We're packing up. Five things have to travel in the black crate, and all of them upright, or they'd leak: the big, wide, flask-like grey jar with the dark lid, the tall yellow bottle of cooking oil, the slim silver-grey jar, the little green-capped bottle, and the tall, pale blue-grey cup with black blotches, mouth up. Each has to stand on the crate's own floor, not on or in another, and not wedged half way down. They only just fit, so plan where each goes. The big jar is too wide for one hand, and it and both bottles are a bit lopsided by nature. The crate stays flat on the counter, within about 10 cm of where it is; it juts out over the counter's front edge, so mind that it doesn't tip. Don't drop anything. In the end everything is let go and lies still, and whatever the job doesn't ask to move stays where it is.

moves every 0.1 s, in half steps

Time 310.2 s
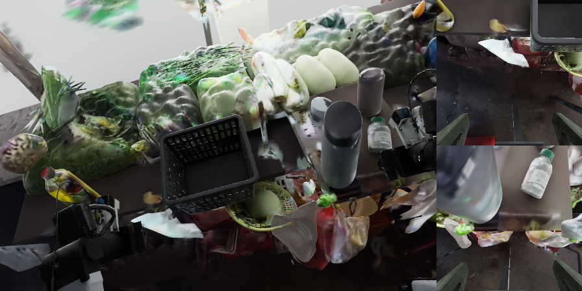C553 R577670346491589544598501519092 L403669310492589545598499520092

R509506520497504506500 L516496511505506495500
R515510541494508509500 L531492522510514488500
R527516578491514519500 L558484541518526477495
R534512604493520525500 L581478557524536470495
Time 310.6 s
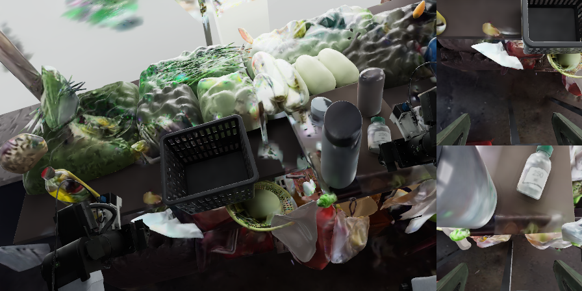C553 R580675354490592538599506513092 L406668313500587549599493514089

R536516626492526533500 L601472569529544463493
R534518640491528539500 L613466573534550457495
R519532640487530540500 L619462572534552455494
R506544633485530540500 L624464569533554453500
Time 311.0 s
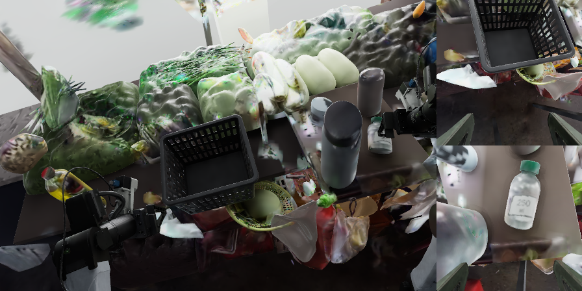C553 R587682376480593530598522497092 L421664326526575561596475489081

R491548604486524534500 L624468565529556452495
R487548581486520530500 L623468561527556450500
R483540550486514524500 L622468559527556450494
R481534537489510518500 L622466555525556450495
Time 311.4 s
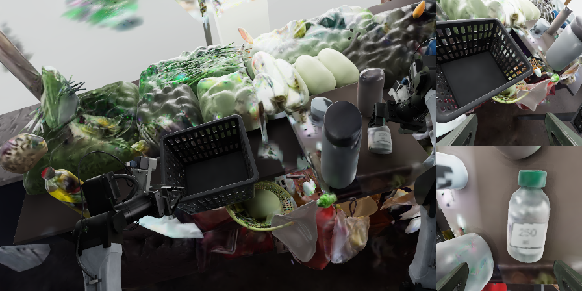C553 R586693388471593521593532484092 L438659339557555562582461459074

R481528527496506513500 L621466548521556451495
R482522521501504508500 L616468543519556453500
R483510515503502507500 L600472532514550458500
R483502503 L586474522511544463500
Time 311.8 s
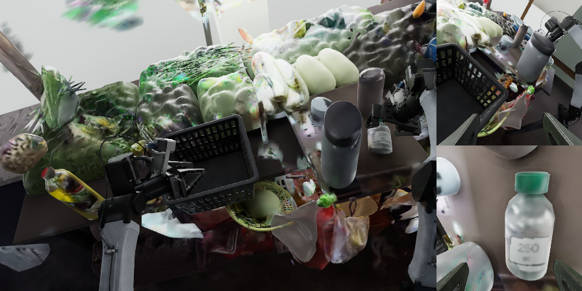C553 R586698390470593519592534480092 L454656350580534551561454435070

R485492503 L563476509507534471500
R487490504 L549478501504528476500
R487486504505500505500 L532486494499520484500
R487486506505500505500 L522492492498514489500
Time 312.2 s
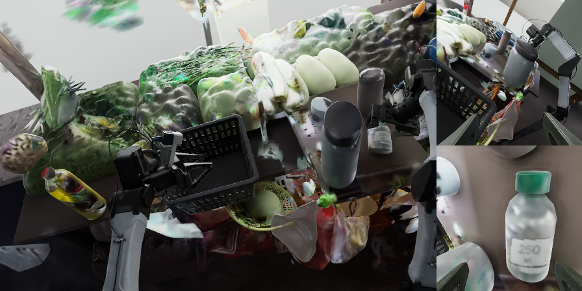C553 R585699391469593519592535480092 L459653352587524543549451428070

R489488504 L516494493499510494500
R492488501 L512492492501508496500
R496490501 L511494494503508496500
R498490500 L511494494503508496500
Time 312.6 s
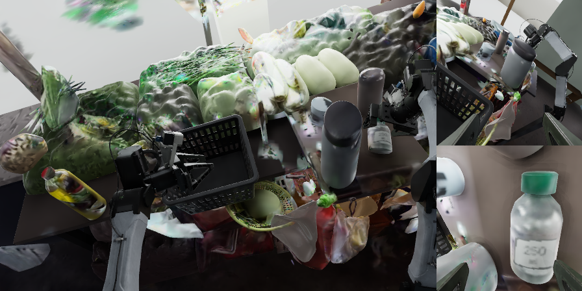C553 R584699391467592520591537480092 L460653352588523541547450427070

R500490500 L509494496502506498500
R500492498 L506496499
R500492498 L502496500
R500492498 L500494500
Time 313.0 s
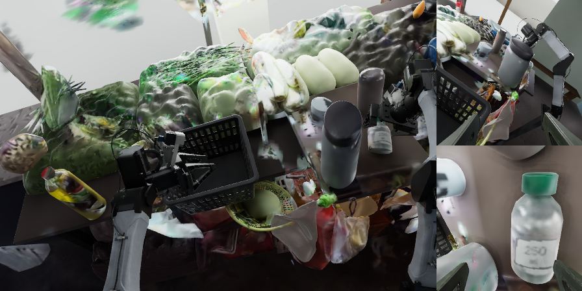C553 R584698391467592520591537480092 L461654351589522539545449427070

R500494498 L500492500
L500492500
L500492500
L500494500
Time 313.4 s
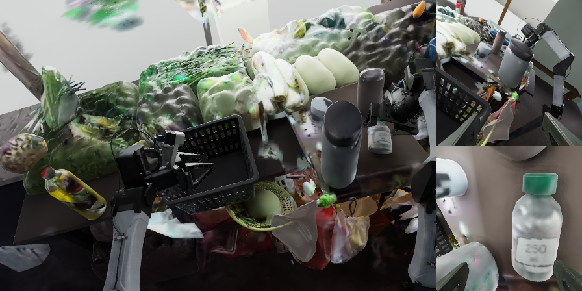C553 R584697391467592521591537481092 L461653351589522539545450426070

hold
hold
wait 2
R509514497497502485500
R517528497493504470500
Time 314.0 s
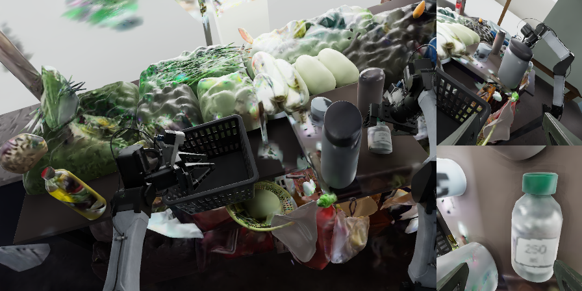C553 R584698391469593520592535481092 L461653351589522539545450426070

R523542496491506462500
R529548495489508457500
R533554498491510462500
R531556499492510466495
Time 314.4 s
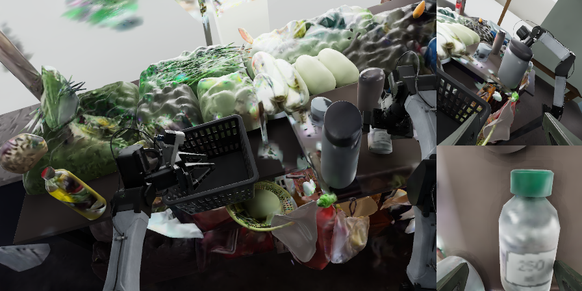C553 R585707391485597517596519479091 L461653351589522539545450426070

R526556501494508477500
R520556502495506485500
R516536501498506489500
R513516498497504491500
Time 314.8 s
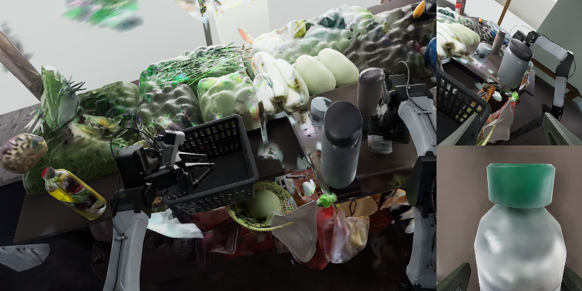C553 R586715392491598515596513477088 L461653351589522539545450426070

R510502500499504492500
R510498500501502494500
R510498500501502494500
R510498500501502494500
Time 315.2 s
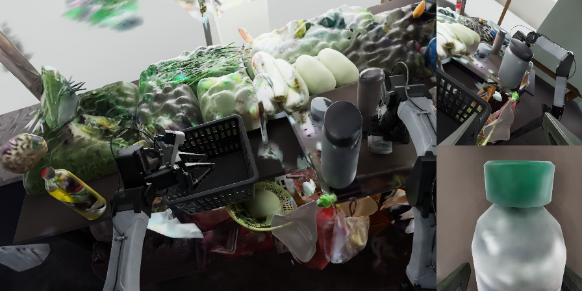C553 R586715391492599515597511477088 L461653351589522539545450426070

R510498502
R508500501
R504500501
hold
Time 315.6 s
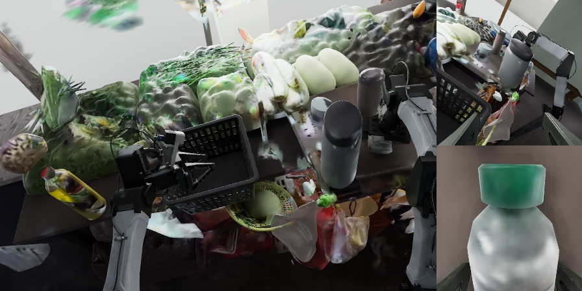C553 R587715391494599515597510476088 L461653351589522539545450426070

hold
hold
hold
R500500500500500500460
R500500500500500500460
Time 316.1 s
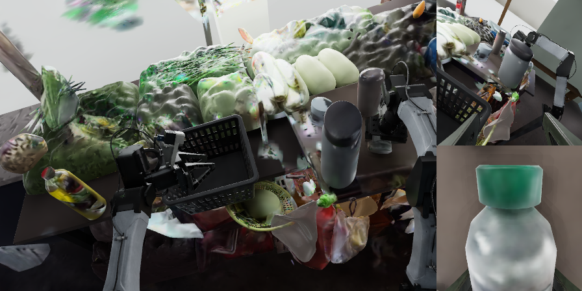C553 R588715391494599515597509476066 L461653351589522539545450426070

R500500500500500500469
R500500500500500502471
R500500500500500502471
R500500500500500502471
R500470502502500500490
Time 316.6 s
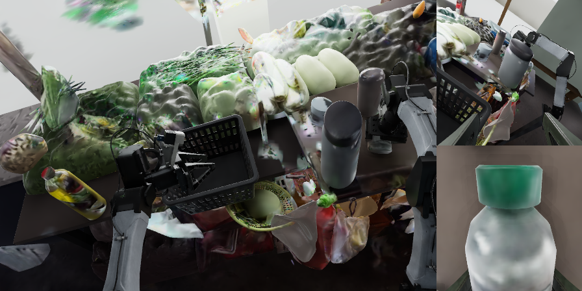C553 R588715391494599515597509476066 L461653351589522539545450426070

R500438502504500501490
R501398494513496504490
R500382490523492508490
R491368462528482515490
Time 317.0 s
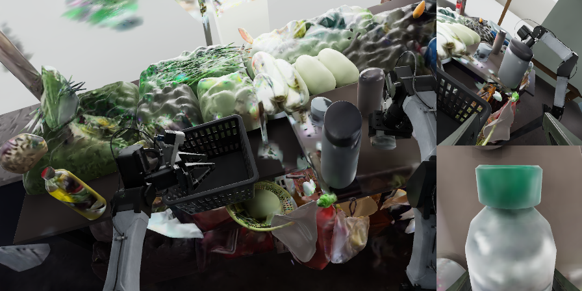C553 R587703388493598516597511477066 L461653351589522539545450426070

R487336447537474521490
R482322434546466525490
R472330428550460527490
R460348428550454527490
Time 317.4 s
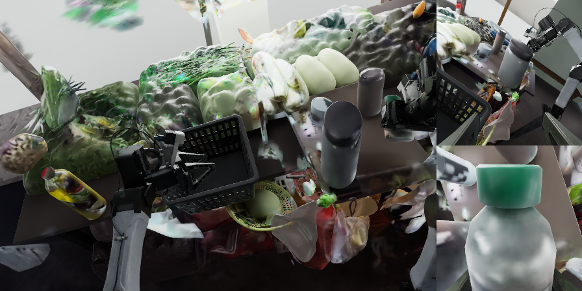C553 R587675377480591537597524493066 L461653351589522539545450426070

R449366422546448529490
R430380428544446526490
R412382435546444525490
R384390443545440522490
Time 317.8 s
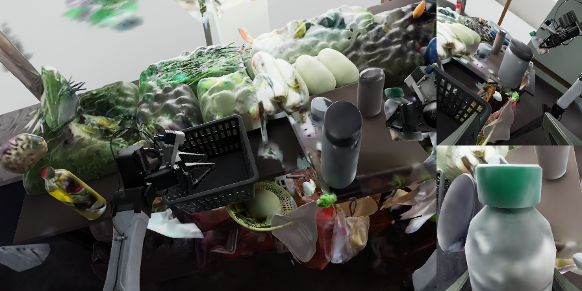C553 R579657365462579548593532519066 L461653351589522539545450426070

R366396445543438520490
R346414454536434517490
R337430456530432514490
R340460465522432512490
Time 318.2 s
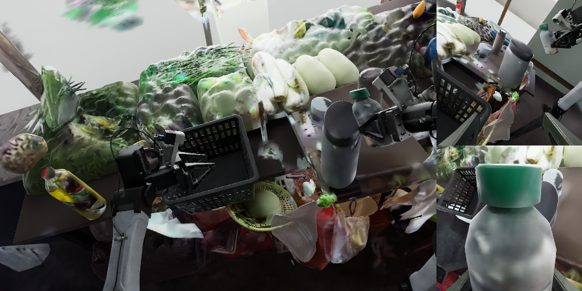C553 R555646357443569544579532552066 L461653351589522539545450426070

R346482472516432511490
R355502482512432510490
R357522492506432511490
R355546506505434515490
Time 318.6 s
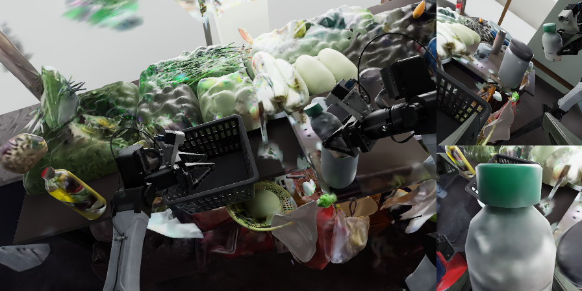C553 R532646353429565527556528577066 L461653351589522539545450426070

R350562509507434518490
R358572501504438521490
R367574496504440525490
R373574493503444527490
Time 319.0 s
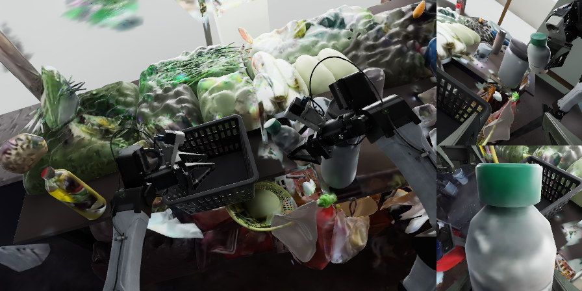C553 R511656355419557511529524592066 L461653351589522539545450426070

R376576490503444529490
R384580489501448527490
R394584489498454524490
R418576491493464517490
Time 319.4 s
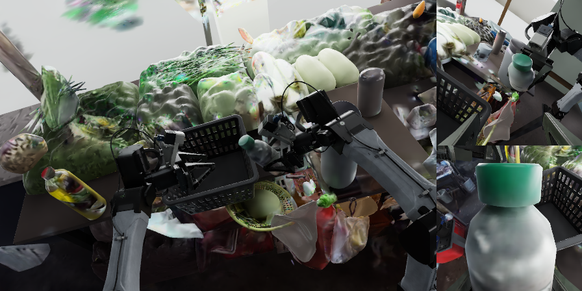C553 R493668356412548495506521598066 L461653351589522539545450426070

R439566489490472512490
R463540491490480510490
R479522490492484509490
R485512491495486507490
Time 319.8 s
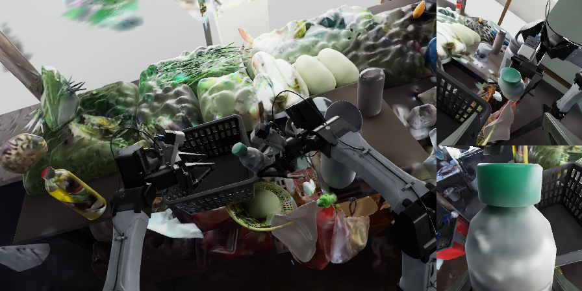C553 R489673355412546490500522597066 L461653351589522539545450426070

R485512491495488507490
R487512492493488507490
R487512492493488507490
R487510494495490505490
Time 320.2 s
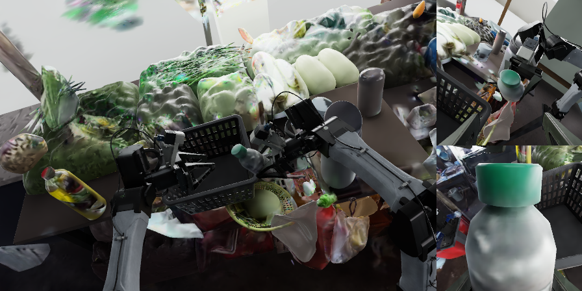C553 R488675355412545486497524597066 L461653351589522539545450426070

R491504494497494504490
R495496495
R498492498
R500494500
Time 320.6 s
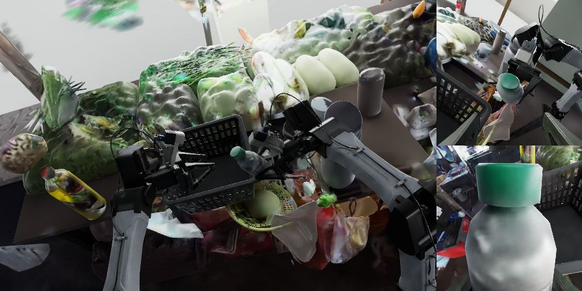C553 R487676354412544484495525597066 L461653351589522539545450426070

R500494502
R500496502
R502496502
R500496502
R500496502
R500496502
R500496502
R502496502
R500496502
R500496502
R502496502
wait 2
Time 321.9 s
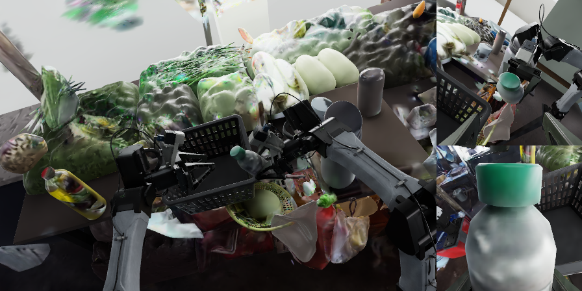C553 R487675354411543484495525597066 L461653351589522539545450426070

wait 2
L526508513
L552516526500502500500
L578528539
L588548551492500501500
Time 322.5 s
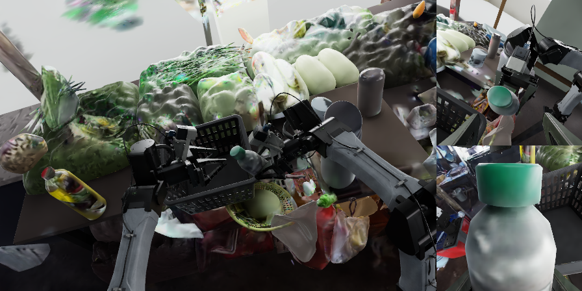C553 R487675354411543484495525597066 L471651354591520537542455421070

L576554552488496500500
L561548548488494500500
L528532534490492500500
L510520524494492501500
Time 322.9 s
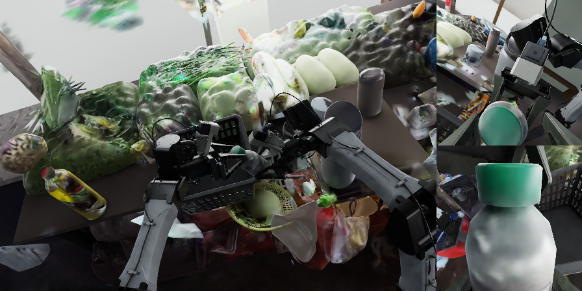C553 R487675354411544484495525597066 L481657358591521536542451424070

L499510518498494502500
L497508516
L499508514
L500512512
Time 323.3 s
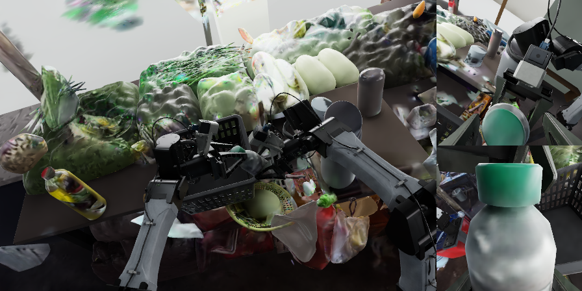C553 R487675354411544484495525597066 L481657359590522537543451424070

L500512510
L499508508
L499502504
hold
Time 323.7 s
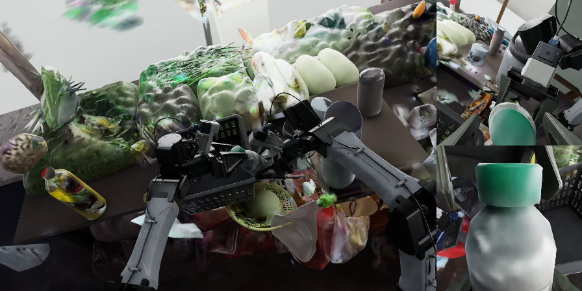C553 R487675354411544484495525597066 L481659360590523538544450425070

hold
hold
hold
hold
hold
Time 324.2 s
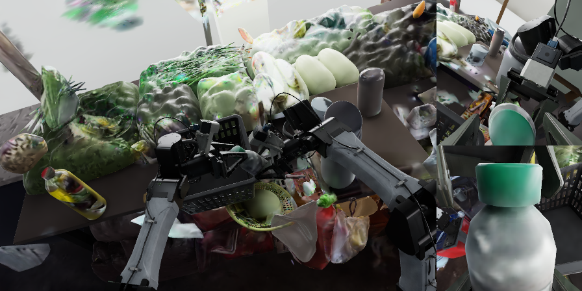C553 R487675354411544484495525597066 L481658360590522538544451425070

L500500500500500500460
L500500500500500500460
L500500500500500500461
L500500498500500500471
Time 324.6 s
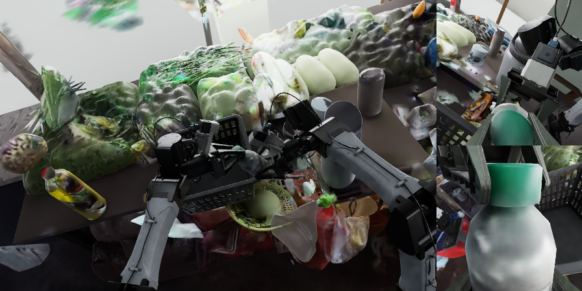C553 R487675354411544484495525597066 L481658361590522538544451425038

L500500500500500500472
L500500500500500500472
hold
hold
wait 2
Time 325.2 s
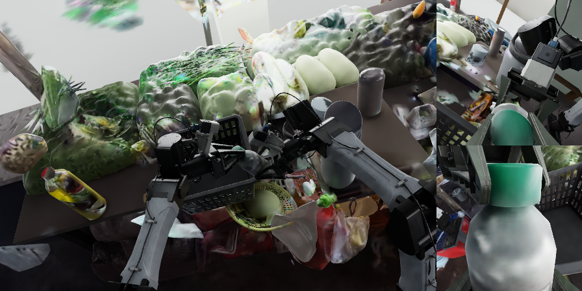C553 R487675354411544484495525597066 L481658361590522538544451425038

R500500498500500500522
R500500500500500500522
R500500500500500500517
L501494496
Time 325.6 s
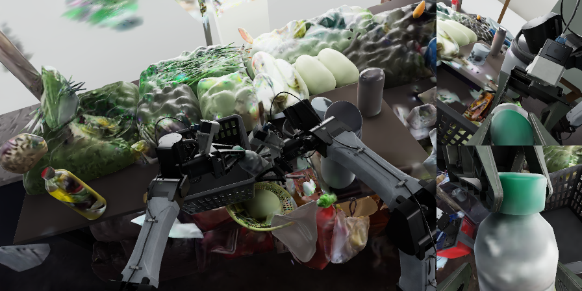C553 R487674354411543484495524597086 L481660361589523538545450426038

R500506498 L501490494
R500504498 L501492494
R520496500 L501492494
R542488502 L501492494
R563468509504502499500 L501492494
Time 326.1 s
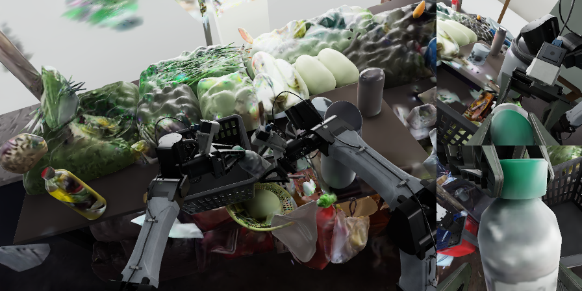C553 R491675353412545483496529596086 L481660361589523538545450426038

R575446522512506500500 L501492494
R586420542525516494500 L485490503504498503490
R593410557533524488500 L471488515506494509490
R605416582535538484500 L447484535511486518490
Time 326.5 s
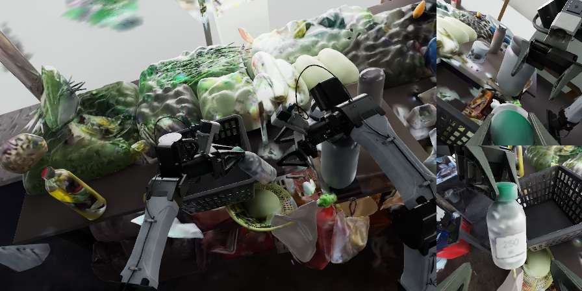C553 R505660360412548496507521598086 L480659361589526538546451426038

R614438600532548479500 L424484559518478526490
R625474608516558480500 L397500585518470534490
R630494613507562485500 L385516599517466540490
R636514616496566491500 L384522601518466544490
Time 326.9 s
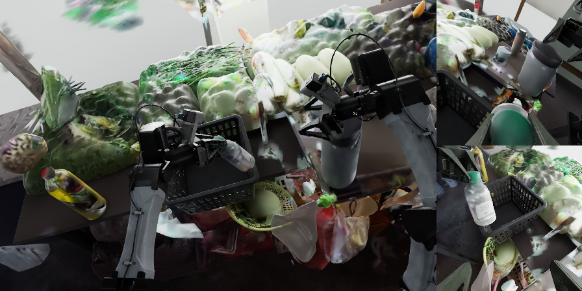C553 R526651376418551527535506594086 L467656371579535550561463430038

R639510610492568497500 L387522597518468544490
R640514604490568500500 L404522582515472539490
R640518603487568506500 L418524571512476533490
R642528603486570508500 L437528554508482526490
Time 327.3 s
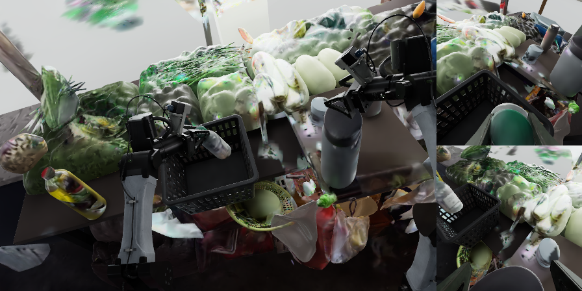C553 R548647392431547555564504577086 L454657382565544562575480436038

R644540603484572509500 L449530544505486519490
R638568600482574507500 L462526530502490513490
R632588599482574507500 L470520519499492508490
R615606586485572503500 L477516512499494506490
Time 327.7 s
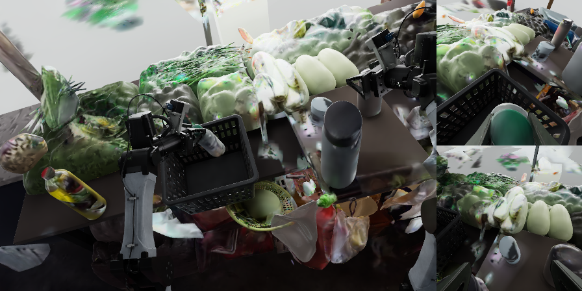C553 R568650407451543576585505552086 L451659385560546565577485438038

R601602569492570499500 L480512511499494504490
R583602549497572493500 L480514511499494504490
R573590536504574489500 L480512511497494504490
R553584522509576485506 L484512509
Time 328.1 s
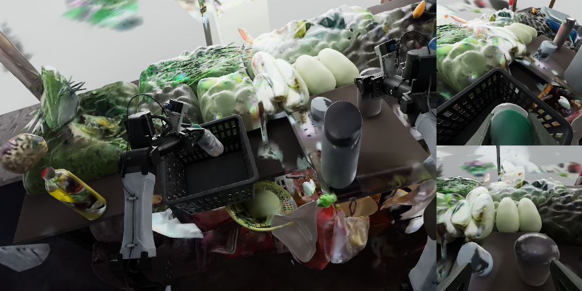C553 R578663417479539590597500523087 L449660386559547566578486439038

R536588513511576486506 L488510508
R530582503504566487500 L495508503
R537572497500556490500
R540544495499542494500
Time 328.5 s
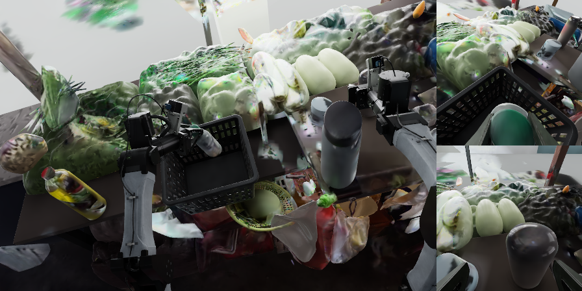C553 R579672419504533594600493498091 L448661387558548566579487441038

R534528494499528496500
R523522494496518497500
R515522495496514499500
R511522494496512499500
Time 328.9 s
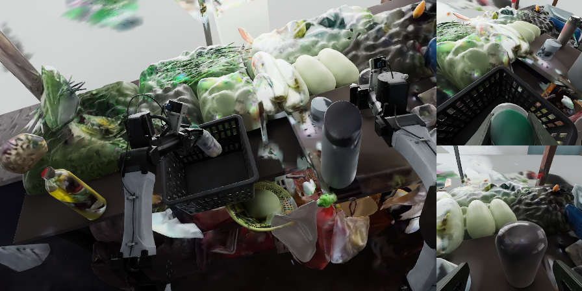C553 R581673419511533594599492492091 L448661387558548566579486441038

R509522494496510499500
R507518495496508499500
R503510496
R502502498
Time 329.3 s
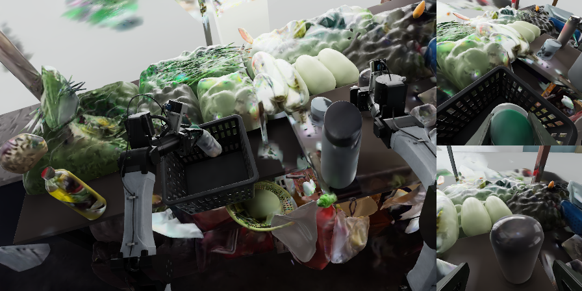C553 R582675418514534593599491488091 L448661387558548566579486441038

hold
hold
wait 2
L506520511
L510542524500502502490
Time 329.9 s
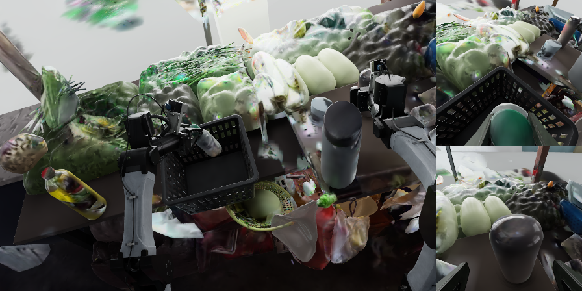C553 R583675418515534593599491487091 L448660388558547567579488440038

L514568533
L518598538491502504490
L521616540489502506490
L525618539489502506490
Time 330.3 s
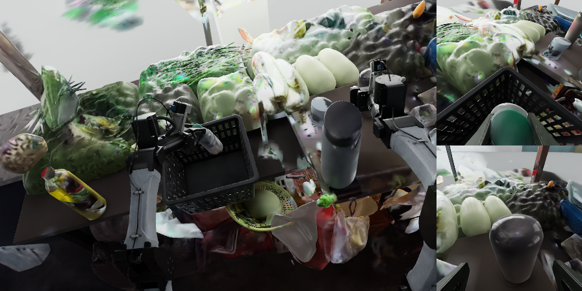C553 R583675418515534593599491487091 L449670394557547568580490440038

L530610536491502504490
L531604532491502503490
L529602532491502503490
L529606530489500502490
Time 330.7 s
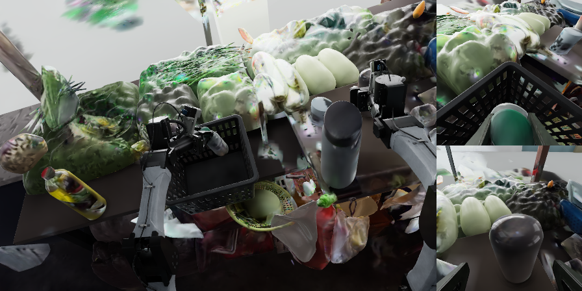C553 R583675418515534593599491487091 L451682400557548567579490440038

L529608530490500500490
L532610528490500500490
L532610526491498496490
L532610524492498497490
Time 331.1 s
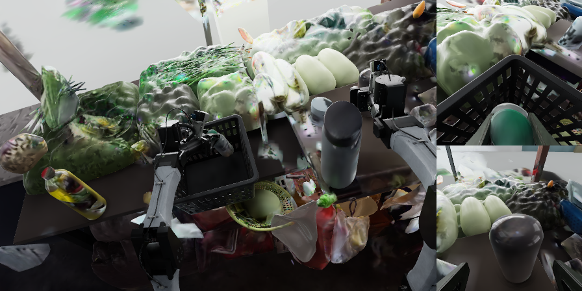C553 R583675418515534593599491487091 L454694406557547568579492439038

L527606517491498494490
L525602511491498494490
L518590501489498496490
L517580495488498498490
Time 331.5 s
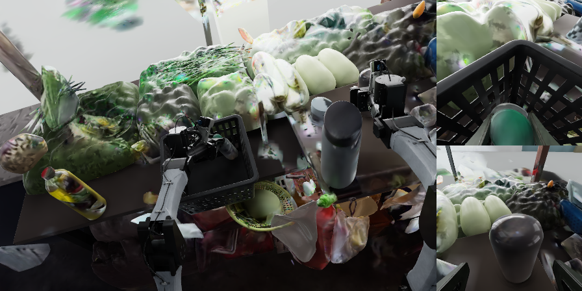C553 R583675418515534593599491487091 L456705409557546568579490440038

L516560493490500498490
L516544493492500499490
L516536493492500499490
L516534493492500499490
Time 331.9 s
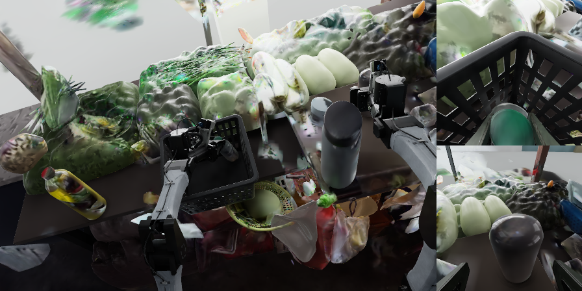C553 R583675418515534593599491487091 L456708409557546568579489440038

L516532493494500499490
L516532493494500499490
L514530492494500499490
L509518496
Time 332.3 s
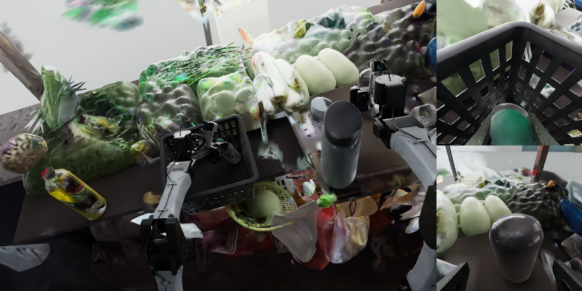C553 R583675418515534593599491487091 L458711408558548566579488440038

L502508498
L498502502
hold
hold
L498506500
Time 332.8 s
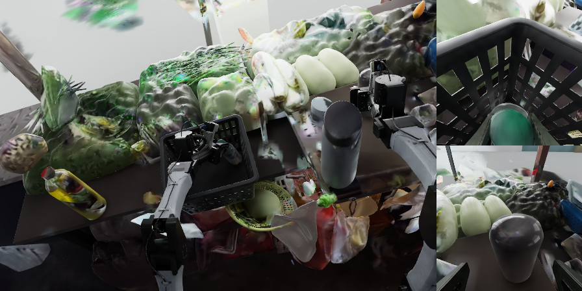C553 R583675418515534593599491487091 L458712408558548566579487440038

L496512497
L497512495
L497508495
L497508495496500501514
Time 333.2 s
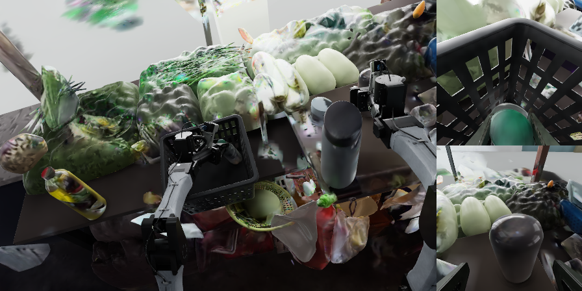C553 R583675418515534593599491487091 L458712408558547567579487440038

L497508495496500501513
L497506495498500502511
L497508495
L497508495
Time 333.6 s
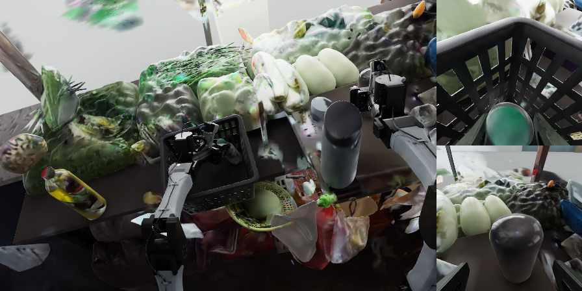C553 R583675418515534593599491487091 L458712408558547567579487440050

L497506495
L490486488
L481468480
L476450473
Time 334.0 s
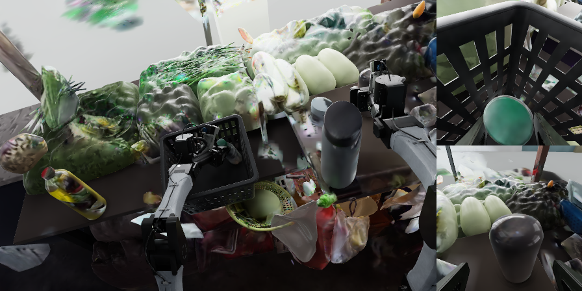C553 R583675418515534593599491487091 L458715406558550565579485441050

L473430469
L456410462510498502500
L441394455511496504500
L412380446515490507500
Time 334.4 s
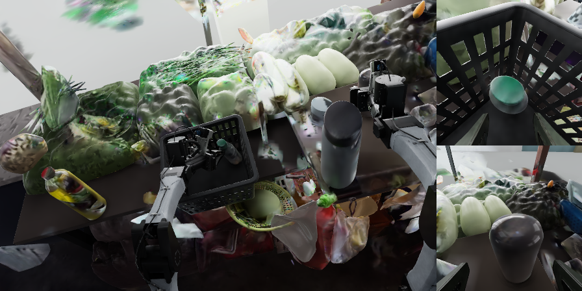C553 R582675418515534593599491487091 L451710399556552565581485443050

L393374442517486509500
L375384439517484509500
L365394439518480511500
L361416436519480509500
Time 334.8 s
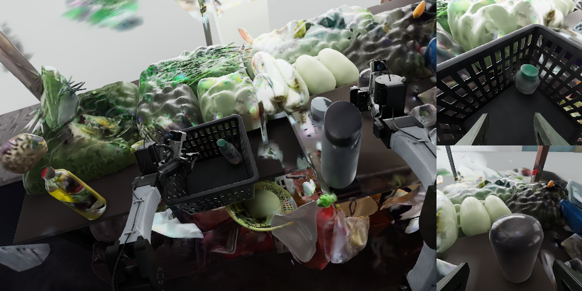C553 R583675418515534593599491487091 L431696390546551573587491451050

L361430434517480507500
L361440434520482504505
L363440437522482502505
L366442433522482500500
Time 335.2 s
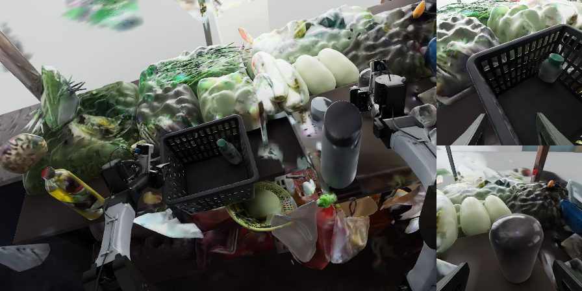C553 R583675418515534593599491487091 L405691379534547581593495464054

L370440434523482498500
L372442432525484498500
L372444432525484496500
L372446430523484496500
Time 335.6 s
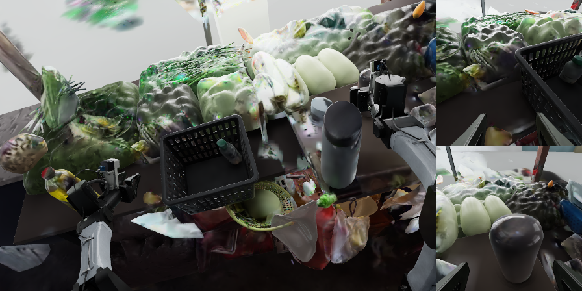C553 R582675418515534593599491487091 L381687369523538589597496477054

L374446431523484496500
L376444431523484496506
L378448433523484496506
L376454435521482494500
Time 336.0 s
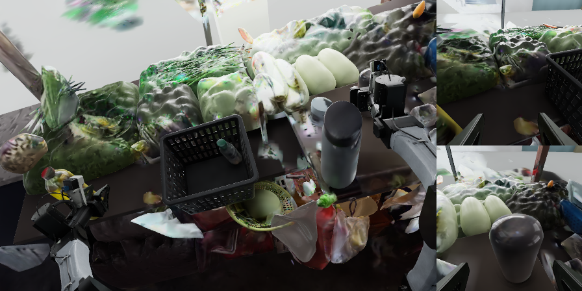C553 R582675418515534593599491487091 L357681358511528595599498489060

L373462438522482492500
L364470445520482489500
L356474452518480489500
L351470471518480491500
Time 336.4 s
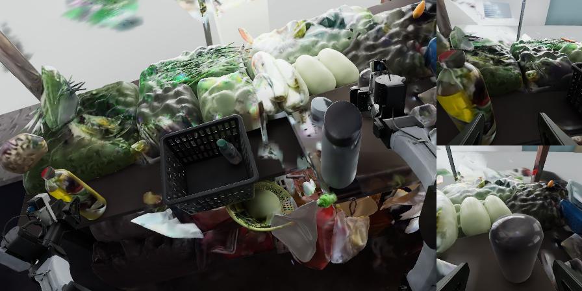C553 R582675418515534593599491487091 L334678348499518598600495502060

L352466489518480493500
L378472523516484493500
L404480546513486494500
L444486553509490496500
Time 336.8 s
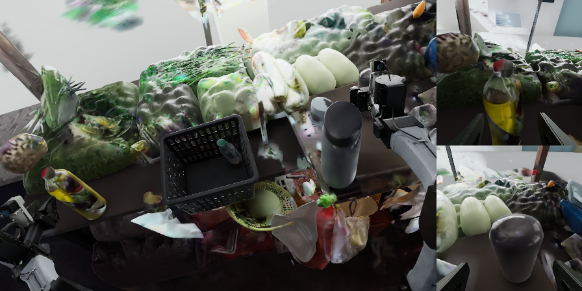C553 R582675418515534593599491487091 L314677351491512599599492510060

L473486550507492497500
L493482539506496501500
L495480526506496503500
L490482512504496503500
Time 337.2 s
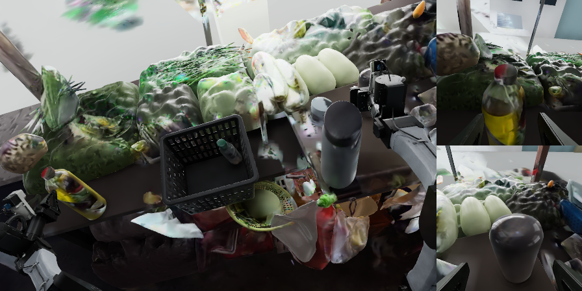C553 R582675418515534593599491487091 L314677355490511599599490511060

L486486508
L486484508
L489488506
L491494504
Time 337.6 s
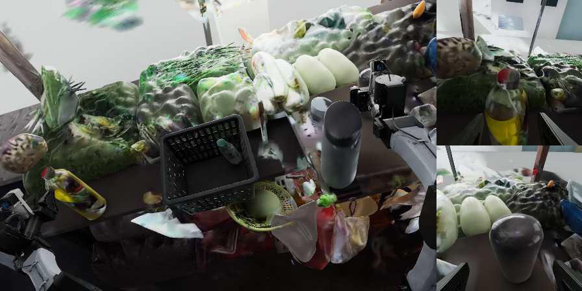C553 R582675418515534593599491487091 L313675356489509599599491512060

L495498503
L497500504
hold
hold
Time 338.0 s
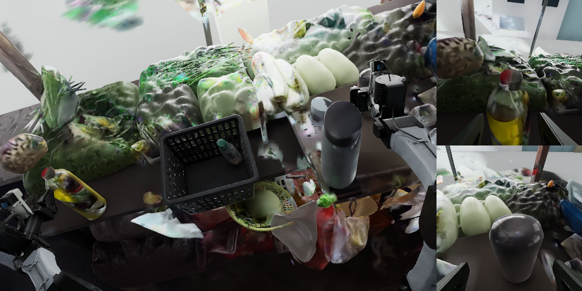C553 R582675418515534593599491487091 L312675356488509599599491513060

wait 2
L497500528
L492500553500498502500
L492506580
L492510592
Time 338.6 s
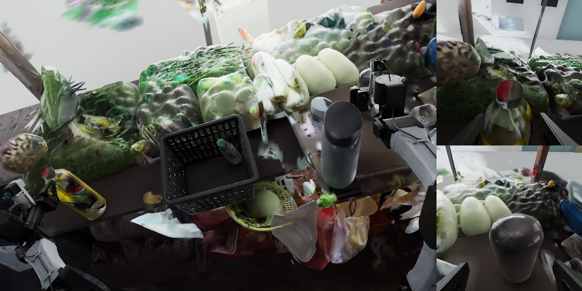C553 R582675418515534593599491487091 L311675366489509599599492512060

L488510579
L485508562
L484504530502494500500
L488500510
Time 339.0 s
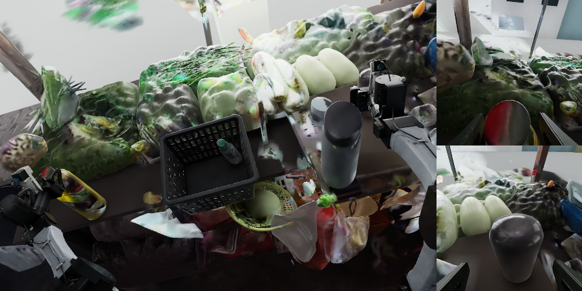C553 R582675418515534593599491487091 L310677376488510599599492513060

L492500499
L494496497
L496498497
L496498497
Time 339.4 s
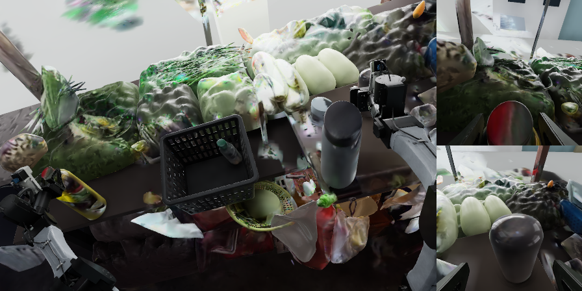C553 R582675418515534593599491487091 L310677376487509599599492514060

L496500497
hold
hold
hold
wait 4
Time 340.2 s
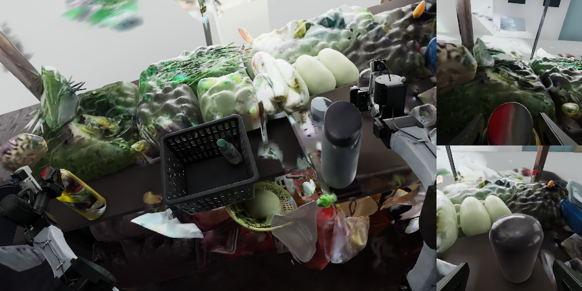C553 R582675418515534593599491487091 L310676376487509599599492514060

L500502500498500500460
L500502500498500500460
L504502501498502500465
L504502501498502498466
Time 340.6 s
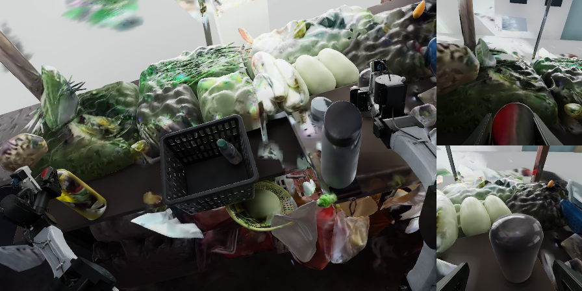C553 R582675418515534593599491487091 L309676376485509599599493515042

L502502500498502498467
L502502500500502498467
L507484497
L511470494
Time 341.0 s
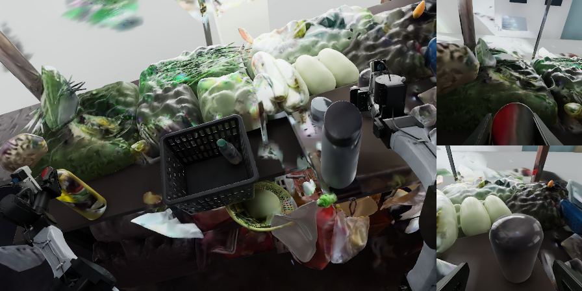C553 R582675418515534593599491487091 L309676376486509599599493515042

L514452490
L517436487
L519418483
L522404482
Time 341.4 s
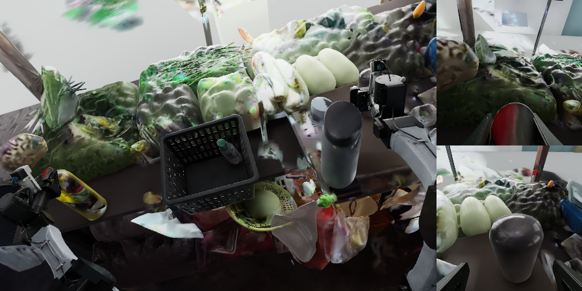C553 R582675418515534593599491487091 L309676376486514598599493515042

L523406486508502499490
L523406488512502502490
L520406489516504503490
L520406489516504503490
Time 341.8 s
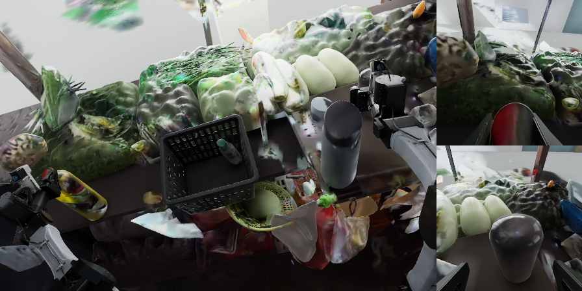C553 R582675418515534593599491487091 L310676375486516598598492516041

L520406491516504503490
L520406491516504503490
L520408491515504505490
L520410491515504507490
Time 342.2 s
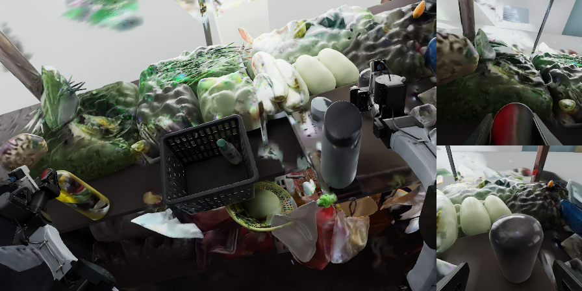C553 R582675418515534593599491487091 L310676375486517598598486516041

L519414493514504513490
L516416493513502517490
L512418492511500520490
L508424489511500520490
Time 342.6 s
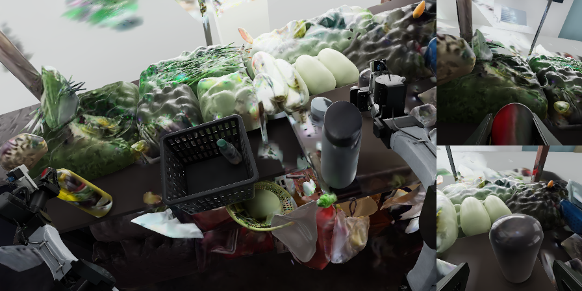C553 R582675418515534593599491487091 L311674375488514598598485514041

L508430491509498518490
L508450491506498513490
L508460491502498511490
L506462491503498509490
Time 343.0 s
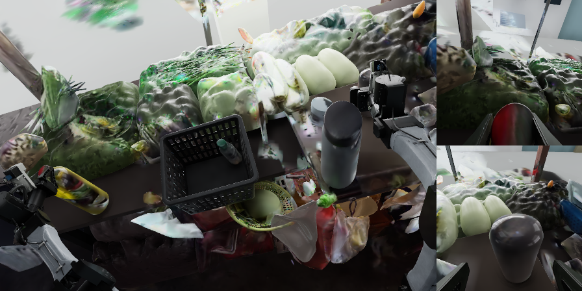C553 R582675418515534593599491487091 L311670375488512599598489514041

L506464491503498507490
L505472493
L503484496
L498504500
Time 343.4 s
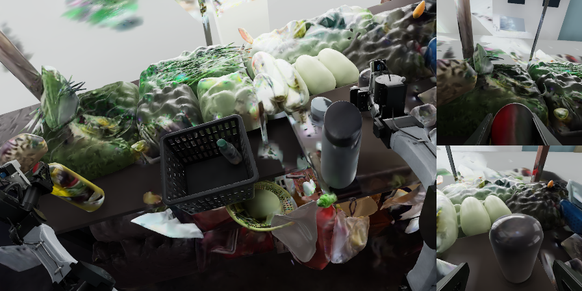C553 R582675418515534593599491487091 L313663373487509599599492513041

L491522503
L489532504495498495490
L491532506497498495490
L491530506
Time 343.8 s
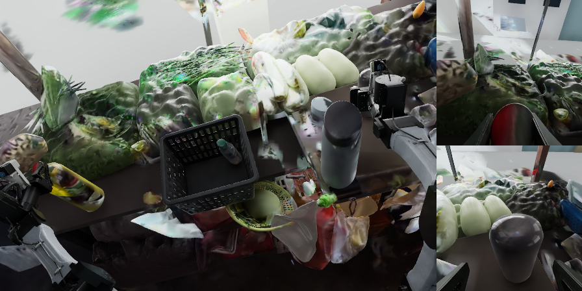C553 R582675418515534593599491487091 L313662373487509599599492514040

L491528504
L493530505
L495530505
L495530505495500495490
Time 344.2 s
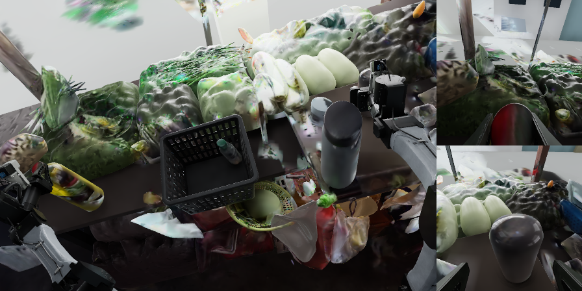C553 R582675418515534593599491487091 L312663373486509599599493515040

L495524503497500495490
L495516503
L497516504
L497516504
L515498507496502499490
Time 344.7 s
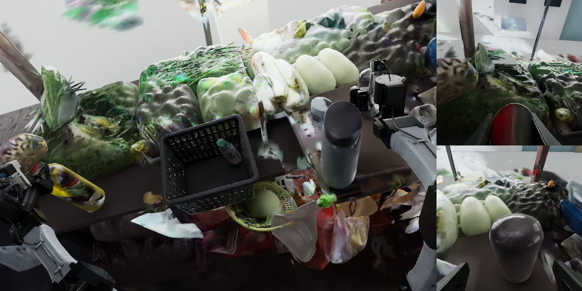C553 R582675418515534593599491487091 L312664373486510599599492515040

L535482510493502503490
L568452516491502506490
L601412524492504513490
L636368525497506518490
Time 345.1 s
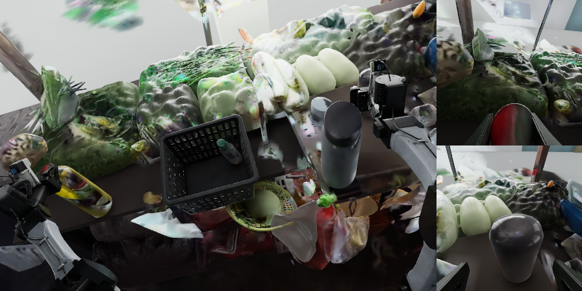C553 R582675418515534593599491487091 L317671377485523596598489518040

L661318519504506521490
L673280509514504525490
L676264493520500524490
L672266482523498520490
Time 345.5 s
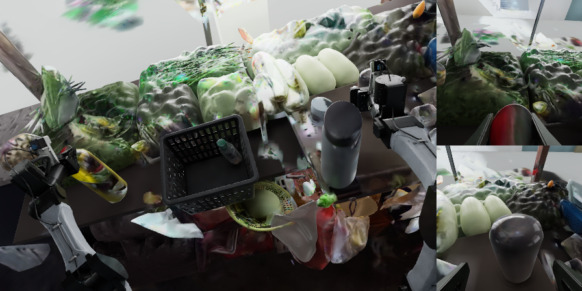C553 R582675418515534593599491487091 L340657385486525596599495516039

L663292477520494516490
L648332478517488509490
L635370486511484504490
L627394493510480502490
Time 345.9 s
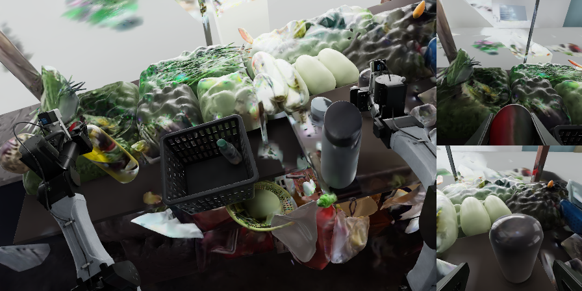C553 R582675418515534593599491487091 L366635386484521597599498517039

L625398492510478502490
L628388487520474504490
L629370483530474505490
L627388482530472501490
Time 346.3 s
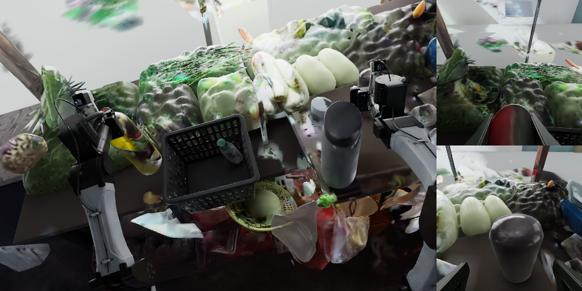C553 R582675418515534593599491487091 L389631391476522595597501524039

L626408476527470495490
L620426479530476489490
L615440482529484485490
L579458480523488488490
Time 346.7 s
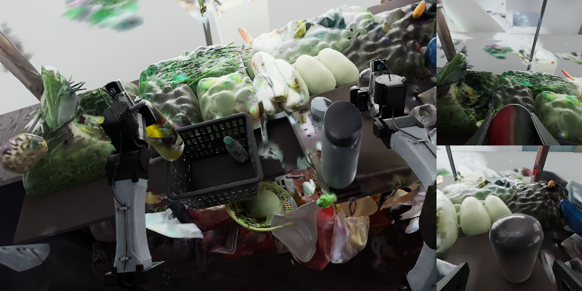C553 R582675418515534593599491487091 L412628394472514595596497529038

L533466475516482493490
L489460470513478498490
L462446463514476501490
L456442462514478502490
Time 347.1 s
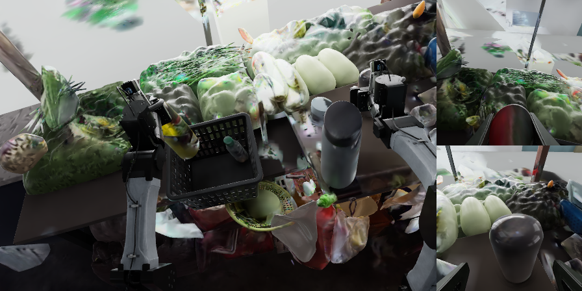C553 R582675418515534593599491487091 L418630395470515594595495531038

L466442465514484502490
L473442467514488501490
L479442468514490501490
L483444469514492501490
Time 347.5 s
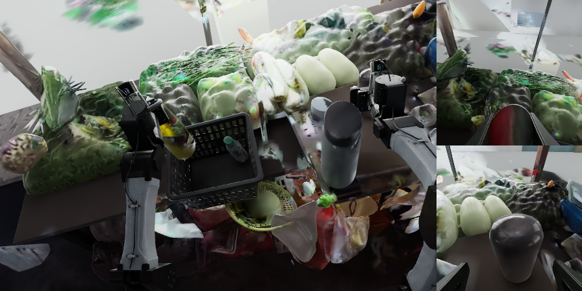C553 R582675418515534593599491487091 L415630394466514593594496535038

L487446471514494501490
L492454474512496500490
L497472483506498499490
hold
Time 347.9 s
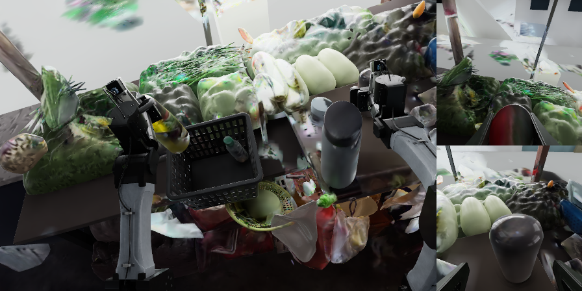C553 R582675418515534593599491487091 L414620389463506593592493538038

L504520513
L504530521494504501490
L504528521494504501490
L504528521494502501490
L503528519494502499490
L503526519494502499490
L521520508
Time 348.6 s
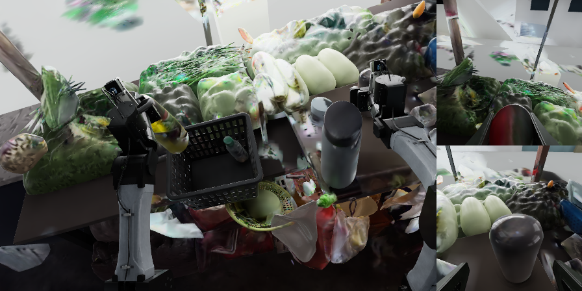C553 R582675418515534593599491487091 L413620388463507593592493538038

L537510499
L560518495494504499490
L581524492492506501490
L581548504486510501490
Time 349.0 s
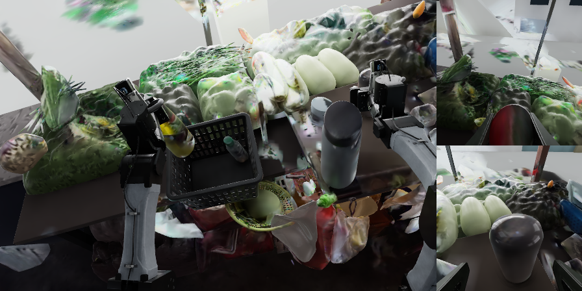C553 R582675418515534593599491487091 L420624389464511593593496536038

L567560512484514501490
L541566520484514501490
L524574527483512503490
L510576532483510503490
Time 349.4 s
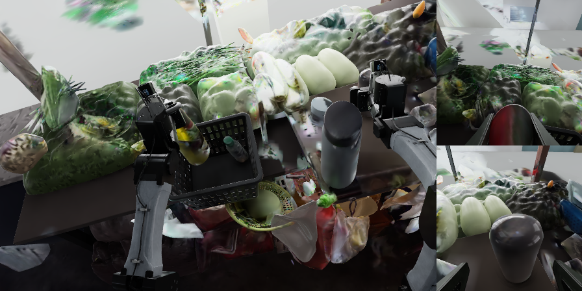C553 R582675418515534593599491487091 L429634392473519594596498528038

L505580538485512503490
L502592545485512503490
L499610551483512503490
L499624551483510503490
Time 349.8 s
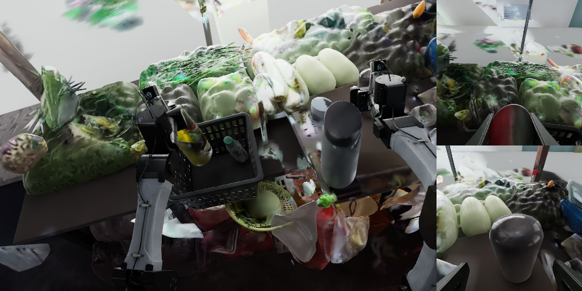C553 R582675418515534593599491487091 L428641397479520596597498522038

L499632549483510503490
L502630535485508503490
L504622521485506503490
L506600509487504504490
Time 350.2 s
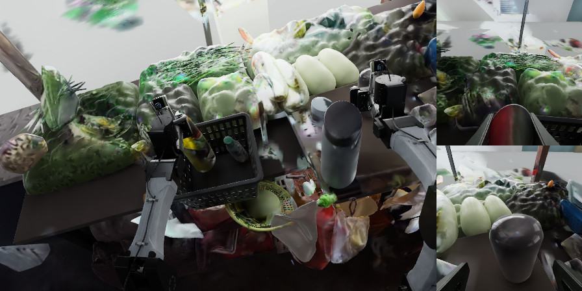C553 R582675418515534593599491487091 L428658402481525595598499520038

L506576503491502504490
L502540498495502503490
L500516498
L501504496
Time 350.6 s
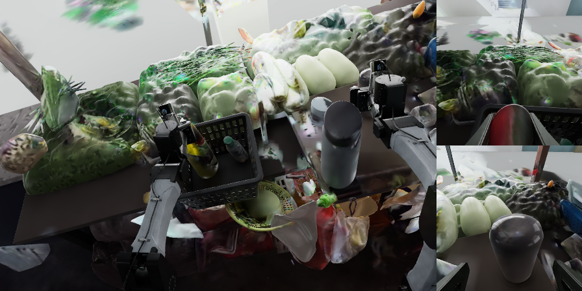C553 R582675418515534593599491487091 L429665402483527595598499518038

L501504496
L499504496
L499504496
L499504496
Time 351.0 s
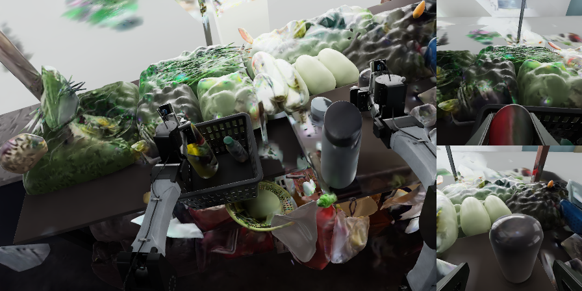C553 R582675418515534593599491487091 L429666402483527595598500518038

L499502496
L499498496
L499492496
L500490498
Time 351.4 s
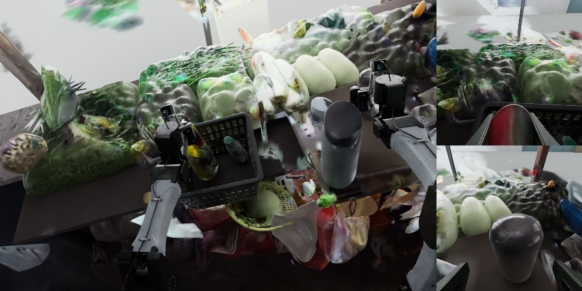C553 R582675418515534593599491487091 L429667402483528594598501518038

L498488498
L498488498
L491490504
L482492511
L472494521
L462498530504502501490
L463502536
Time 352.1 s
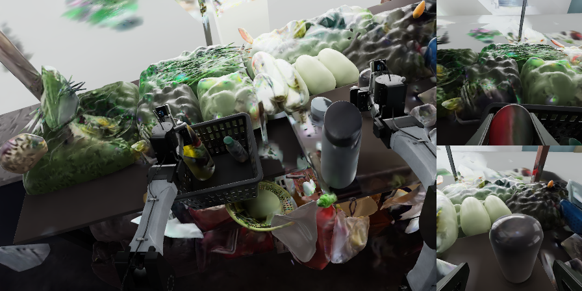C553 R582675418515534593599491487091 L424667403482528594598500519038

L470508541504504501490
L485516540504506501490
L498522534502506498490
L509528528502508498490
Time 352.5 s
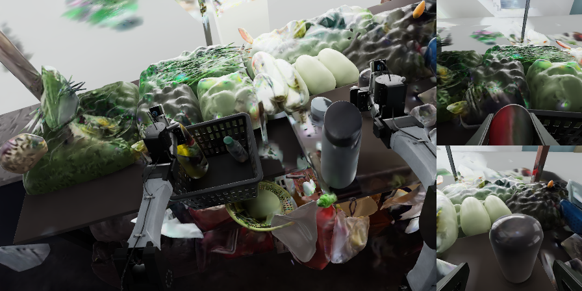C553 R582675418515534593599491487091 L419668405481527594598501520038

L514532523500508498490
L513542521498506498490
L511560516494504499490
L509576516490504498490
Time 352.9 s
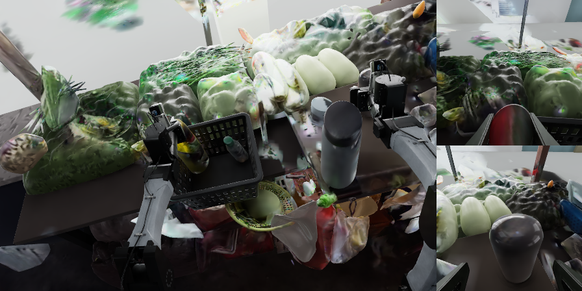C553 R582675418515534593599491487091 L420667406482522596598500518038

L508582514488504500490
L510572514490504500490
L510562514492504499490
L509550516492504499490
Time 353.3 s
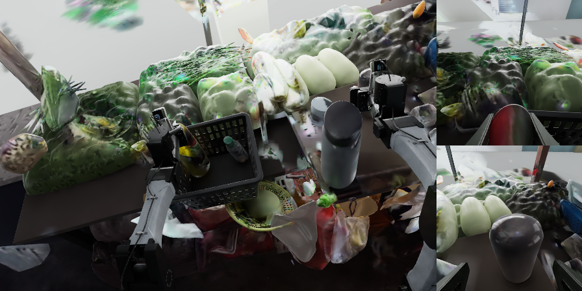C553 R582675418515534593599491487091 L420671406482524596598501518038

L509546516492504499490
L510546514492504499490
L510546514492504499490
L509546516492504499490
L507546516492504499490
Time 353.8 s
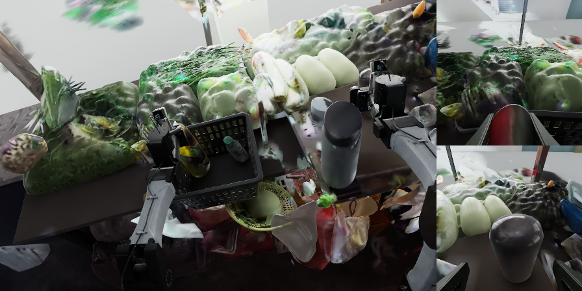C553 R582675418515534593599491487091 L420672406482524595598501518038

L508542514494502499490
L506532509
L505514505
L504514503
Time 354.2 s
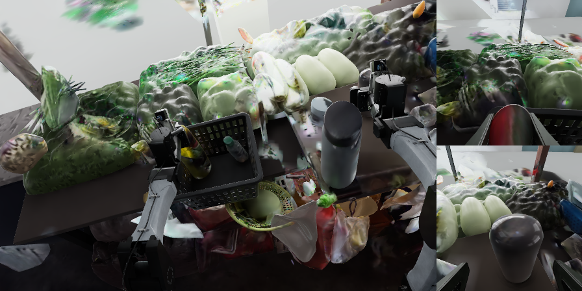C553 R582675418515534593599491487091 L420675407483525595598501517038

L502514502
R506506521498496498500 L500514502
R515510541495494495500 L500514502
R517520566495492495500 L500514502
R522548581491492494500 L500514502
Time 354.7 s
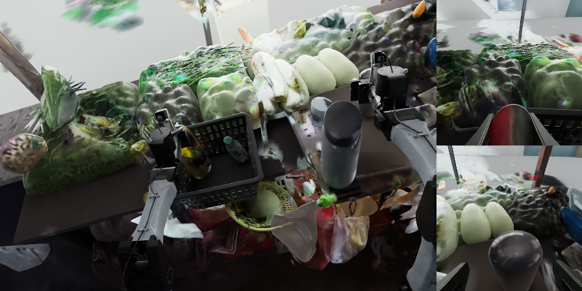C553 R584671424514532594599490489091 L420675408483525595598501517038

R517566576489494496500 L500512502
R511564565488494498500 L500512502
R505546541492496499500 L500512502
R504530525 L500512502
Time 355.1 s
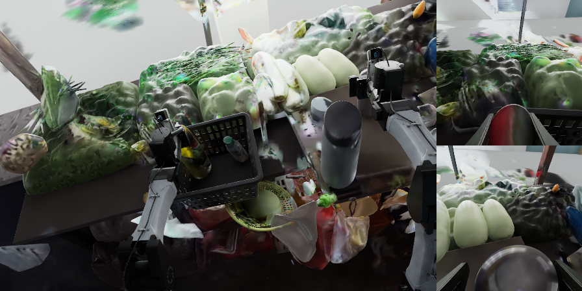C553 R585676432512535593599488491091 L420675408483525595598501517038

R503528515 L500512500
R504530513 L500512500
R504534513494498499500 L500510500
R504534513494498499500 L500510500
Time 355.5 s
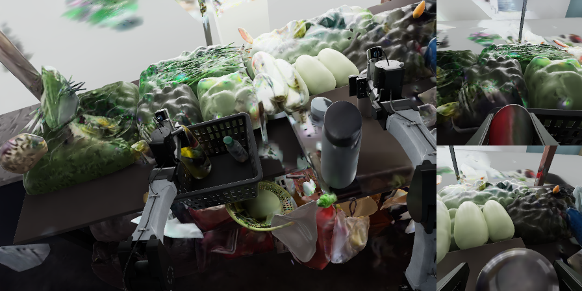C553 R585676433512534593599488492091 L420675408483525595598501518038

R504532509494498499500 L500510500
R503526507 L500510500
R502512502 L500510500
L500510500
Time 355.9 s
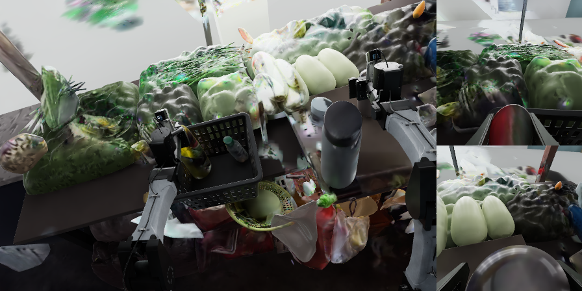C553 R586680434511537592599488493091 L420675408483525595598501518038

L500510500
L500508500
R500498500500500500460 L500508500496502499514
R500498500500500500460 L500508500496502499513
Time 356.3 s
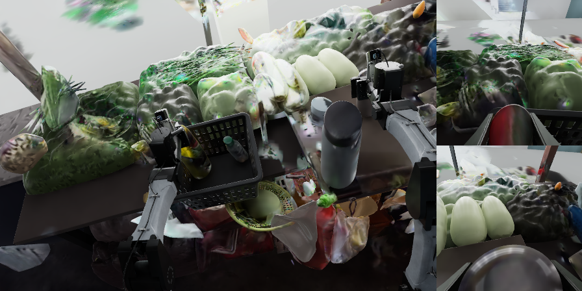C553 R586680434511537592599487493081 L420674408483523596598499518044

R498500500500500502471 L502508500498502500511
R498498500500500502471 L502524498491502504500
R498498500500500502471 L501528496489502506500
L501528496489502506500
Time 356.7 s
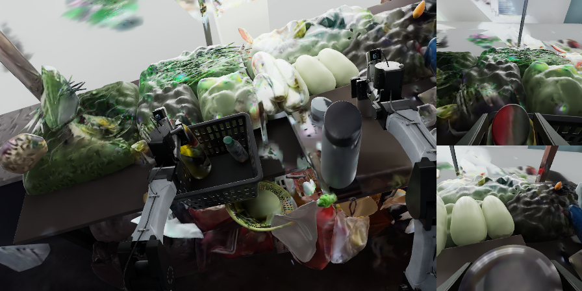C553 R586680434511537592599487493081 L420673408483523596598497518050

R500466498502500500490 L503520482491502504500
R503432496 L506510467495502505500
R484384489508494499490 L507504450
R467338482515490497490 L508484443
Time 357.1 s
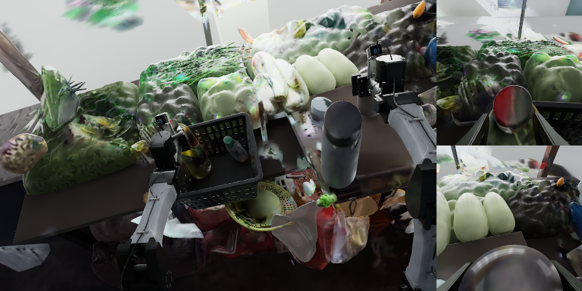C553 R585675432510543590599488495081 L420677404483527595598499517050

R436316470517482495490 L519466426508504501500
R411312462518476493490 L530462412510508500500
R380336458515470495490 L554466392514516499509
R369362458513468494490 L572468381519524495509
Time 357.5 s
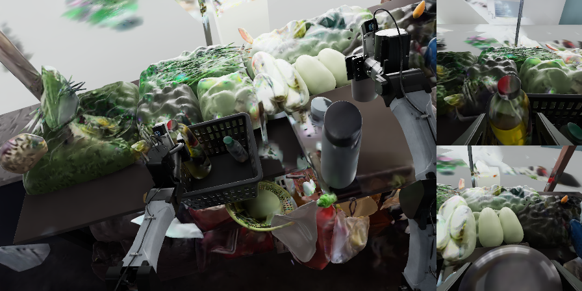C553 R572649426500540592599486506081 L425670390488518598599497513056

R361408461511468498490 L590474372523532494513
R358440464510470500490 L598478371526536492510
R355464462509472504490 L602486372526538490514
R353470457509474504490 L602492372526540490510
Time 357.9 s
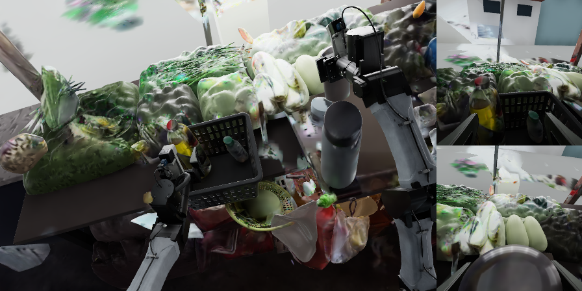C553 R547642421483538591596486523081 L440662368506498600600493494075

R357474450508476503490 L597496377524540490512
R363460437509478506490 L595498381522540492508
R370448432513480506490 L581502401518534493509
R376450431513482506490 L568506417515530495506
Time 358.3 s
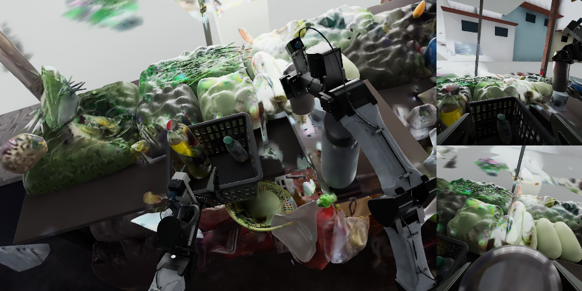C553 R520645413467539586591487540081 L454657350525480595596492473088

R381450430513484506490 L547514443509522496505
R382454432513484508490 L534520459502516498500
R382460434515484509490 L520522477498510500500
R381466440514484511490 L513520484496506499500
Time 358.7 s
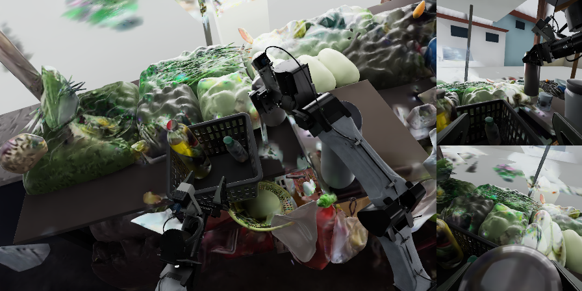C553 R496642403454534582584487553081 L459656344532476592593492465091

R378486443510484510490 L508518491
R375504449506484509490 L506520491
R381526462503488509490 L505520493
R392538470499490508490 L505522493
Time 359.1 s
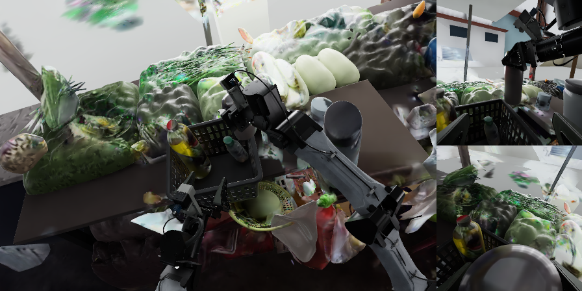C553 R473647393442532575576489564081 L459657343533476591593492464091

R419534477499494508490 L505516495
R438520483501496508490 L503510496
R450520485499496508490
R450538487495496505490
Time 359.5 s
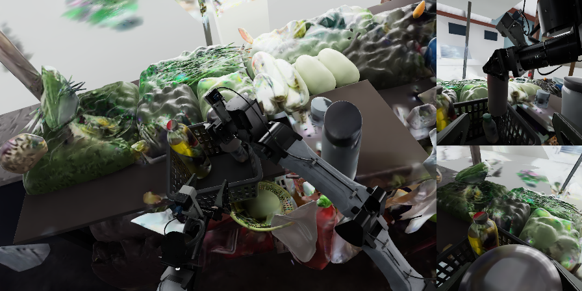C553 R462653390438533571573492568081 L460658343533477591593491464091

R440570493491494503490
R436594496487492502490
R447596501486492499490
R459586503486492498490
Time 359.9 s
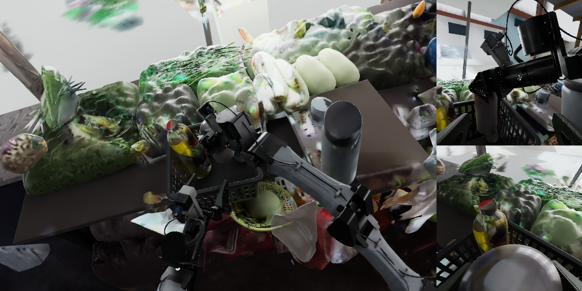C553 R454668390436538567570495571081 L460659343533477591593491464091

R476544500492496501490
R487506496
R493480493503500507490
R497470493505500507490
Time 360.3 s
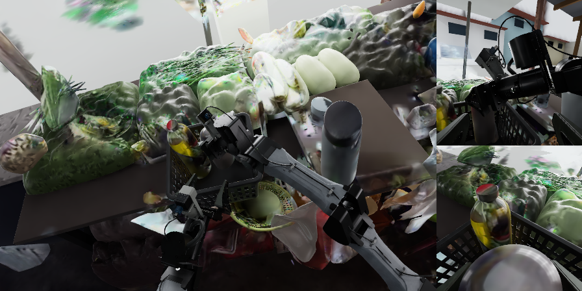C553 R452675391436542564569496572081 L460659343533477591593491464091

R497470493505500507490
R497470493505500507490
R497474491503500507490
R499478492
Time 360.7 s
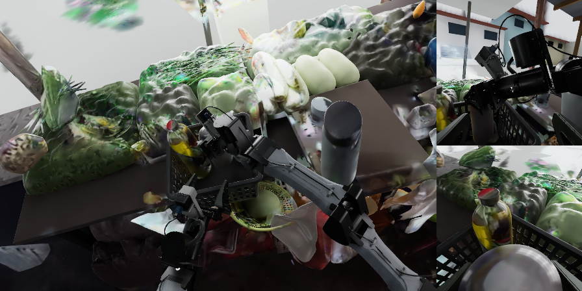C553 R451674391435540565569497572081 L460659343533477591593491464091

R501482492
R505482495
R507476497
R507470497
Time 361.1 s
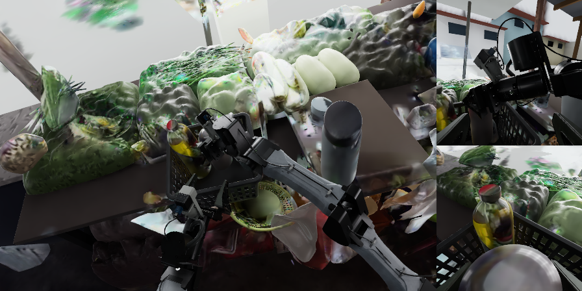C553 R450675390435541564569497572081 L460659343533477591593491464091

R507470497
R507472497
R504480499
R502494500
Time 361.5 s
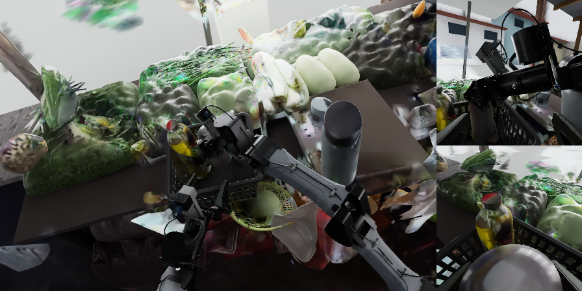C553 R451671390434538565569498572081 L460659343533477591593491464091

R500506502
R499508504
R499510504
R500508502
R500508502
R500508502
R500508502
R500508502
R500508502
R487530506498496500490
R476552512495492503490
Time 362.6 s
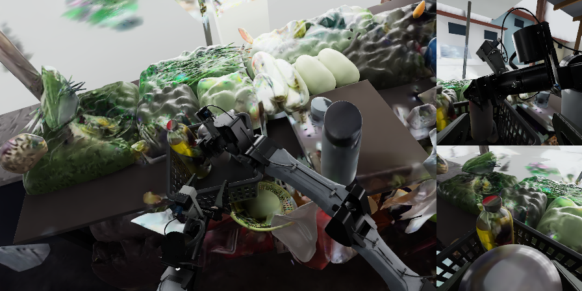C553 R451669390433535565569498572081 L460659343533477591593491464091

R468580519494488501490
R464610522491484496490
R462636532494484491490
R468654541497484485490
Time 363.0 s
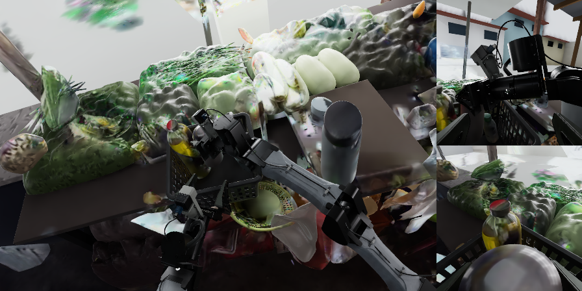C553 R445674392427531561564500577081 L460659343533477591593491464091

R477654549501486482490
R485646550506486479490
R488630545508488479490
R489610539509488481490
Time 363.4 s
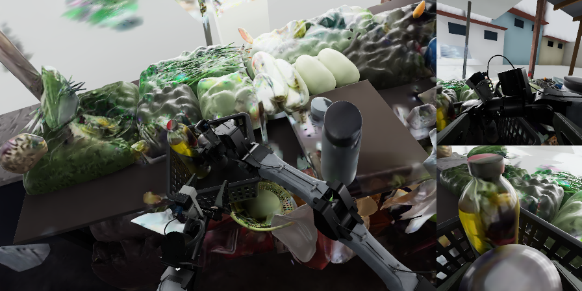C553 R444694398427536558560494579081 L460659343533477591593491464091

R491580527508490487490
R493560517509492494490
R494540511507494497490
R499546506501494494490
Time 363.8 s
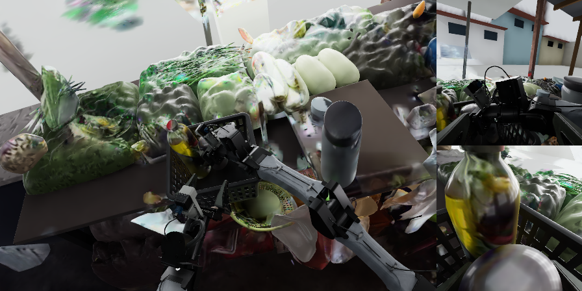C553 R442698400426534558559489580081 L460659343533477591593491464091

R499546504497496491490
R501544504497496491490
R501542504497496493490
R501542506497496493490
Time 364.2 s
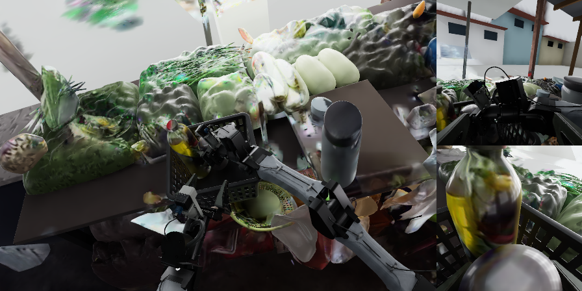C553 R442698400426534557558489581081 L460659343533477591593491464091

R501542506497498493490
R501538506497500493490
R501528504
R500508502
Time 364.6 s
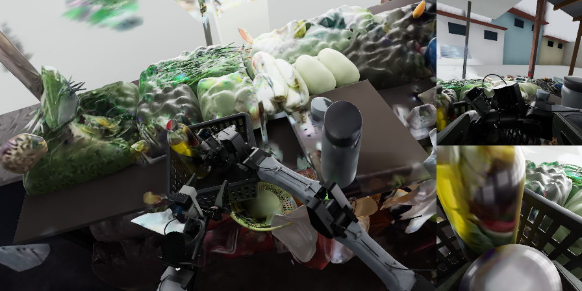C553 R443705401427538556557488582081 L460659343533477591593491464091

R500488500
R500488500
R500488500
R500488500
R500488500
R500488500
R500490500
R500490500
R500490500
R500490500
R500490500
R500490500
R500490500
R500490500
R498490500
R500496502
R501500506
R501502506
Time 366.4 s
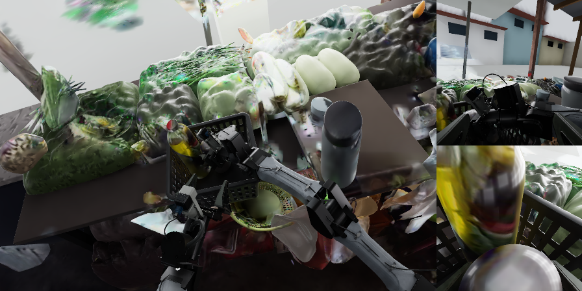C553 R442704401426537556557488582081 L460659343533477591593491464091

R501504506
R501506506500500500514
R501512504498500500512
R503518505498500498510
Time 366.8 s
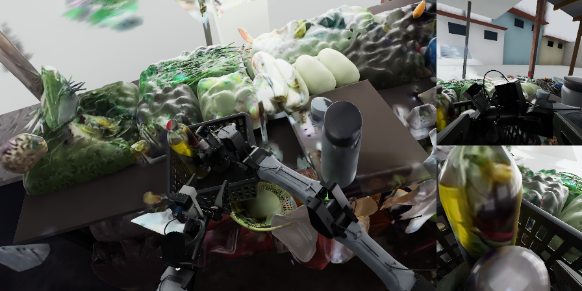C553 R442701401425534557557488581091 L460659343533477591593491464091

R504532503495500495500
R504532503495500495500
R504532503495500495500
R507510497495500495500
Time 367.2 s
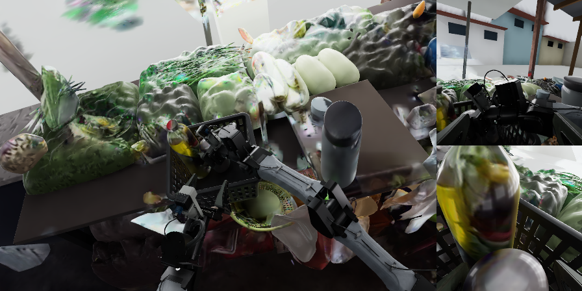C553 R443701402426535557557488581091 L460659343533477591593491464091

R510488492495500495500
R513466486
R513436484499498504500
R523408484499498506500
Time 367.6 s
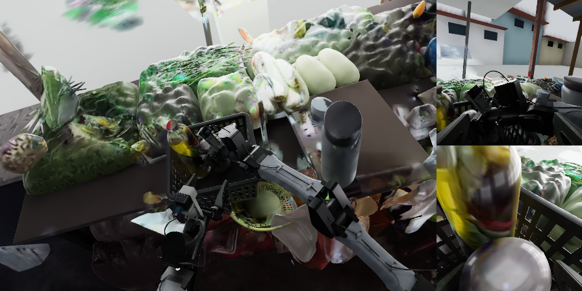C553 R444703401428541556557489582091 L460659343533477591593491464091

R534388482497498508500
R562364493492498511500
R585348501487498514500
R614340521486498522500
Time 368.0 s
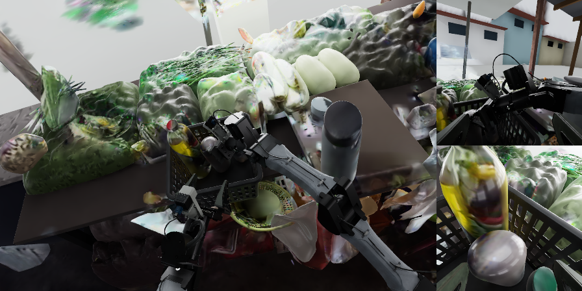C553 R455693401429548551557496582091 L460659343533477591593491464091

R632338532489500526500
R639354529489498528500
R634370522487496528500
R630390513487494528500
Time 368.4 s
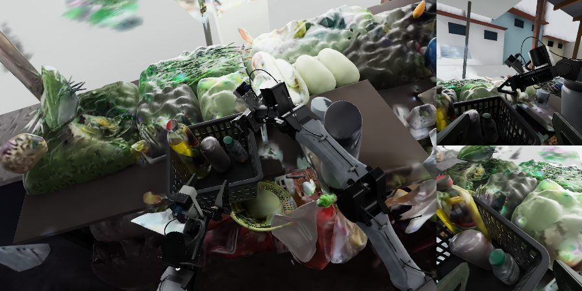C553 R481676412427544552561508579091 L460659343533477591593491464091

R626398513489494528500
R627402507490494531500
R629404507492494531500
R631408505494492533500
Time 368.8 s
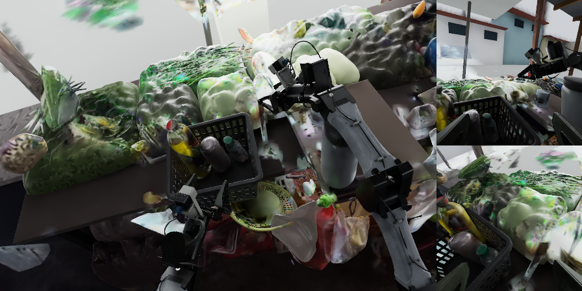C553 R506667420423537552562521576091 L460659343533477591593491464091

R631416505496488536500
R623430504497482538496
R613438504501478539500
R588468498500474533500
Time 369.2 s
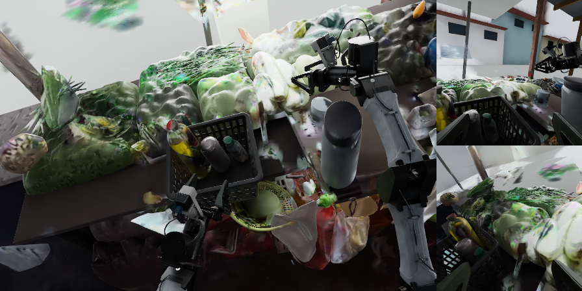C553 R531656425417521552556529577088 L460659343533477591593491464091

R565500498499470528500
R553538501494468521500
R548568503489468516500
R552582503492468511500
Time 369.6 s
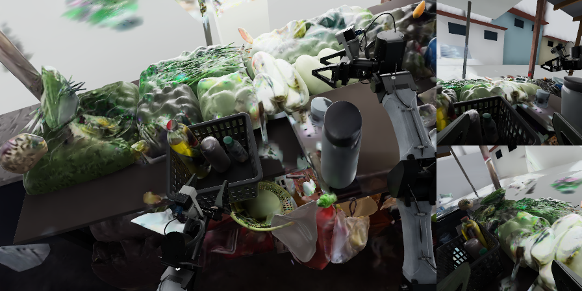C553 R543655427410509544544529585088 L460659343533477591593491464091

R563576499501470508500
R575584481514476502500
R578596461523480498500
R564614438526492492500
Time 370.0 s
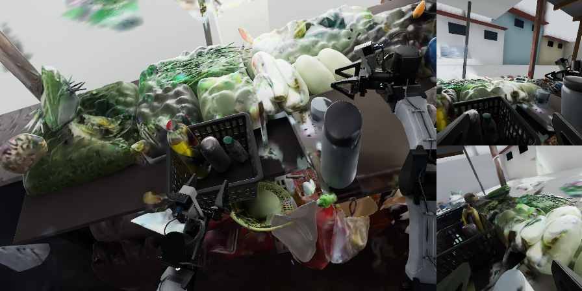C553 R558674427407505538538523590088 L460659343533477591593491464091

R550592424539500487500
R523558429541504487500
R505538448539504487500
R494534464528504491500
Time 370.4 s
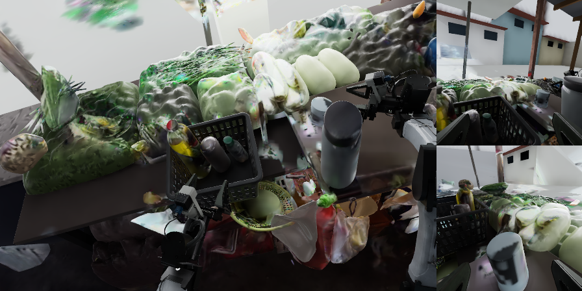C553 R564688418409502541541501591088 L460659343533477591593491464091

R492534476519504495500
R484532485515504497500
R477534492511504498500
R469524505
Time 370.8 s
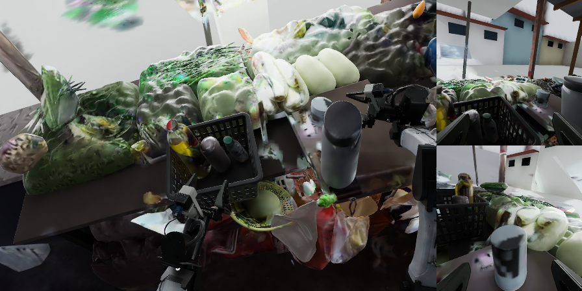C553 R564691416409500542542488590088 L460659343533477591593491464091

R459516513
R461514513
R474516510
R488514508
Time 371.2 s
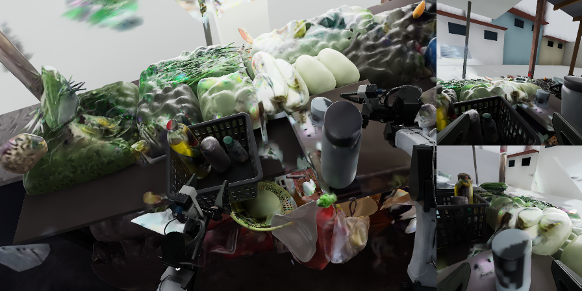C553 R559692416409500542542488590088 L460659343533477591593491464091

R492514509
R493514507
R493514507
R493514505
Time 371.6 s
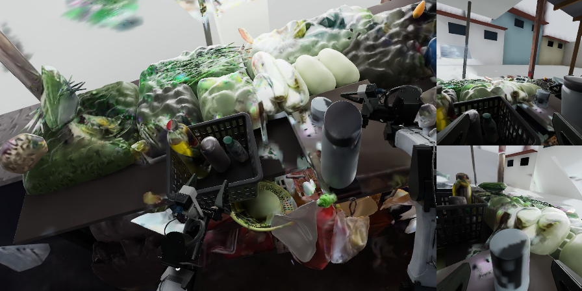C553 R559692417410500543543489590088 L460659343533477591593491464091

R491512503
R493512503
R498510502
R500506500
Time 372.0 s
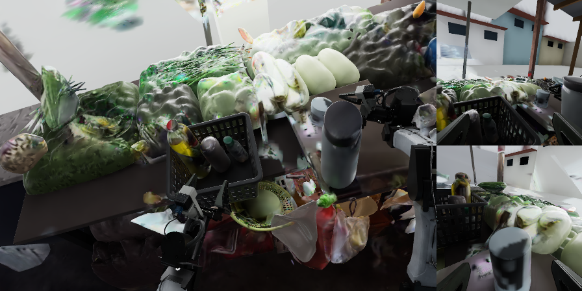C553 R558693417410500543543490590088 L460659343533477591593491464091

hold
hold
hold
R486512508502508502500
R471526517502516502500
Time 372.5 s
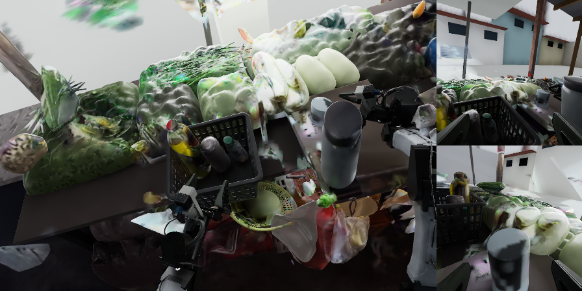C553 R558693418411499545545486588088 L460659343533477591593491464091

R450538528497520504500
R440546538493522507500
R446532539493518505500
R459520537493512505500
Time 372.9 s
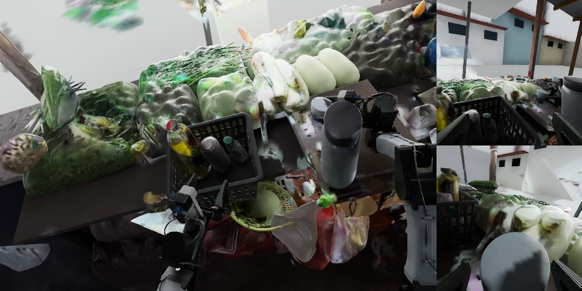C553 R547699422414499551550488585088 L460659343533477591593491464091

R483504527495510503500
R499490518500506502500
R506486509
R505486507
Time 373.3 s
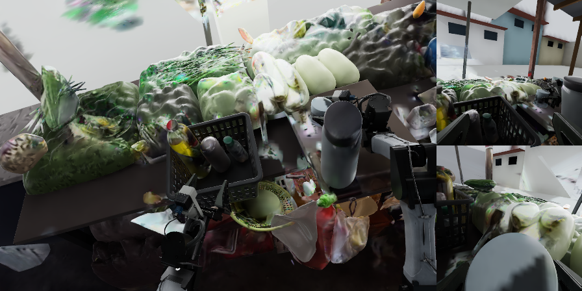C553 R545700425415500553553489584088 L460659343533477591593491464091

R503488505
R505488505
R504492503
R504494503
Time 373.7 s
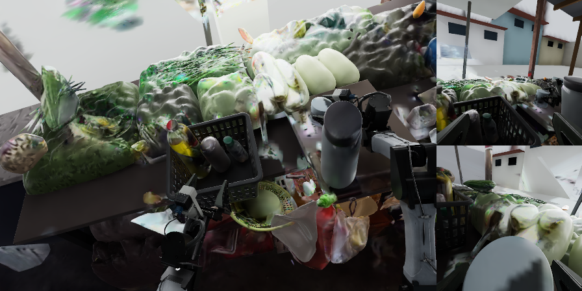C553 R545699425415499553553489584088 L460659343533477591593491464091

R504498501
hold
hold
hold
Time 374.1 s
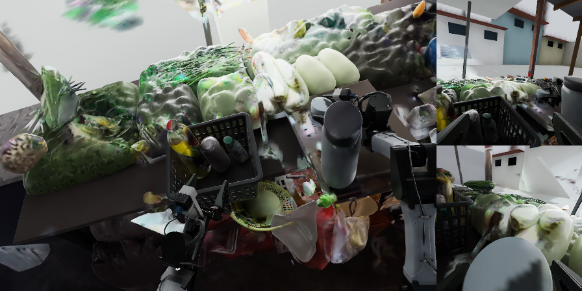C553 R545699425415499553553489584088 L460659343533477591593491464091

R500500500500500500460
R500500500500500500460
R500500500500500500464
R500500500500500500468
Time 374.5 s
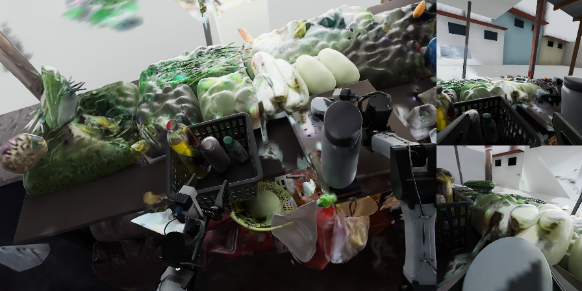C553 R545699425415499553553489584063 L460659343533477591593491464091

R500500500500500500468
R500500500500500500468
R500468498
R501436496
R501390496487492502490
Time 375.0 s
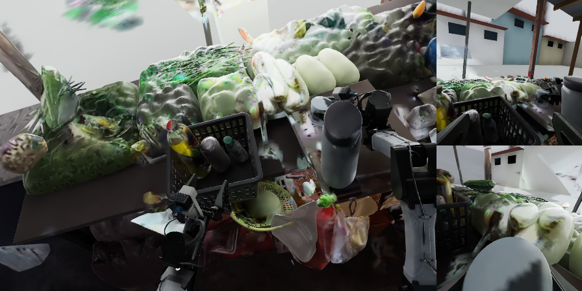C553 R545698426415502553553495585063 L460659343533477591593491464091

R499346494479486504490
R490314488477482506490
R483286481482480507490
R471278470484484509490
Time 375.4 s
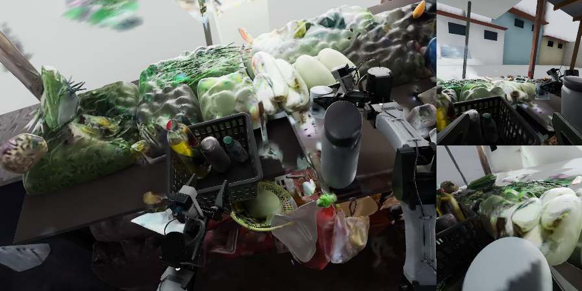C553 R545684429414516548550524583063 L460659343533477591593491464091

R460298464482486511490
R447344454471494513490
R428384450465498514490
R413420444454504516490
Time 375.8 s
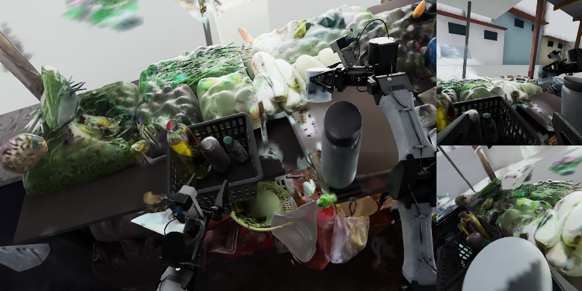C553 R538661424413520544548543576063 L460659343533477591593491464091

R409432443452510516490
R408438435448514517490
R406416422452514518490
R406402404456512520490
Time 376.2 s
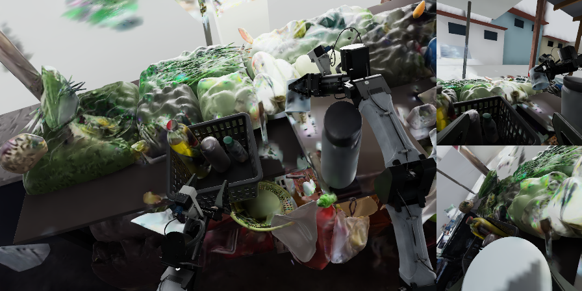C553 R521665418414532541550569552063 L460659343533477591593491464091

R403398393457510523490
R403406387457510527490
R404418389454510528490
R404434389450510530490
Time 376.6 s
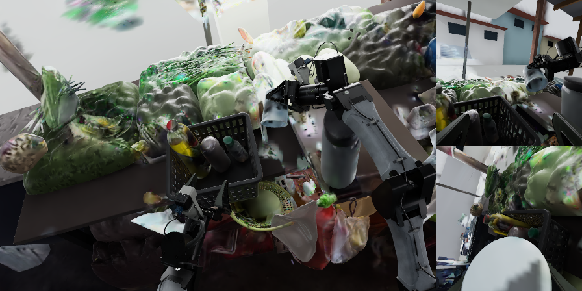C553 R504661404414535536546585528063 L460659343533477591593491464091

R406442392448510529490
R408446390446512531490
R410442390446512531490
R412438389447512533490
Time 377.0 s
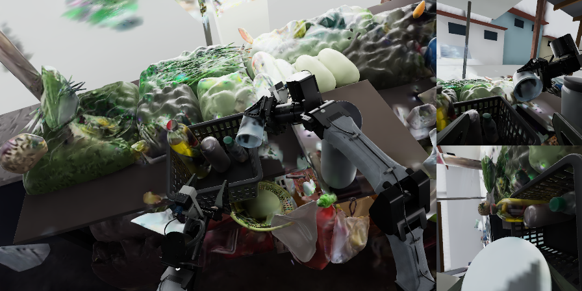C553 R485664390412537530537593496063 L460659343533477591593491464091

R414434391449512534490
R426444403452512530490
R434454415457512527490
R458462440468510521490
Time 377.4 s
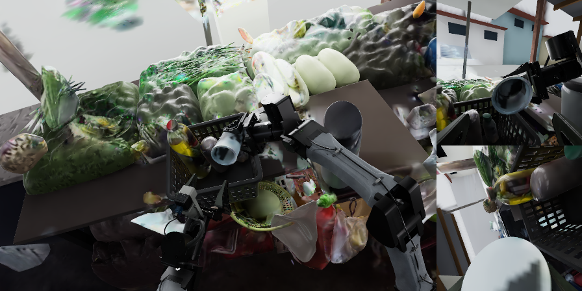C553 R470667378410536525528591469063 L460659343533477591593491464091

R476464455477508516490
R493450470492506513490
R504444478500504512490
R506442479506500509490
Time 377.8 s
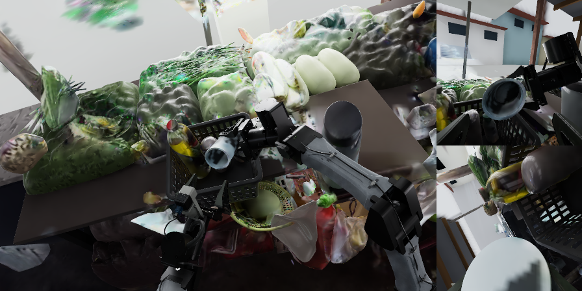C553 R467669377411537526524587458063 L460659343533477591593491464091

R506442477508498510490
R507442475510496510490
R505442474510496510490
R507442473509496508490
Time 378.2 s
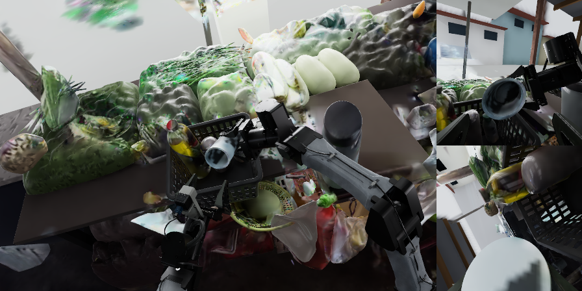C553 R467668376411536526523588458063 L460659343533477591593491464091

R506444477509496508490
R505458483507496505490
R501482492
R496504499
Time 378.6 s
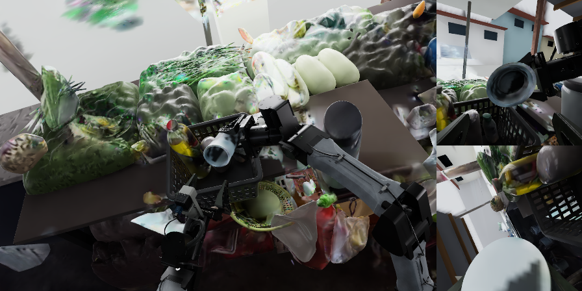C553 R468660373409532527520590462063 L460659343533477591593491464091

R495512503
R495510503
R495510503
R497510504
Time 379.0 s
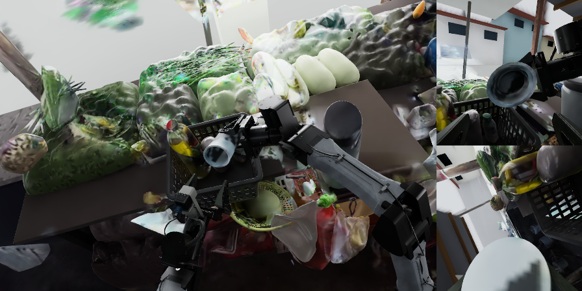C553 R468660373409532526520590462063 L460659343533477591593491464091

R497510506
R497510506
R497510506
R497508506
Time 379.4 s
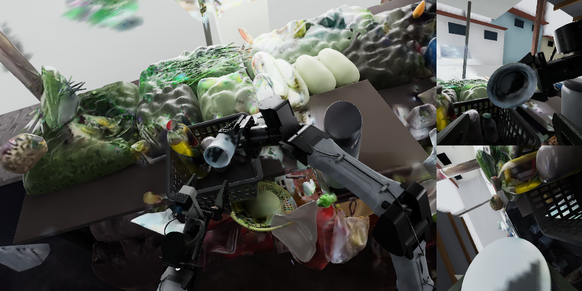C553 R468661373409532526521590462063 L460659343533477591593491464091

R497508506
R497506506
R499504504
hold
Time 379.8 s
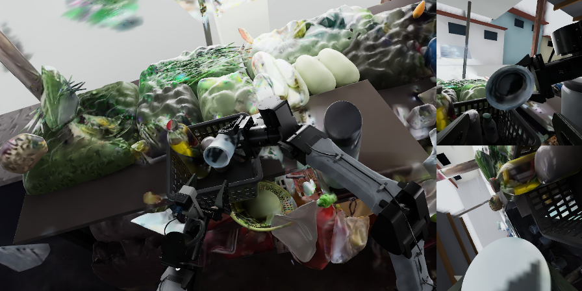C553 R468662374409533526521590462063 L460659343533477591593491464091

hold
hold
L509498528502498498500
L519494554503496494500
L530492583501496494500
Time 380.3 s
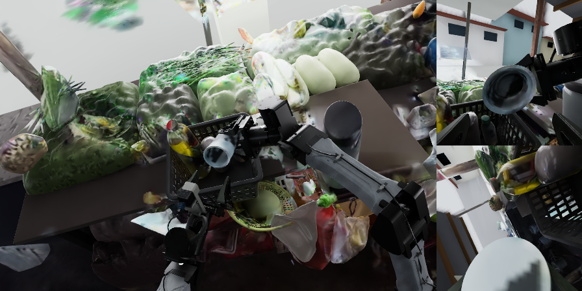C553 R468662374409533526521590462063 L462660347533477591593491464091

L532480593503496492500
L525468584505496493500
L521468573505498495500
L512476545
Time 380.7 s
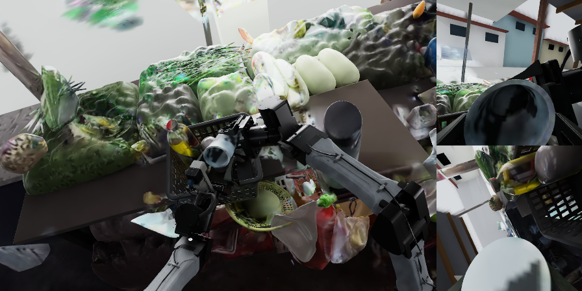C553 R468662374409533526521590462063 L466656360532475591593489465091

L508486526
L503494515
L503496515
L504496513
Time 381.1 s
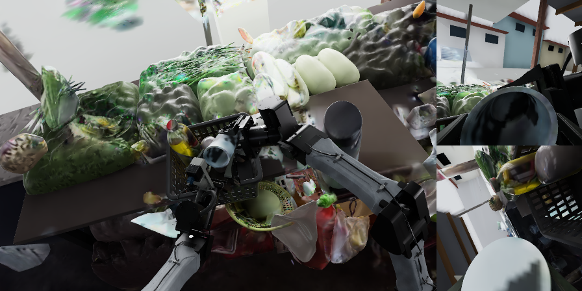C553 R468662374409533526521590462063 L466656361532474591593489464091

L504498513
L502498511
L501500506
hold
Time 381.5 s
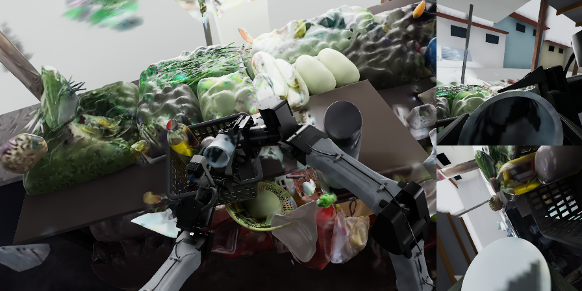C553 R468662374409533526521590462063 L466655362531474591593489465091

hold
hold
L502500500500500500460
L500500500500500500460
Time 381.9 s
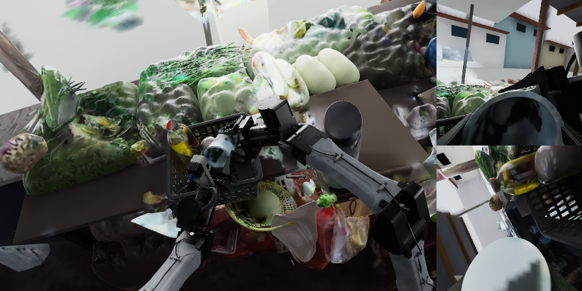C553 R468662374409533526521590462063 L466655362531474591593489465079

L502500500500500500472
L502500500500500502472
L502500500500500500471
hold
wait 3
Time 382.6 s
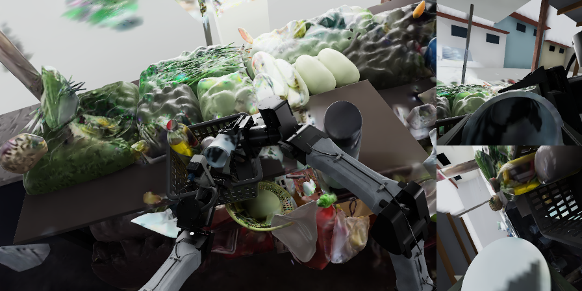C553 R468662374409533526521590462063 L466655362531474591593489465079

R500500500500500500522
R500500500500500500522
R500500500500500500518
R498506498 L497488495
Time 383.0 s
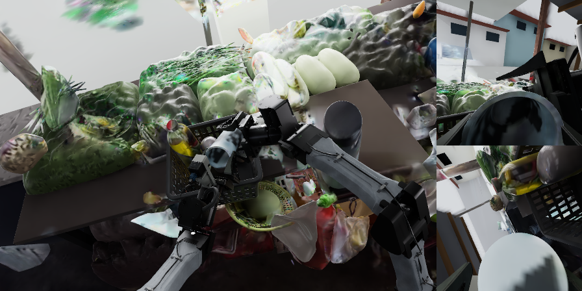C553 R468661374409532526521590462084 L467657363531476592593488465079

R498506498 L497488495
R498506498 L497490495
R518500493 L497490495
R535494488 L497490495
R558484480501502496500 L497490495
R580476476505504493500 L497490495
R602476474514512476500 L495502503491500503490
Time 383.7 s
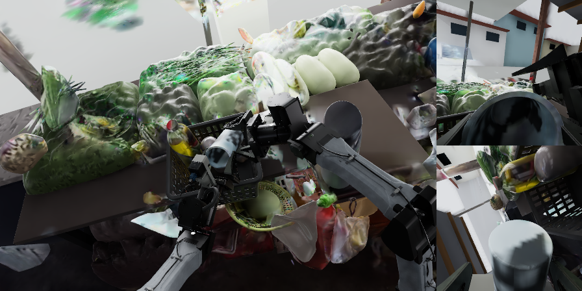C553 R475657370410534526523590462084 L467657363531477592593488465079

R613484470523516463500 L494512509481498507490
R612496476531522451500 L493520517468498510490
R610510487539526444500 L489498518470496509490
R604522496540528438500 L488480520474496508490
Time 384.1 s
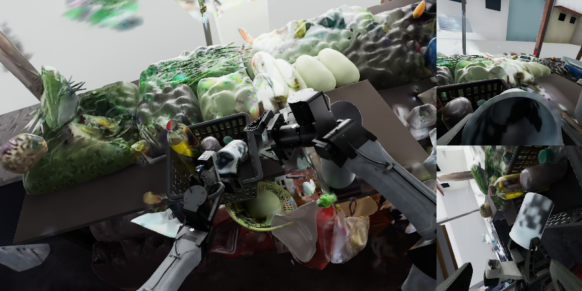C553 R491653363420548537539588471084 L468672366532506595594488469079

R604530500539530432500 L486476522474496508490
R603534502537530429500 L483486527470494507490
R600530498537530428500 L482502533468494508490
R600528496536528427505 L482522542464494510490
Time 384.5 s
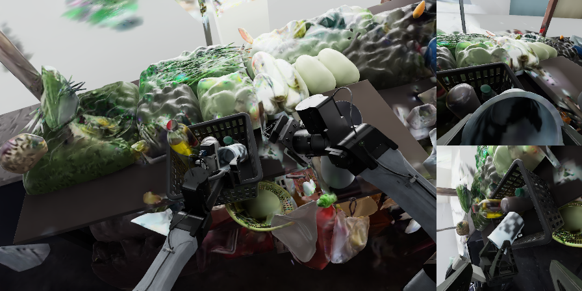C553 R505654361443561555562576481085 L468674369530529591595488473079

R605528495534530425505 L486544546459494511490
R607530495532530423500 L486554544459494511490
R609530493530532422500 L488550543463494512490
R611526494530532422500 L489534537474494508490
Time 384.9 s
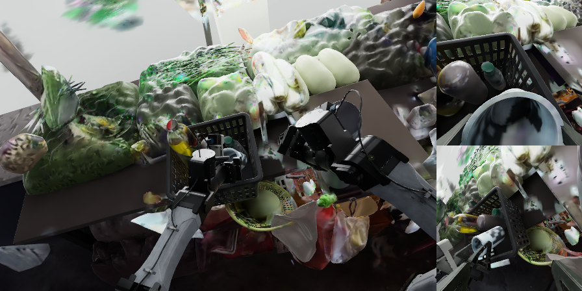C553 R517656358470565570582555484088 L467685374525555580597489477079

R613522492530532422500 L488522532485494505490
R614518488531532420500 L486508522493496503490
R614516486529534420500 L485500516
R610514487526532423500 L484496511
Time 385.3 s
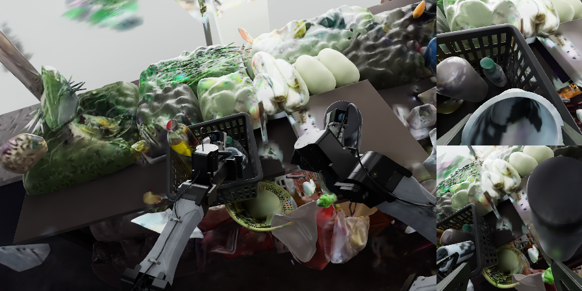C553 R530657355499559581594528481088 L468688376524559577597490478079

R604510488526532425500 L486494512
R585508489521526439500 L486496510
R569504490517522450500 L488496508
R550502493510516465500 L493500505
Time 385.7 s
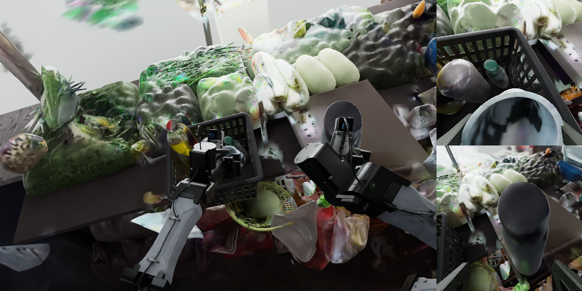C553 R540658354520549585596507474088 L466687377523559578597490479079

R536502494507512475500 L498502502
R525506496505510483500
R521510496503508484500
R517510495501506486500
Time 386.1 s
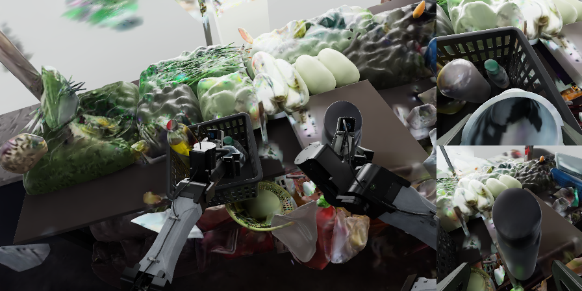C553 R542657354524546586596503472088 L466687377522559577597490479079

R515510495501506486500
R513508496502504490500
R511508498501504492500
R506502499
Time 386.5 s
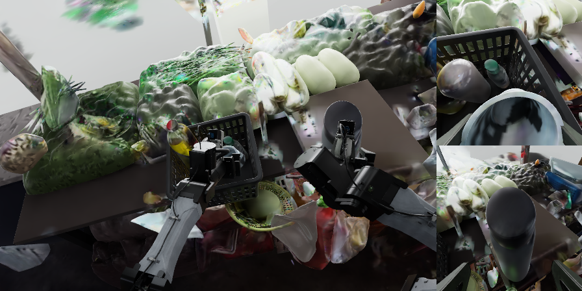C553 R543658354528544585595498470088 L466687377522559577597490479079

hold
hold
hold
hold
L499518508489500506490
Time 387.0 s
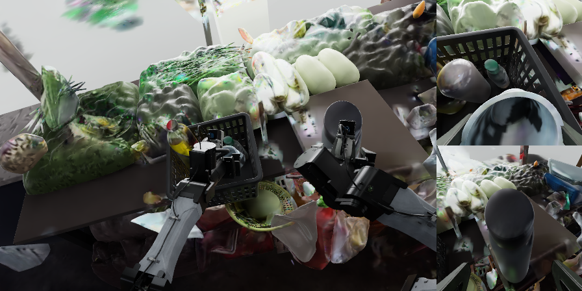C553 R544658354529544585595498469088 L466688377522560577597490480079

L497536516477500514490
L497554526471502517490
L497562530470506519490
L499558528477506516490
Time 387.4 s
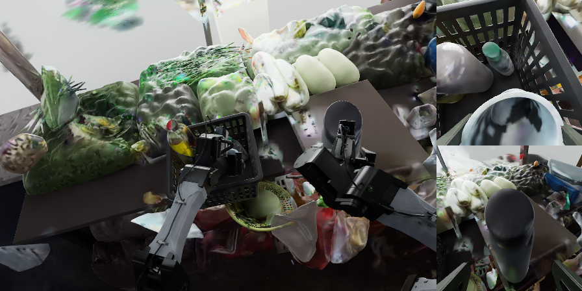C553 R544658354528544585595498469088 L465697380517576563598495481079

L501550527483508515490
L504544521488508512490
L505544519490508510490
L507552518492508509490
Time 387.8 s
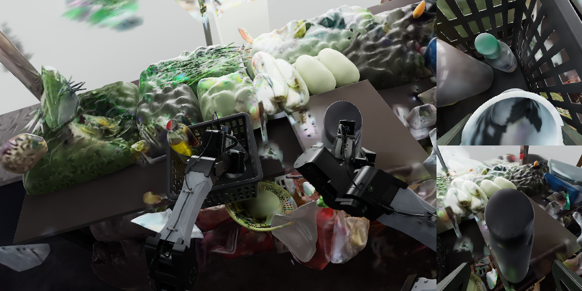C553 R544658354528544585595498469088 L466705384514581557598498478079

L507564516490508508490
L508572514493508507490
L508574512493508505490
L507564505497506504490
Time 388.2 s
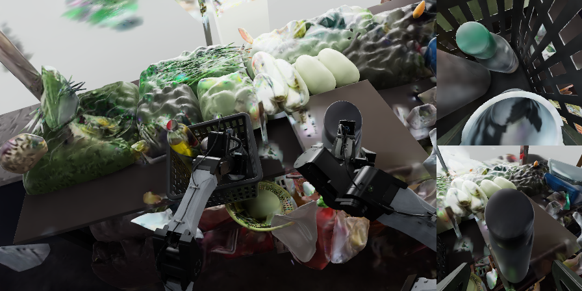C553 R544658354528544585595498469088 L467714387513583555597500476079

L505562497495506503490
L502552488493504503490
L501546484491504504490
L503540484491504503490
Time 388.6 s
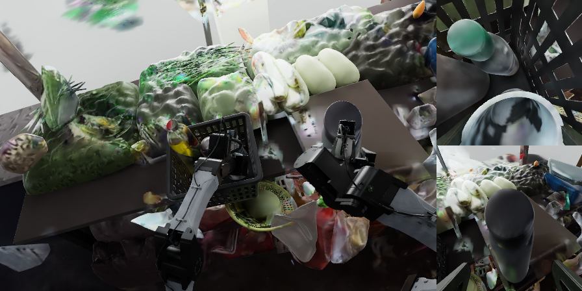C553 R544658354528544585595498469088 L467716388514582555597500476080

L502538486491504503490
L503538484491504503490
L502538486491504503490
L502532486493504503490
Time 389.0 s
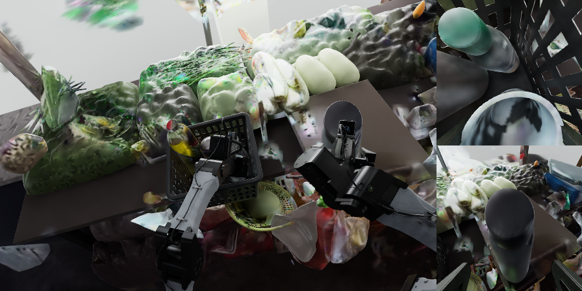C553 R544658354528544585595498469088 L467719387513583554597501475080

L504520491
L503506494
L504498499
L504496501
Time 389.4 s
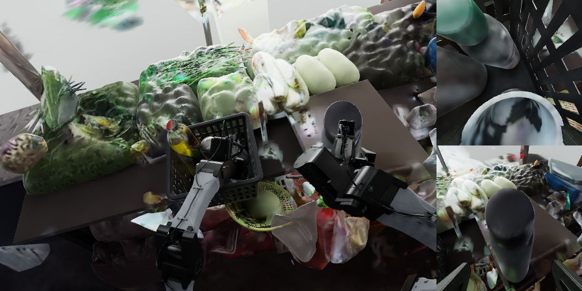C553 R544658354528544585595498469088 L466721386513584552597501474080

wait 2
R508512524 L502508498
R517524550500498502500 L505520497
R532546569495496495500 L501518492
R537560576490494488500 L499508492
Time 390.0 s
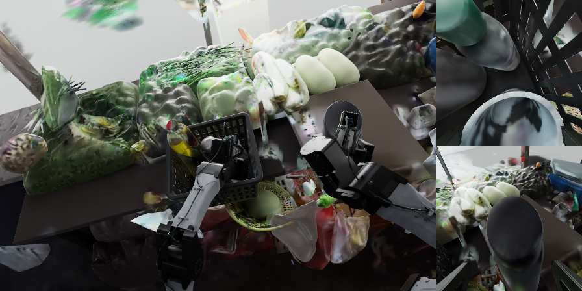C553 R545659363526541587595507468088 L467723387513583554597501474080

R529558566488492488500 L500506490496498501514
R522558557486492487500 L500506490496498501513
R510552536486492487500 L501478494496498499510
R502550521484494487500 L503448496
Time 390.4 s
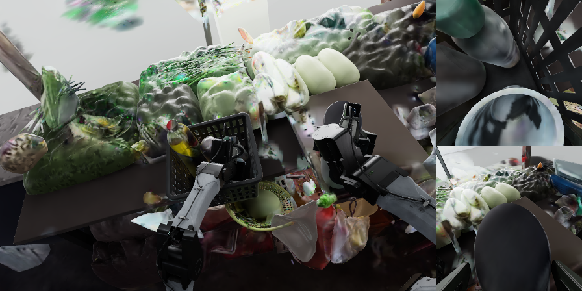C553 R549663371525541588595505470088 L466724385512585551597501474091

R498538510488496490500 L505422505
R503532509489498492500 L509408518507498495500
R503530507491500494500 L499414494499494496500
R505530507491500494500 L488416476492490497500
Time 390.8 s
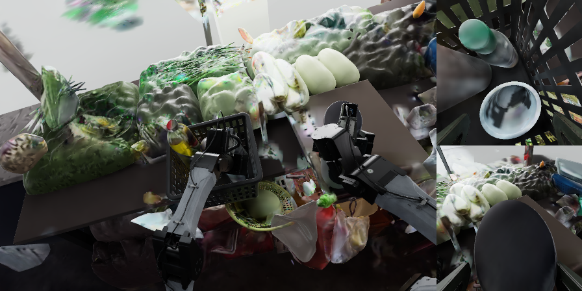C553 R549664371525542587596502472088 L466710384512586549597501475091

R503526505493500495500 L463412457487488496500
R502522502494500497500 L440398449487486494500
R500514502 L415392444489490492500
R500508502 L390382446496490491500
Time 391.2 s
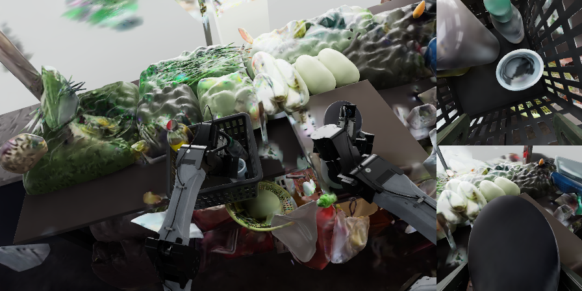C553 R549667372526544586596500471088 L456700372509593535598498480091

R498506500 L381374440504496491500
R498504500 L383368436510502492500
L388374425516508491500
L388390421518510491500
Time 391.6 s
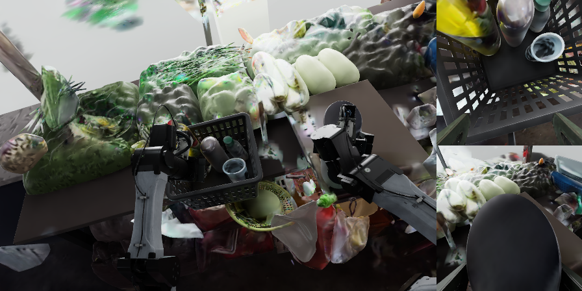C553 R549667372526544586596500471088 L435684362511592537599494484091

L389408415521510494500
L392420413525510494500
L394430410531510495500
L396430410536512494500
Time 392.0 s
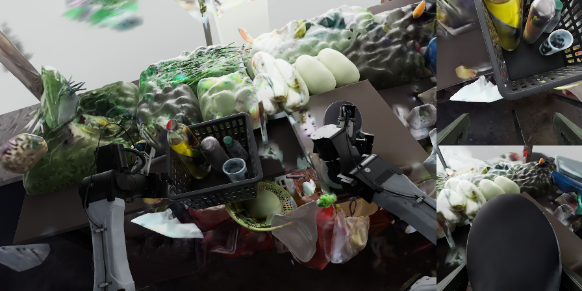C553 R549667372526544586596500471088 L413672348513586549599494485091

L399430407540512495500
L403432409543512496500
L410436413543512496500
L417436418545512498500
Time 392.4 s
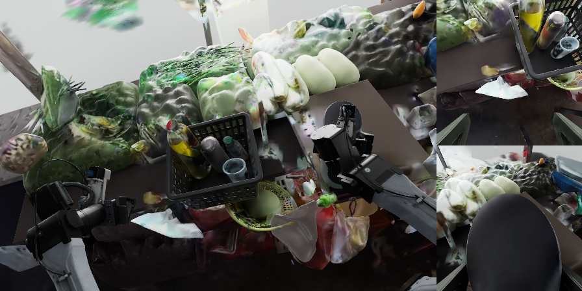C553 R549667372526544586596500471088 L392662332511574566599496487091

L436444436543514498500
L453450447539516499500
L476460465531516499500
L490466476524514500500
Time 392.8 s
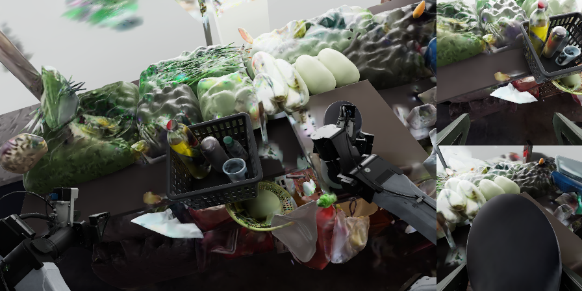C553 R549667372526544586596500471088 L380657324512562577599499486091

L506476487516512499500
L512482492511508498500
L513486494509506497500
L511488494507504497500
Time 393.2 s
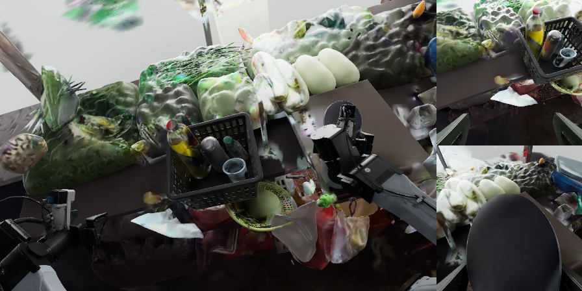C553 R549667372526544586596500471088 L380655323514559579598499483091

L509488494505504497500
L507488493
L507490495
L507490497
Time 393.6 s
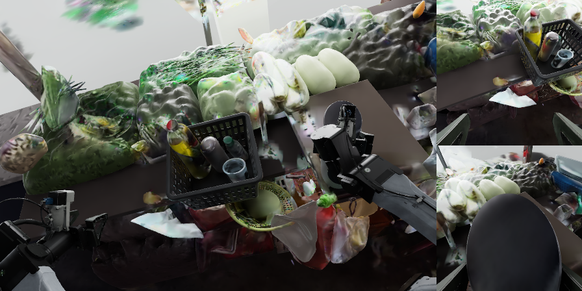C553 R549667372526544586596500471088 L381655323516558580598499481091

L505492497
L502494498
L498496500
L498496500
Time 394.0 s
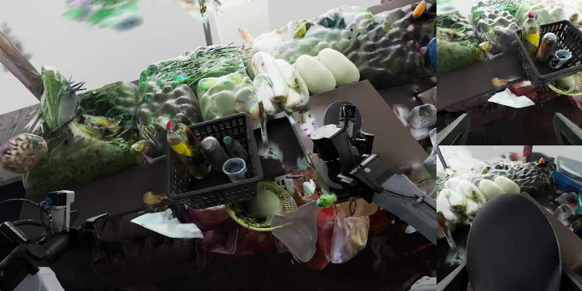C553 R549667372526544586596500471088 L381654323517558580598498481091

L498496500
L498496500
L500496502
hold
hold
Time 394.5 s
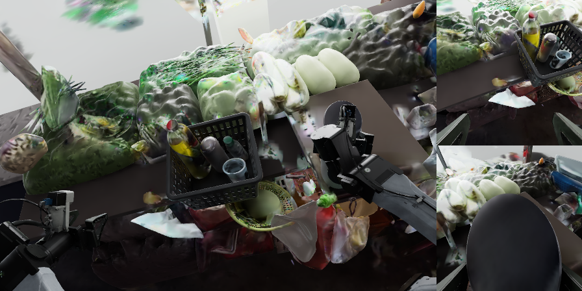C553 R549667372526544586596500471088 L381654323516557580598499481091

hold
hold
R500500500500500500464
R500500500500500500464
R500500500500500498469
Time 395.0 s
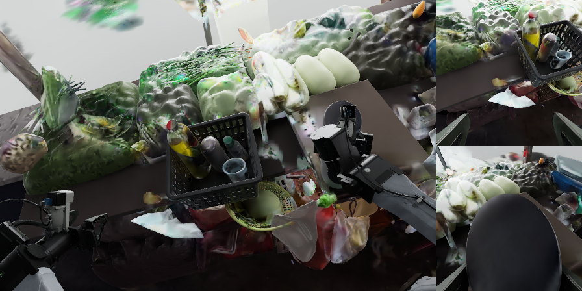C553 R549667372526544586596500471085 L381654323516557580598499481091

R500500500500500498469
R500500500500500500469
R502482500
R500466500
R500446500
R499432504
R501434504508502501490
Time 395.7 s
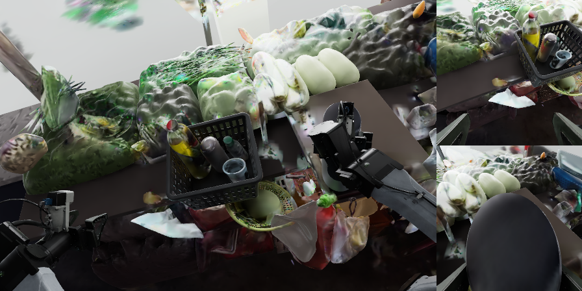C553 R548667371525550583596496473085 L381654323516557580598499481091

R503436505514502502490
R508438503516504503490
R509438504518506503490
R509438504518506503490
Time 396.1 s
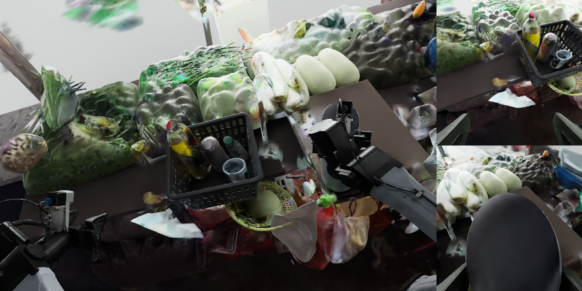C553 R548666371524551583596497474085 L381654322516558580598499481091

R511438504518506503490
R512446502516506501490
R512462500513506498490
R511476498507504497490
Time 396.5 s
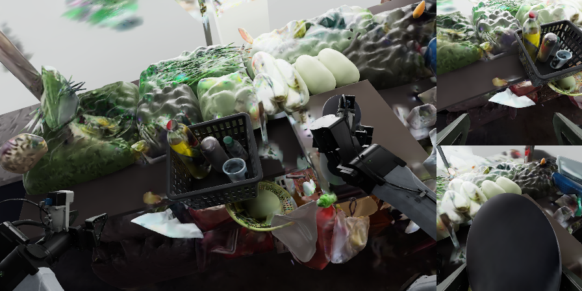C553 R548661372525546585596499472085 L381654322516558580598499481091

R509484496
R505488497
R503492496
R503494496
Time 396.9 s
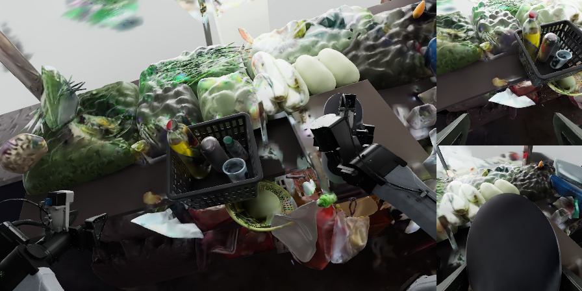C553 R549660372526545585596498472085 L381654322516558580598499481091

R503494496
R501496496
R501496496
hold
hold
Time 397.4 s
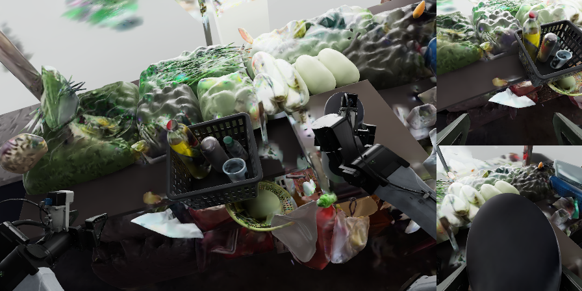C553 R549659372526545586596499472085 L381654323516558580598499481091

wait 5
R482488499500492502490
R464474498502484502490
R433452498502470502490
R403442497502456502490
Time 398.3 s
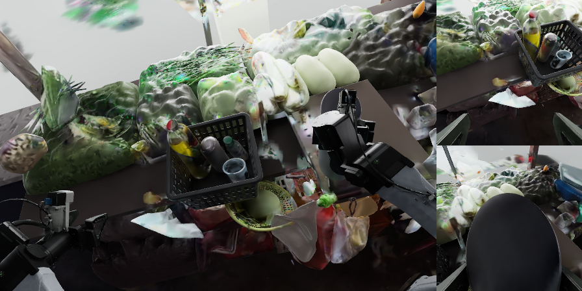C553 R545652371519543588598501479085 L381654323516558580598499481091

R376442500498444500490
R359454507494436497490
R343472512491432492490
R335480511492428490490
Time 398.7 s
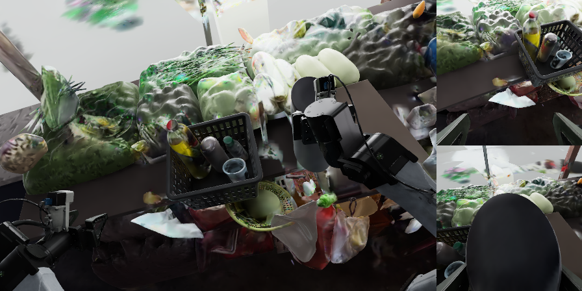C553 R527638370493541591600503507085 L381654323516558580598499481091

R332482508494426491490
R333482504495424493490
R329492500499424496490
R326502497499424496490
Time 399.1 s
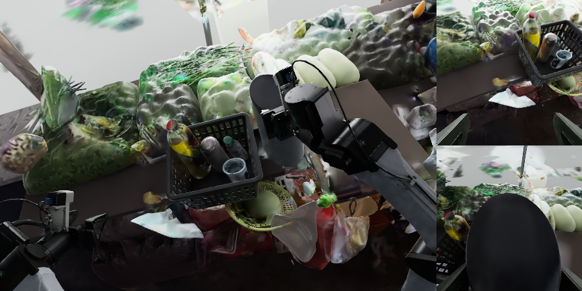C553 R505630371464540584592501539085 L381654323516558580598499481091

R320518494501422496490
R320526494503422496490
R325540491506424499490
R330548487508424501490
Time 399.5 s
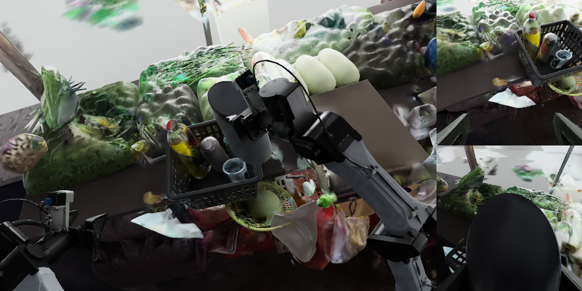C553 R483630372439536570575499566085 L381654323516558580598499481091

R348558485506432503490
R365562484506440503490
R395562483502452500490
R417572485497460495490
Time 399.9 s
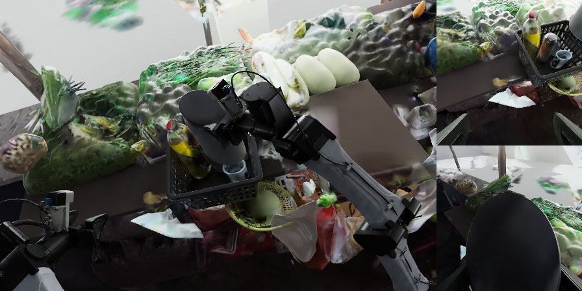C553 R467632371423528557558497581085 L381654323516558580598499481091

R437572491493472493490
R448568495491478492490
R458560496491482494490
R460552495491484494490
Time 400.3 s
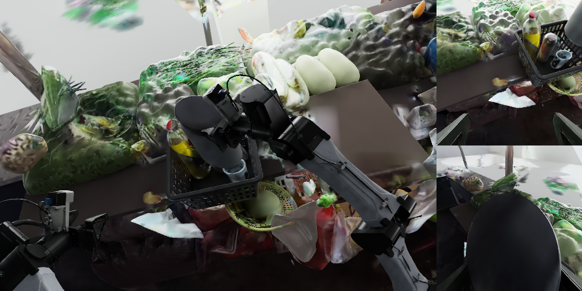C553 R465635371420529553554497584085 L381654323516558580598499481091

R464550496493486495490
R464548498492486497490
R470538497494488497490
R481528494494492497490
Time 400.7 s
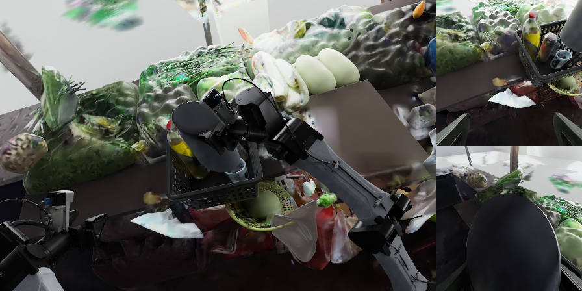C553 R461639371418531548550498587085 L381654323516558580598499481091

R489516496
R496506497
hold
hold
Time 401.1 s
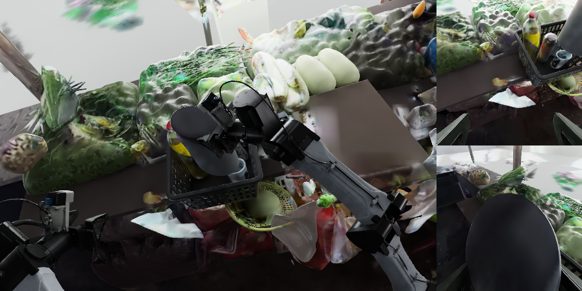C553 R460642370418533546549499587085 L381654323516558580598499481091

R504496501
R504494501
R504494501
R504492501
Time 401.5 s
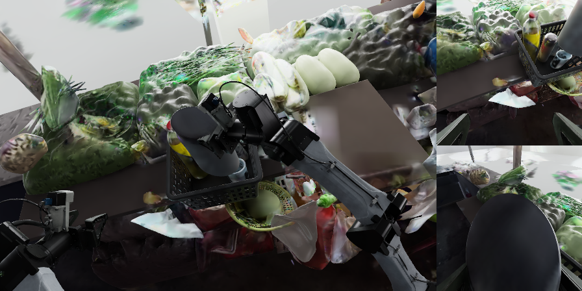C553 R460642370418533546549499587085 L381654323516558580598499481091

R504492501
R504492501
R504492501
R504492501
R504492501
R504492501
R504492501
R504492501
R504492499
R486504499502492502490
R467516500501484504490
R447536501501476506490
R433562502497470506490
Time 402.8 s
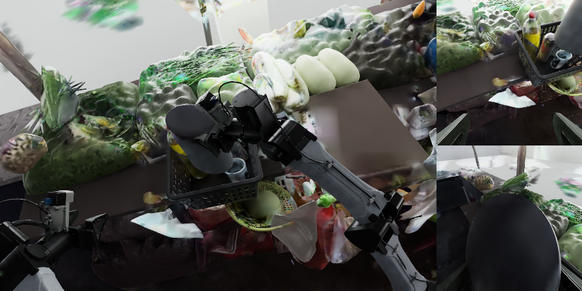C553 R456640370414527543544498590085 L381654323516558580598499481091

R429590501492470499490
R431612502487472494490
R436620503488476490490
R445614502490480488490
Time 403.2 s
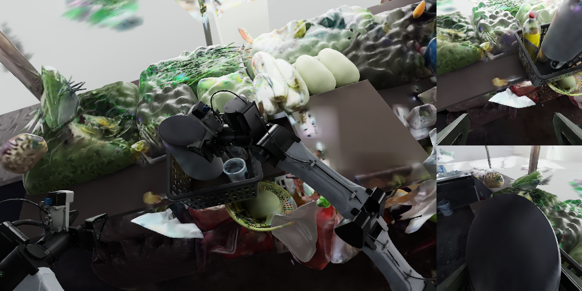C553 R448651372410528533535501594085 L381654323516558580598499481091

R454608498490484486490
R458606498490486486490
R462604499493488484490
R464604498493490484490
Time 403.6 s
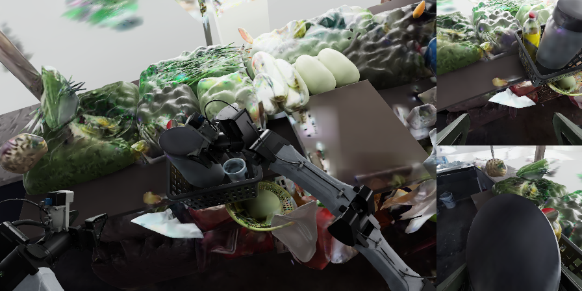C553 R444663373410534529532502595085 L381654323516558580598499481091

R468604498493492484490
R472600497493492484490
R476602500493494484490
R477608502493494484490
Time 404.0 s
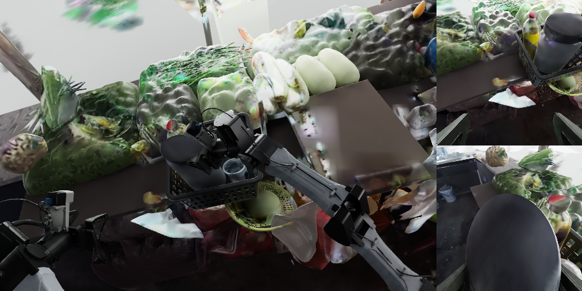C553 R441671373412538527530501595085 L381654323516558580598499481091

R481612503493496484490
R484612501493496484490
R486606499492496486490
R488594498494496491490
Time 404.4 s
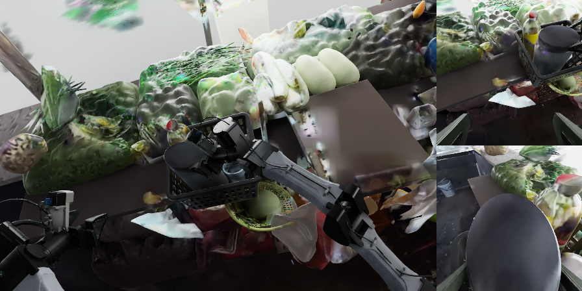C553 R440682374413541526529501596085 L381654323516558580598499481091

R491576494496498491490
R494560491494498491490
R496536491495498493490
R494524491
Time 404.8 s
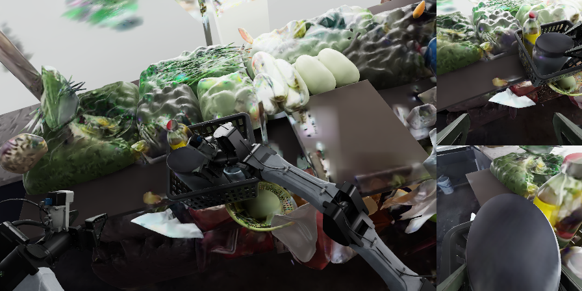C553 R440687374414544526529502596085 L381654323516558580598499481091

R495524493
R493522493
R495522493
R497522495
R498520498
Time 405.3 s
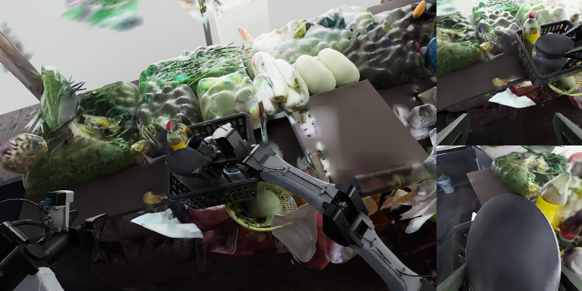C553 R439688373414544525529502596085 L381654323516558580598499481091

R500520500
R500518500
R500516500
R500512500
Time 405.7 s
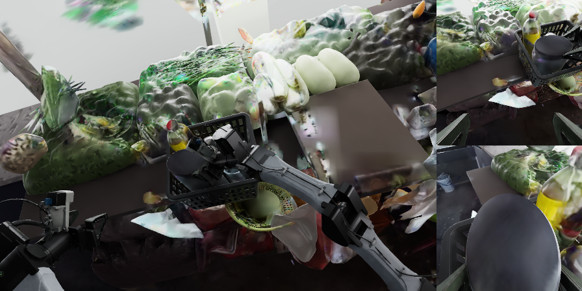C553 R439690373414545525529502596085 L381654323516558580598499481091

R500504500
hold
hold
R500494500
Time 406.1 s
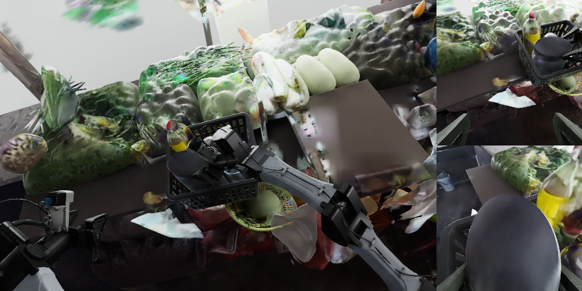C553 R439691373415546524529503596084 L381654323516558580598499481091

R500494500
R500494500
R500494500
R500496500
R500494500
R500496500
R500496500
R500496500
R500502502
R498510502
R498510502
R502514500
R502512500498500500514
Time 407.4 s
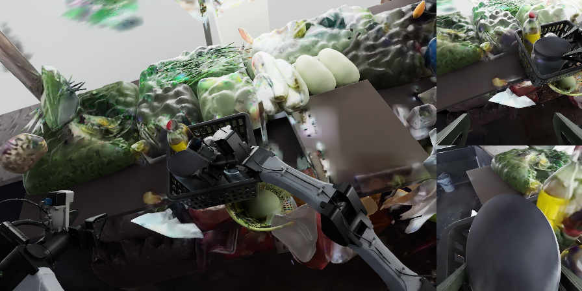C553 R439691373414545524528502596085 L381654323516558580598499481091

R502510500500500500509
R502506500500500500507
R506516499
R508514501497502495500
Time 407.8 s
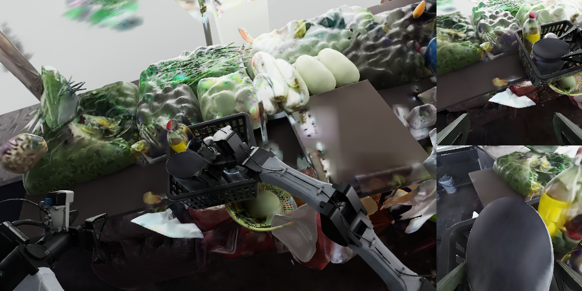C553 R438691373413544523527502596091 L381654323516558580598499481091

R506510501
R521488498
R534470494
R551450487
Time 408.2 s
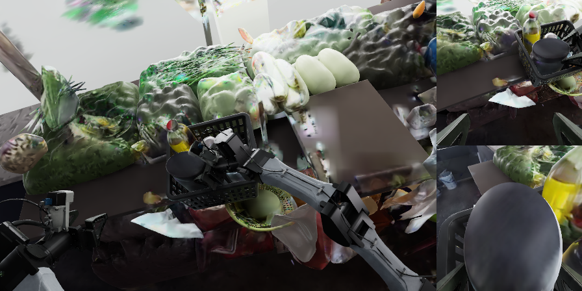C553 R441695371415548522527504596091 L381654323516558580598499481091

R565424487505502505500
R570418486507500507500
R568422486507500507500
R552442485505498505500
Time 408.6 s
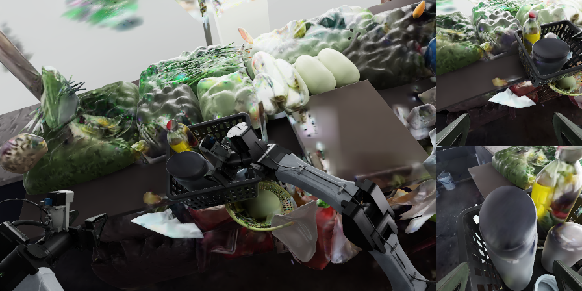C553 R452686369415547524529503596091 L381654323516558580598499481091

R537458488505496505500
R520472491503496505500
R511482496
R505480497
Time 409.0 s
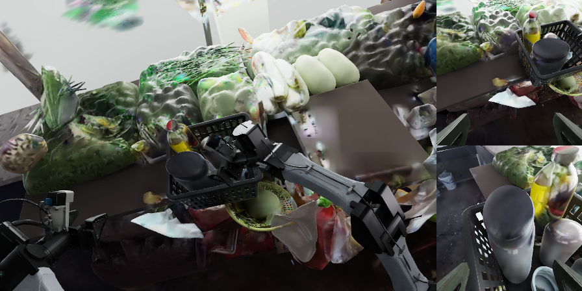C553 R455684368415547524528503596091 L381654323516558580598499481091

R504476499503498505500
R504474499503498505500
R504474499503498505500
R504476499503498505500
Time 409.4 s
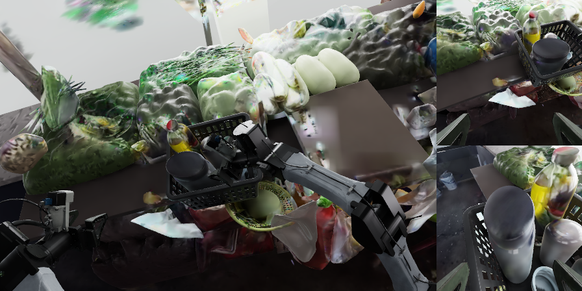C553 R455683368415547523528503596091 L381654323516558580598499481091

R502480500
R500488500
R500496500
hold
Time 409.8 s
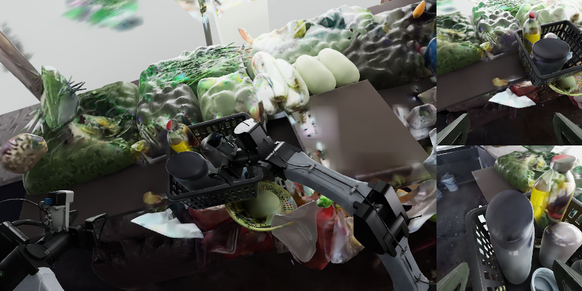C553 R455681368414545523527503596091 L381654323516558580598499481091

hold
hold
hold
hold
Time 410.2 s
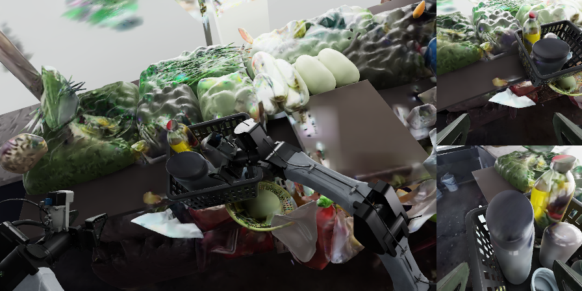C553 R455681368414545523527503596091 L381654323516558580598499481091

hold
hold
hold
hold
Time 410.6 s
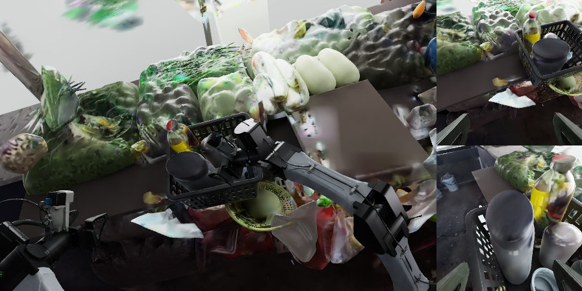C553 R455681368414545523527503596091 L381654323516558580598499481091

hold
hold
hold
hold
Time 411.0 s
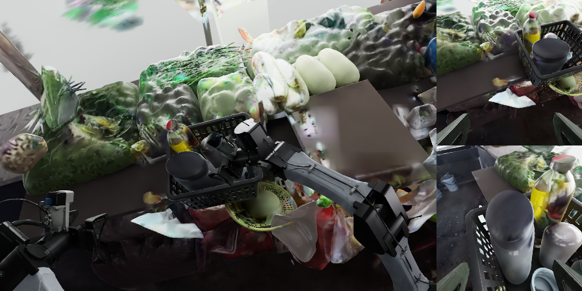C553 R455681368414545523527503596091 L381654323516558580598499481091

done
